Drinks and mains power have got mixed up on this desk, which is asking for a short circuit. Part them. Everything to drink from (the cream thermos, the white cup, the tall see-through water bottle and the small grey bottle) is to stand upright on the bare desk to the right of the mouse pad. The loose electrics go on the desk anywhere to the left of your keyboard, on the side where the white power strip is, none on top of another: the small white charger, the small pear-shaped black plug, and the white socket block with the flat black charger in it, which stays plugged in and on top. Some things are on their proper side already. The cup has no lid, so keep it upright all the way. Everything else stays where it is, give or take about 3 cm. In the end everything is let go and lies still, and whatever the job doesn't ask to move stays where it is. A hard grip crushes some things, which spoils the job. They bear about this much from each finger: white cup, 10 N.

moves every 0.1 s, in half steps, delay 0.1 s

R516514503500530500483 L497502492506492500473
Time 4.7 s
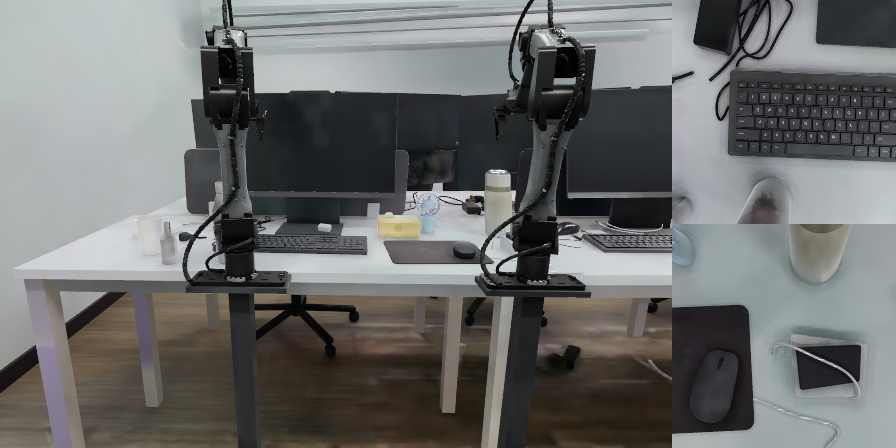C514 R617512528501589545600501496093 L438513533501589545600500498093

R532528508500560500483 L493504484512486501473
R538554506496586504490 L489510457518478501485
R538566504496600506500 L488506439524472502500
R534574502494606508500 L485512421528466502500
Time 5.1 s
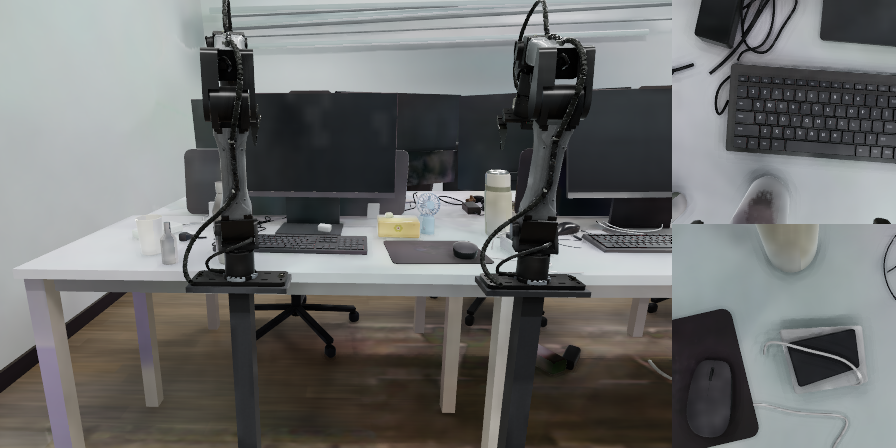C514 R620521529512592538594501467077 L438517528498587549600500505066

R532578502493606512500 L483520413528464502500
R530582506493606514500 L482530409528464504500
R528588506493606516500 L482536409526464506500
R524588506493604516500 L483534417524468506500
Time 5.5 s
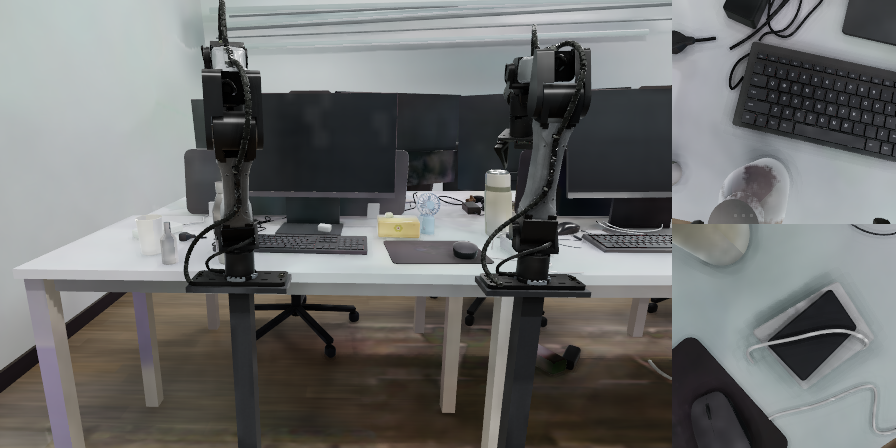C514 R623534529521595523568503427077 L437522511488580559598500520066

R522586505495604516500 L487532423522470505500
R522584503495600516500 L488526441518476505500
R522584501495596516500 L491520453516482505500
R522570495493576512500 L490508471510486503500
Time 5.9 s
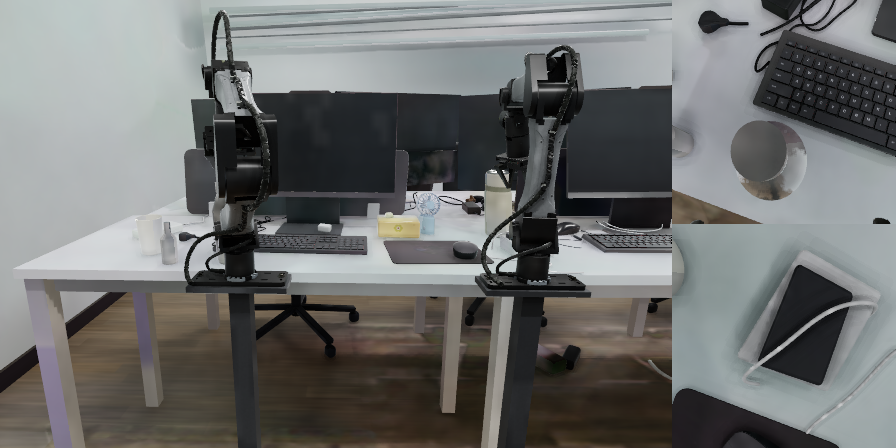C514 R625548531520598509528503404077 L436527500477572566594500533066

R517560489489554509500 L495502488506492502500
R509536489492532505500
R503518488494518504500
R501508488496512502500 L496500498
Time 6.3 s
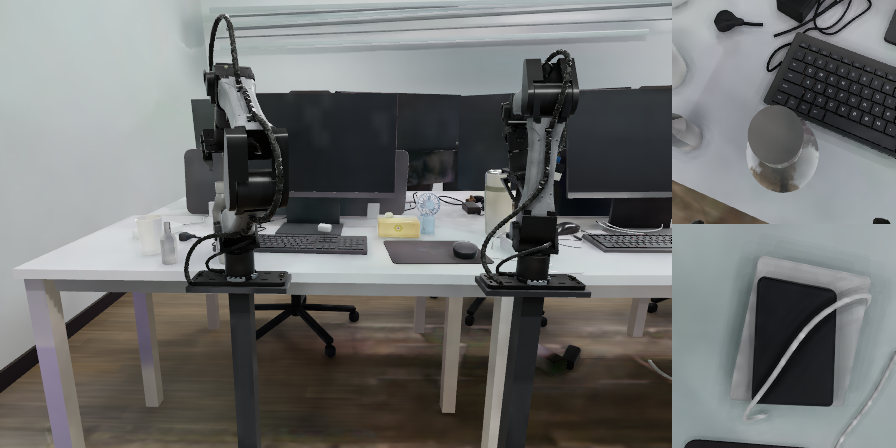C514 R628555531518598503507502400077 L436528499476571566594500534066

R499506488496508502500 L494500496
R499506486494506502500 L496498498
R499506486494504502500
R499504486494504502500
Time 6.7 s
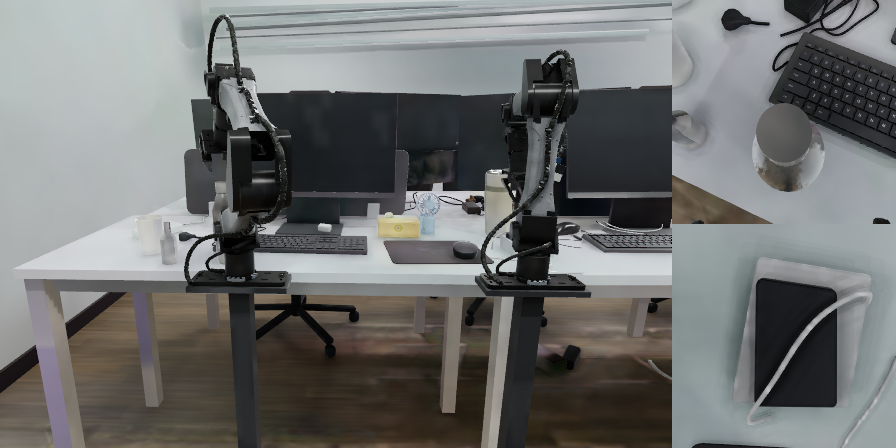C514 R628555531518598503505502400077 L434528498474571566593500538066

R499504488494502502500
R499502490
R499502492
R498502496
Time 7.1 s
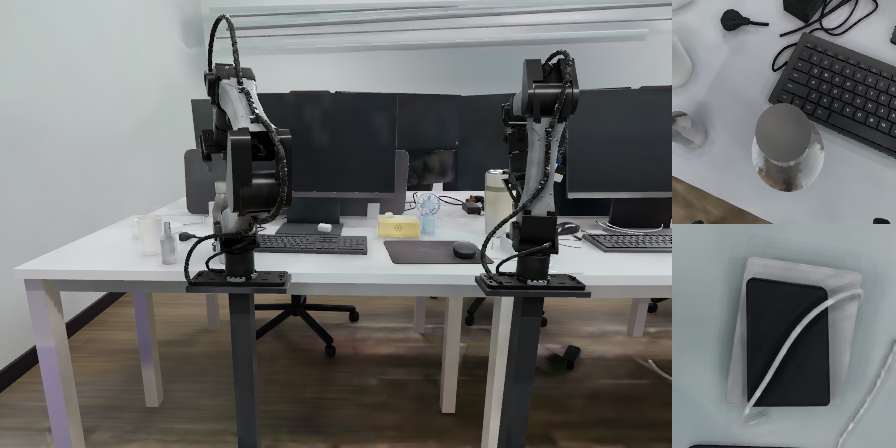C514 R627556529518598501504500400077 L435528498474571566593500537066

hold
hold
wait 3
R509520517508500499500 L490502525506500502500
R516540533514498497500 L479504551514502507500
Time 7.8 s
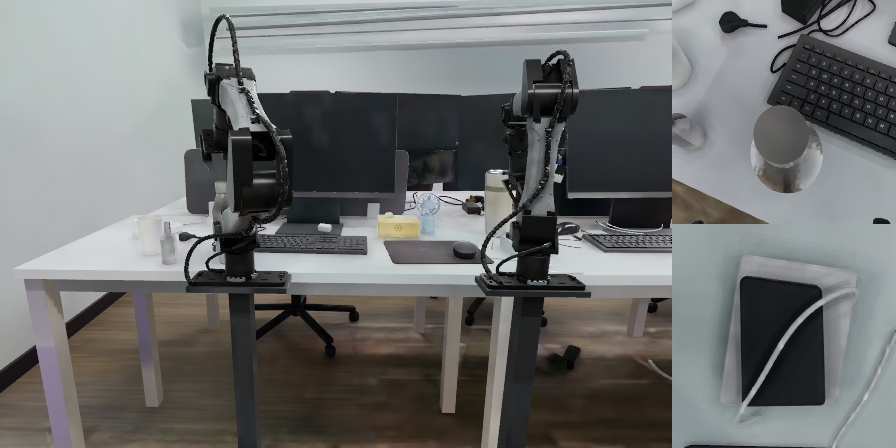C514 R627556529517598500504499400077 L435528499474570567593500536066

R522574533514498497500 L470530570514500505500
R526592534514498497500 L463548578510498505500
R523588523510498497500 L470556568504500502500
R521574519508498497500 L476552557500500500500
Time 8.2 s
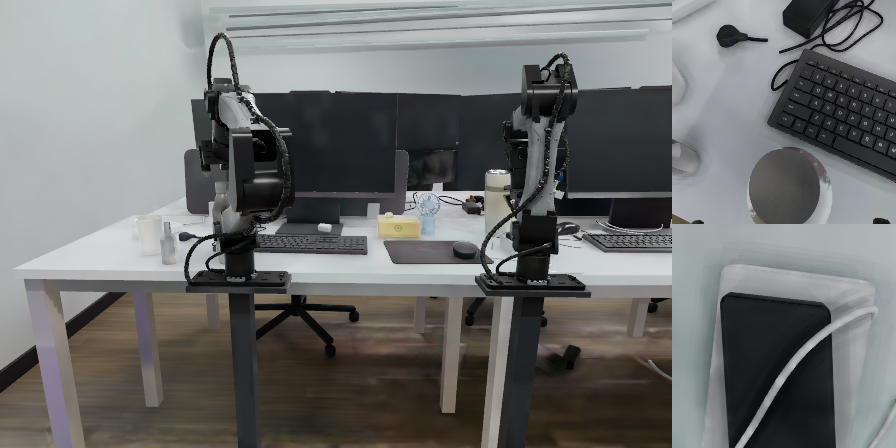C514 R630571528517599499502498400077 L430537508473568568593500537066

R515548515506496496500 L486544539498500500500
R511534509504496498500 L493538524496500498500
R507518508 L495524514
R505506510 L496514508
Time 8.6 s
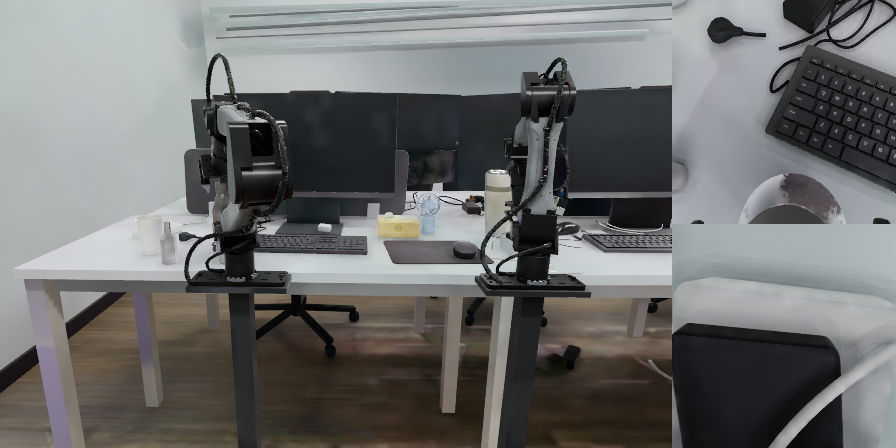C514 R631578528517599498501498400077 L429543512474569567593500537066

R505502510 L498508506
R505500510 L500508504
R503500508 L500510502
R503500508 L500510502
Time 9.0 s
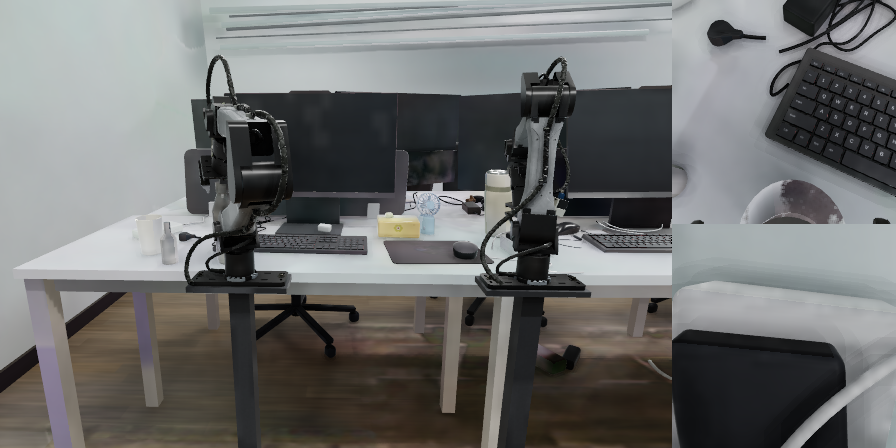C514 R631578528517599499501499400077 L428543512473569568593500537066

R504500506 L500508500
R502500504 L500506500
hold
hold
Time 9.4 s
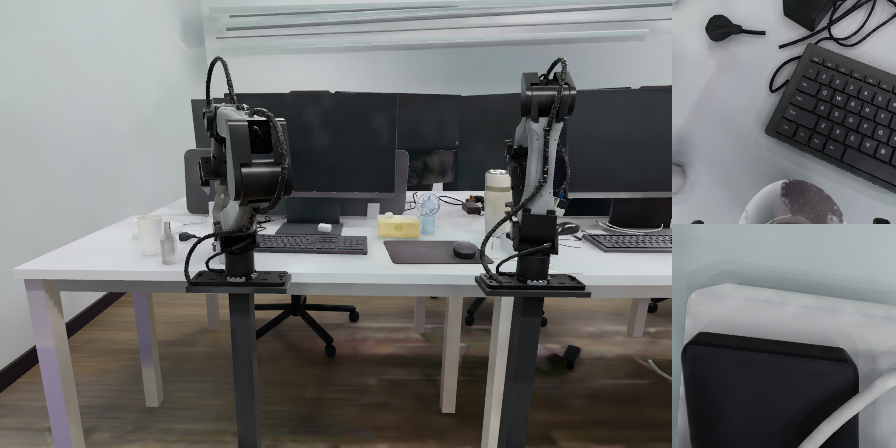C514 R631579529517599501503500400077 L428544512474570566593500537066

hold
hold
R500498500498500500460 L500500500500500500460
R500498500500500500460 L500500500500500500460
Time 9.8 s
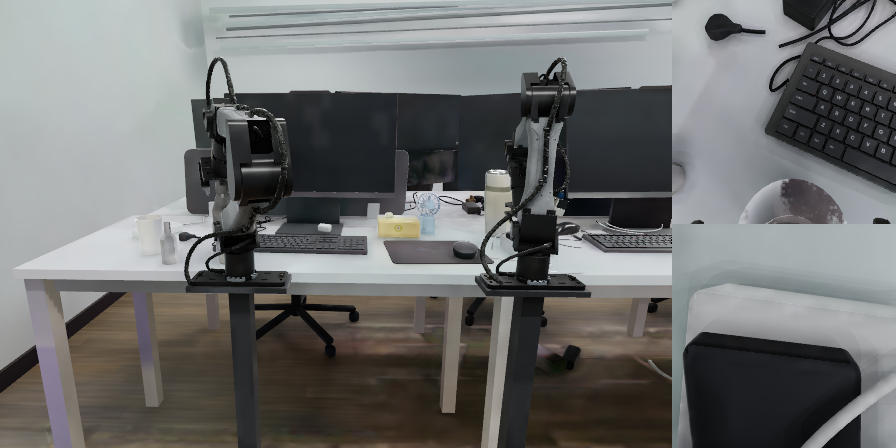C514 R631579529517599501503501400060 L428544512474570566593500537048

R500498498498500500460 L500500500500500500460
R500498498498500500460 L500500500500500500467
R500498498498500500460 L500500500498500500468
L500500500500500500468
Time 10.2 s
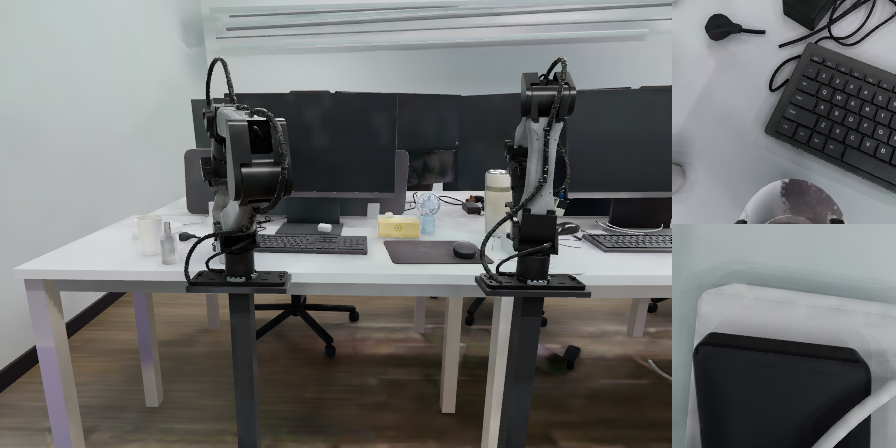C514 R631579529517599501503500400060 L428544512474570566593500537033

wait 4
R499478488494500498490 L500482500508500504490
R495458478490500497490 L500462500516500507490
R487440477490496497490 L506450496516502507490
R483426489496492498490 L510438497518504507490
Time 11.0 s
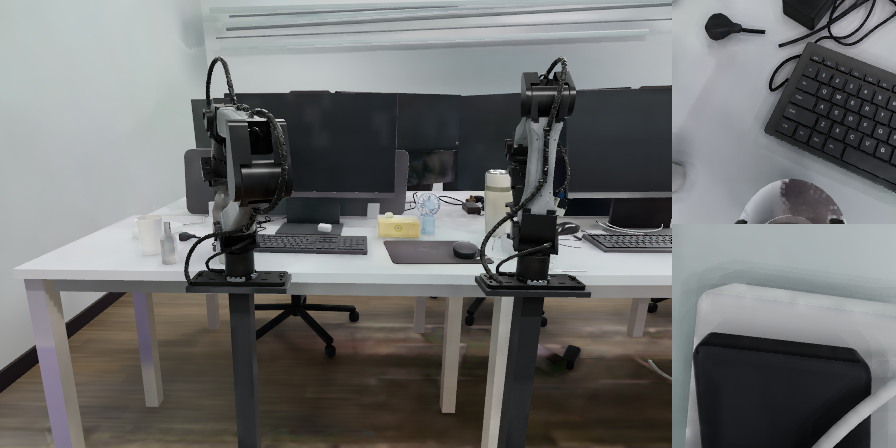C514 R630577525515599493503493400060 L429544511474570567593500537033

R456408495502480498490 L528420500516512505490
R432392494504470500490 L544404503516518505490
R406380496508464502490 L569384512520532505490
R390378497508466502490 L585378519522540503490
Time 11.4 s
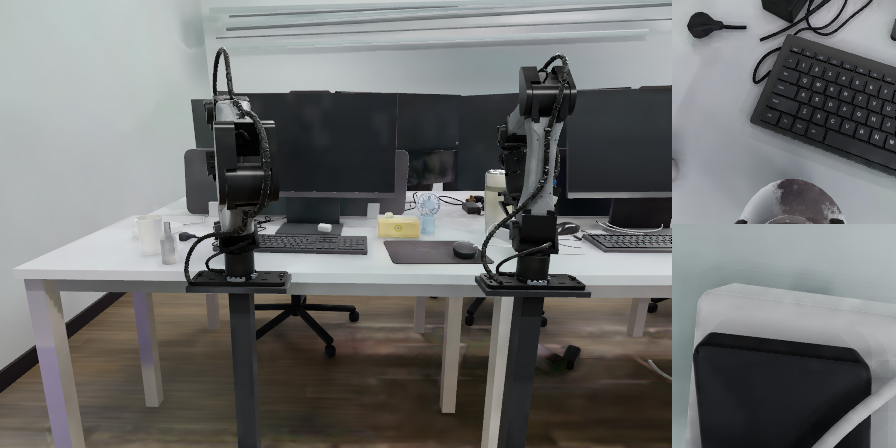C514 R621565525515599494517491402060 L437537510482571569597501524033

R381396507510480501490 L605378523522548501490
R377416512512496499490 L619380526524554498490
R369436518512504499490 L629390524526554494490
R360448521510504497490 L631400522529550488490
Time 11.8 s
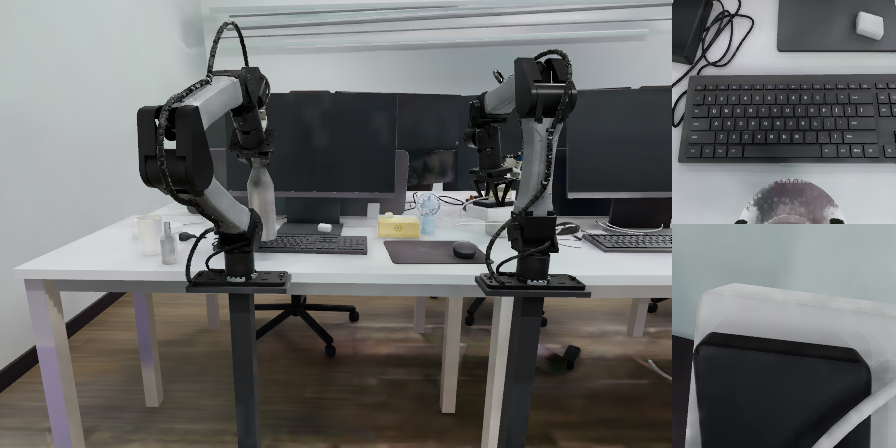C514 R600552528516599500532495405060 L459525513511569571599501484033

R350464529510498497490 L631426516527542484490
R348472532512494497490 L637442515529536480490
R355492537516492499490 L636464509528530476490
R363506543518490501490 L632486504524524473490
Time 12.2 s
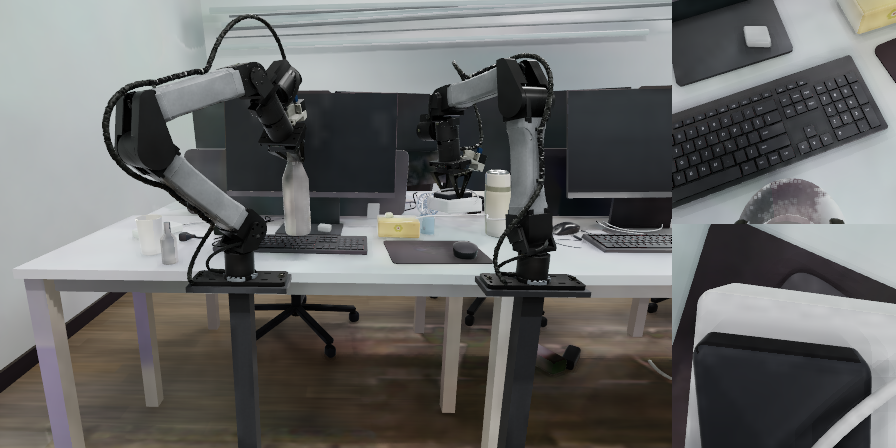C514 R573549533516599503542496409060 L482525510533568566589502454033

R389538543520492503490 L608504501517516477490
R405560546522494505490 L592508502515512479490
R440574536520498503490 L564500508517504479490
R464580526516500501490 L543498513517500479490
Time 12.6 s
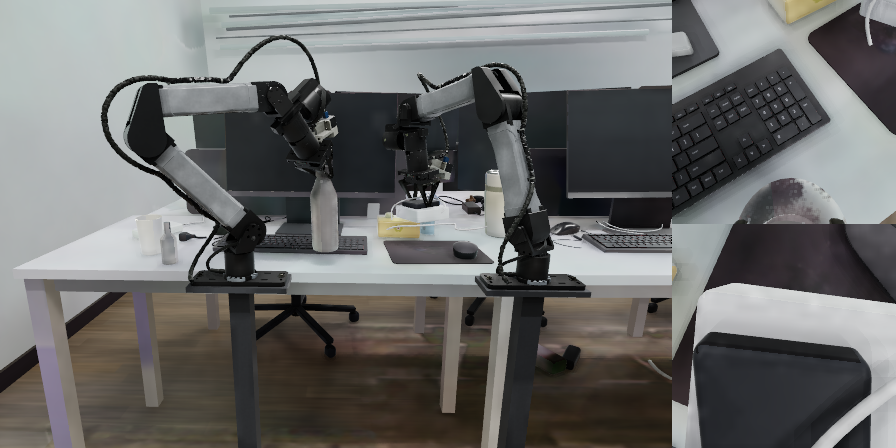C514 R556560535515599507549499413060 L496537506540570559581502442033

R489568517512502499490 L525488516517496477490
R497548516510504499490 L517484519515494479490
R497530520512504501490 L513482517513494479490
R495524520514504503490 L513482515511494481490
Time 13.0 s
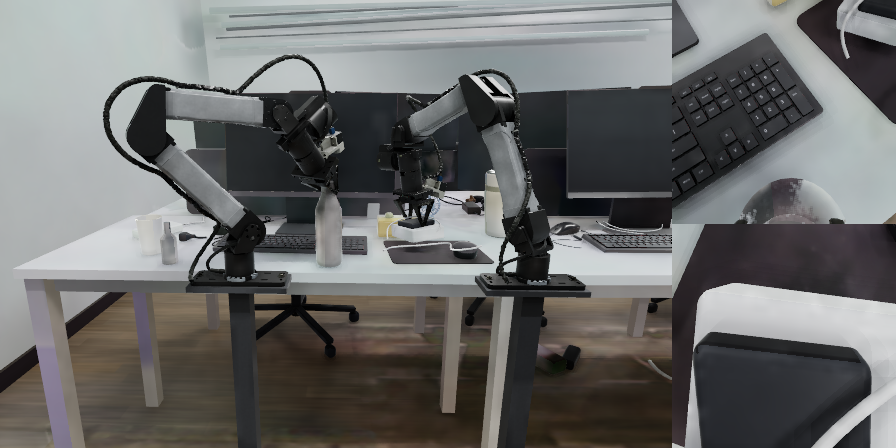C514 R556571535516599505549496413060 L497544506540571558581503441033

R495526516512502503490 L511484513505496484490
R497530514510502503490 L507494508499496492490
R499530512508502502490 L507500508494496498490
R503528508506502502490 L507502510494496498490
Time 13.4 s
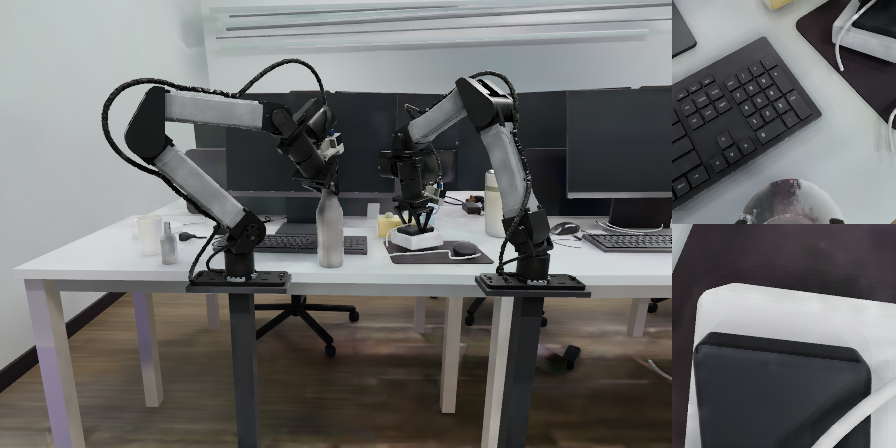C514 R556576535516599506549497413060 L497544507541569559581501441033

R501516508506502502490 L507500508494496498490
R499506510506504502490 L506500504
R499502510506504502490
R499502510506502502490
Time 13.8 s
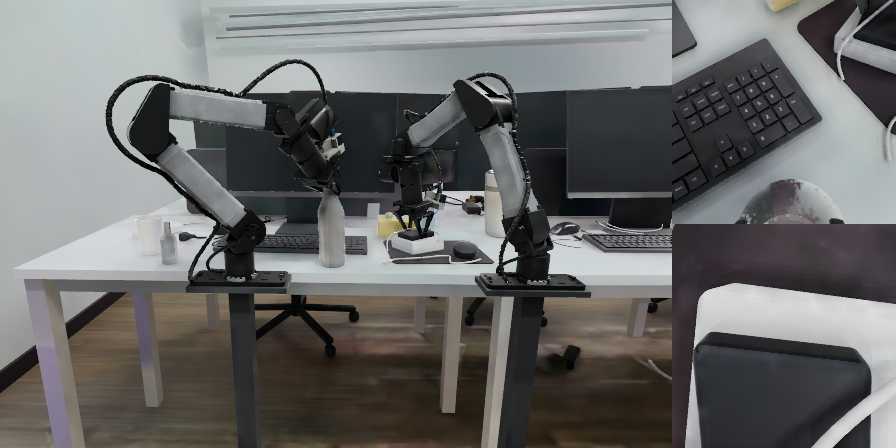C514 R556578534516599505549496413060 L498544508541570559582500442033

R499502510506502502490
R499502510506502502490
R499502510506502502490
R499502510506502502490
R499502510506502502490
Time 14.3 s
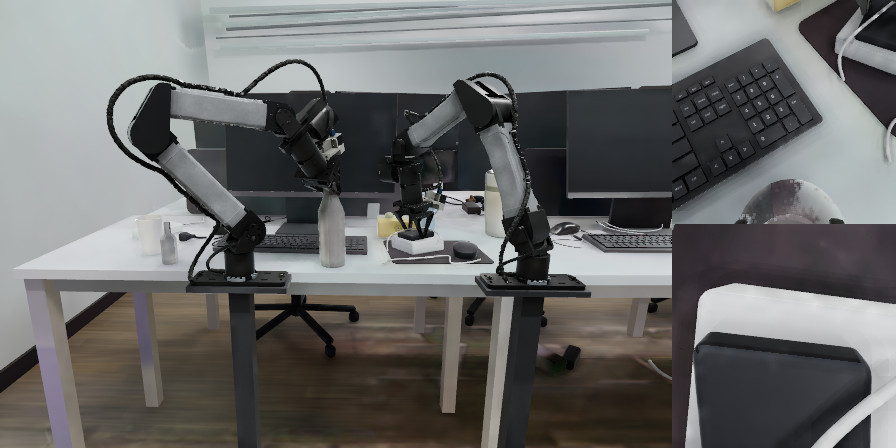C514 R556578534516599505549497413060 L498544508541570559582500443033

R499502510506502502517 L498498498500500500538
R499502510506502502517 L500498498500500500538
R499500510506502502516 L498498500500500500532
R500498504 L500494502
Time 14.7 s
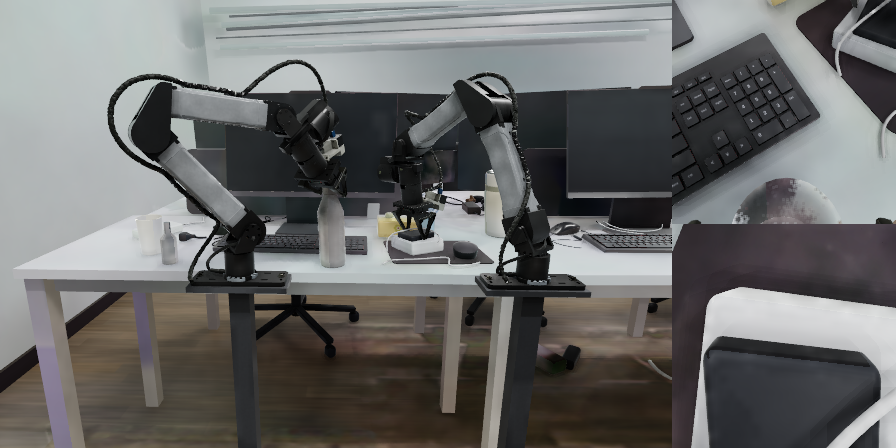C514 R556578536515599507549499413076 L498545507540572557582499443070

L500492502
L500492504
L500494504
L500494504
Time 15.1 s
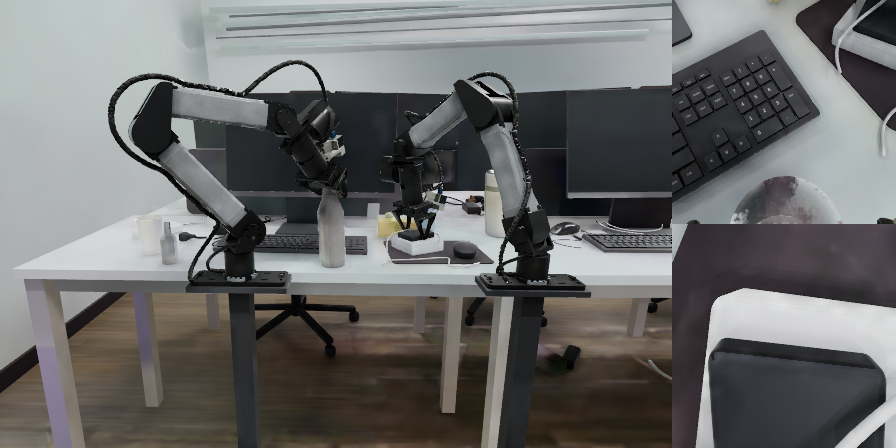C514 R556578536515599508548499412076 L498545507540572557582499443070

L500494502
R502472492498494494500 L475488484500496506500
R507446482495488490500 L452482467495492514500
R495422480499462484500 L439470452493496516500
R481406481505436482500 L437466444491502515500
R466400472509414481500 L415472449485502519500
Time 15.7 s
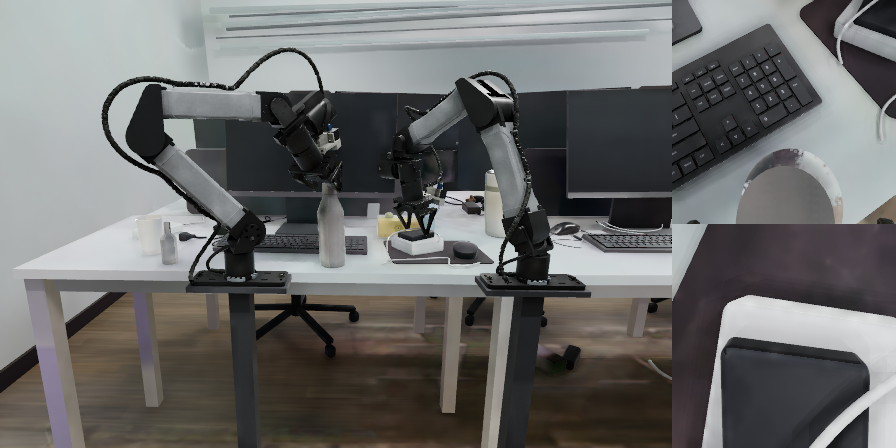C514 R556572536519598511557499418076 L494538502539573556582500443070

R458402467511404481500 L395476455479500521500
R456408467515400481500 L374484472477482519500
R454412469517400481500 L365492481477468515500
R450416465519400483500 L368512494481454511500
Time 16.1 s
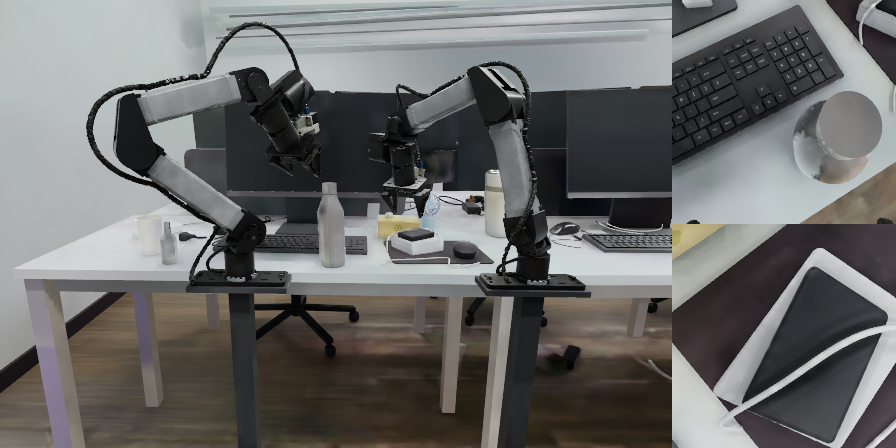C514 R547559531515594529588500452076 L476530500530577556588499453070

R446424461521400485500 L376524502486444505500
R441430456523400489500 L387536507490440501500
R433430454524400494500 L399544510494442502500
R421428451526400498500 L403556512494442502500
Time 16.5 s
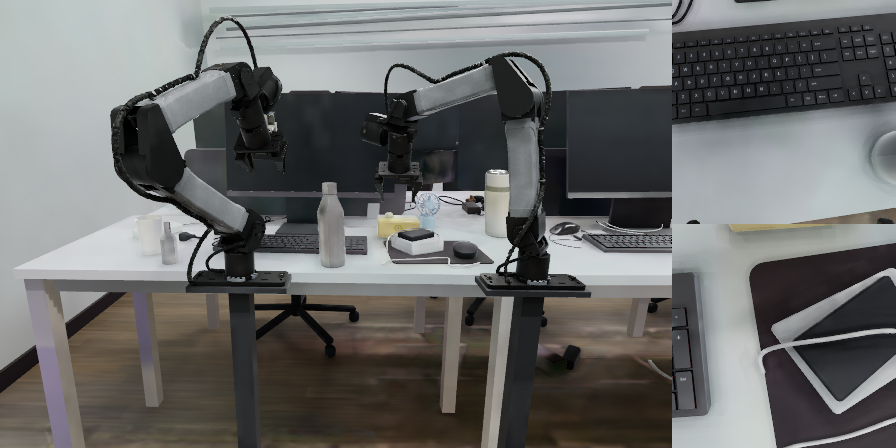C514 R539549524502590543600499498076 L454532503505579561600499494070

R413428446528398502500 L405554518496442500500
R407430442528398506500 L397550520500440498500
R404434436527396510500 L392550523502442498500
R400434430525394516500 L381552519502444500500
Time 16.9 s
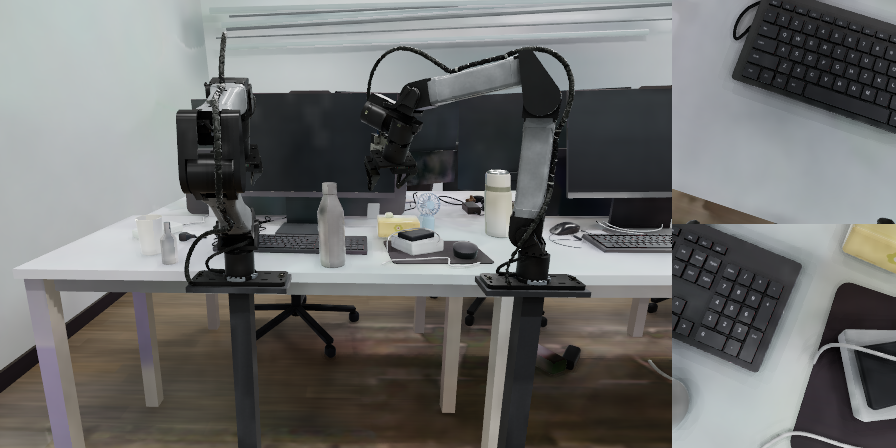C514 R528539516478583551590498543076 L435540504478581555592500538070

R397434423523392519500 L373554516500446500500
R401434424521394523500 L367558506498448498500
R405434422518398525500 L370558498496452496500
R426448437513420521500 L398554490494464494500
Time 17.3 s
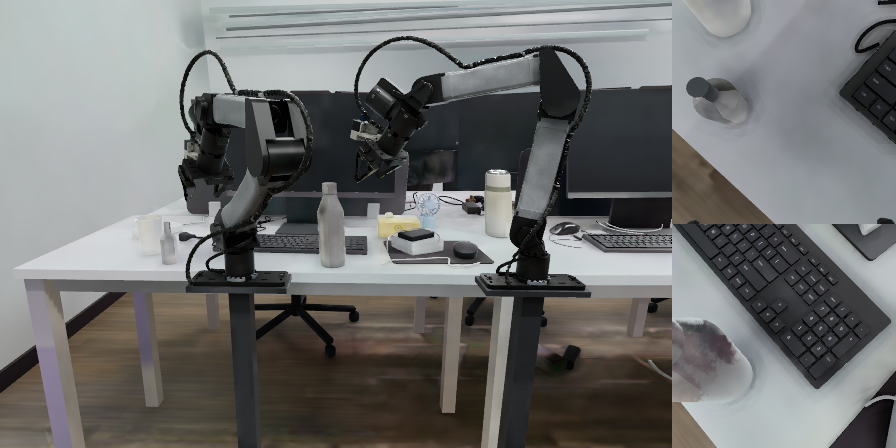C514 R516533507451576542562497578076 L412549502461584539571501570070

R443458450507440518500 L427550485493472490500
R460468463503460514500 L464534494496488494500
R472474470501472512500 L488522499
R478476475499480510500 L502516504
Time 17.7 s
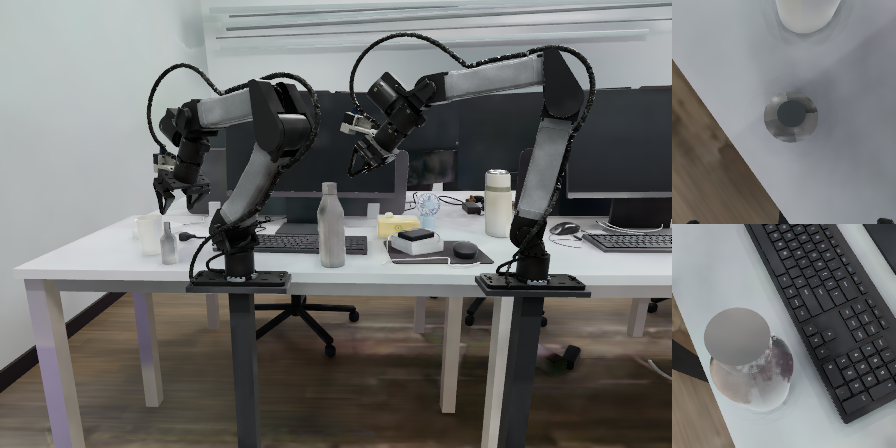C514 R512530504441573534547497588076 L403554500460587530561501579070

R481478479499484510500 L506514502
R483478481499486508500 L506514502
R483478481499486508500 L508516501
R487478485499488508500 L508512501
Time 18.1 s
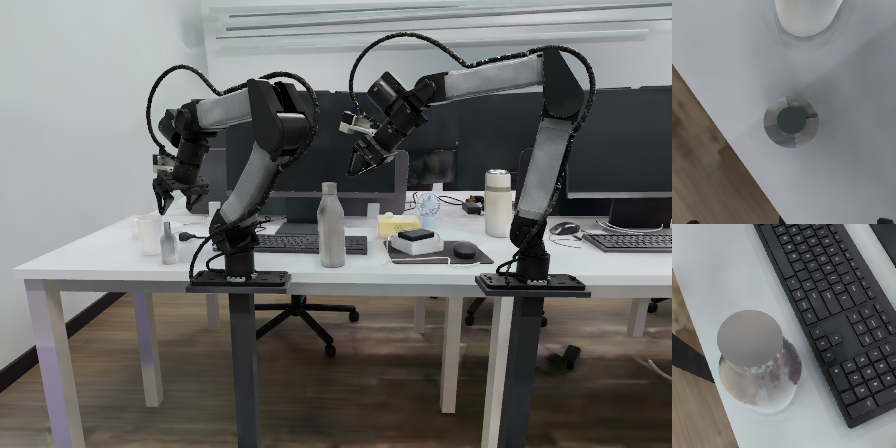C514 R511530503439573531544498590076 L403555500460587530562501579070

R489478489499492508500 L506508500
R490480493502494506500
R492484498
R496490500
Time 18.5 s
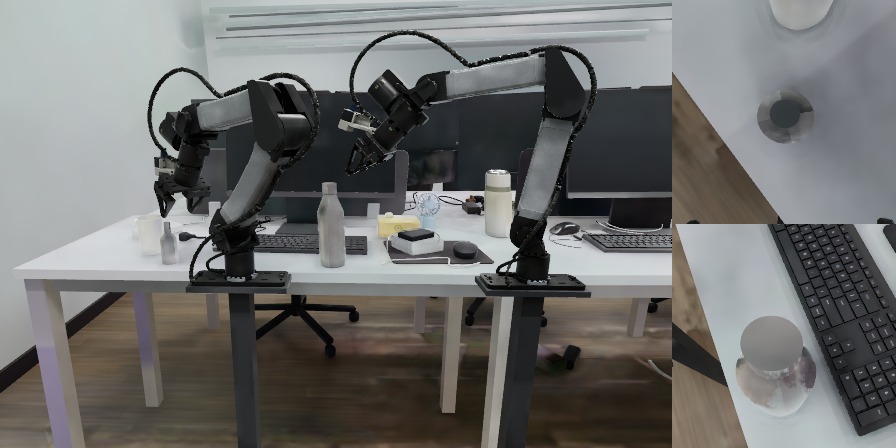C514 R510528501436571528540499592076 L403555500461587531563500578070

R498496502
hold
hold
R484502507502502504491 L473500520504500504500
R465506512503504508491 L445498541509500511500
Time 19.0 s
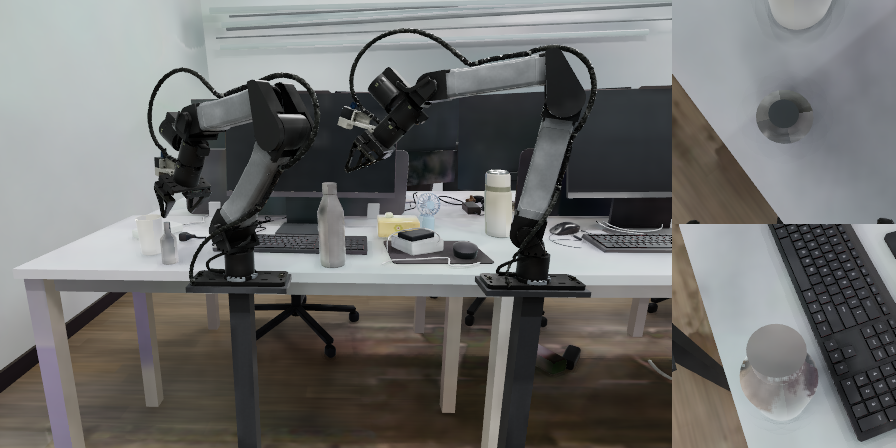C514 R509527501435570529540499592073 L403555500461586531563500578070

R443524516501504508494 L435514552511500513500
R430548522 L435528552509500511500
R432572526498504498500 L447552545509500511500
R440576528 L453566539509500511500
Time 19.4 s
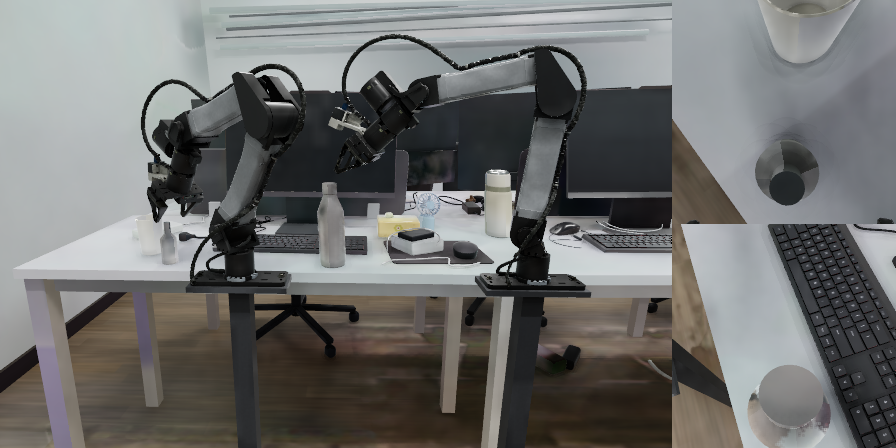C514 R500531502432568528538499593067 L395562506459585533562500578070

R456564525498506498500 L464576530506500506500
R469556522498506498500 L470572524504500504500
R481554517498506494500 L483558517502500502500
R487552513497506492500 L494550508498500498500
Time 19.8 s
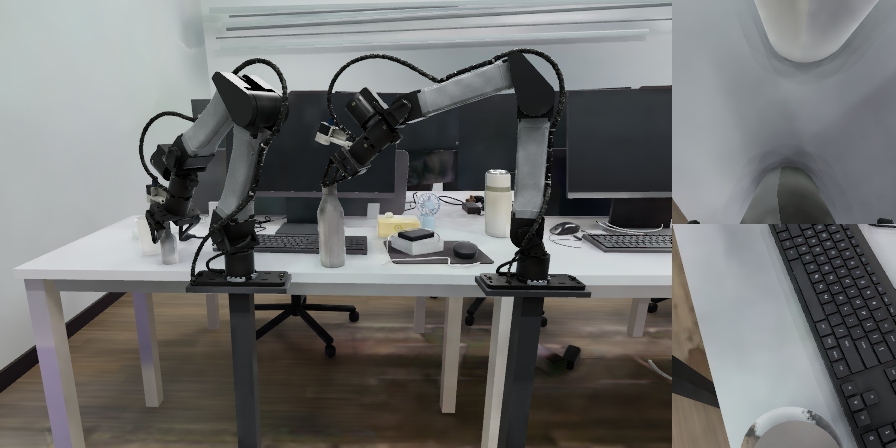C514 R494537505432568528538499593067 L393576508461586532562500578070

R495546512497506492500 L496528506
R499540510497506492500 L496512506
R501530508498506494500 L496502506
R501530508498506494500 L498502504
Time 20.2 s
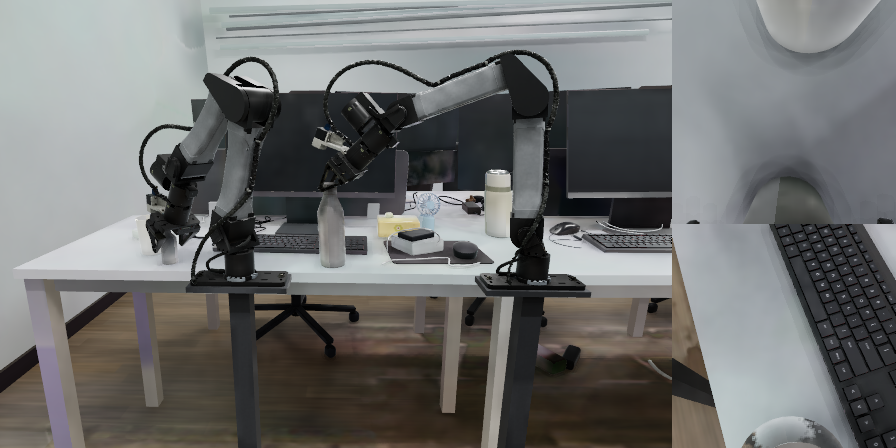C514 R493539505433568528538499593067 L392579509461587531562500578070

R503530508496506494500
R504532506496506494500 L500504500
R504530506496504494500
R506524504498504494500
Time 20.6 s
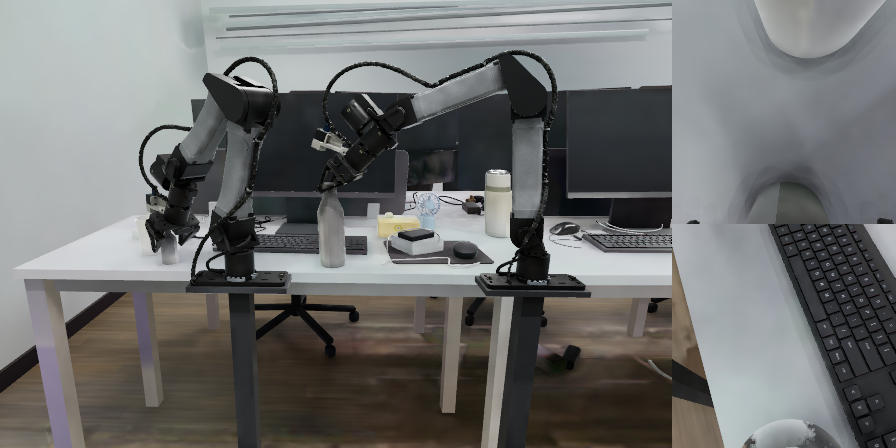C514 R493541506434569528539500592067 L392580509461587531562500578070

R506516502
R506510500
R504508500
R502506500
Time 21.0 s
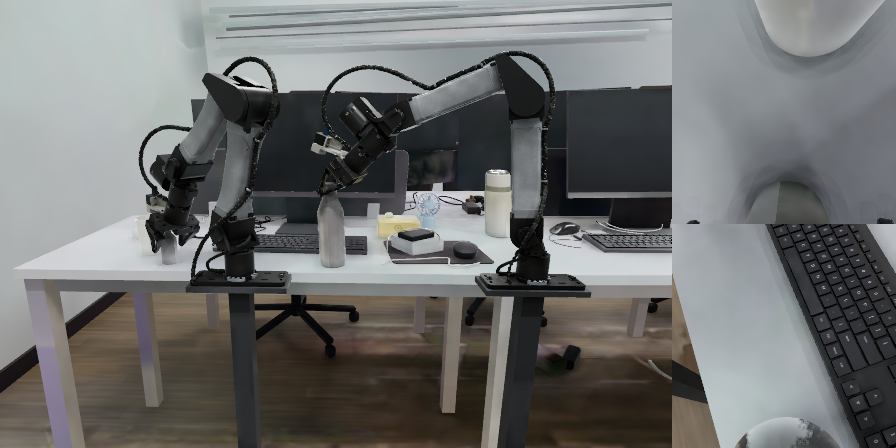C514 R493543506435570529540499592067 L392580509461587531562500578070

hold
hold
hold
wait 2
R500500500500500500460 L500500500500500500460
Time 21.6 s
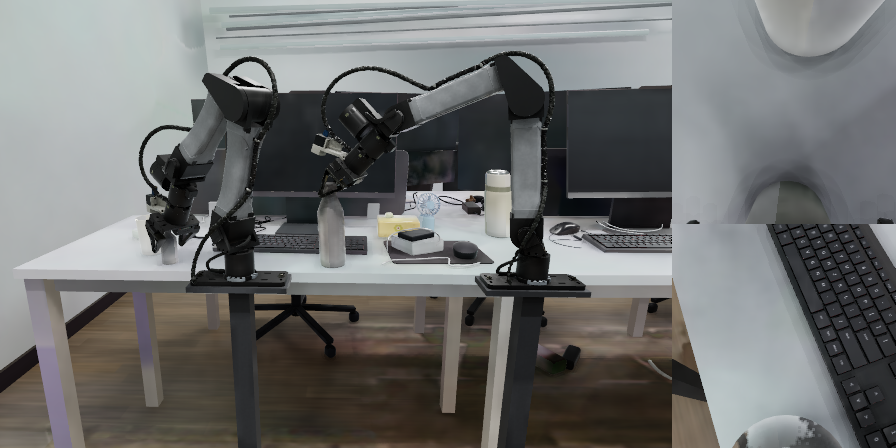C514 R493543506435571529540499592067 L392580509461587531562500578070

R500500498500500500460 L500500500500500500460
R500500500500500500460 L500500500500500500460
R502500500500498500465 L500500500500500500462
R502500500500498500465 L500500500500500500462
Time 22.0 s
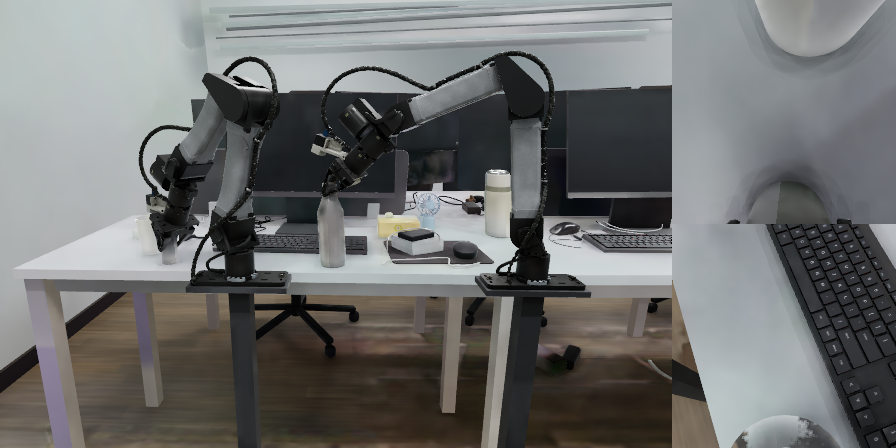C514 R493543506435571529540499592036 L392580509461587531562500578039

R500500498500498500465 L500500500500500500462
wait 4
R498476500505500510490 L506492496498500498490
R496452502509500521490 L510482493
R512446503509504519490 L520474493496504496490
R526438506507508514490 L528466496498506496490
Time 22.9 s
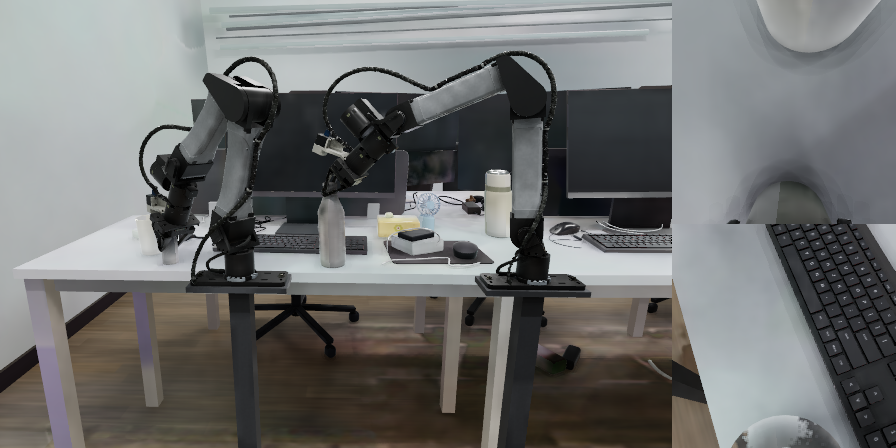C514 R494543506434569530540499592036 L394580507463588530562500578039

R556428510505514510490 L542460503498514498490
R583418515503522508490 L556456508500520500490
R617400525505532508490 L573454511500528500490
R636384535507540512490 L586456509498532498490
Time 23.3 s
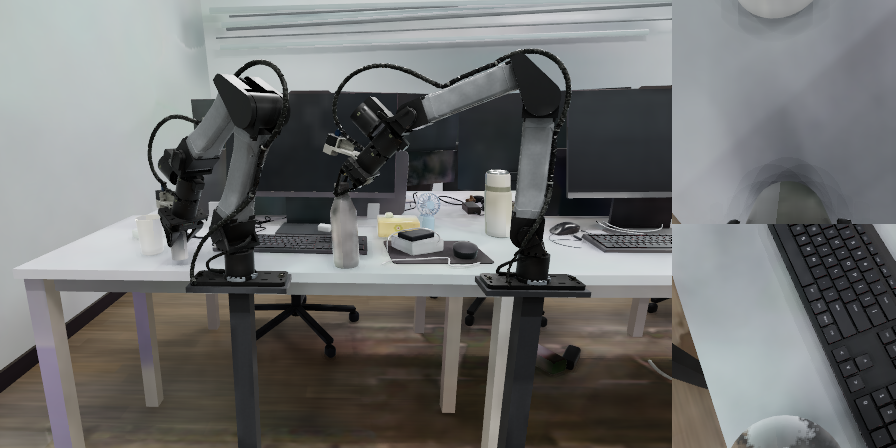C514 R506541505440573531545499589036 L402575508466588532569500572039

R648378539511544515490 L598458510498536498490
R654384538511544515490 L604460511498536498490
R654398538511544513490 L603456513500536500490
R654410536509544511490 L599454512502534500490
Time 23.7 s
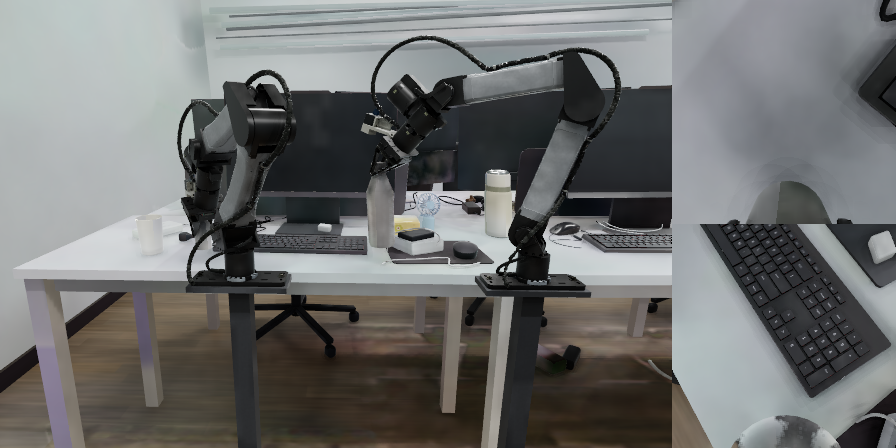C514 R530528510446571545563498578036 L419570511475588540585499553039

R654418536509544513490 L595452514502534502490
R654422536511544513490 L595452516504534502490
R652430538513544515490 L597454518506536502490
R644436535515540515490 L599454518508538502490
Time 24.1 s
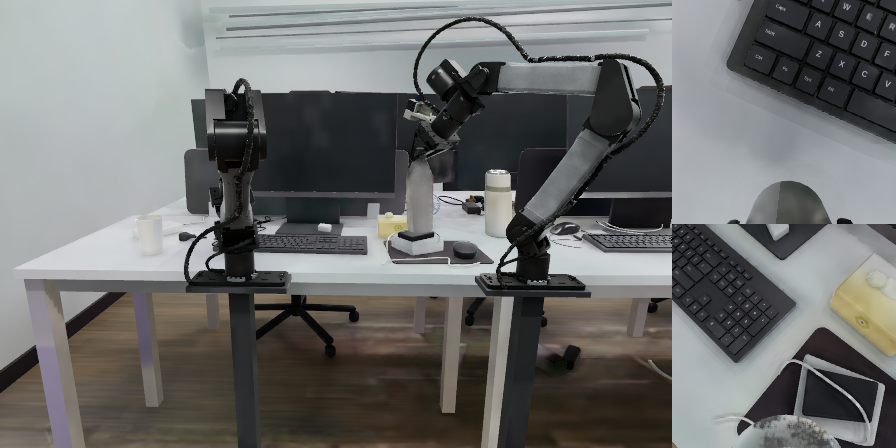C514 R557521517460571558581498558036 L437564515487588545596500529039

R640448533517538513490 L601456516508540501490
R636456531519534511490 L603456519510544501490
R638464531521534509490 L605464517512544499490
R638466533526532506490 L609470515512546497490
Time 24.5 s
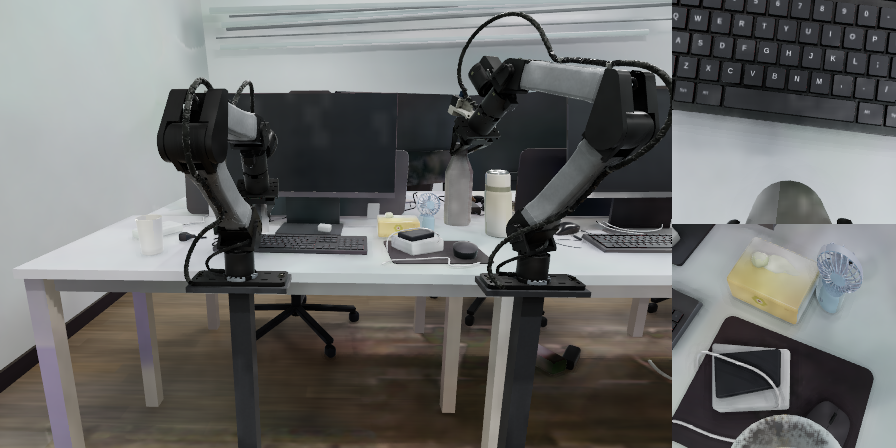C514 R584520522478570568595500531036 L456560516501587549600499498039

R640468531528532502490 L612480511512542497490
R642468533530532500490 L615482513514540495490
R648466535532534496490 L620486512517536491490
R654462540535534492490 L622490512517534489490
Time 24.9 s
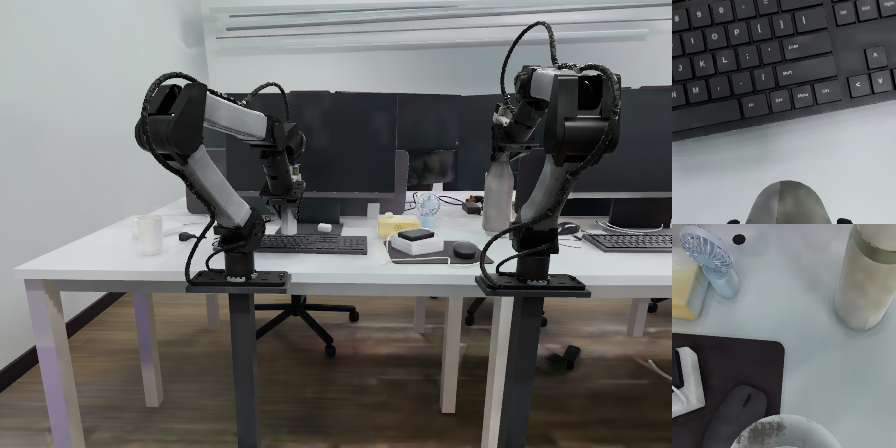C514 R612525523498570571600501501036 L475562514515587546595499469039

R658468542533534488490 L622496508517532489490
R660472540531536486490 L622502504515530489490
R646472535529532484490 L620508502513528489490
R632470532527528484490 L618510499511528489490
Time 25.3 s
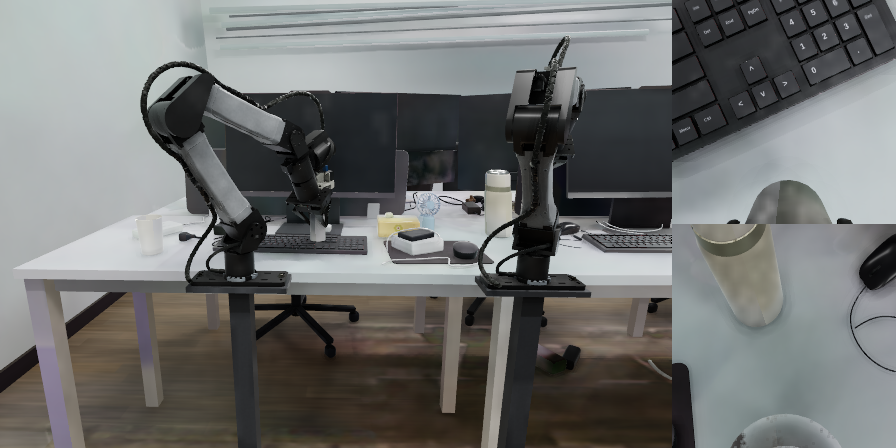C514 R639532524518571569596502474036 L493567511526587542586499449039

R602468532527518482490 L606512501509524489490
R580470531527512482490 L598508500509520489490
R546476529525504482490 L584502503509516489490
R528480526523498483490 L574500505509512489490
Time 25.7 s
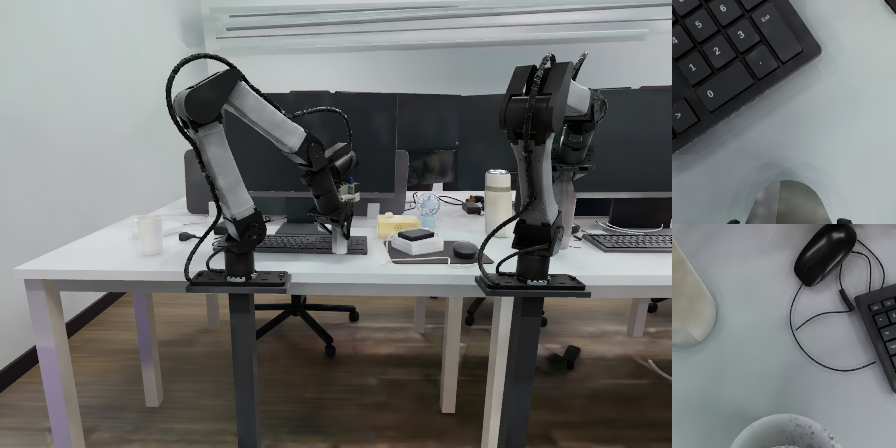C514 R651538525526570567593501463036 L506574507530588537578500437039

R515482523521496485490 L553498511509506489490
R513484519519496487490 L539502512509502489490
R511482519511496489490 L525502514507500490490
R509492513502498494490 L515508509504500494490
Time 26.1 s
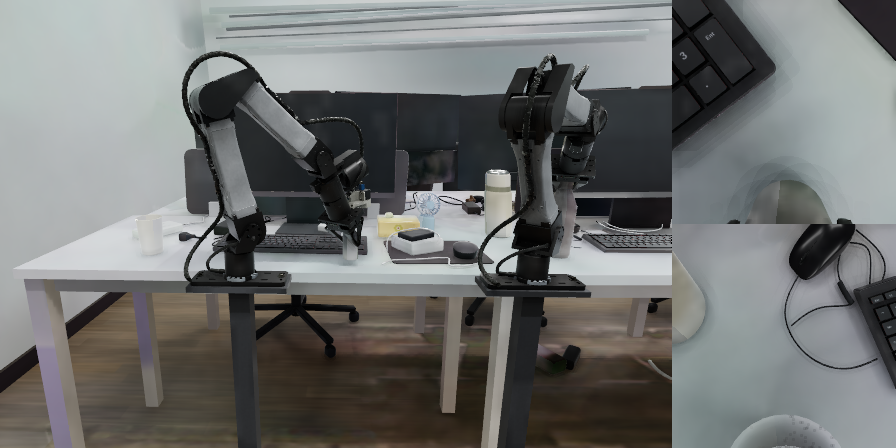C514 R651542525526569567593501463036 L511577508533587537575499434039

R507496512496498498490 L504516504502498498490
R509502515494498500490 L498522502500498502490
R509502513494498498490 L498514502
R506500506 L502506504
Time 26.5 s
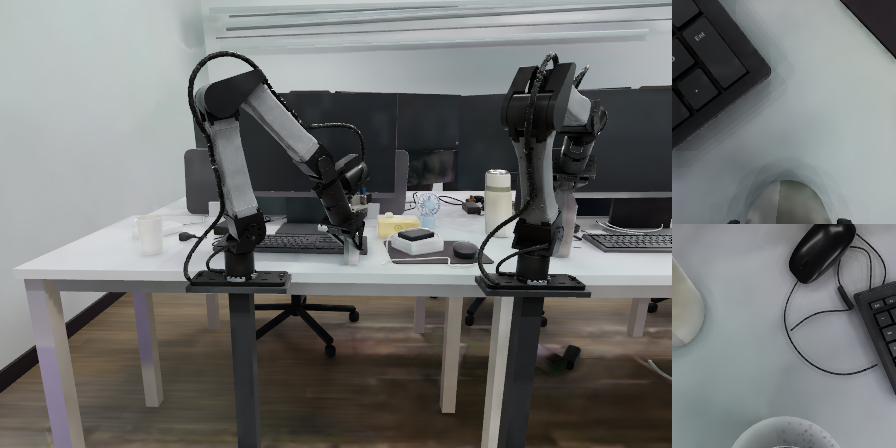C514 R652542527525570567593501463036 L511580508532588536575500434039

R504500502 L504498504
R504500500 L502498504
R504500500
R504500500
hold
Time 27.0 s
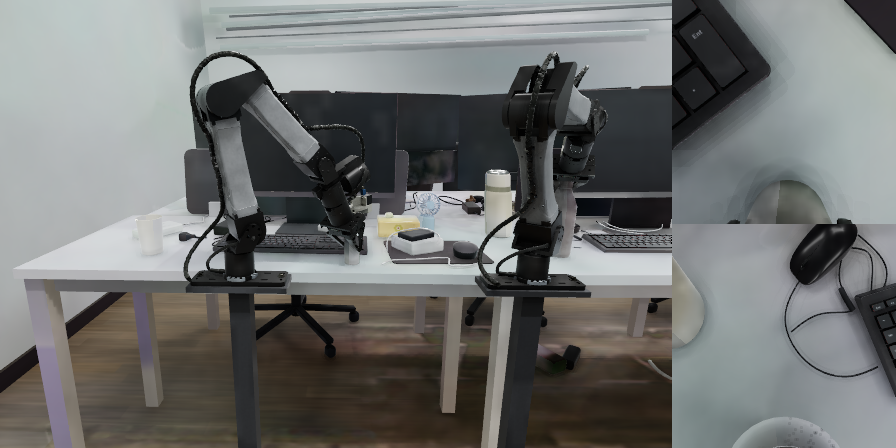C514 R652543527525570567593501464036 L511580508532587537575499434039

hold
R502500500498500498535 L500498502502498500540
R502500500498500498535 L500498502500500500540
R502500498500500500531 L500500502500500500540
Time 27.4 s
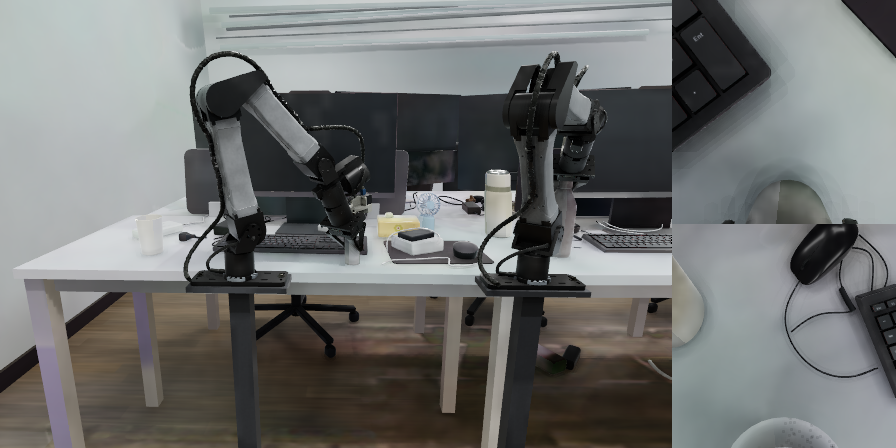C514 R653544527526571565593499464069 L511580508533587537576499435076

R498492500 L500500500500500500509
R498490502
R496490502
R496490502
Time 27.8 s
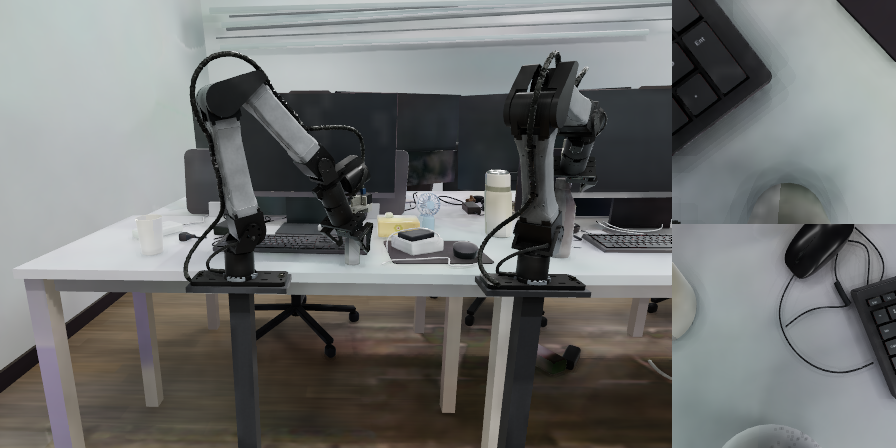C514 R653544527526572565593499464070 L512580508533587537576499435084

R496490502
R496490504
R496492502
R480486475496498506500 L465486476493500512500
R463478446489496511500 L435470452487500523500
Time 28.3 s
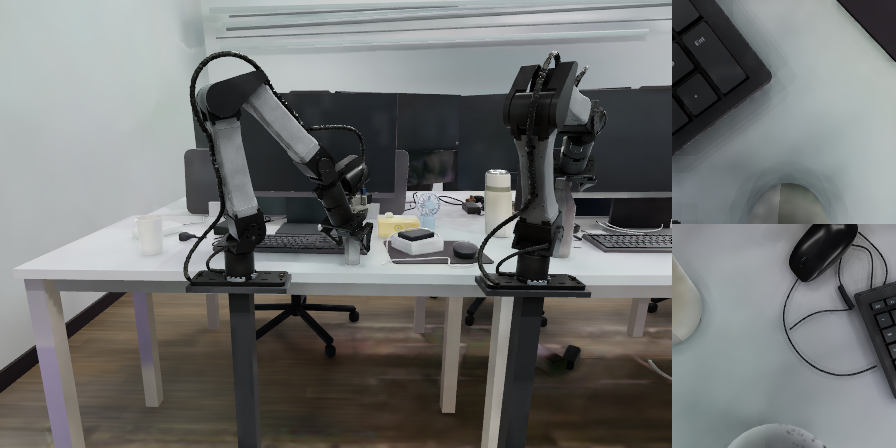C514 R651543526525571566594500465070 L511580508532587537576500435084

R452464429487500511500 L414436440484504525500
R447460424487502511500 L408412438485508521500
R414466428481496511500 L387412455483512517500
R390472431477492513500 L364426465477518517500
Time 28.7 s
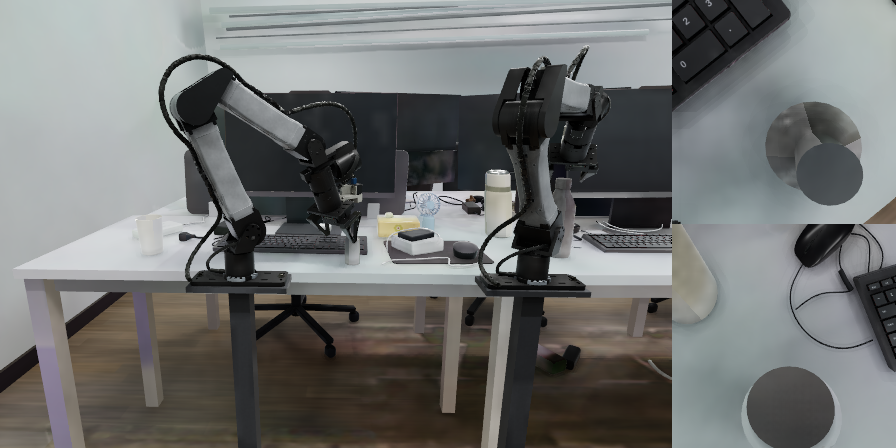C514 R645533517524573564593501464070 L500567501528590533575501433084

R367480446479478509500 L347448484475516518500
R358488459482470505500 L350456491475520514500
R357510477484460501500 L362464497479522513500
R360522491486454499500 L370466504483524509500
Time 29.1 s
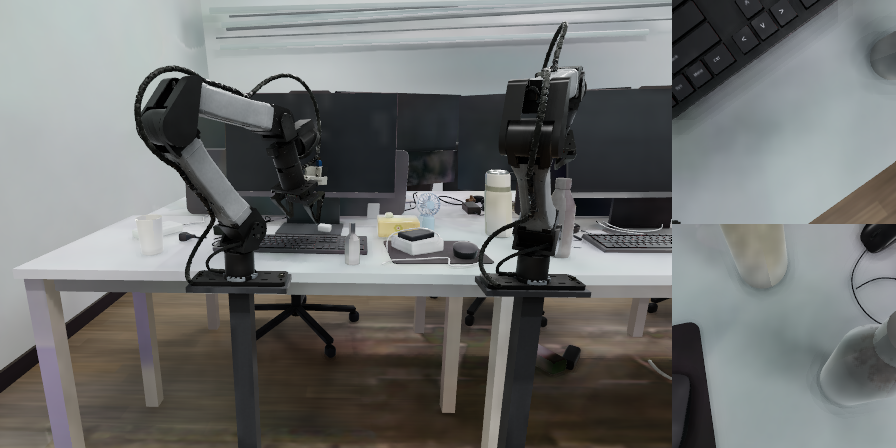C514 R620527512509575566599500487070 L473559506519594527580501440084

R362536503488448497500 L371468512488522507500
R363550511490446497500 L366470520490518505500
R361562513490444497500 L360474523490514505500
R359558517496444496500 L356478527490510505500
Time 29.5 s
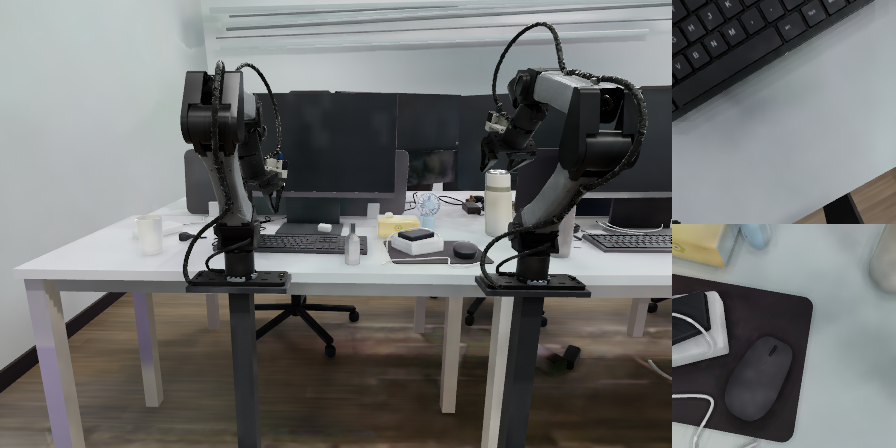C514 R592531512481577561596500529070 L447555511511597522585502447084

R355556519498448496500 L356476529494506502500
R351556517498450496500 L356476533498504500500
R349552511498456496500 L356474533504500496500
R347548504500458496500 L358476533508498493500
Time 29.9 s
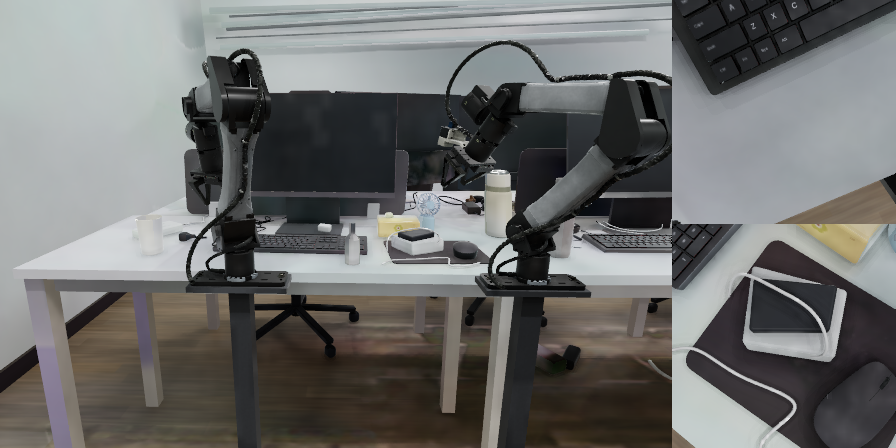C514 R566540510462580546578501563070 L419553516507598518589502455084

R346546494500462494500 L358476531519496487500
R346546488500464494500 L358476533527494484500
R347538484502466494500 L356476527535488482500
R347528484504468496500 L356476523541484481500
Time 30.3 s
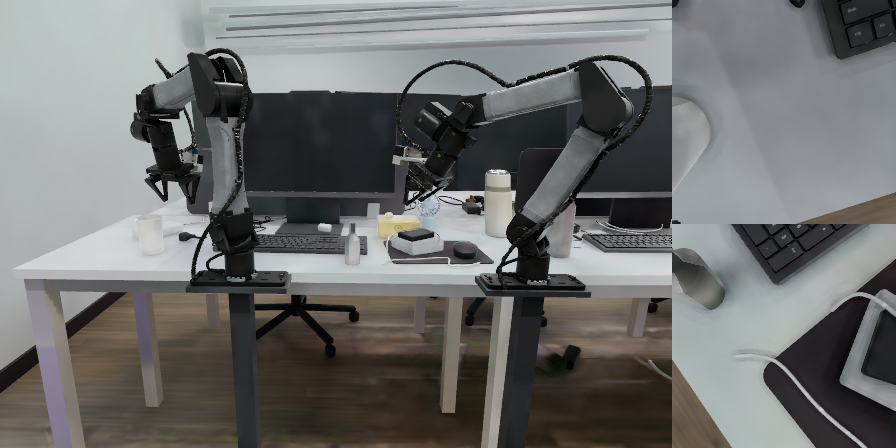C514 R541550504457586528557502582070 L391552519507596525594502466084

R371522488504476496500 L377482514535484484500
R396522491502482496500 L395486509527486490500
R444514502504494496500 L449488511519496491500
R473508508 L487488513513502491500
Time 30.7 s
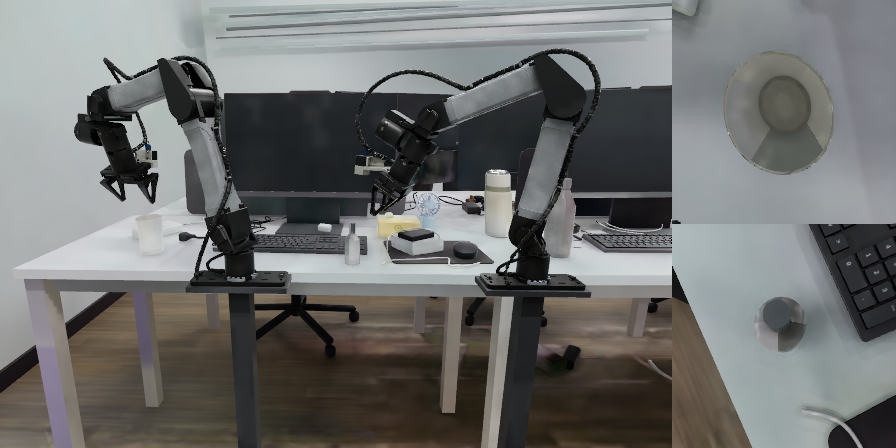C514 R523554501455587520544502590070 L369551518506593537598503478084

R491504509504504498500 L511488513511506491500
R495504512504504498500 L515488513508506493500
R495504512504504498500 L513490511508504493500
R497506512504504498500 L513492511508504493500
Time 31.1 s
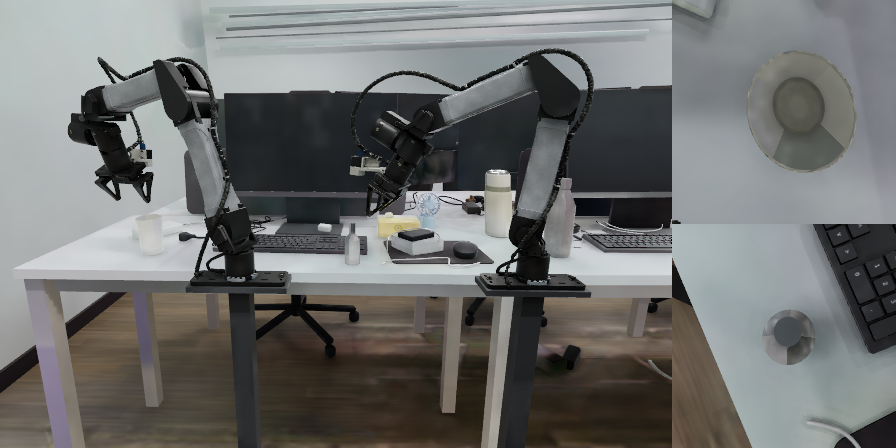C514 R522554501455587521544502590070 L369551519507592538597502478084

R497504510504504498500 L511492509506504492500
R498504508 L508494506504504494500
R498502504 L504498504
hold
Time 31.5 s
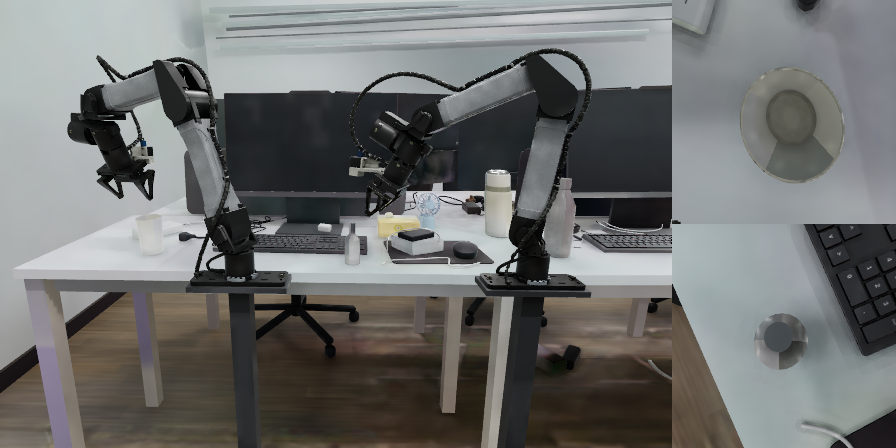C514 R522554502456587523545500589070 L371550520510591541597500476084

hold
hold
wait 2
R480502507500500502500 L488504507502480504500
R461504516502500504500 L477508515504460506500
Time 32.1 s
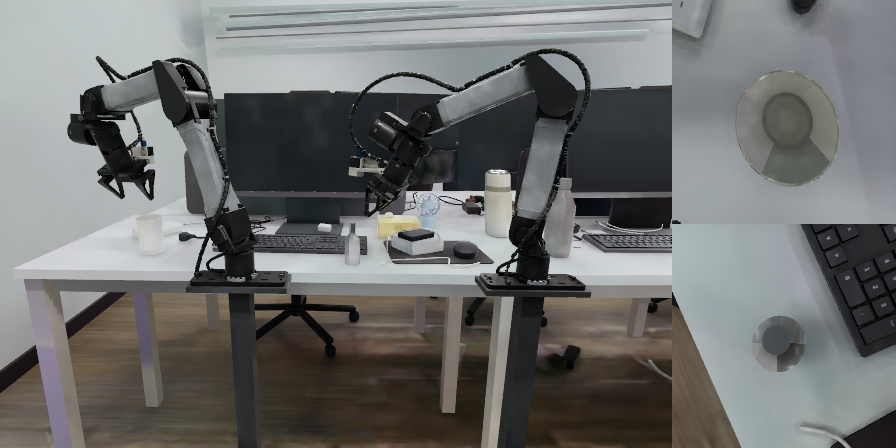C514 R521554502456587523545500589070 L371550520510591541597500476084

R446516523504500506500 L483518519506444506500
R442524524503500508500 L489516521505438510500
R452540523503500508500 L494516528505442514500
R459546521503500508500 L490518531507448516500
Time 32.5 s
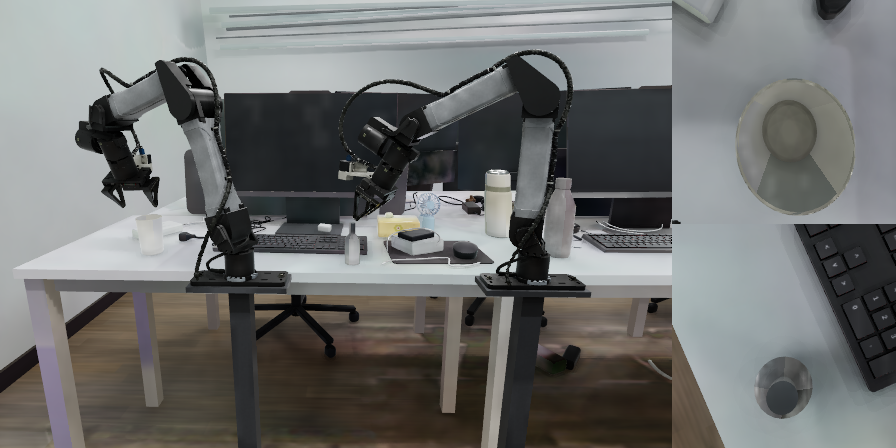C514 R513559505454586524545500589070 L373556523503590543600497499084

R467560518504500506500 L486540533505462514500
R475578512 L484556535503476512500
R488586505500500498500 L482556531501486510500
R496580504498500496500 L484556527499492508500
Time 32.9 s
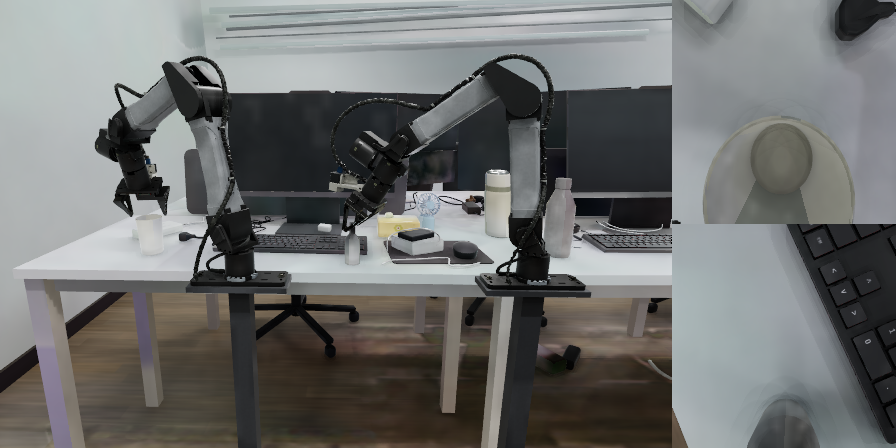C514 R508569508453585524545500589070 L374564528497590544600499510084

R502562500498500496500 L491556515498494504500
R506552498496500494500 L500552506496494502500
R510538497496500496500 L498532502496494502500
R512528495 L494518500496494504500
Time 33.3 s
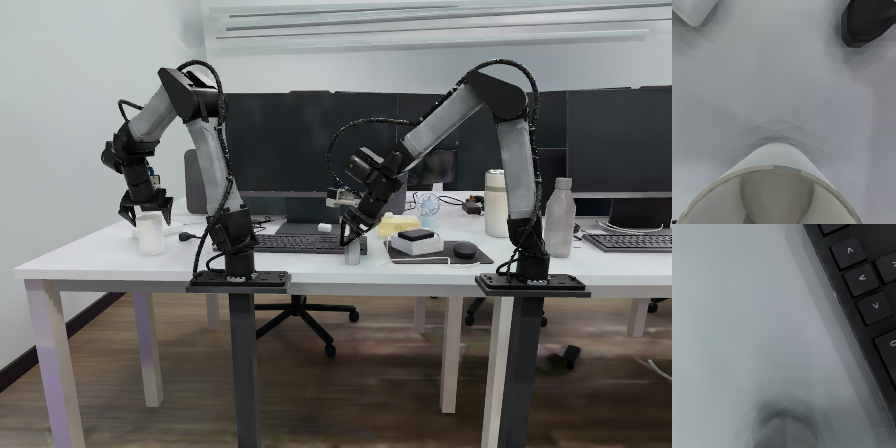C514 R507576508454586524545499589070 L375571531498590543599497510084

R514520495 L490510497498494506500
R514518495 L490508497498494506500
R514518493 L492508498498494504500
R516518493 L494508496496494504500
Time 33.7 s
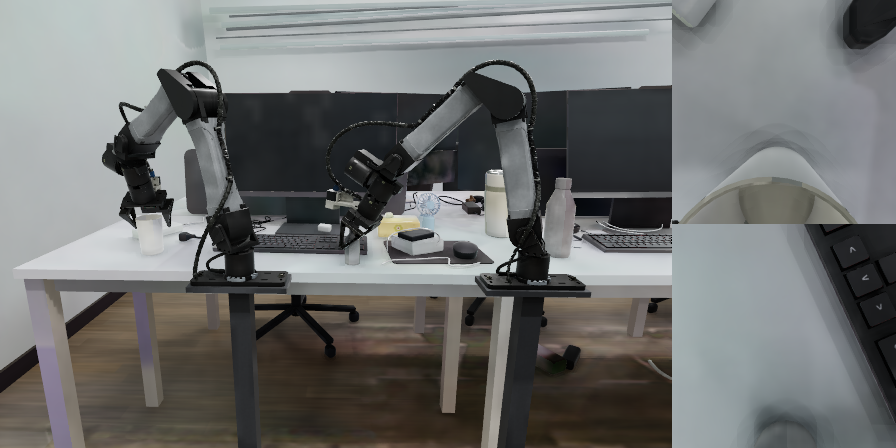C514 R507576508454585524545499589070 L375571531497590543599498510084

R514516493 L496508496496496504500
R508508497 L498506496
R502504498
hold
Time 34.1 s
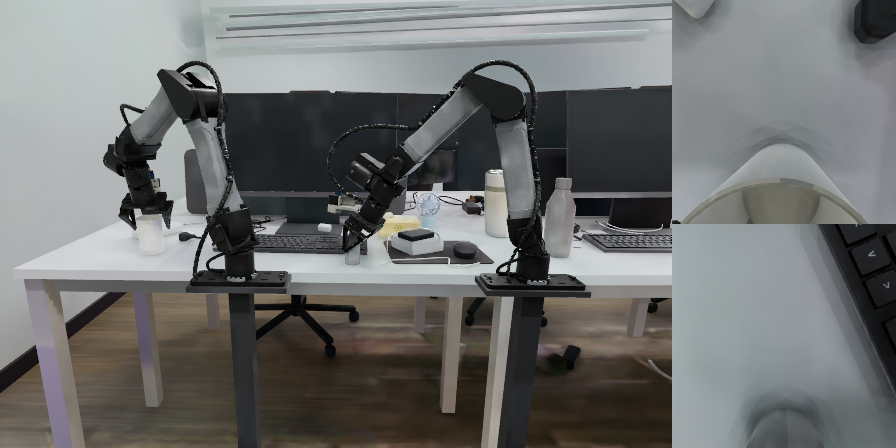C514 R509578507455586523545499589070 L374573530495591541599500512084

hold
hold
hold
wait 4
R500500498500500498460 L502498500502500500480
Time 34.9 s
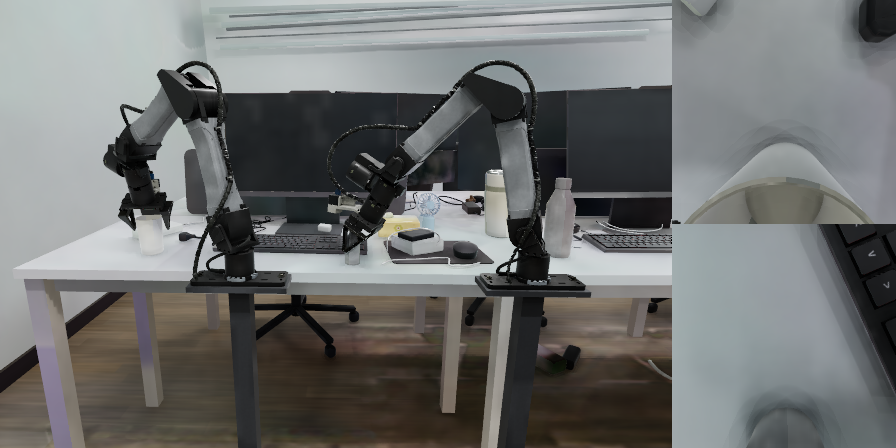C514 R509578507455586523545499589070 L374573530495591541599500512084

R500500498500500500460 L502498500502500500480
R500500500500500500460 L500498500502500500489
R502500502500502498464 L500494502
R502500500500502498464 L498494502
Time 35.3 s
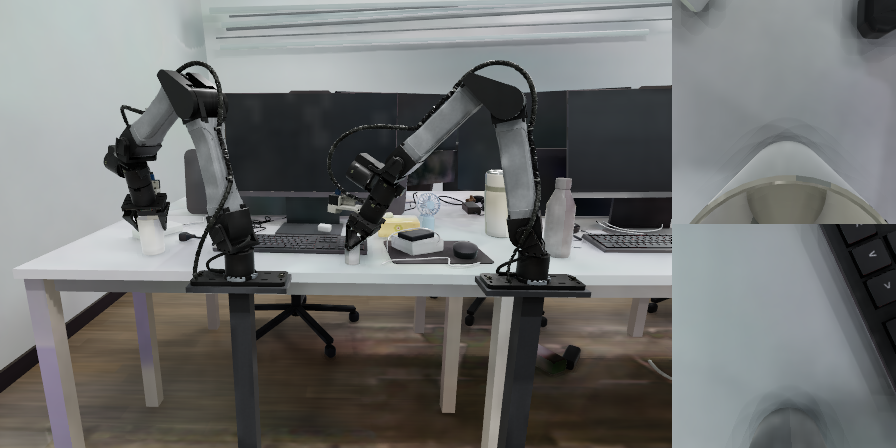C514 R509578507455586523545500589037 L374573530495591541599500512065

R500500500500500498464 L498494502
L498494502
L498494502
L500494502
L500494502
L500494502
hold
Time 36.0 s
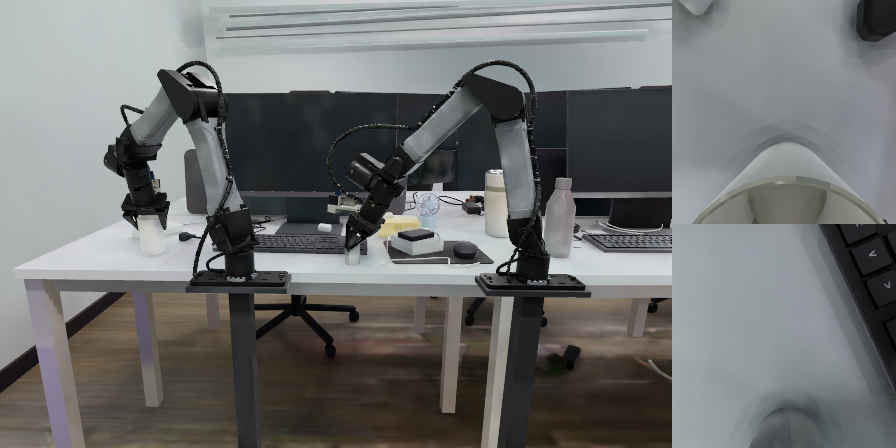C514 R509578507456587523545500589037 L374573530495591542599500512065

hold
hold
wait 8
R506488498500502500490 L508484497498502496500
R514476497500504498490 L516470493498504494500
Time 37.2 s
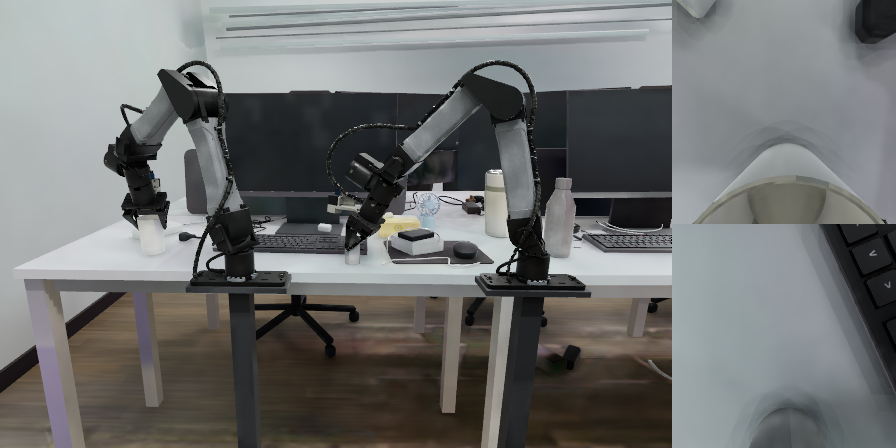C514 R509578507456587523545500589037 L375572530495591542599500512065

R534462504498514498490 L543458493498516496500
R551450511498522498490 L566452494500526498500
R579434523500536500490 L609454491498538498500
R598424536504546502490 L645462487496548496500
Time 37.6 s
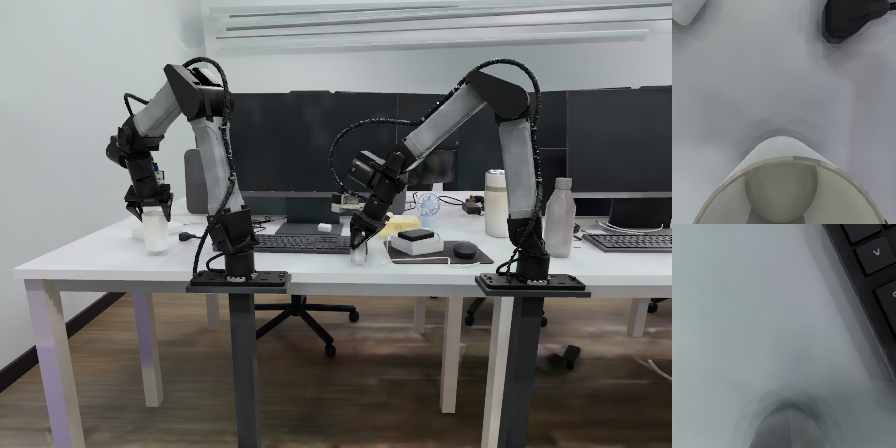C514 R515575507461589523551500586037 L381564530497590543600501505065

R622420542504554500490 L672472481495554492500
R634422542504558500490 L678476475493556492500
R640428543504558500490 L676478477493552492500
R642432541504558500490 L674480477492550494500
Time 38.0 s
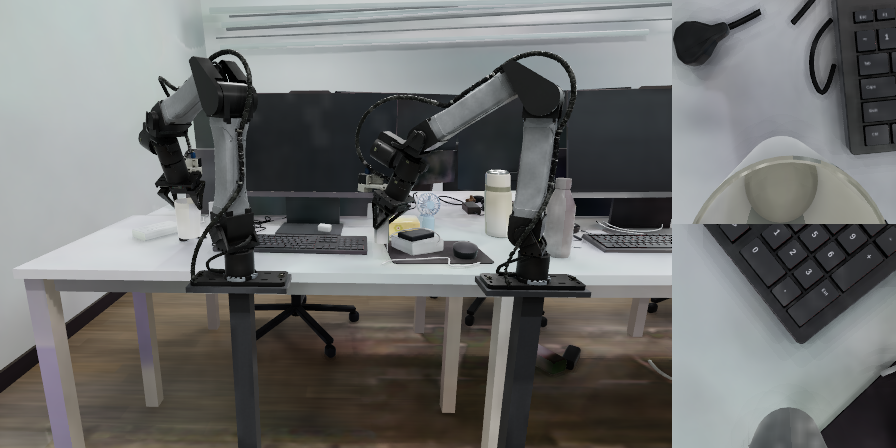C514 R533563514469589534572499569037 L408556529510590542597500477065

R640438541504554500490 L670482479492546494500
R638440541504552500490 L664484478492544496500
R636446543506550502490 L662490480492542496500
R633448546508548502490 L658494480492538498500
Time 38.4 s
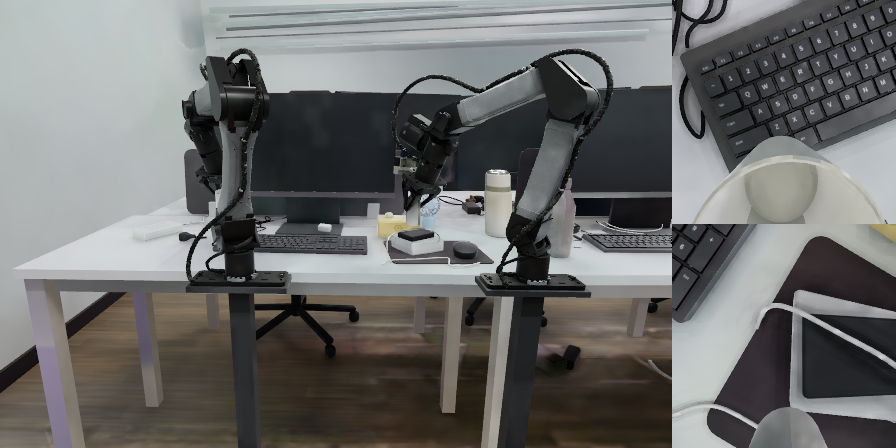C514 R555554522480589541589499545037 L436550528521589539586501450065

R631458552514548505490 L656508478494538500500
R631468558516548507490 L652516476496540502500
R630488560520550507490 L650528473496544502500
R632508560518550505490 L648532477500546502500
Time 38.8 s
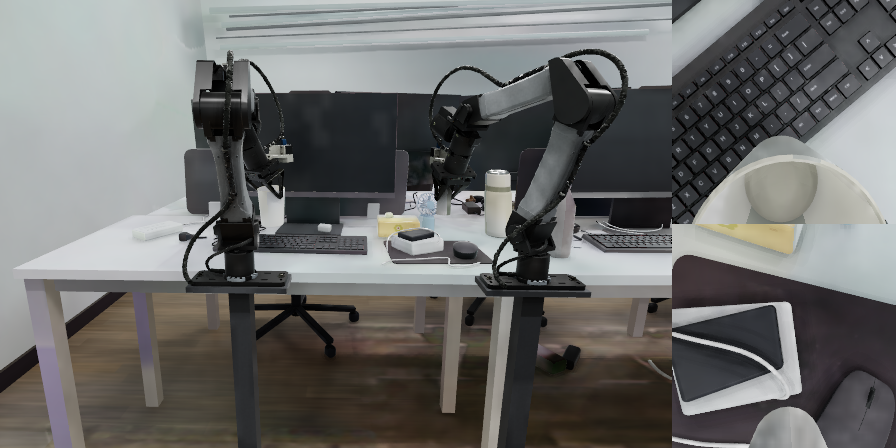C514 R578551530493588548599500516037 L465550524534589530567500426065

R628524560520550503490 L650536475504550502500
R626528566522552503490 L652540474504554502500
R624540566522552501490 L654546472504556502500
R624548566520554499490 L654552470504558504500
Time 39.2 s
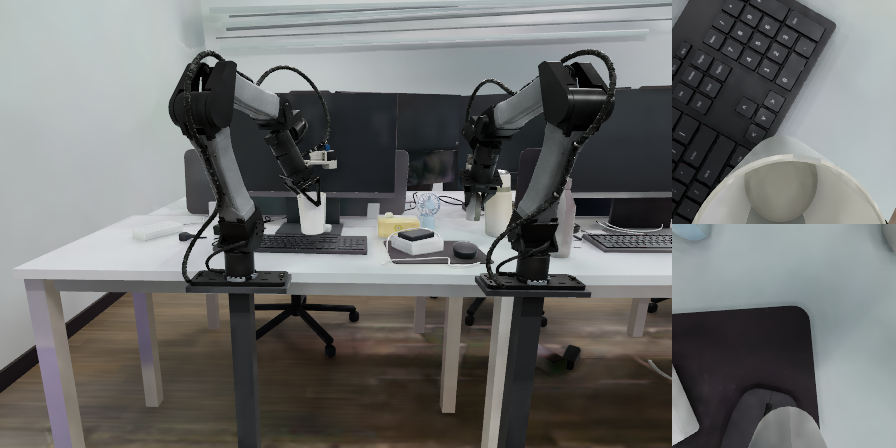C514 R600559536507587548599500486037 L492554516543589517536500407065

R613548557518550499490 L646554469506556504500
R603542553518546497490 L640550473506554502500
R575536543518534497490 L615540485508542501500
R554534533516526497490 L598532498510534497500
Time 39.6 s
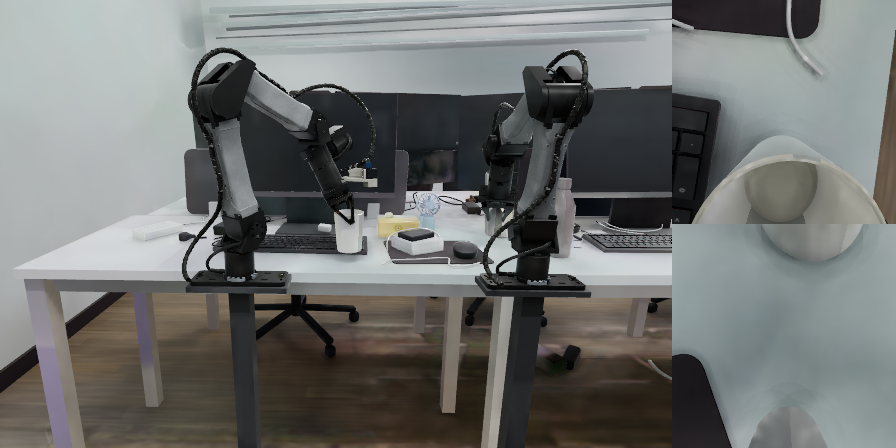C514 R616570541519588544593499462037 L513563507543590500505497400065

R529526524514514497490 L560532508510520497500
R517522517512508497490 L533538512508510499500
R511518511508504497490 L513540511504504502500
R512520507506504498490 L500548502502504506500
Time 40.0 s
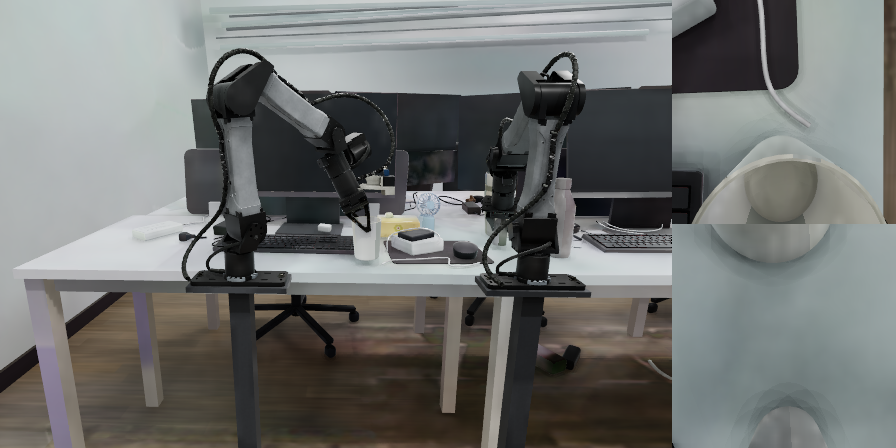C514 R618577541520588543591499459037 L520566507546589499498500400065

R512510507506504498490 L494546498499504510500
R511500509508504499490 L494538496499504508500
R508500504506504498490 L498526500502504506500
R506500502506504498490 L496524502502502506500
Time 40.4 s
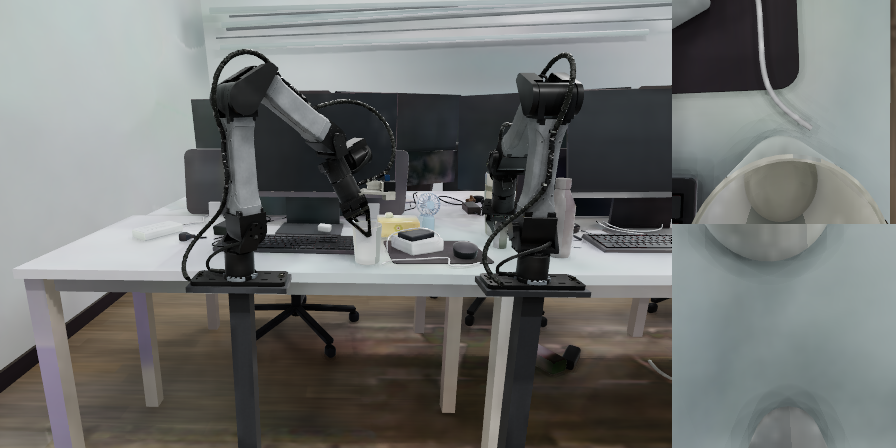C514 R619578542520588543591499458037 L520569507545589498498499400065

R506500502506504498490 L496524500502502506500
R506500502506502498490 L494524500502502506500
R506500502 L494522500502502506500
R504500500 L492520499499502508500
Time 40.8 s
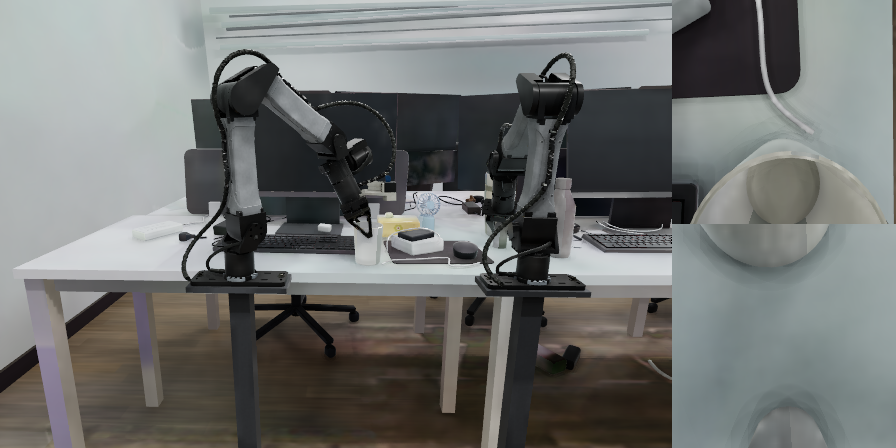C514 R619578543521587545591500458037 L520571507544590499498500400065

R504500498 L496510502
R502500496
R502500496 L500496502
R500500496 L500494500
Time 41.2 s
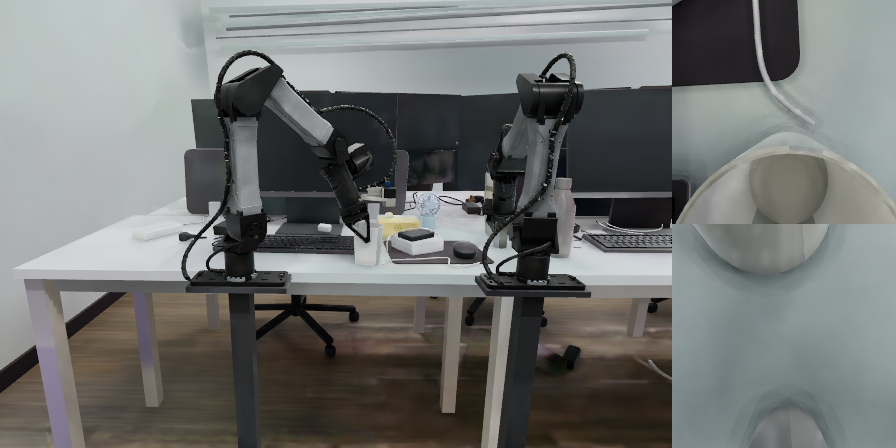C514 R620578543521586546590500457037 L519573507542591498497499400065

R500500496 L500494500
R500500496 L502494500
R500500496 L502494502
R500500496 L502494502
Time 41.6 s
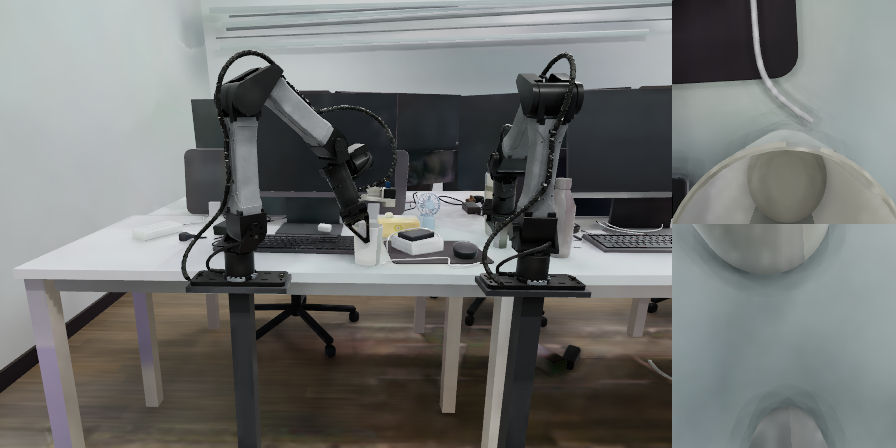C514 R620578543521586546590500457037 L519573506541591498497499400065

R500500496 L504494502
R500500496 L504494502
L504494502
L504496502
L502496502
hold
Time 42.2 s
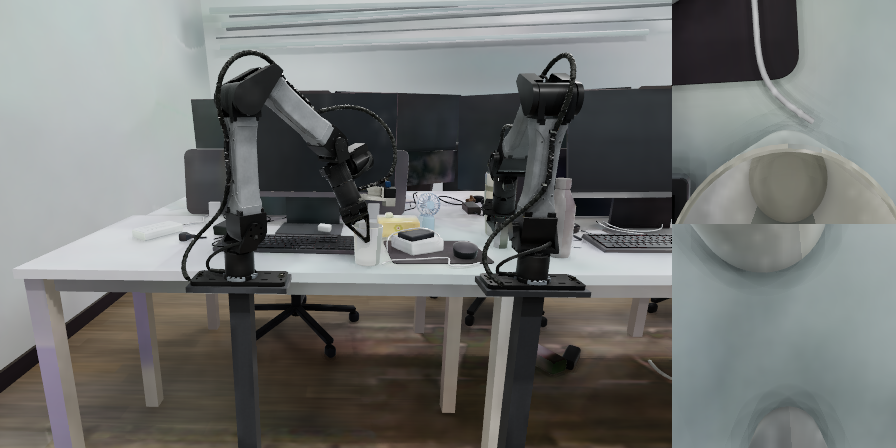C514 R620578542521587545590500457037 L519573507541591498497499400065

hold
hold
R500500500500500500540 L500500500500500498520
R500500500500500500540 L500500500500500498520
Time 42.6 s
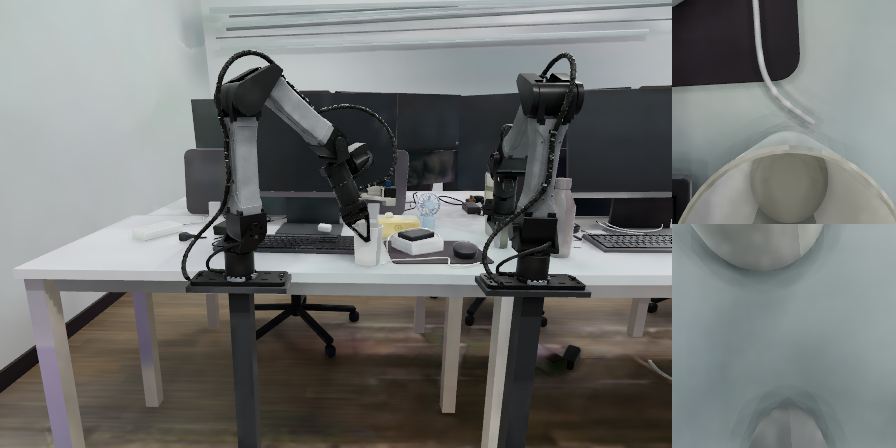C514 R620578542522587545590500457042 L519572507541591498497499400074

R500500502500500500540 L500500498500500498511
R499494508504500500510 L502500498
R501492512504500498506
R501492512
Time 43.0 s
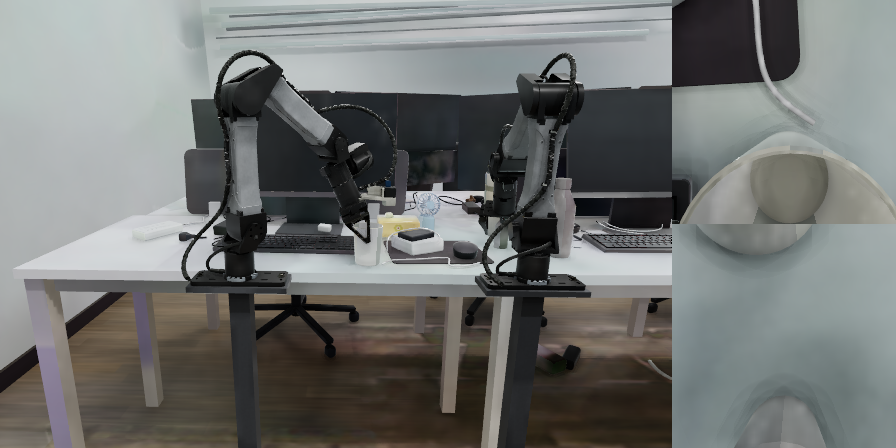C514 R620579541521588543590499457084 L520572507542591498497500400084

R501492512
R499494512
R499494512
R499494512 L496502496
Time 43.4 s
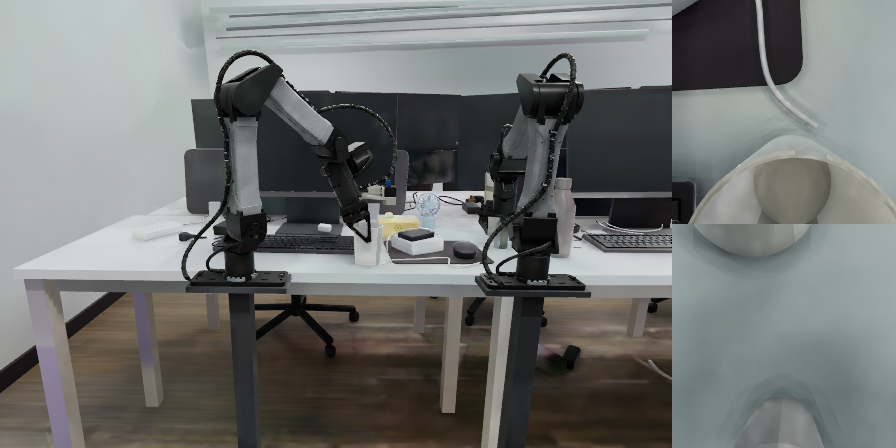C514 R620579541522587543590499457084 L520572507542591499497500400084

R499494508 L496504496
R492478475494500502500 L477486489494502506500
R482464441482498503500 L459468479491502509500
R465440422482484503500 L461440488494500504500
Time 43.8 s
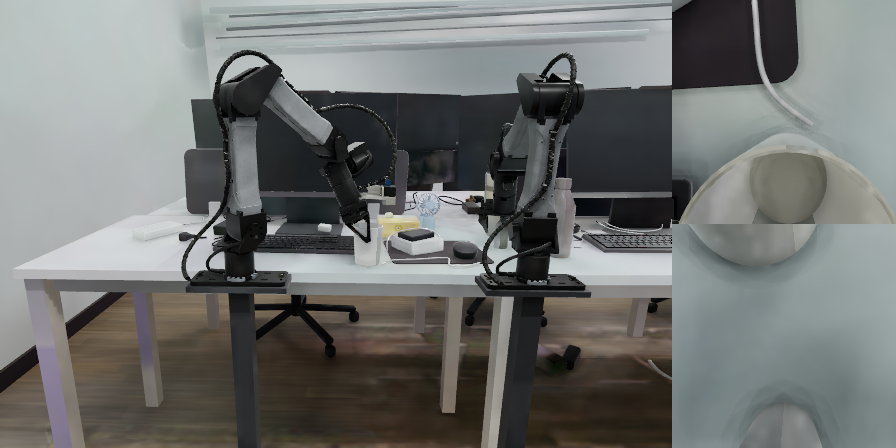C514 R620576540522588542590498457084 L518571505541591497496498400084

R449426417482468505500 L470418504496496494500
R419426411484440505500 L482414537502478474500
R394434405482416507500 L484422555505464460500
R373446410484404505500 L475438573509448452500
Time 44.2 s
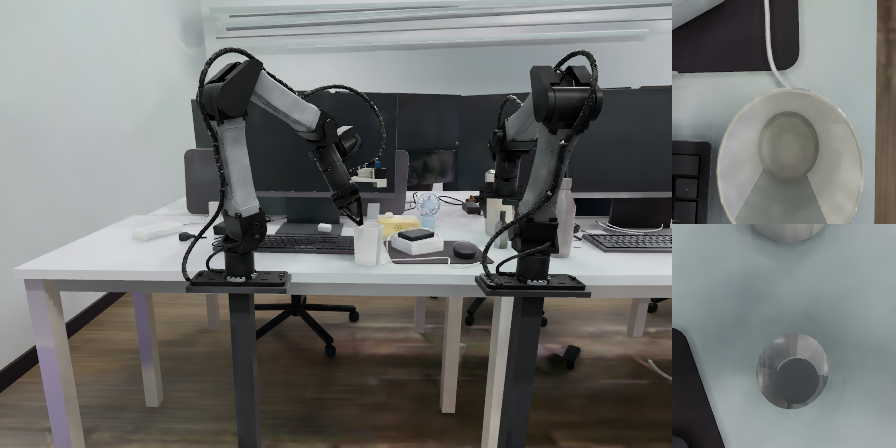C514 R611561531514588546597497477084 L514558510551586503505500400084

R367454417488402505500 L469452582509438450500
R360466431490402503500 L464464596513430451500
R356474439490402503500 L461468610519426451500
R349480446492402501500 L458476620525422453500
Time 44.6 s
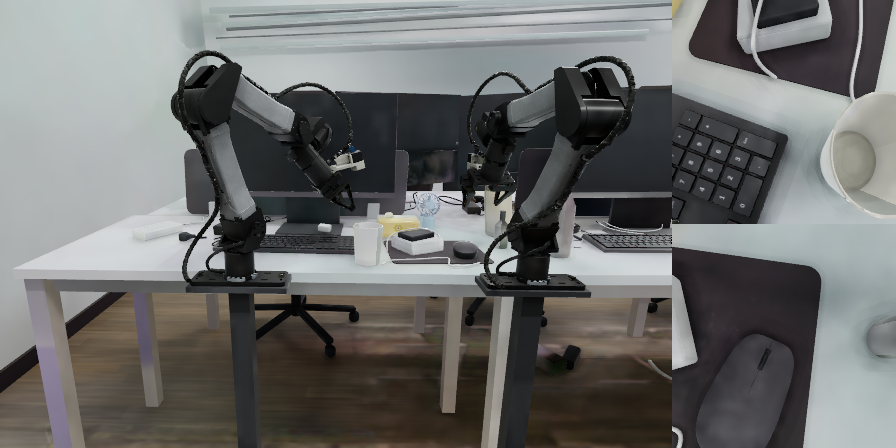C514 R590553523490588546597497526084 L506554521563572527538501408084

R347482450492402501500 L454480629529418458500
R345490452492400501500 L449486637532414462500
R345496450492400499500 L445486643534410464500
R347498446492398499500 L441496641536406466500
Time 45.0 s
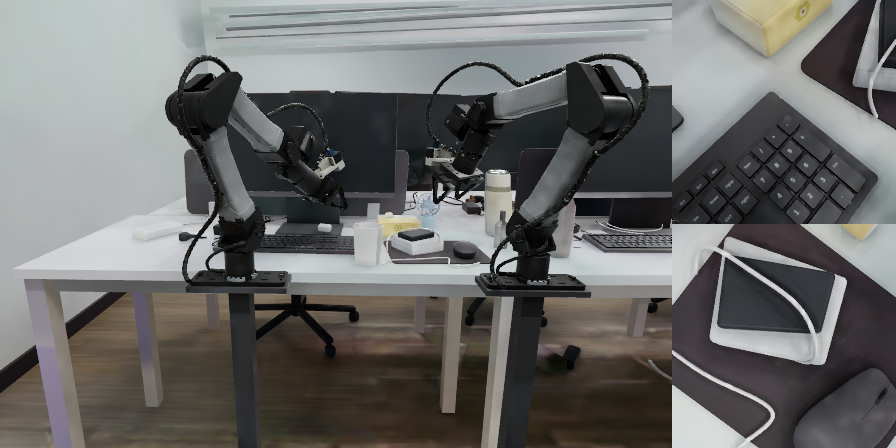C514 R565550518470589535571496570084 L498557536558558557570501428084

R347496444492398499500 L435504636536404468500
R353496445492400499500 L436514620534410474500
R357498441492402498500 L439516608533414478500
R381500448490422497500 L457528577523436487500
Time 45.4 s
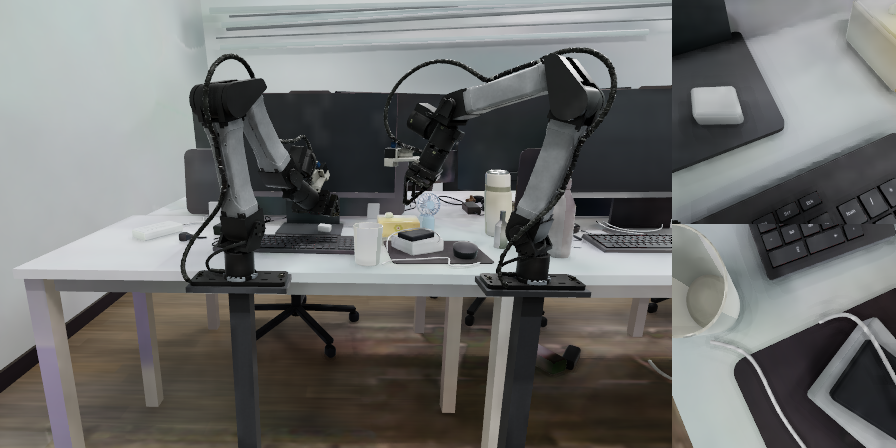C514 R540548512460590516529495596084 L490567551533550580592500462084

R405500456490440497500 L475544549510456497500
R448502467490464499500 L484524529508472499500
R480504471490478499500 L489504521508482499500
R500506472488488499500 L491486519510486497500
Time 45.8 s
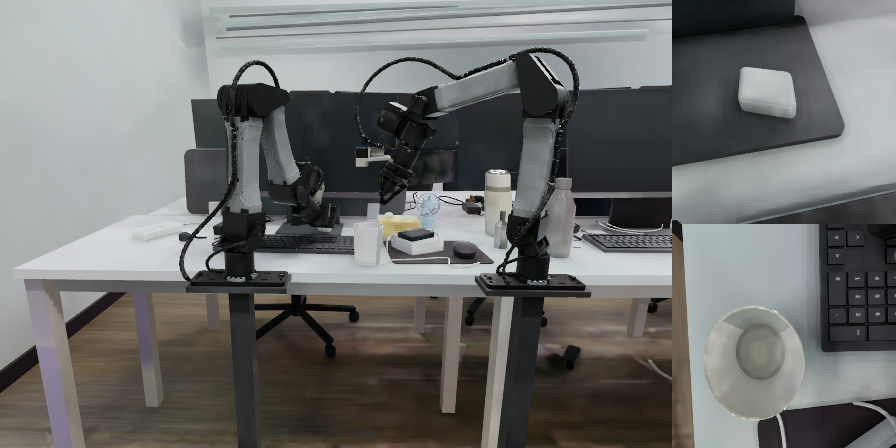C514 R528548510458590508507495600084 L488574555522549584597500475084

R502506474488492499500 L493486518508488497500
R502506476488492499500 L493490516506490498500
R500506476490492499500 L495492514506492498500
R499504480490494499500 L497494512506494498500
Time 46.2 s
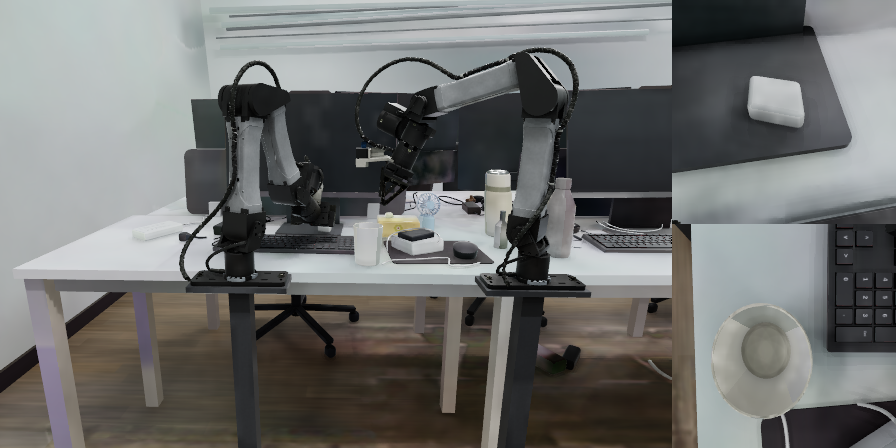C514 R528548509458591505505497600084 L487573556520547586598500478084

R499504486494496500500 L499496510
R501502492 L501494508
R500502496 L502494506
L502496502
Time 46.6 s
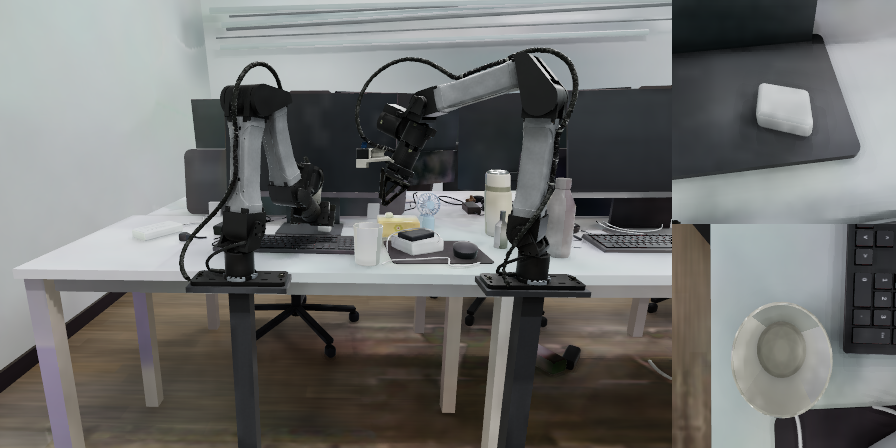C514 R528548507458591502503500600084 L487572558518545588598500480084

hold
L500504498
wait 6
R481518513504504506500 L509508523500502500476
R462532524509506511500 L517512545502506498476
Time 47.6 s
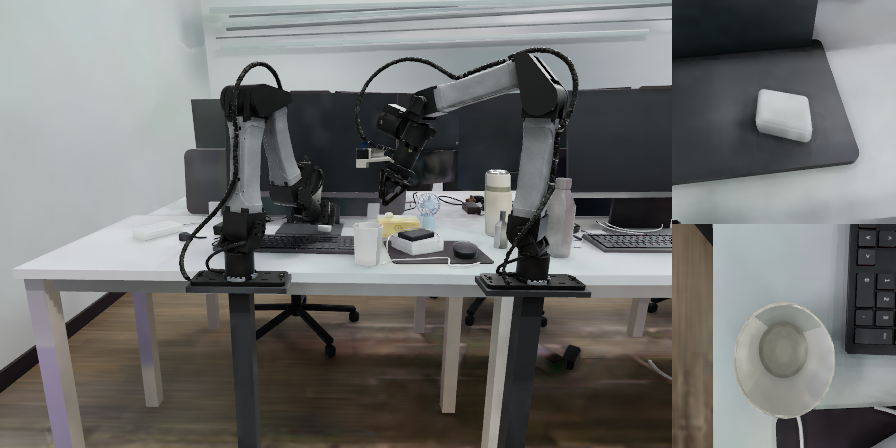C514 R528548507457590502503499600084 L487573558518545587598500480074

R451570521507506510500 L523528582502506500487
R445594519505506508500 L522536604504506500500
R455596513504506502500 L516536601504502500500
R463582512502506500500 L513534587
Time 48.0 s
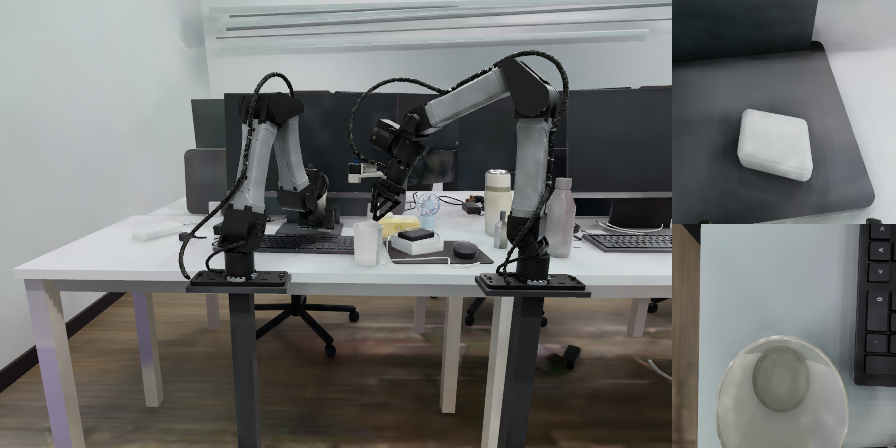C514 R522562507456590501502500600084 L491581572518546587598499480061

R475556508502506500500 L510520561
R488542505500504498500 L505512546504502500500
R498526504 L500502526
R502516504 L497502514
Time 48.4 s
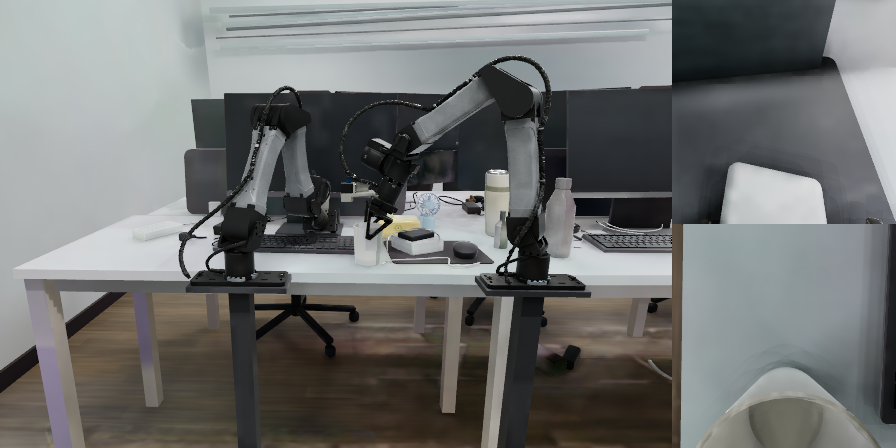C514 R518570507457590500501501600084 L493584580519545587598498480061

R504508504 L496502506
R504508504 L496500504
R504508504 L496500504
R504508504 L496500504
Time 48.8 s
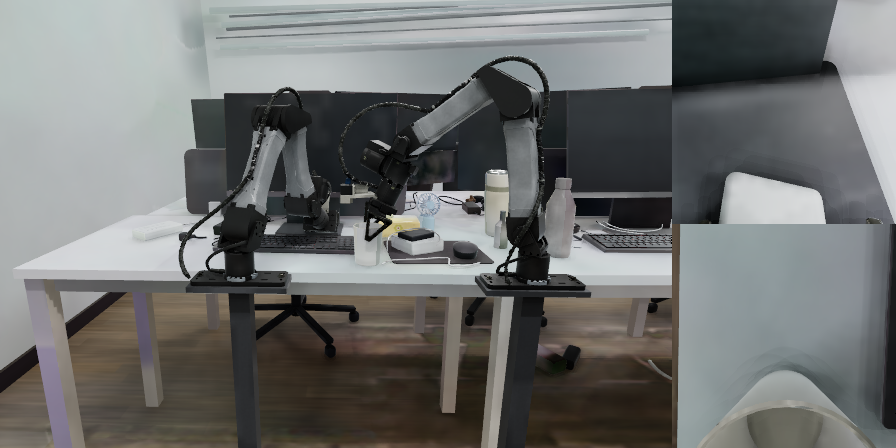C514 R518570507457590500502500600084 L493584580519545587598499479061

R504506504 L496500504
R504506502 L498500504
R502504502
hold
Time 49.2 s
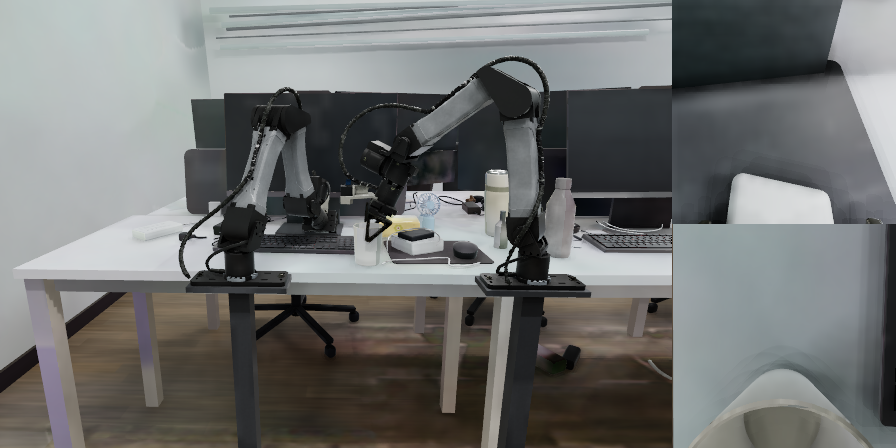C514 R519571507458591501503500600084 L492584581519545587598500479061

hold
hold
hold
hold
R500498500500500500480 L500500500500500500460
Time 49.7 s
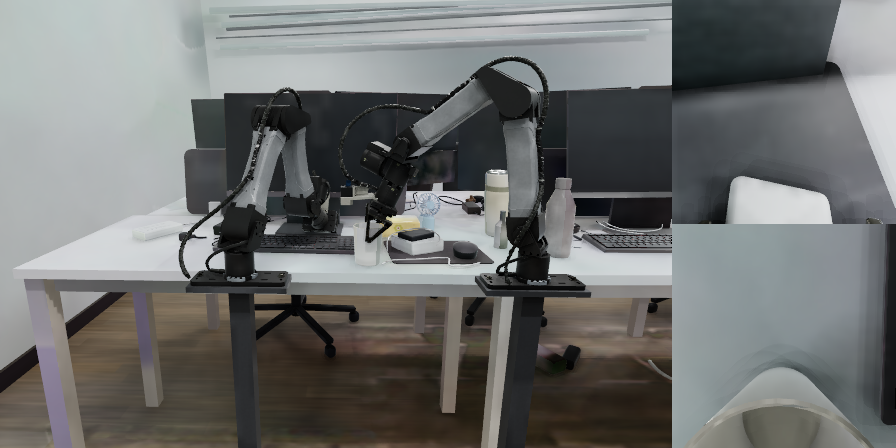C514 R519571507458591502503500600084 L492584581519545587598500479061

R500498500500500500480 L500500500500500500460
R500498500500500500489 L500500500500500500460
L500500500500498500460
L500500500500498500460
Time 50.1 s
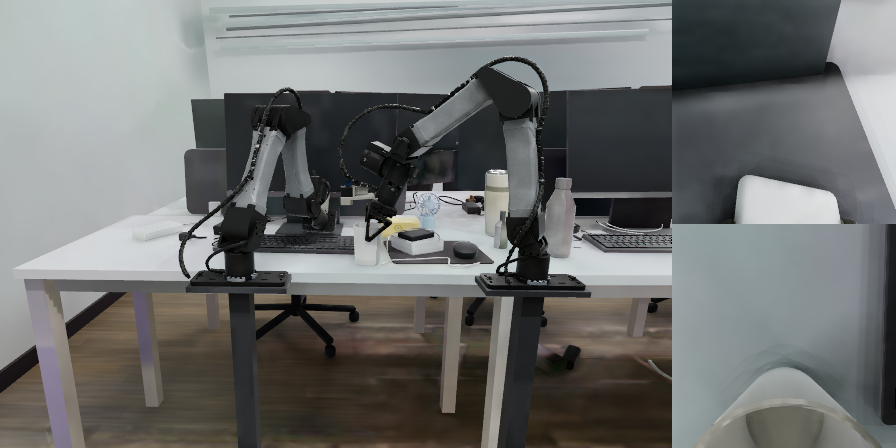C514 R519571507458591502503500600065 L492584581519545587598500479042

hold
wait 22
R500500500502500500506
R500500500502500500506
hold
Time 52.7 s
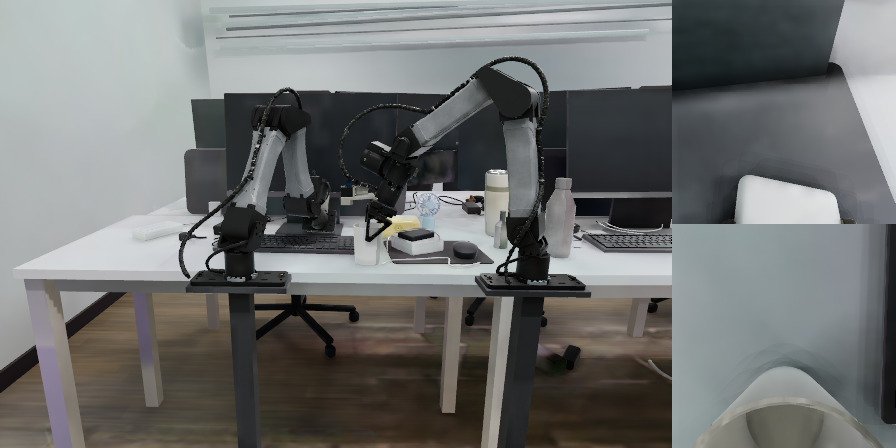C514 R519571507458591502503500600070 L492584581519545587598500479042

hold
hold
hold
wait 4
R500500498500500500495
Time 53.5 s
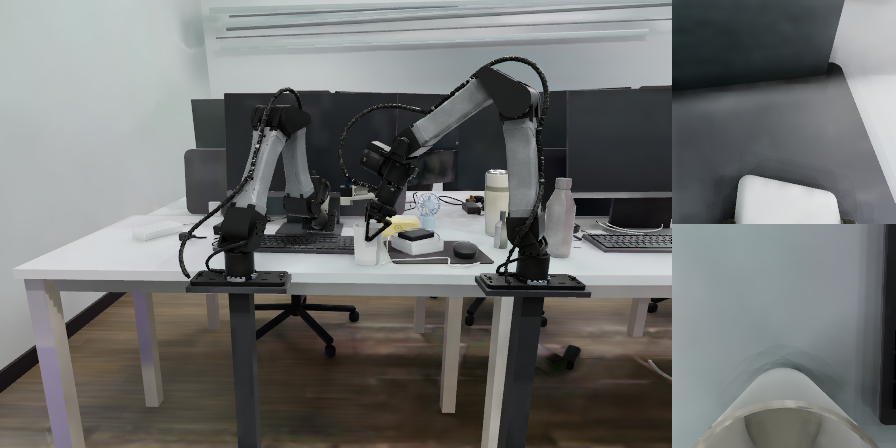C514 R519571507458591502503499600070 L492584581519545587598500479042

R502500498500500500495
R502500498498500500495
hold
hold
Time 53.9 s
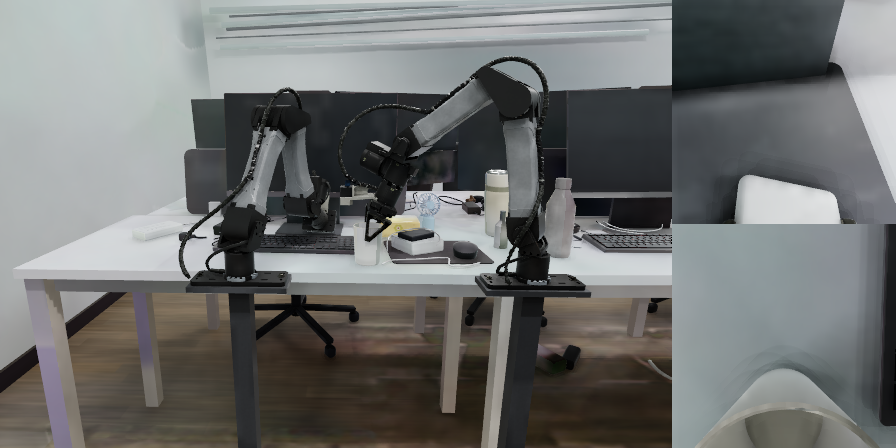C514 R519571507458591502503499600064 L492584581519545587598500479042

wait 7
R506486494498502500500 L500486498500502502490
R513472491496504498500 L500472496500504502490
R528458496496512498500 L485460485502508500490
R542450503496520498500 L468446474504510500490
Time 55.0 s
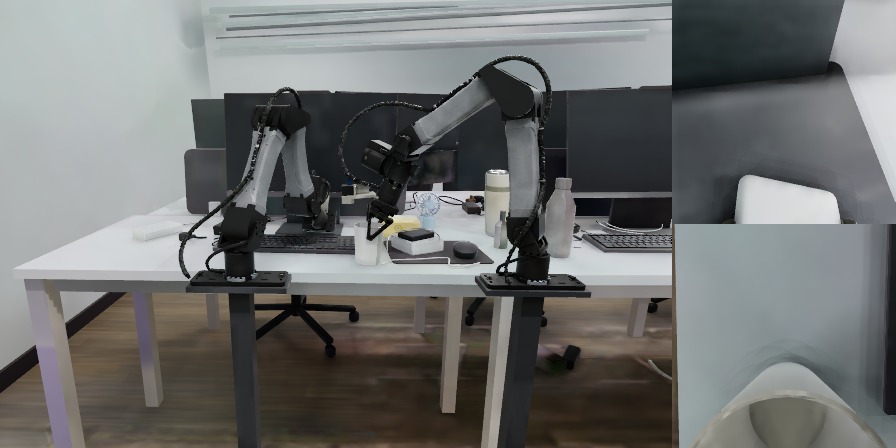C514 R521569506460591501505501600064 L492584581519546587598500479042

R565444510498534496500 L433440458506512500490
R587442516498542496500 L407442446506512500490
R617444513497552492500 L392450437504514502490
R640450511495558488500 L392454431502516502490
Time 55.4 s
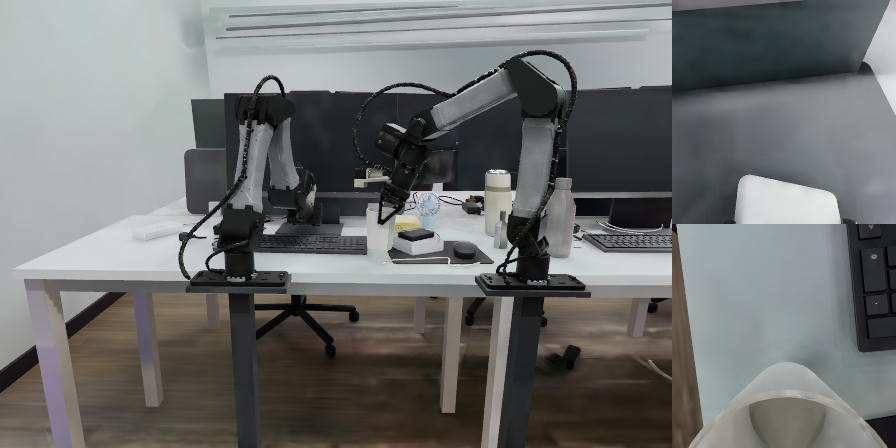C514 R532557507458590508522502598064 L476576574519546587598499479042

R656452510495564488500 L396460429502516502490
R664454508495564490500 L398464425500516500490
R668464509497564492500 L400470426500516500490
R668474509499564492500 L400470426500514500490
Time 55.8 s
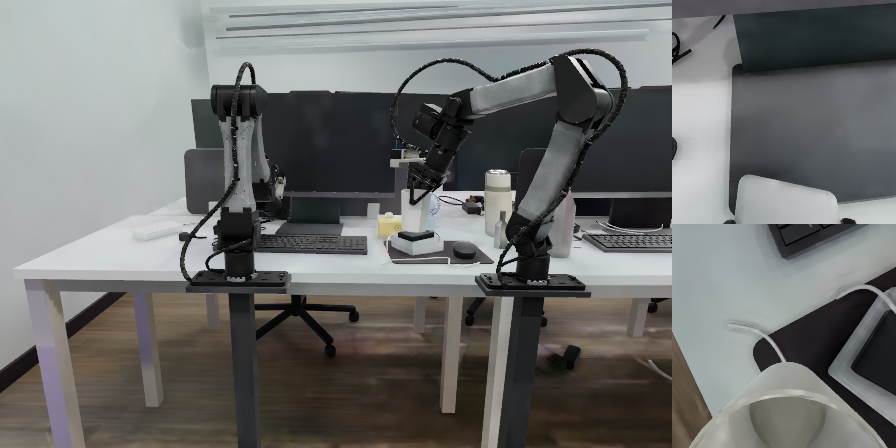C514 R556546510463590522554502584064 L454570565518545587598498481042

R666496510500564494500 L400468434502510502490
R664510512500564494500 L398468437504508502490
R663532516502566494500 L396482439506506504490
R661544520504566496500 L395496443508506506490
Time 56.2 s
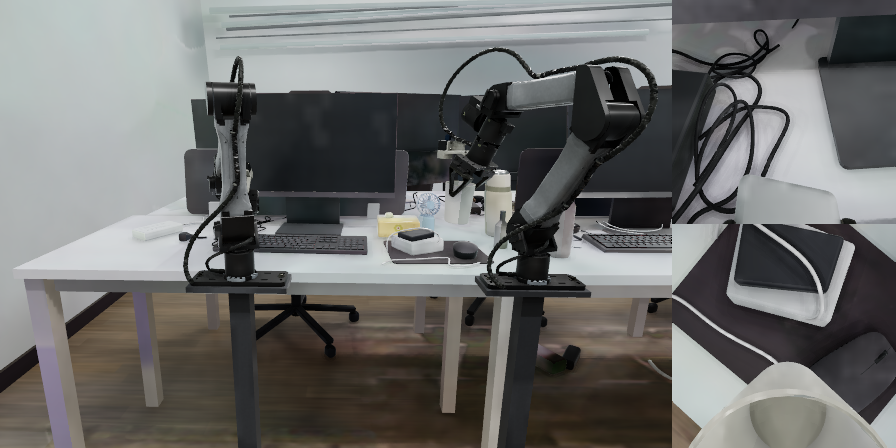C514 R584545512475590537583500556064 L431564556512543589599499488042

R653556520506564496500 L401518444507508508490
R645556525508562497500 L405534446507510510490
R623552526510554497500 L409550450505510510490
R609550525510548495500 L409548456507510510490
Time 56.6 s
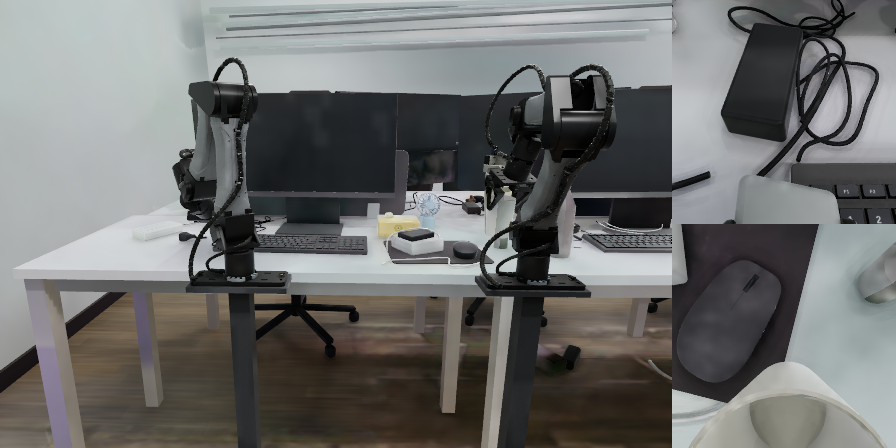C514 R609556512493590542599500517064 L410572546505546589600498495042

R585548523508536497500 L426536471509508513490
R571546522506528496500 L441528482511506513490
R545544519506516496500 L474524494509508511490
R525542516504506496500 L490522501509508509490
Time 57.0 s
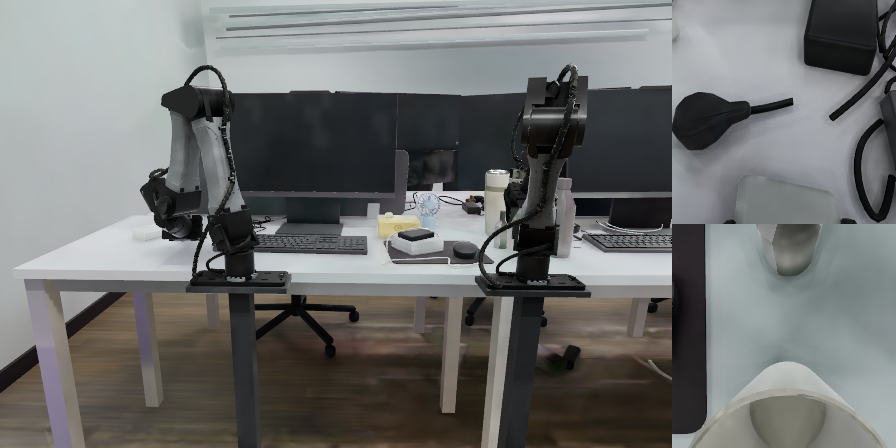C514 R620564512501590543600500498064 L398582541502547588600499498042

R509540509500502498500 L504520502506508504490
R506538504496500500500 L508518502504508502490
R506526506 L508506502504508502490
R508514506 L508500501504506502490
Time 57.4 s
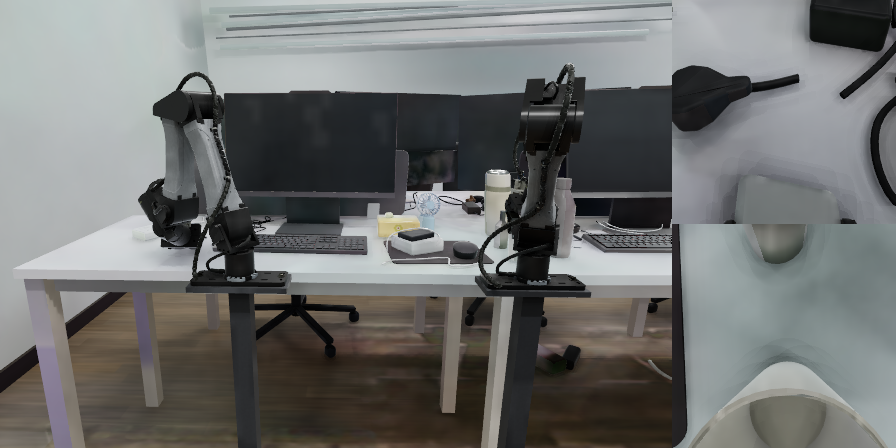C514 R620570511500591541600501498064 L398586541503547588600500497042

R507506508 L510500499502506500490
R508506506 L510500499502506500490
R506506506 L510500499502506500490
R508506506 L510500499502506500490
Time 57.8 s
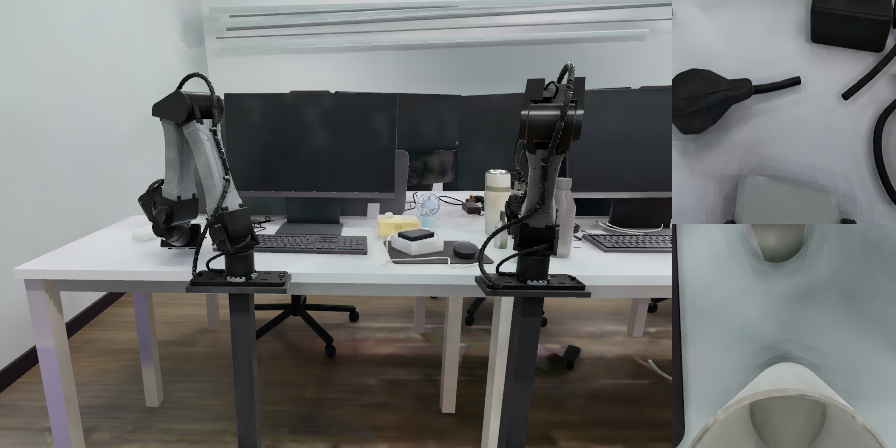C514 R620570512500591542600501498064 L398586541503547588600500497042

R506506504 L510500499
R504506500 L510500499
R502504498 L508500499
R502504496 L506500496
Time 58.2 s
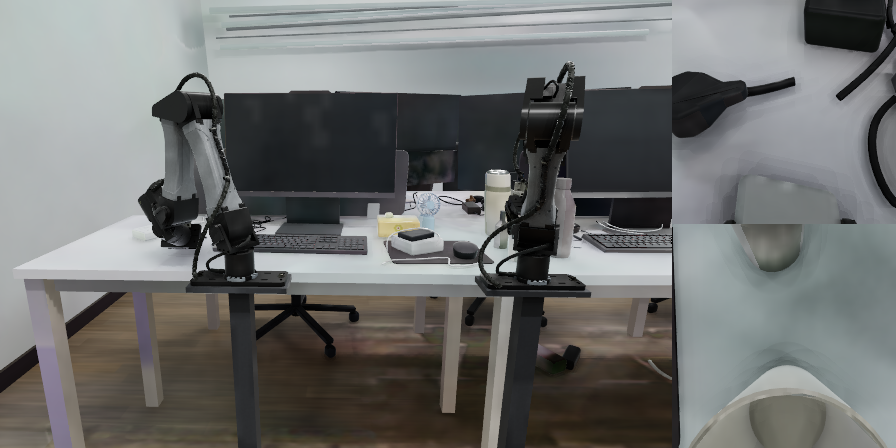C514 R621570513501590543600500498064 L398585541504546589600501495042

R502504494 L504502496
R500504494 L504502496
L502502496
L502502496
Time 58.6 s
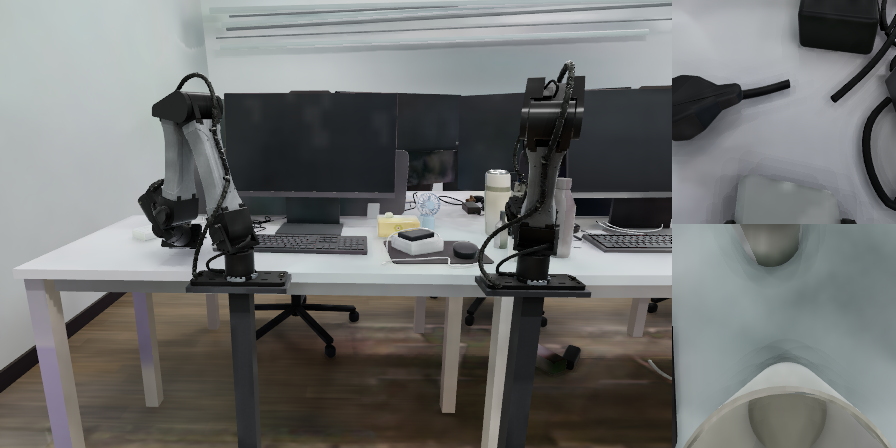C514 R621571513501591541600500498064 L399585541505545589600501494042

hold
hold
hold
hold
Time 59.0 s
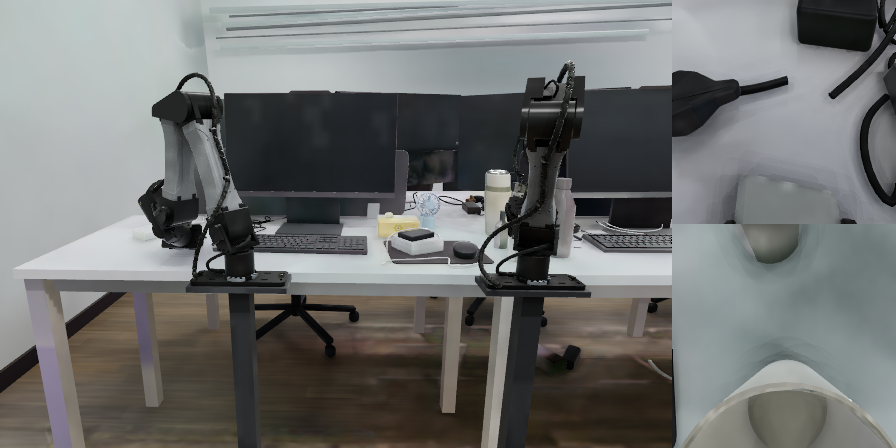C514 R621571512501591541600500498064 L399586541505546589600500494042

hold
hold
hold
hold
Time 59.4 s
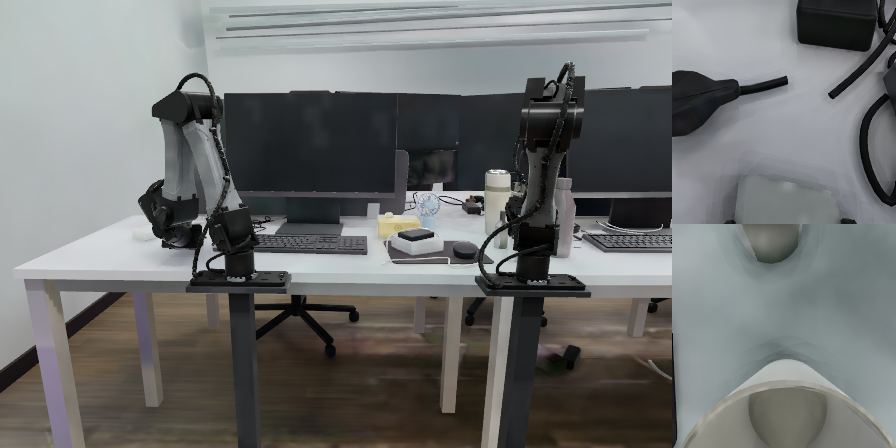C514 R621571512501591541600500498064 L399586541505546589600500494042

R500498502502500500520 L498500500500498500535
R500498502502500500520 L500500500500498500535
R500500502502500500512 L498500500500498500531
L496498504
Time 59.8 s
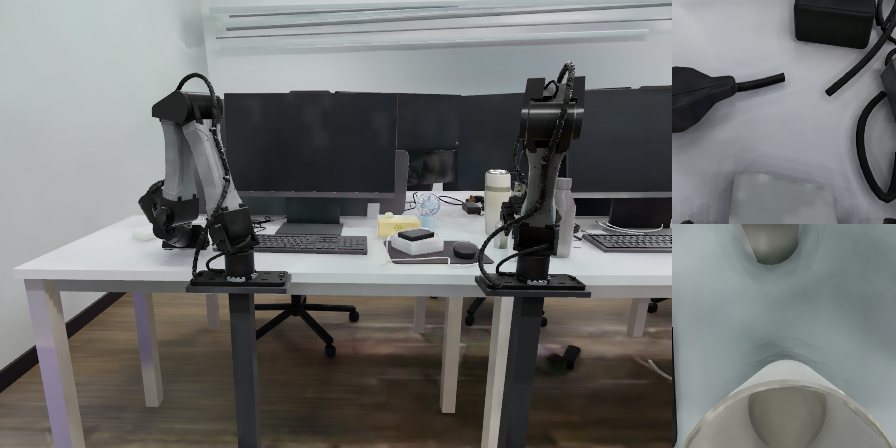C514 R621571512501591542600500498084 L400586541506546589600499494076

L494496504
L494496504
L496498504
L496498504
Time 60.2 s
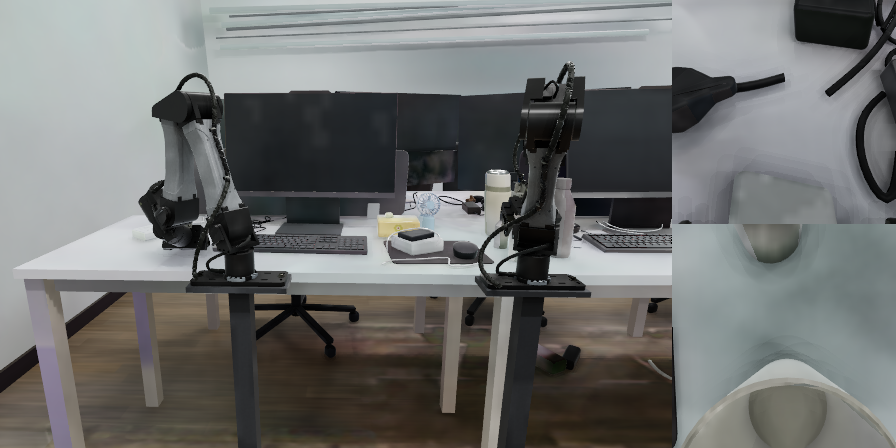C514 R621571512501591541600500498084 L399586541505546589600500494076

L496498502
R491490481494498504500 L510494471496504496500
R482482461488496507500 L522490439495508492500
R481454449488496507500 L530484430491508487500
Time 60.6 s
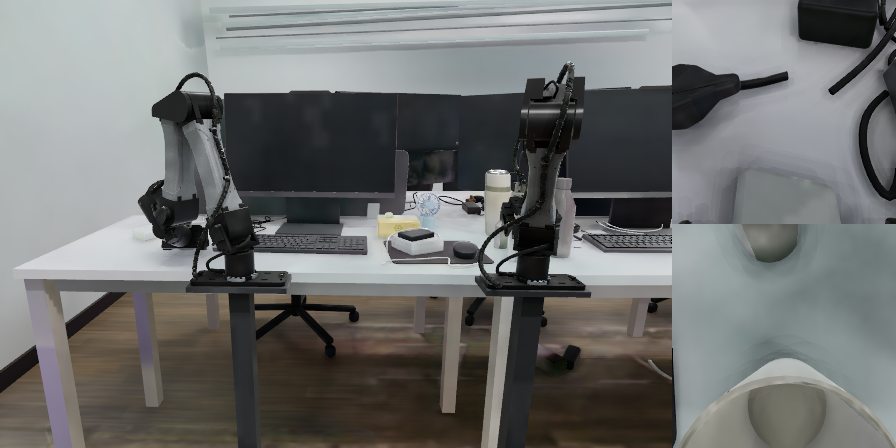C514 R620571510501592540600500497084 L398585538504547588600499496076

R483428449492496505500 L544484437487508485500
R492410467498498504500 L589478460477514481500
R495410480498498504500 L624472470469518478500
R494424496498498504500 L649458481465522484500
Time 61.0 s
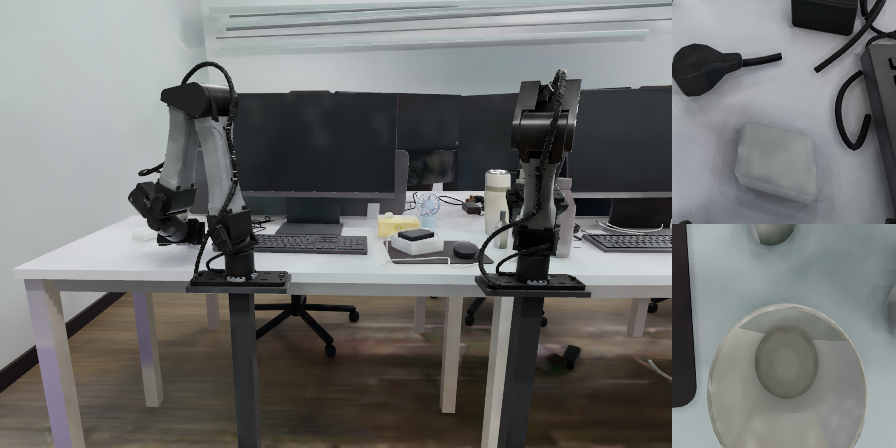C514 R621558506502591541600500496084 L404578531507552585600496494076

R496436508500498502500 L659456488461522488500
R494460508500496502500 L655460490458520491500
R494478506 L647462489456516495500
R492490503 L634456496458514501500
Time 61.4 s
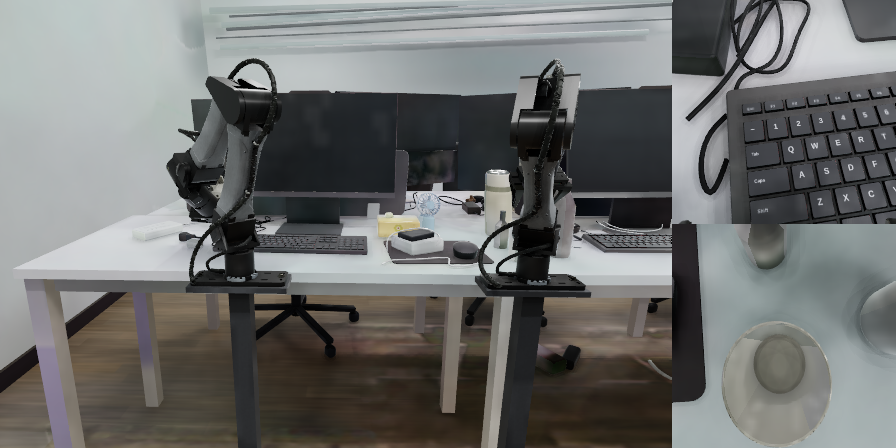C514 R622551508503591542600499496084 L430566534521562576597497475076

R492492501 L626444504461512508500
R494490504 L626444504463514510500
R496488502 L626446504465514514500
R496488504 L630454500465516516500
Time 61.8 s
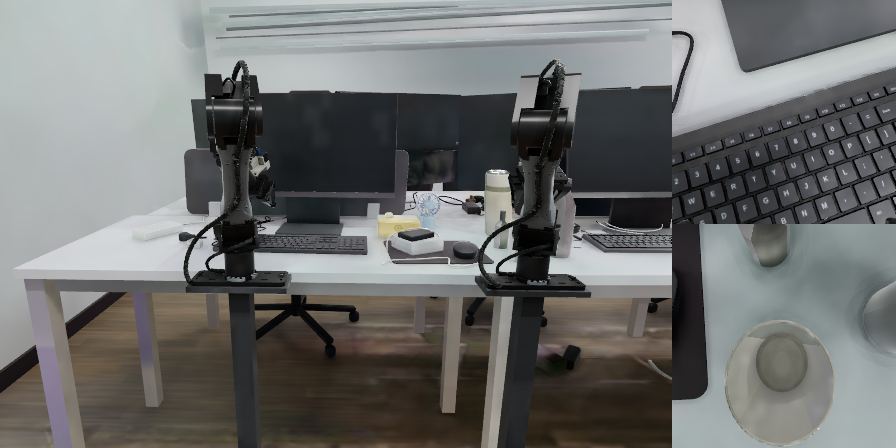C514 R622551508502591541600499497084 L455554538530572563591499458076

R496490502 L632462500463516520500
R496496502 L635474494460518524500
L637482491462520526500
L637496483462522530500
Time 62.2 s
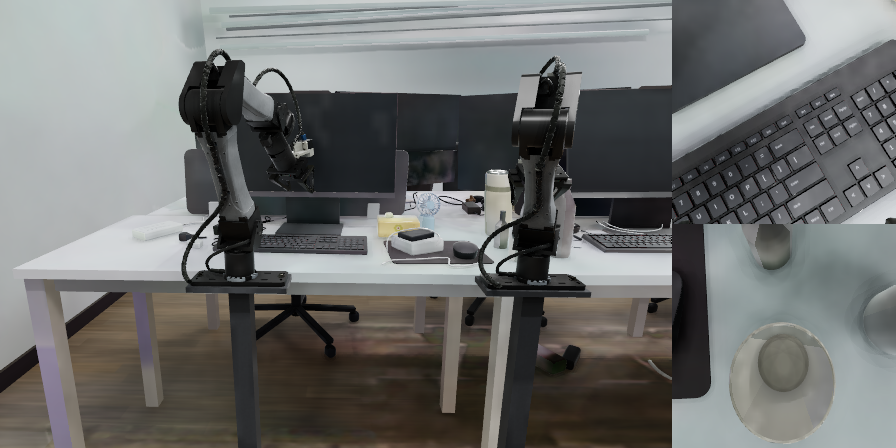C514 R621550508501591541600500497084 L483547540534583545581499441076

L638508477464524532500
L638526473466524534500
L636538469468524534500
L635546464472524532500
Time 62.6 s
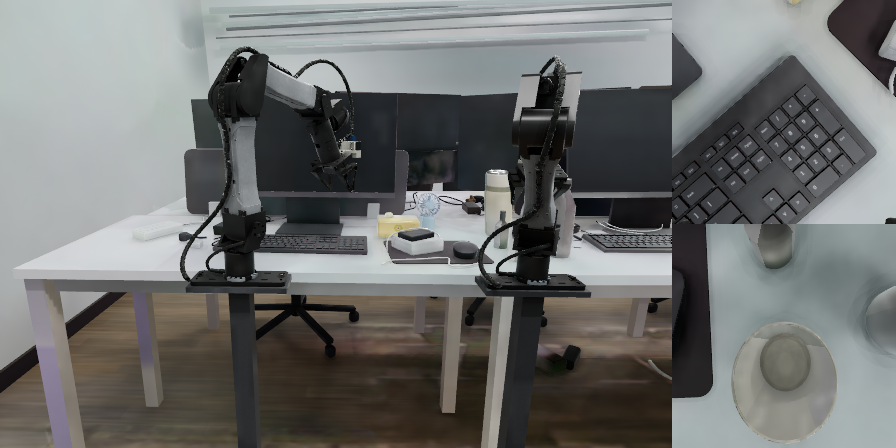C514 R621550508501591541600500498084 L511549538528593525568499427076

L635546464478526529500
L638540467485528523500
L642532471491530515500
L625520482498524508500
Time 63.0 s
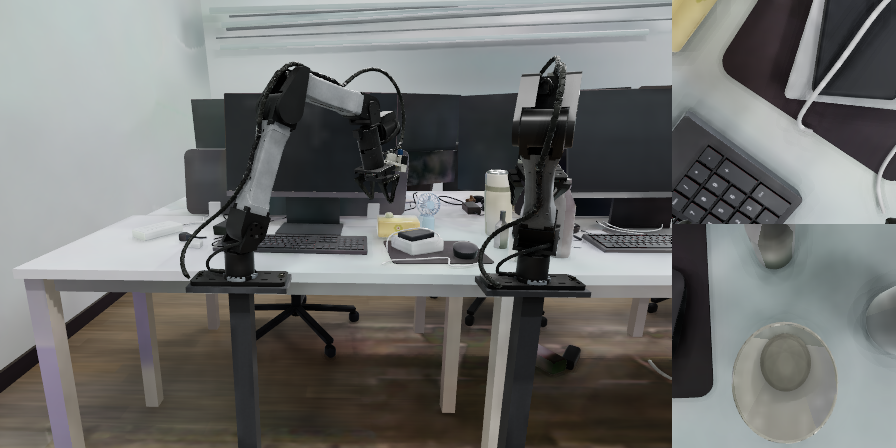C514 R621550508501591541600500497084 L538555534523596513554498416076

L605512489502520504500
L553508493500512504500
L516506495500506506500
L488510493497502510500
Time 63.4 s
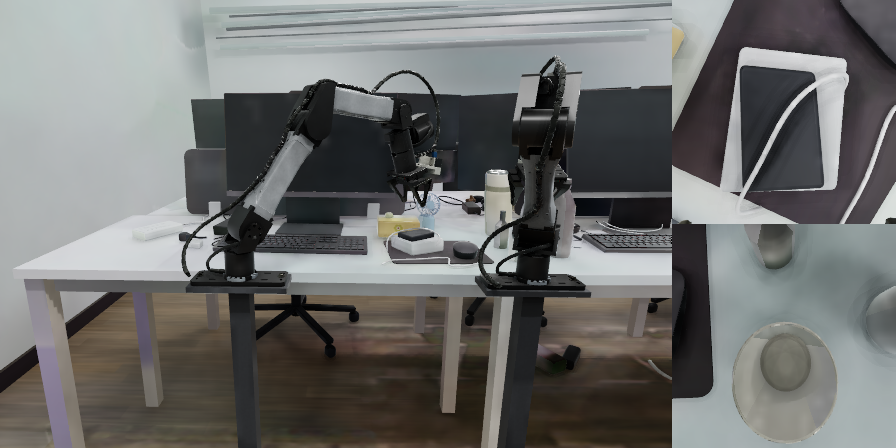C514 R621550508501591541600500497084 L553556532527596512547498412076

L486510497498502508500
L490508497498502508500
L490508497498502508500
L492508499500502506500
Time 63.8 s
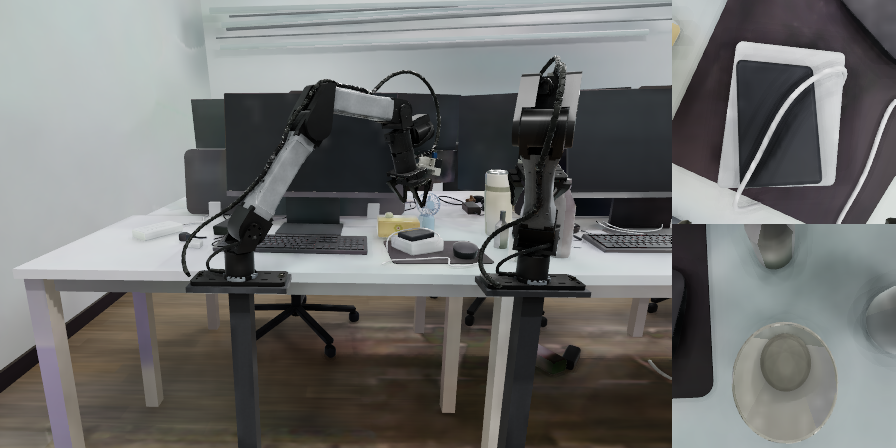C514 R621550508501591541600500497084 L552556532525596512547498412076

L494508500
L496506500
L496506500
L498506500
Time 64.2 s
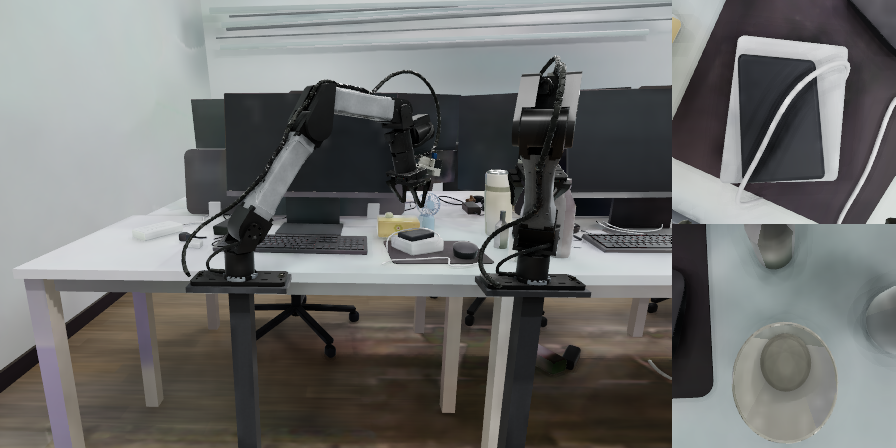C514 R621550508501591541600500497084 L552556532524596512547499411076

L498506500
L498506500
hold
hold
hold
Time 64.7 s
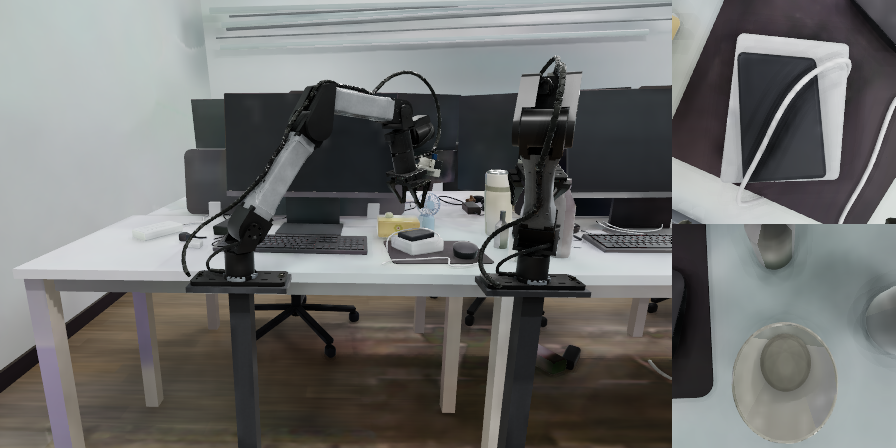C514 R621550508501591541600500497084 L552557532523597511546499411076

hold
hold
hold
L502498502
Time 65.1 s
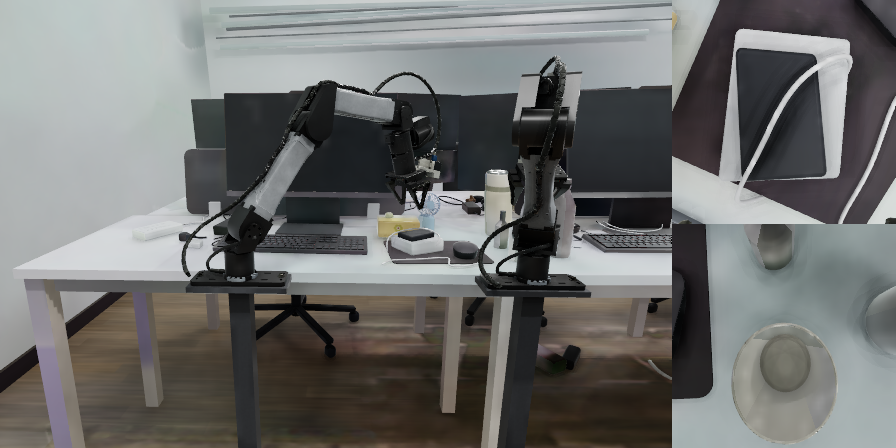C514 R621550508501591541600500497084 L551557531523597511546499411076

L502496502
L517514511502496494500
L533532522505494490500
L539566524504492492500
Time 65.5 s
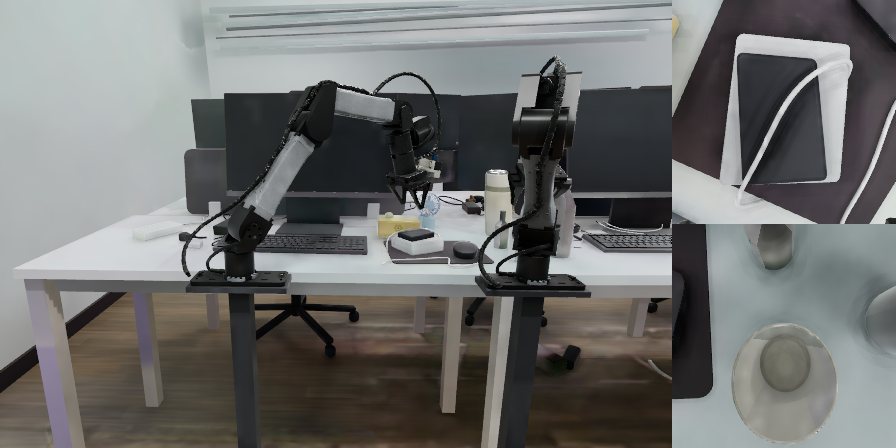C514 R621550508501591541600500497084 L553558532525596513546500411076

L541594525502492494500
L529598518500492498500
L525584512500494500500
L518556507500496500500
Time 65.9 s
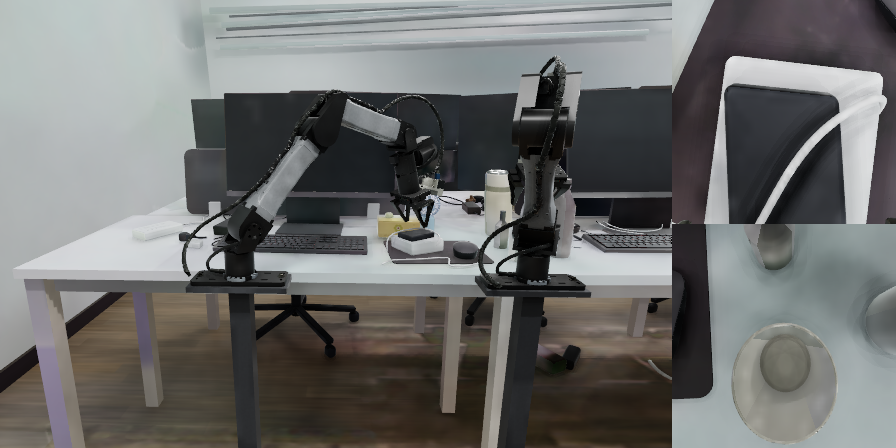C514 R621550508501591541600500497084 L556574535523597512548499412076

L512536503500496500500
L508520499
L504512496
L504508496
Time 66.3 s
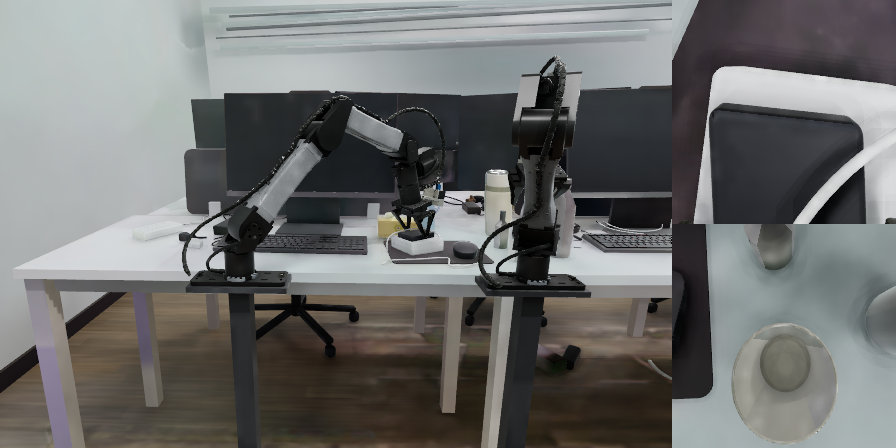C514 R621550508501591541600500497084 L557578536523596513548500412076

L504506496
L504506494
L504506494
L502504496
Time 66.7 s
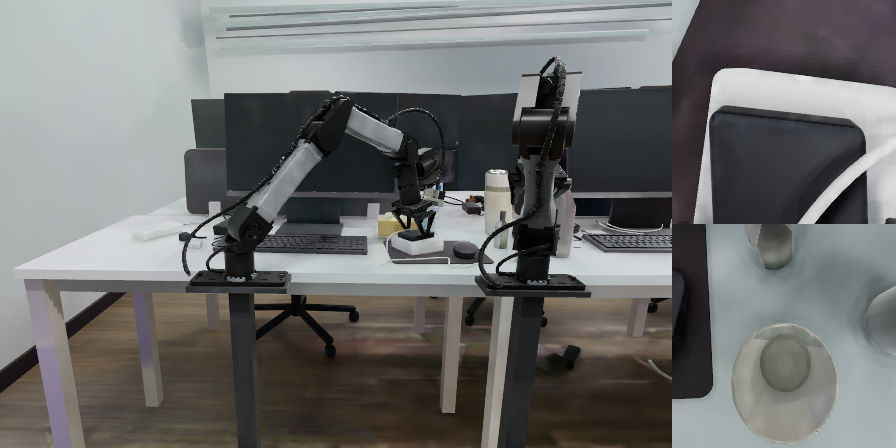C514 R621550508501591541600500497084 L557578536523597513549500413076

hold
hold
hold
L500500500500502500460
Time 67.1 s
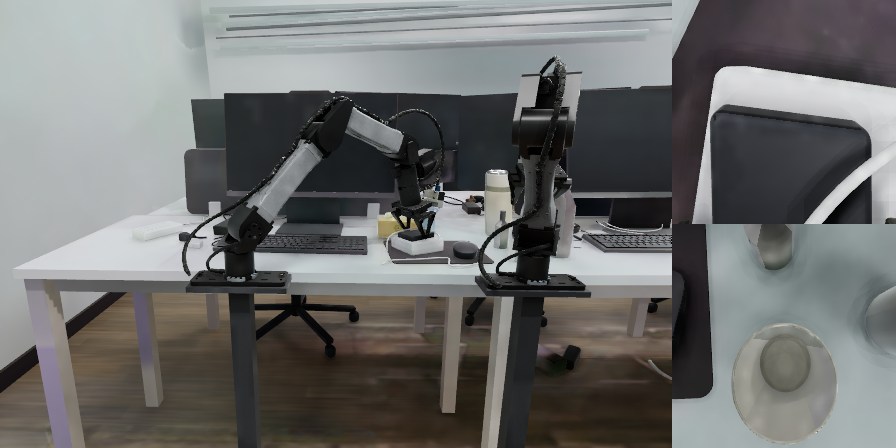C514 R621550508501591541600500497084 L557579536523597513550499414076

L500500500500502500460
L500500500500502500460
L500500500500502500460
L500500500500502500460
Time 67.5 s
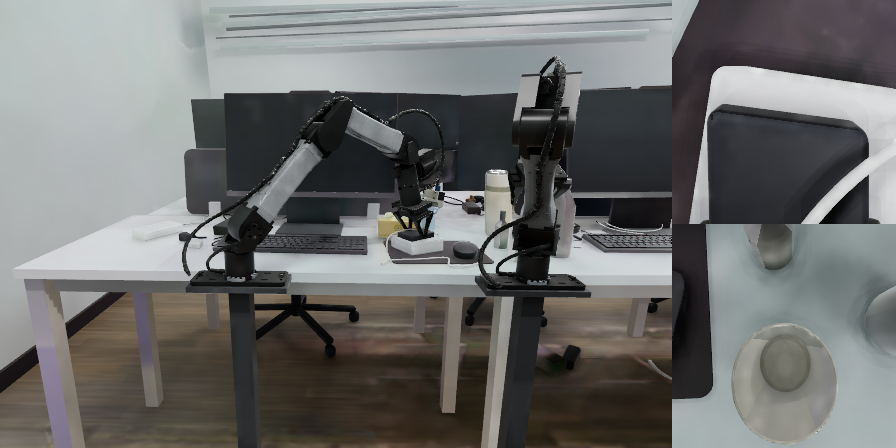C514 R621550508501591541600500497084 L557579536523597512550499413059

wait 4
L498480498500500498490
L494460496
L482442497500490498490
L470426498502480498490
L436404498502462498490
L406382496502446498490
L372362502502430498490
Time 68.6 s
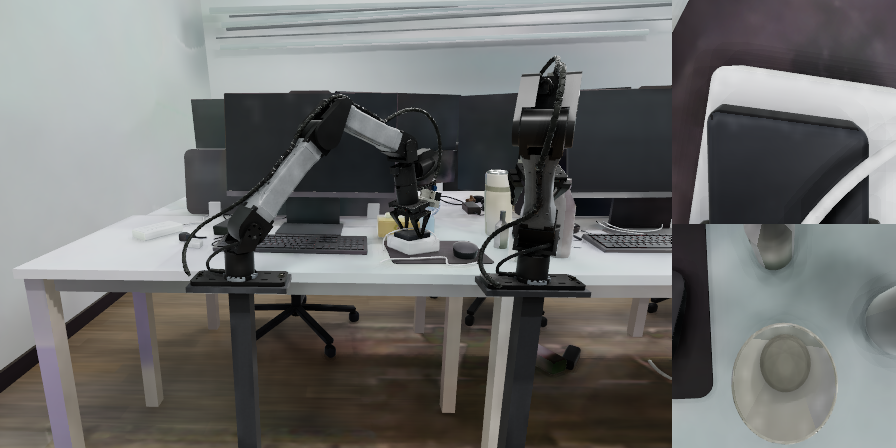C514 R621550508501591541600500497084 L549577532516598511559499419059

L357348511506418494490
L345354512508412493490
L337370504508412495490
L336392498506412496490
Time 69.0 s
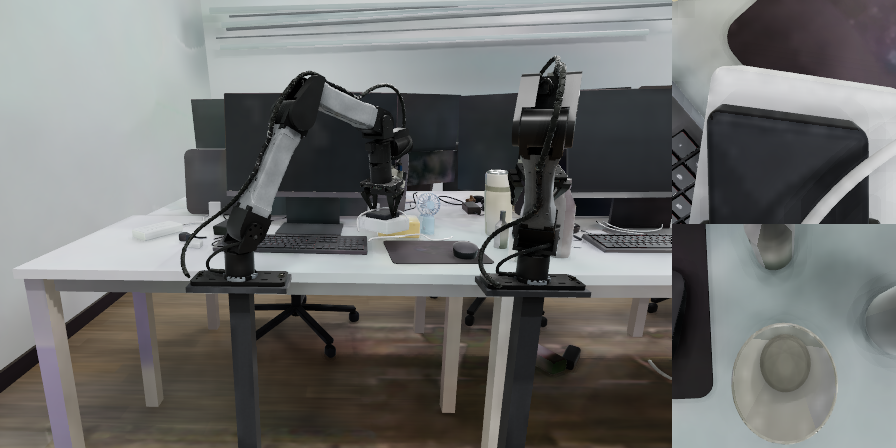C514 R621550508501591541600500497084 L527560534509598516585501447059

L334406496504414496490
L332422497504414496490
L330432497506414496490
L330448497508416497490
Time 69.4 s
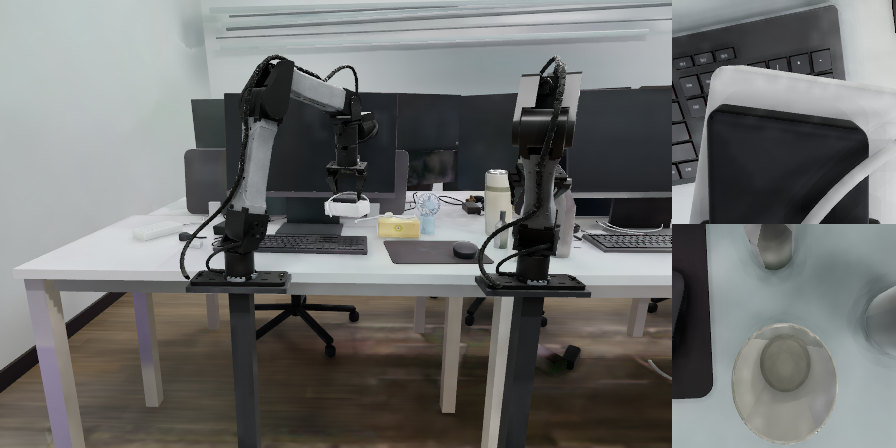C514 R621550508501591541600500497084 L501551534501599517599501487059

L330462495508418497490
L330476495510422497490
L332486495512424497490
L332494493514426499490
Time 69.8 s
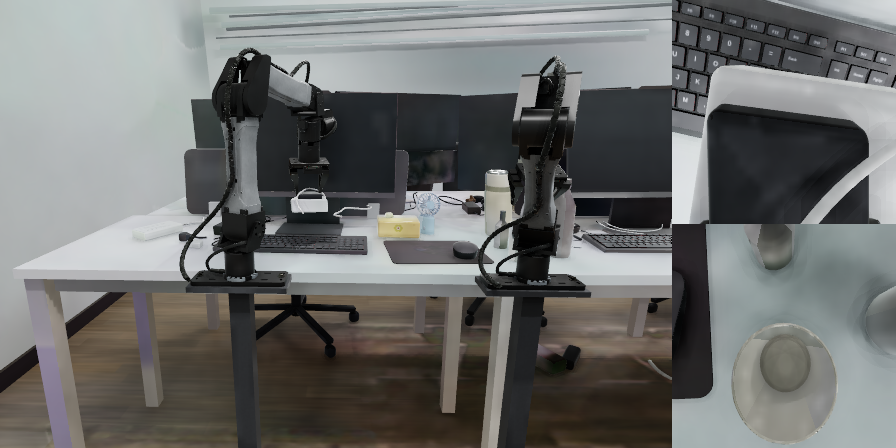C514 R621550508501591541600500497084 L474551534495599515596501528059

L336498494514428499490
L336502496516430501490
L336504498518432503490
L334504494518432505490
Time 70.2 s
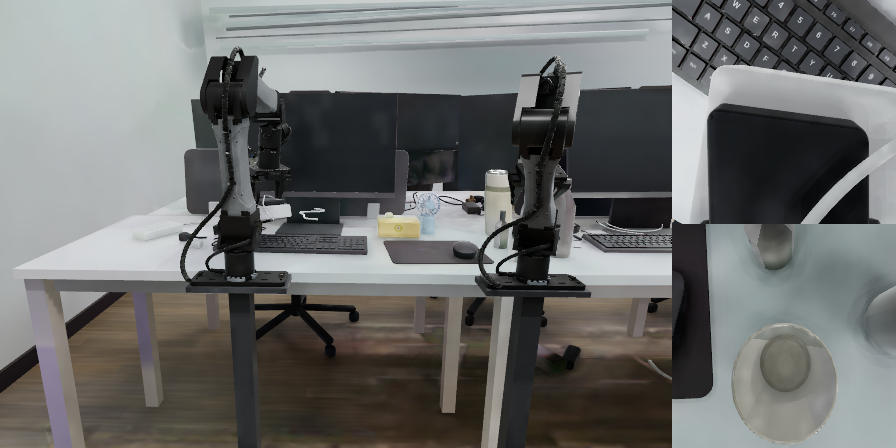C514 R621550508501591541600500497084 L446556532489599511578501563059

L332502491517432509490
L330500489517432511490
L331500485513432513490
L331504483509430513490
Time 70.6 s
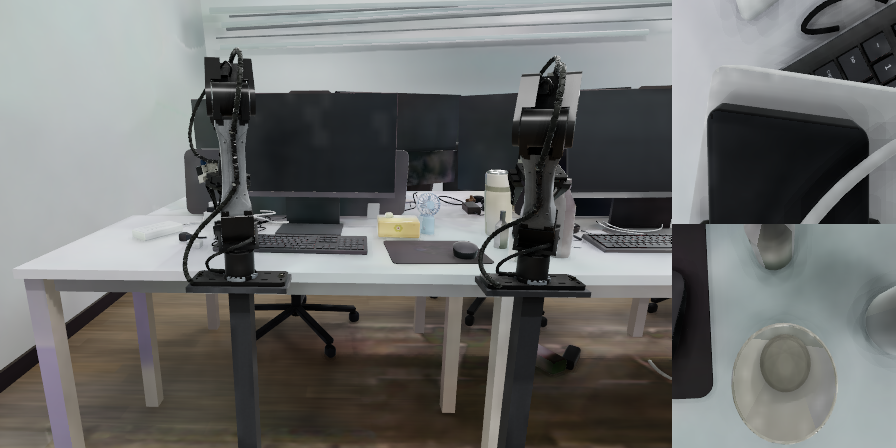C514 R621550508501591541600500497084 L419560528484598509547499588059

L329506479507428512490
L327496483509426515490
L322484487511424519490
L322482487509424521490
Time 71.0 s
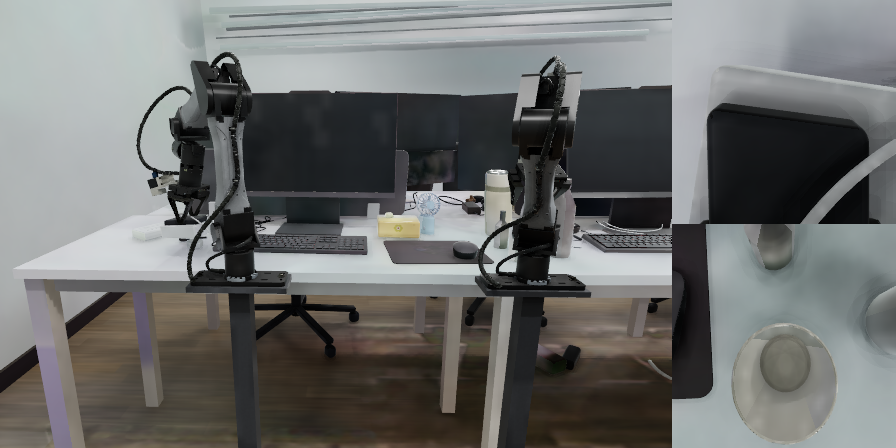C514 R621550508501591541600500497084 L394566523482598499511503599059

L325484479505424520490
L333486475503428518490
L341486474501430518490
L363482481501444518490
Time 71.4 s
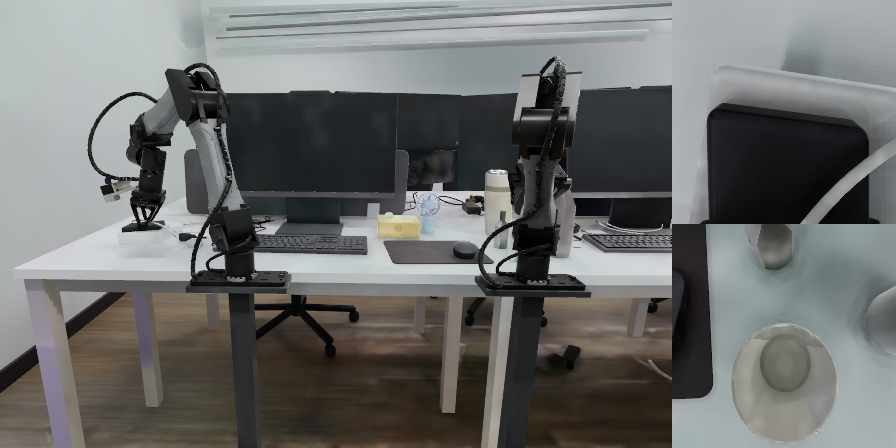C514 R621550508501591541600500497084 L367570521479597493474502597059

L387482487501456518490
L426488491501472516490
L454494495503484514490
L474500496501490512490
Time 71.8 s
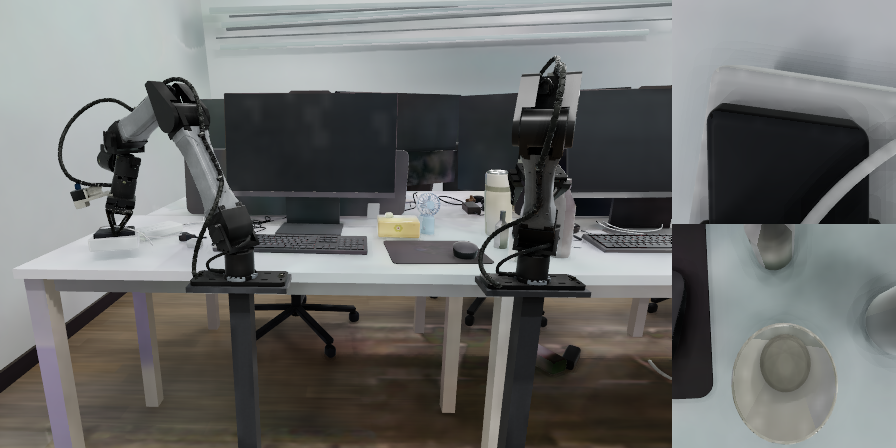C514 R621550508501591541600500497084 L354574520478597489460501591059

L480502497501494512490
L486512495501494508490
L493518492502494504490
L493518490500494502490
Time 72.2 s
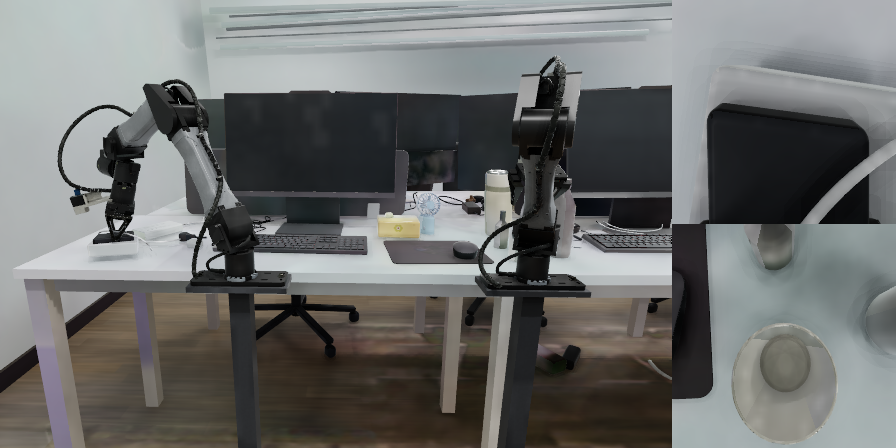C514 R621550508501591541600500497084 L354578520477597490459500591059

L493516488500494500490
L493508490502494502490
L497506490
L501506490
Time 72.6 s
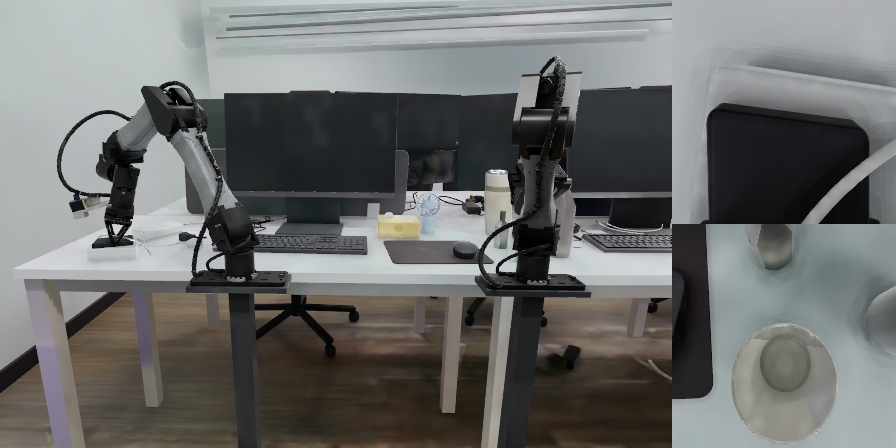C514 R621550508501591541600500497084 L353579520476597490459499591059

L503506488
L503506488
L503506488
L503506488
L503506488
L503506488498496498518
L503506488498496498518
L503506488498496498516
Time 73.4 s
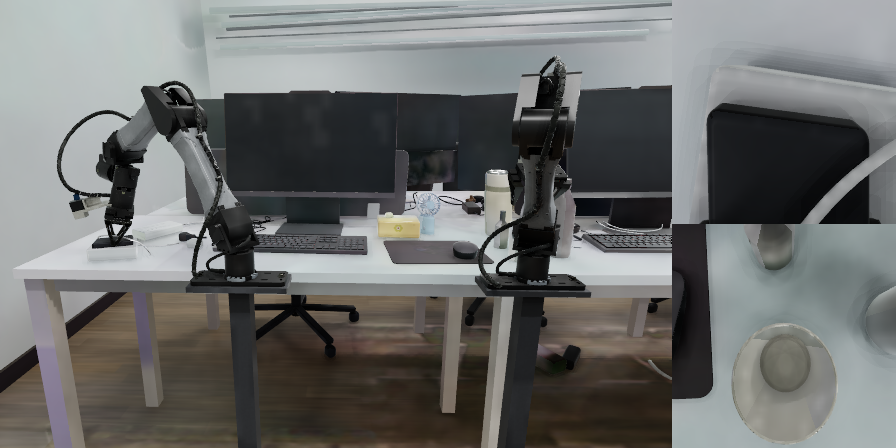C514 R621550508501591541600500497084 L352579520476597491459498591076

L503502490
L503502490
L503502490
L502502492
L502502492
L525472486495496492500
L545440479489496485500
L529406490495498492500
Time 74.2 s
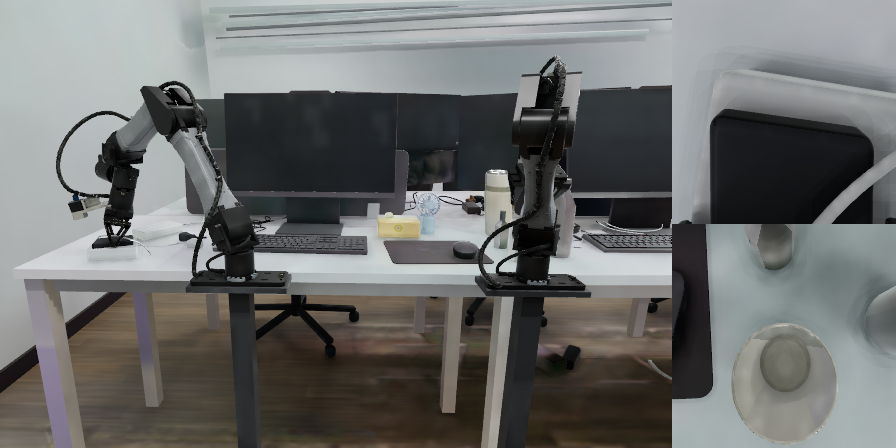C514 R621550508501591541600500497084 L354579518479597488457501590076

L499372508504500506500
L489388513507502510500
L495416512505502510500
L504446504504502506500
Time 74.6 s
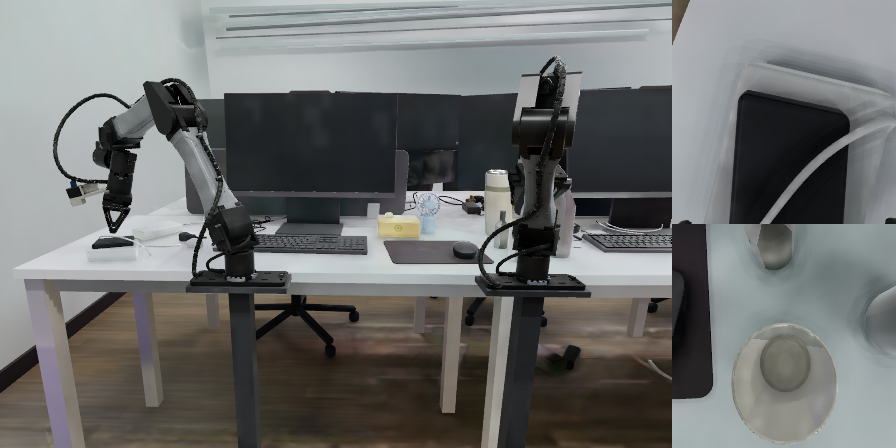C514 R621550508501591541600500497084 L353568519479597489456501590076

L506458504
L502460506504502506500
L499458508504502506500
L498460508503502508500
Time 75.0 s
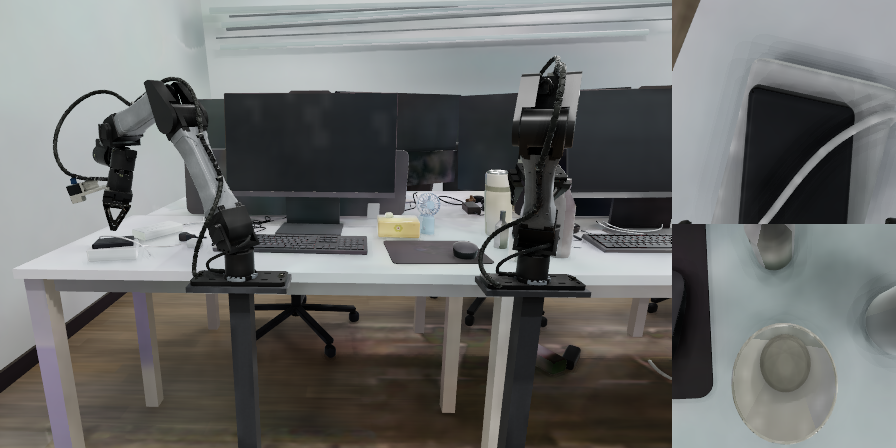C514 R621550508501591541600500497084 L354568518480597488456502590076

L496466508503502508500
L498482504
L498496502
L498504502
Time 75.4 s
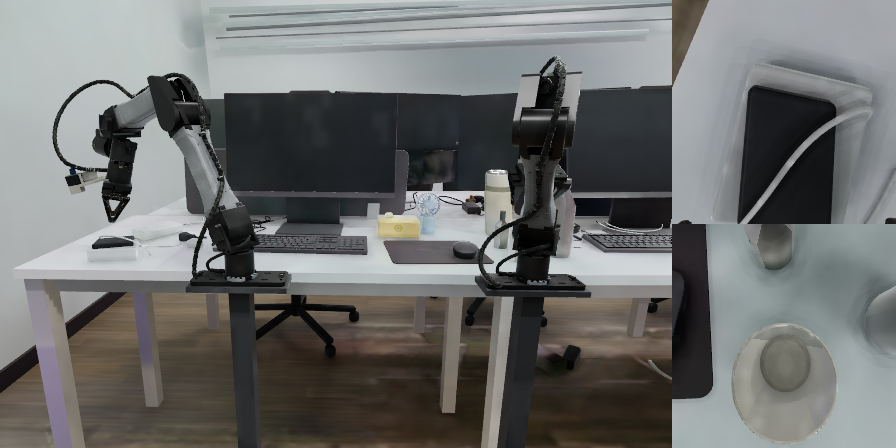C514 R621550508501591541600500497084 L354563519477597490456499590076

L498506502
L498506502
L500508502
L500508500
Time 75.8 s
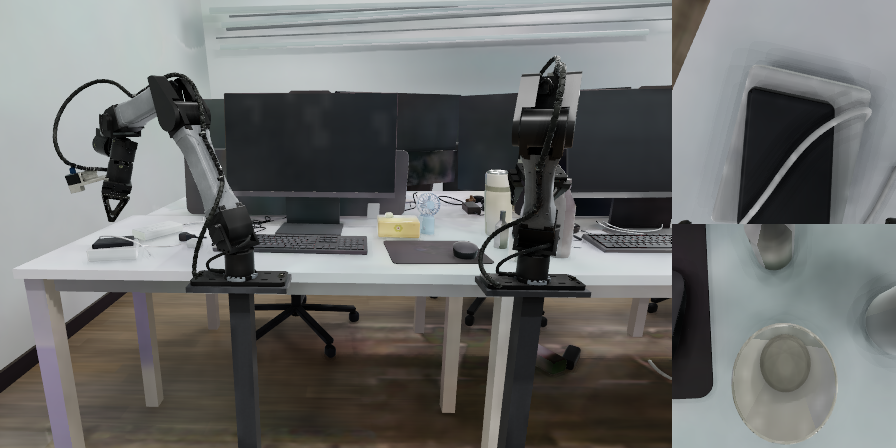C514 R621550508501591541600500497084 L354562519476597490456499590076

L500508500
L500508500
L500508500
L500508500
L500508500
L500506500
L500506500
L500506500
L500506500
L500506500
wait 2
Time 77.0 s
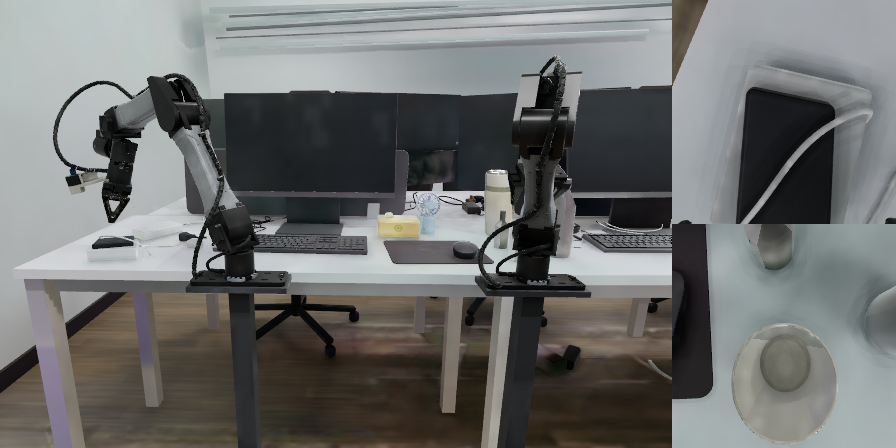C514 R621550508501591541600500497084 L353563519476597489456499590076

hold
hold
hold
hold
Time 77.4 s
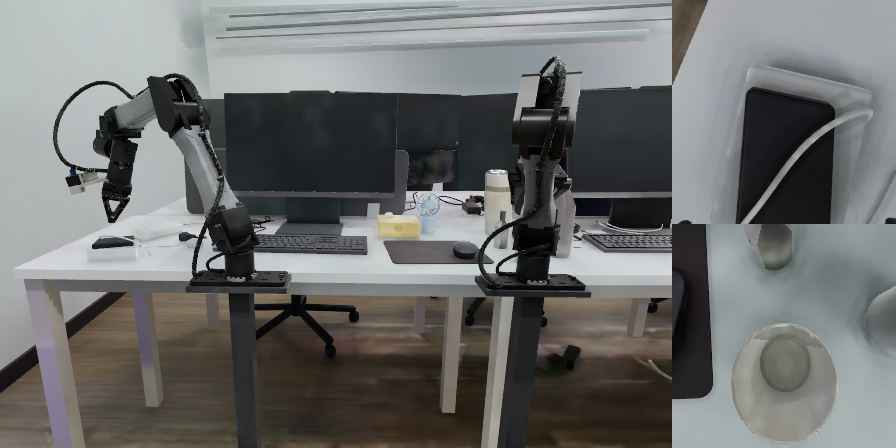C514 R621550508501591541600500497084 L353563519476597489456499590076

hold
hold
hold
hold
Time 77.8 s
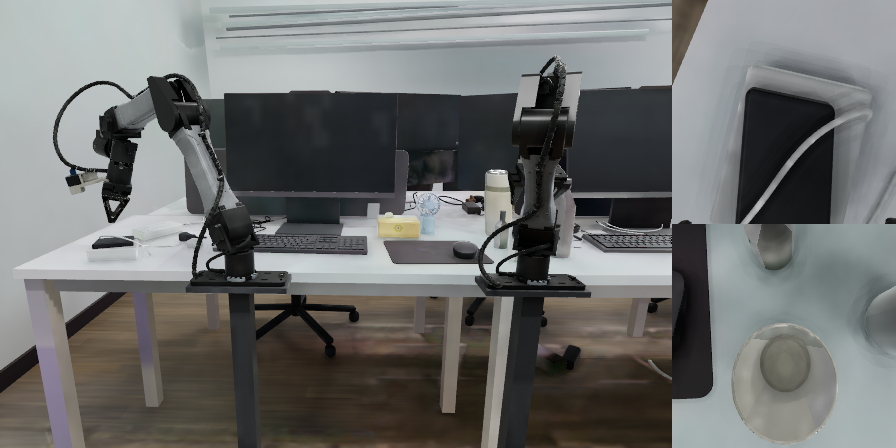C514 R621550508501591541600500497084 L353563519476597489456499590076

hold
hold
hold
hold
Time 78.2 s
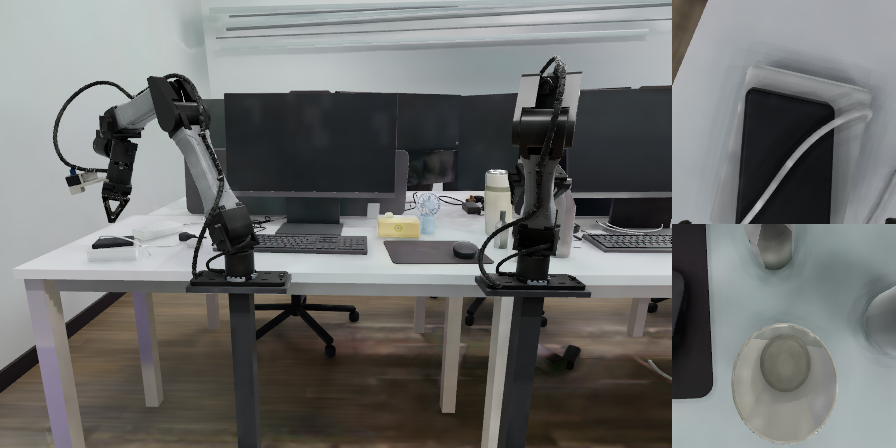C514 R621550508501591541600500497084 L353563519476597489456499590076

done
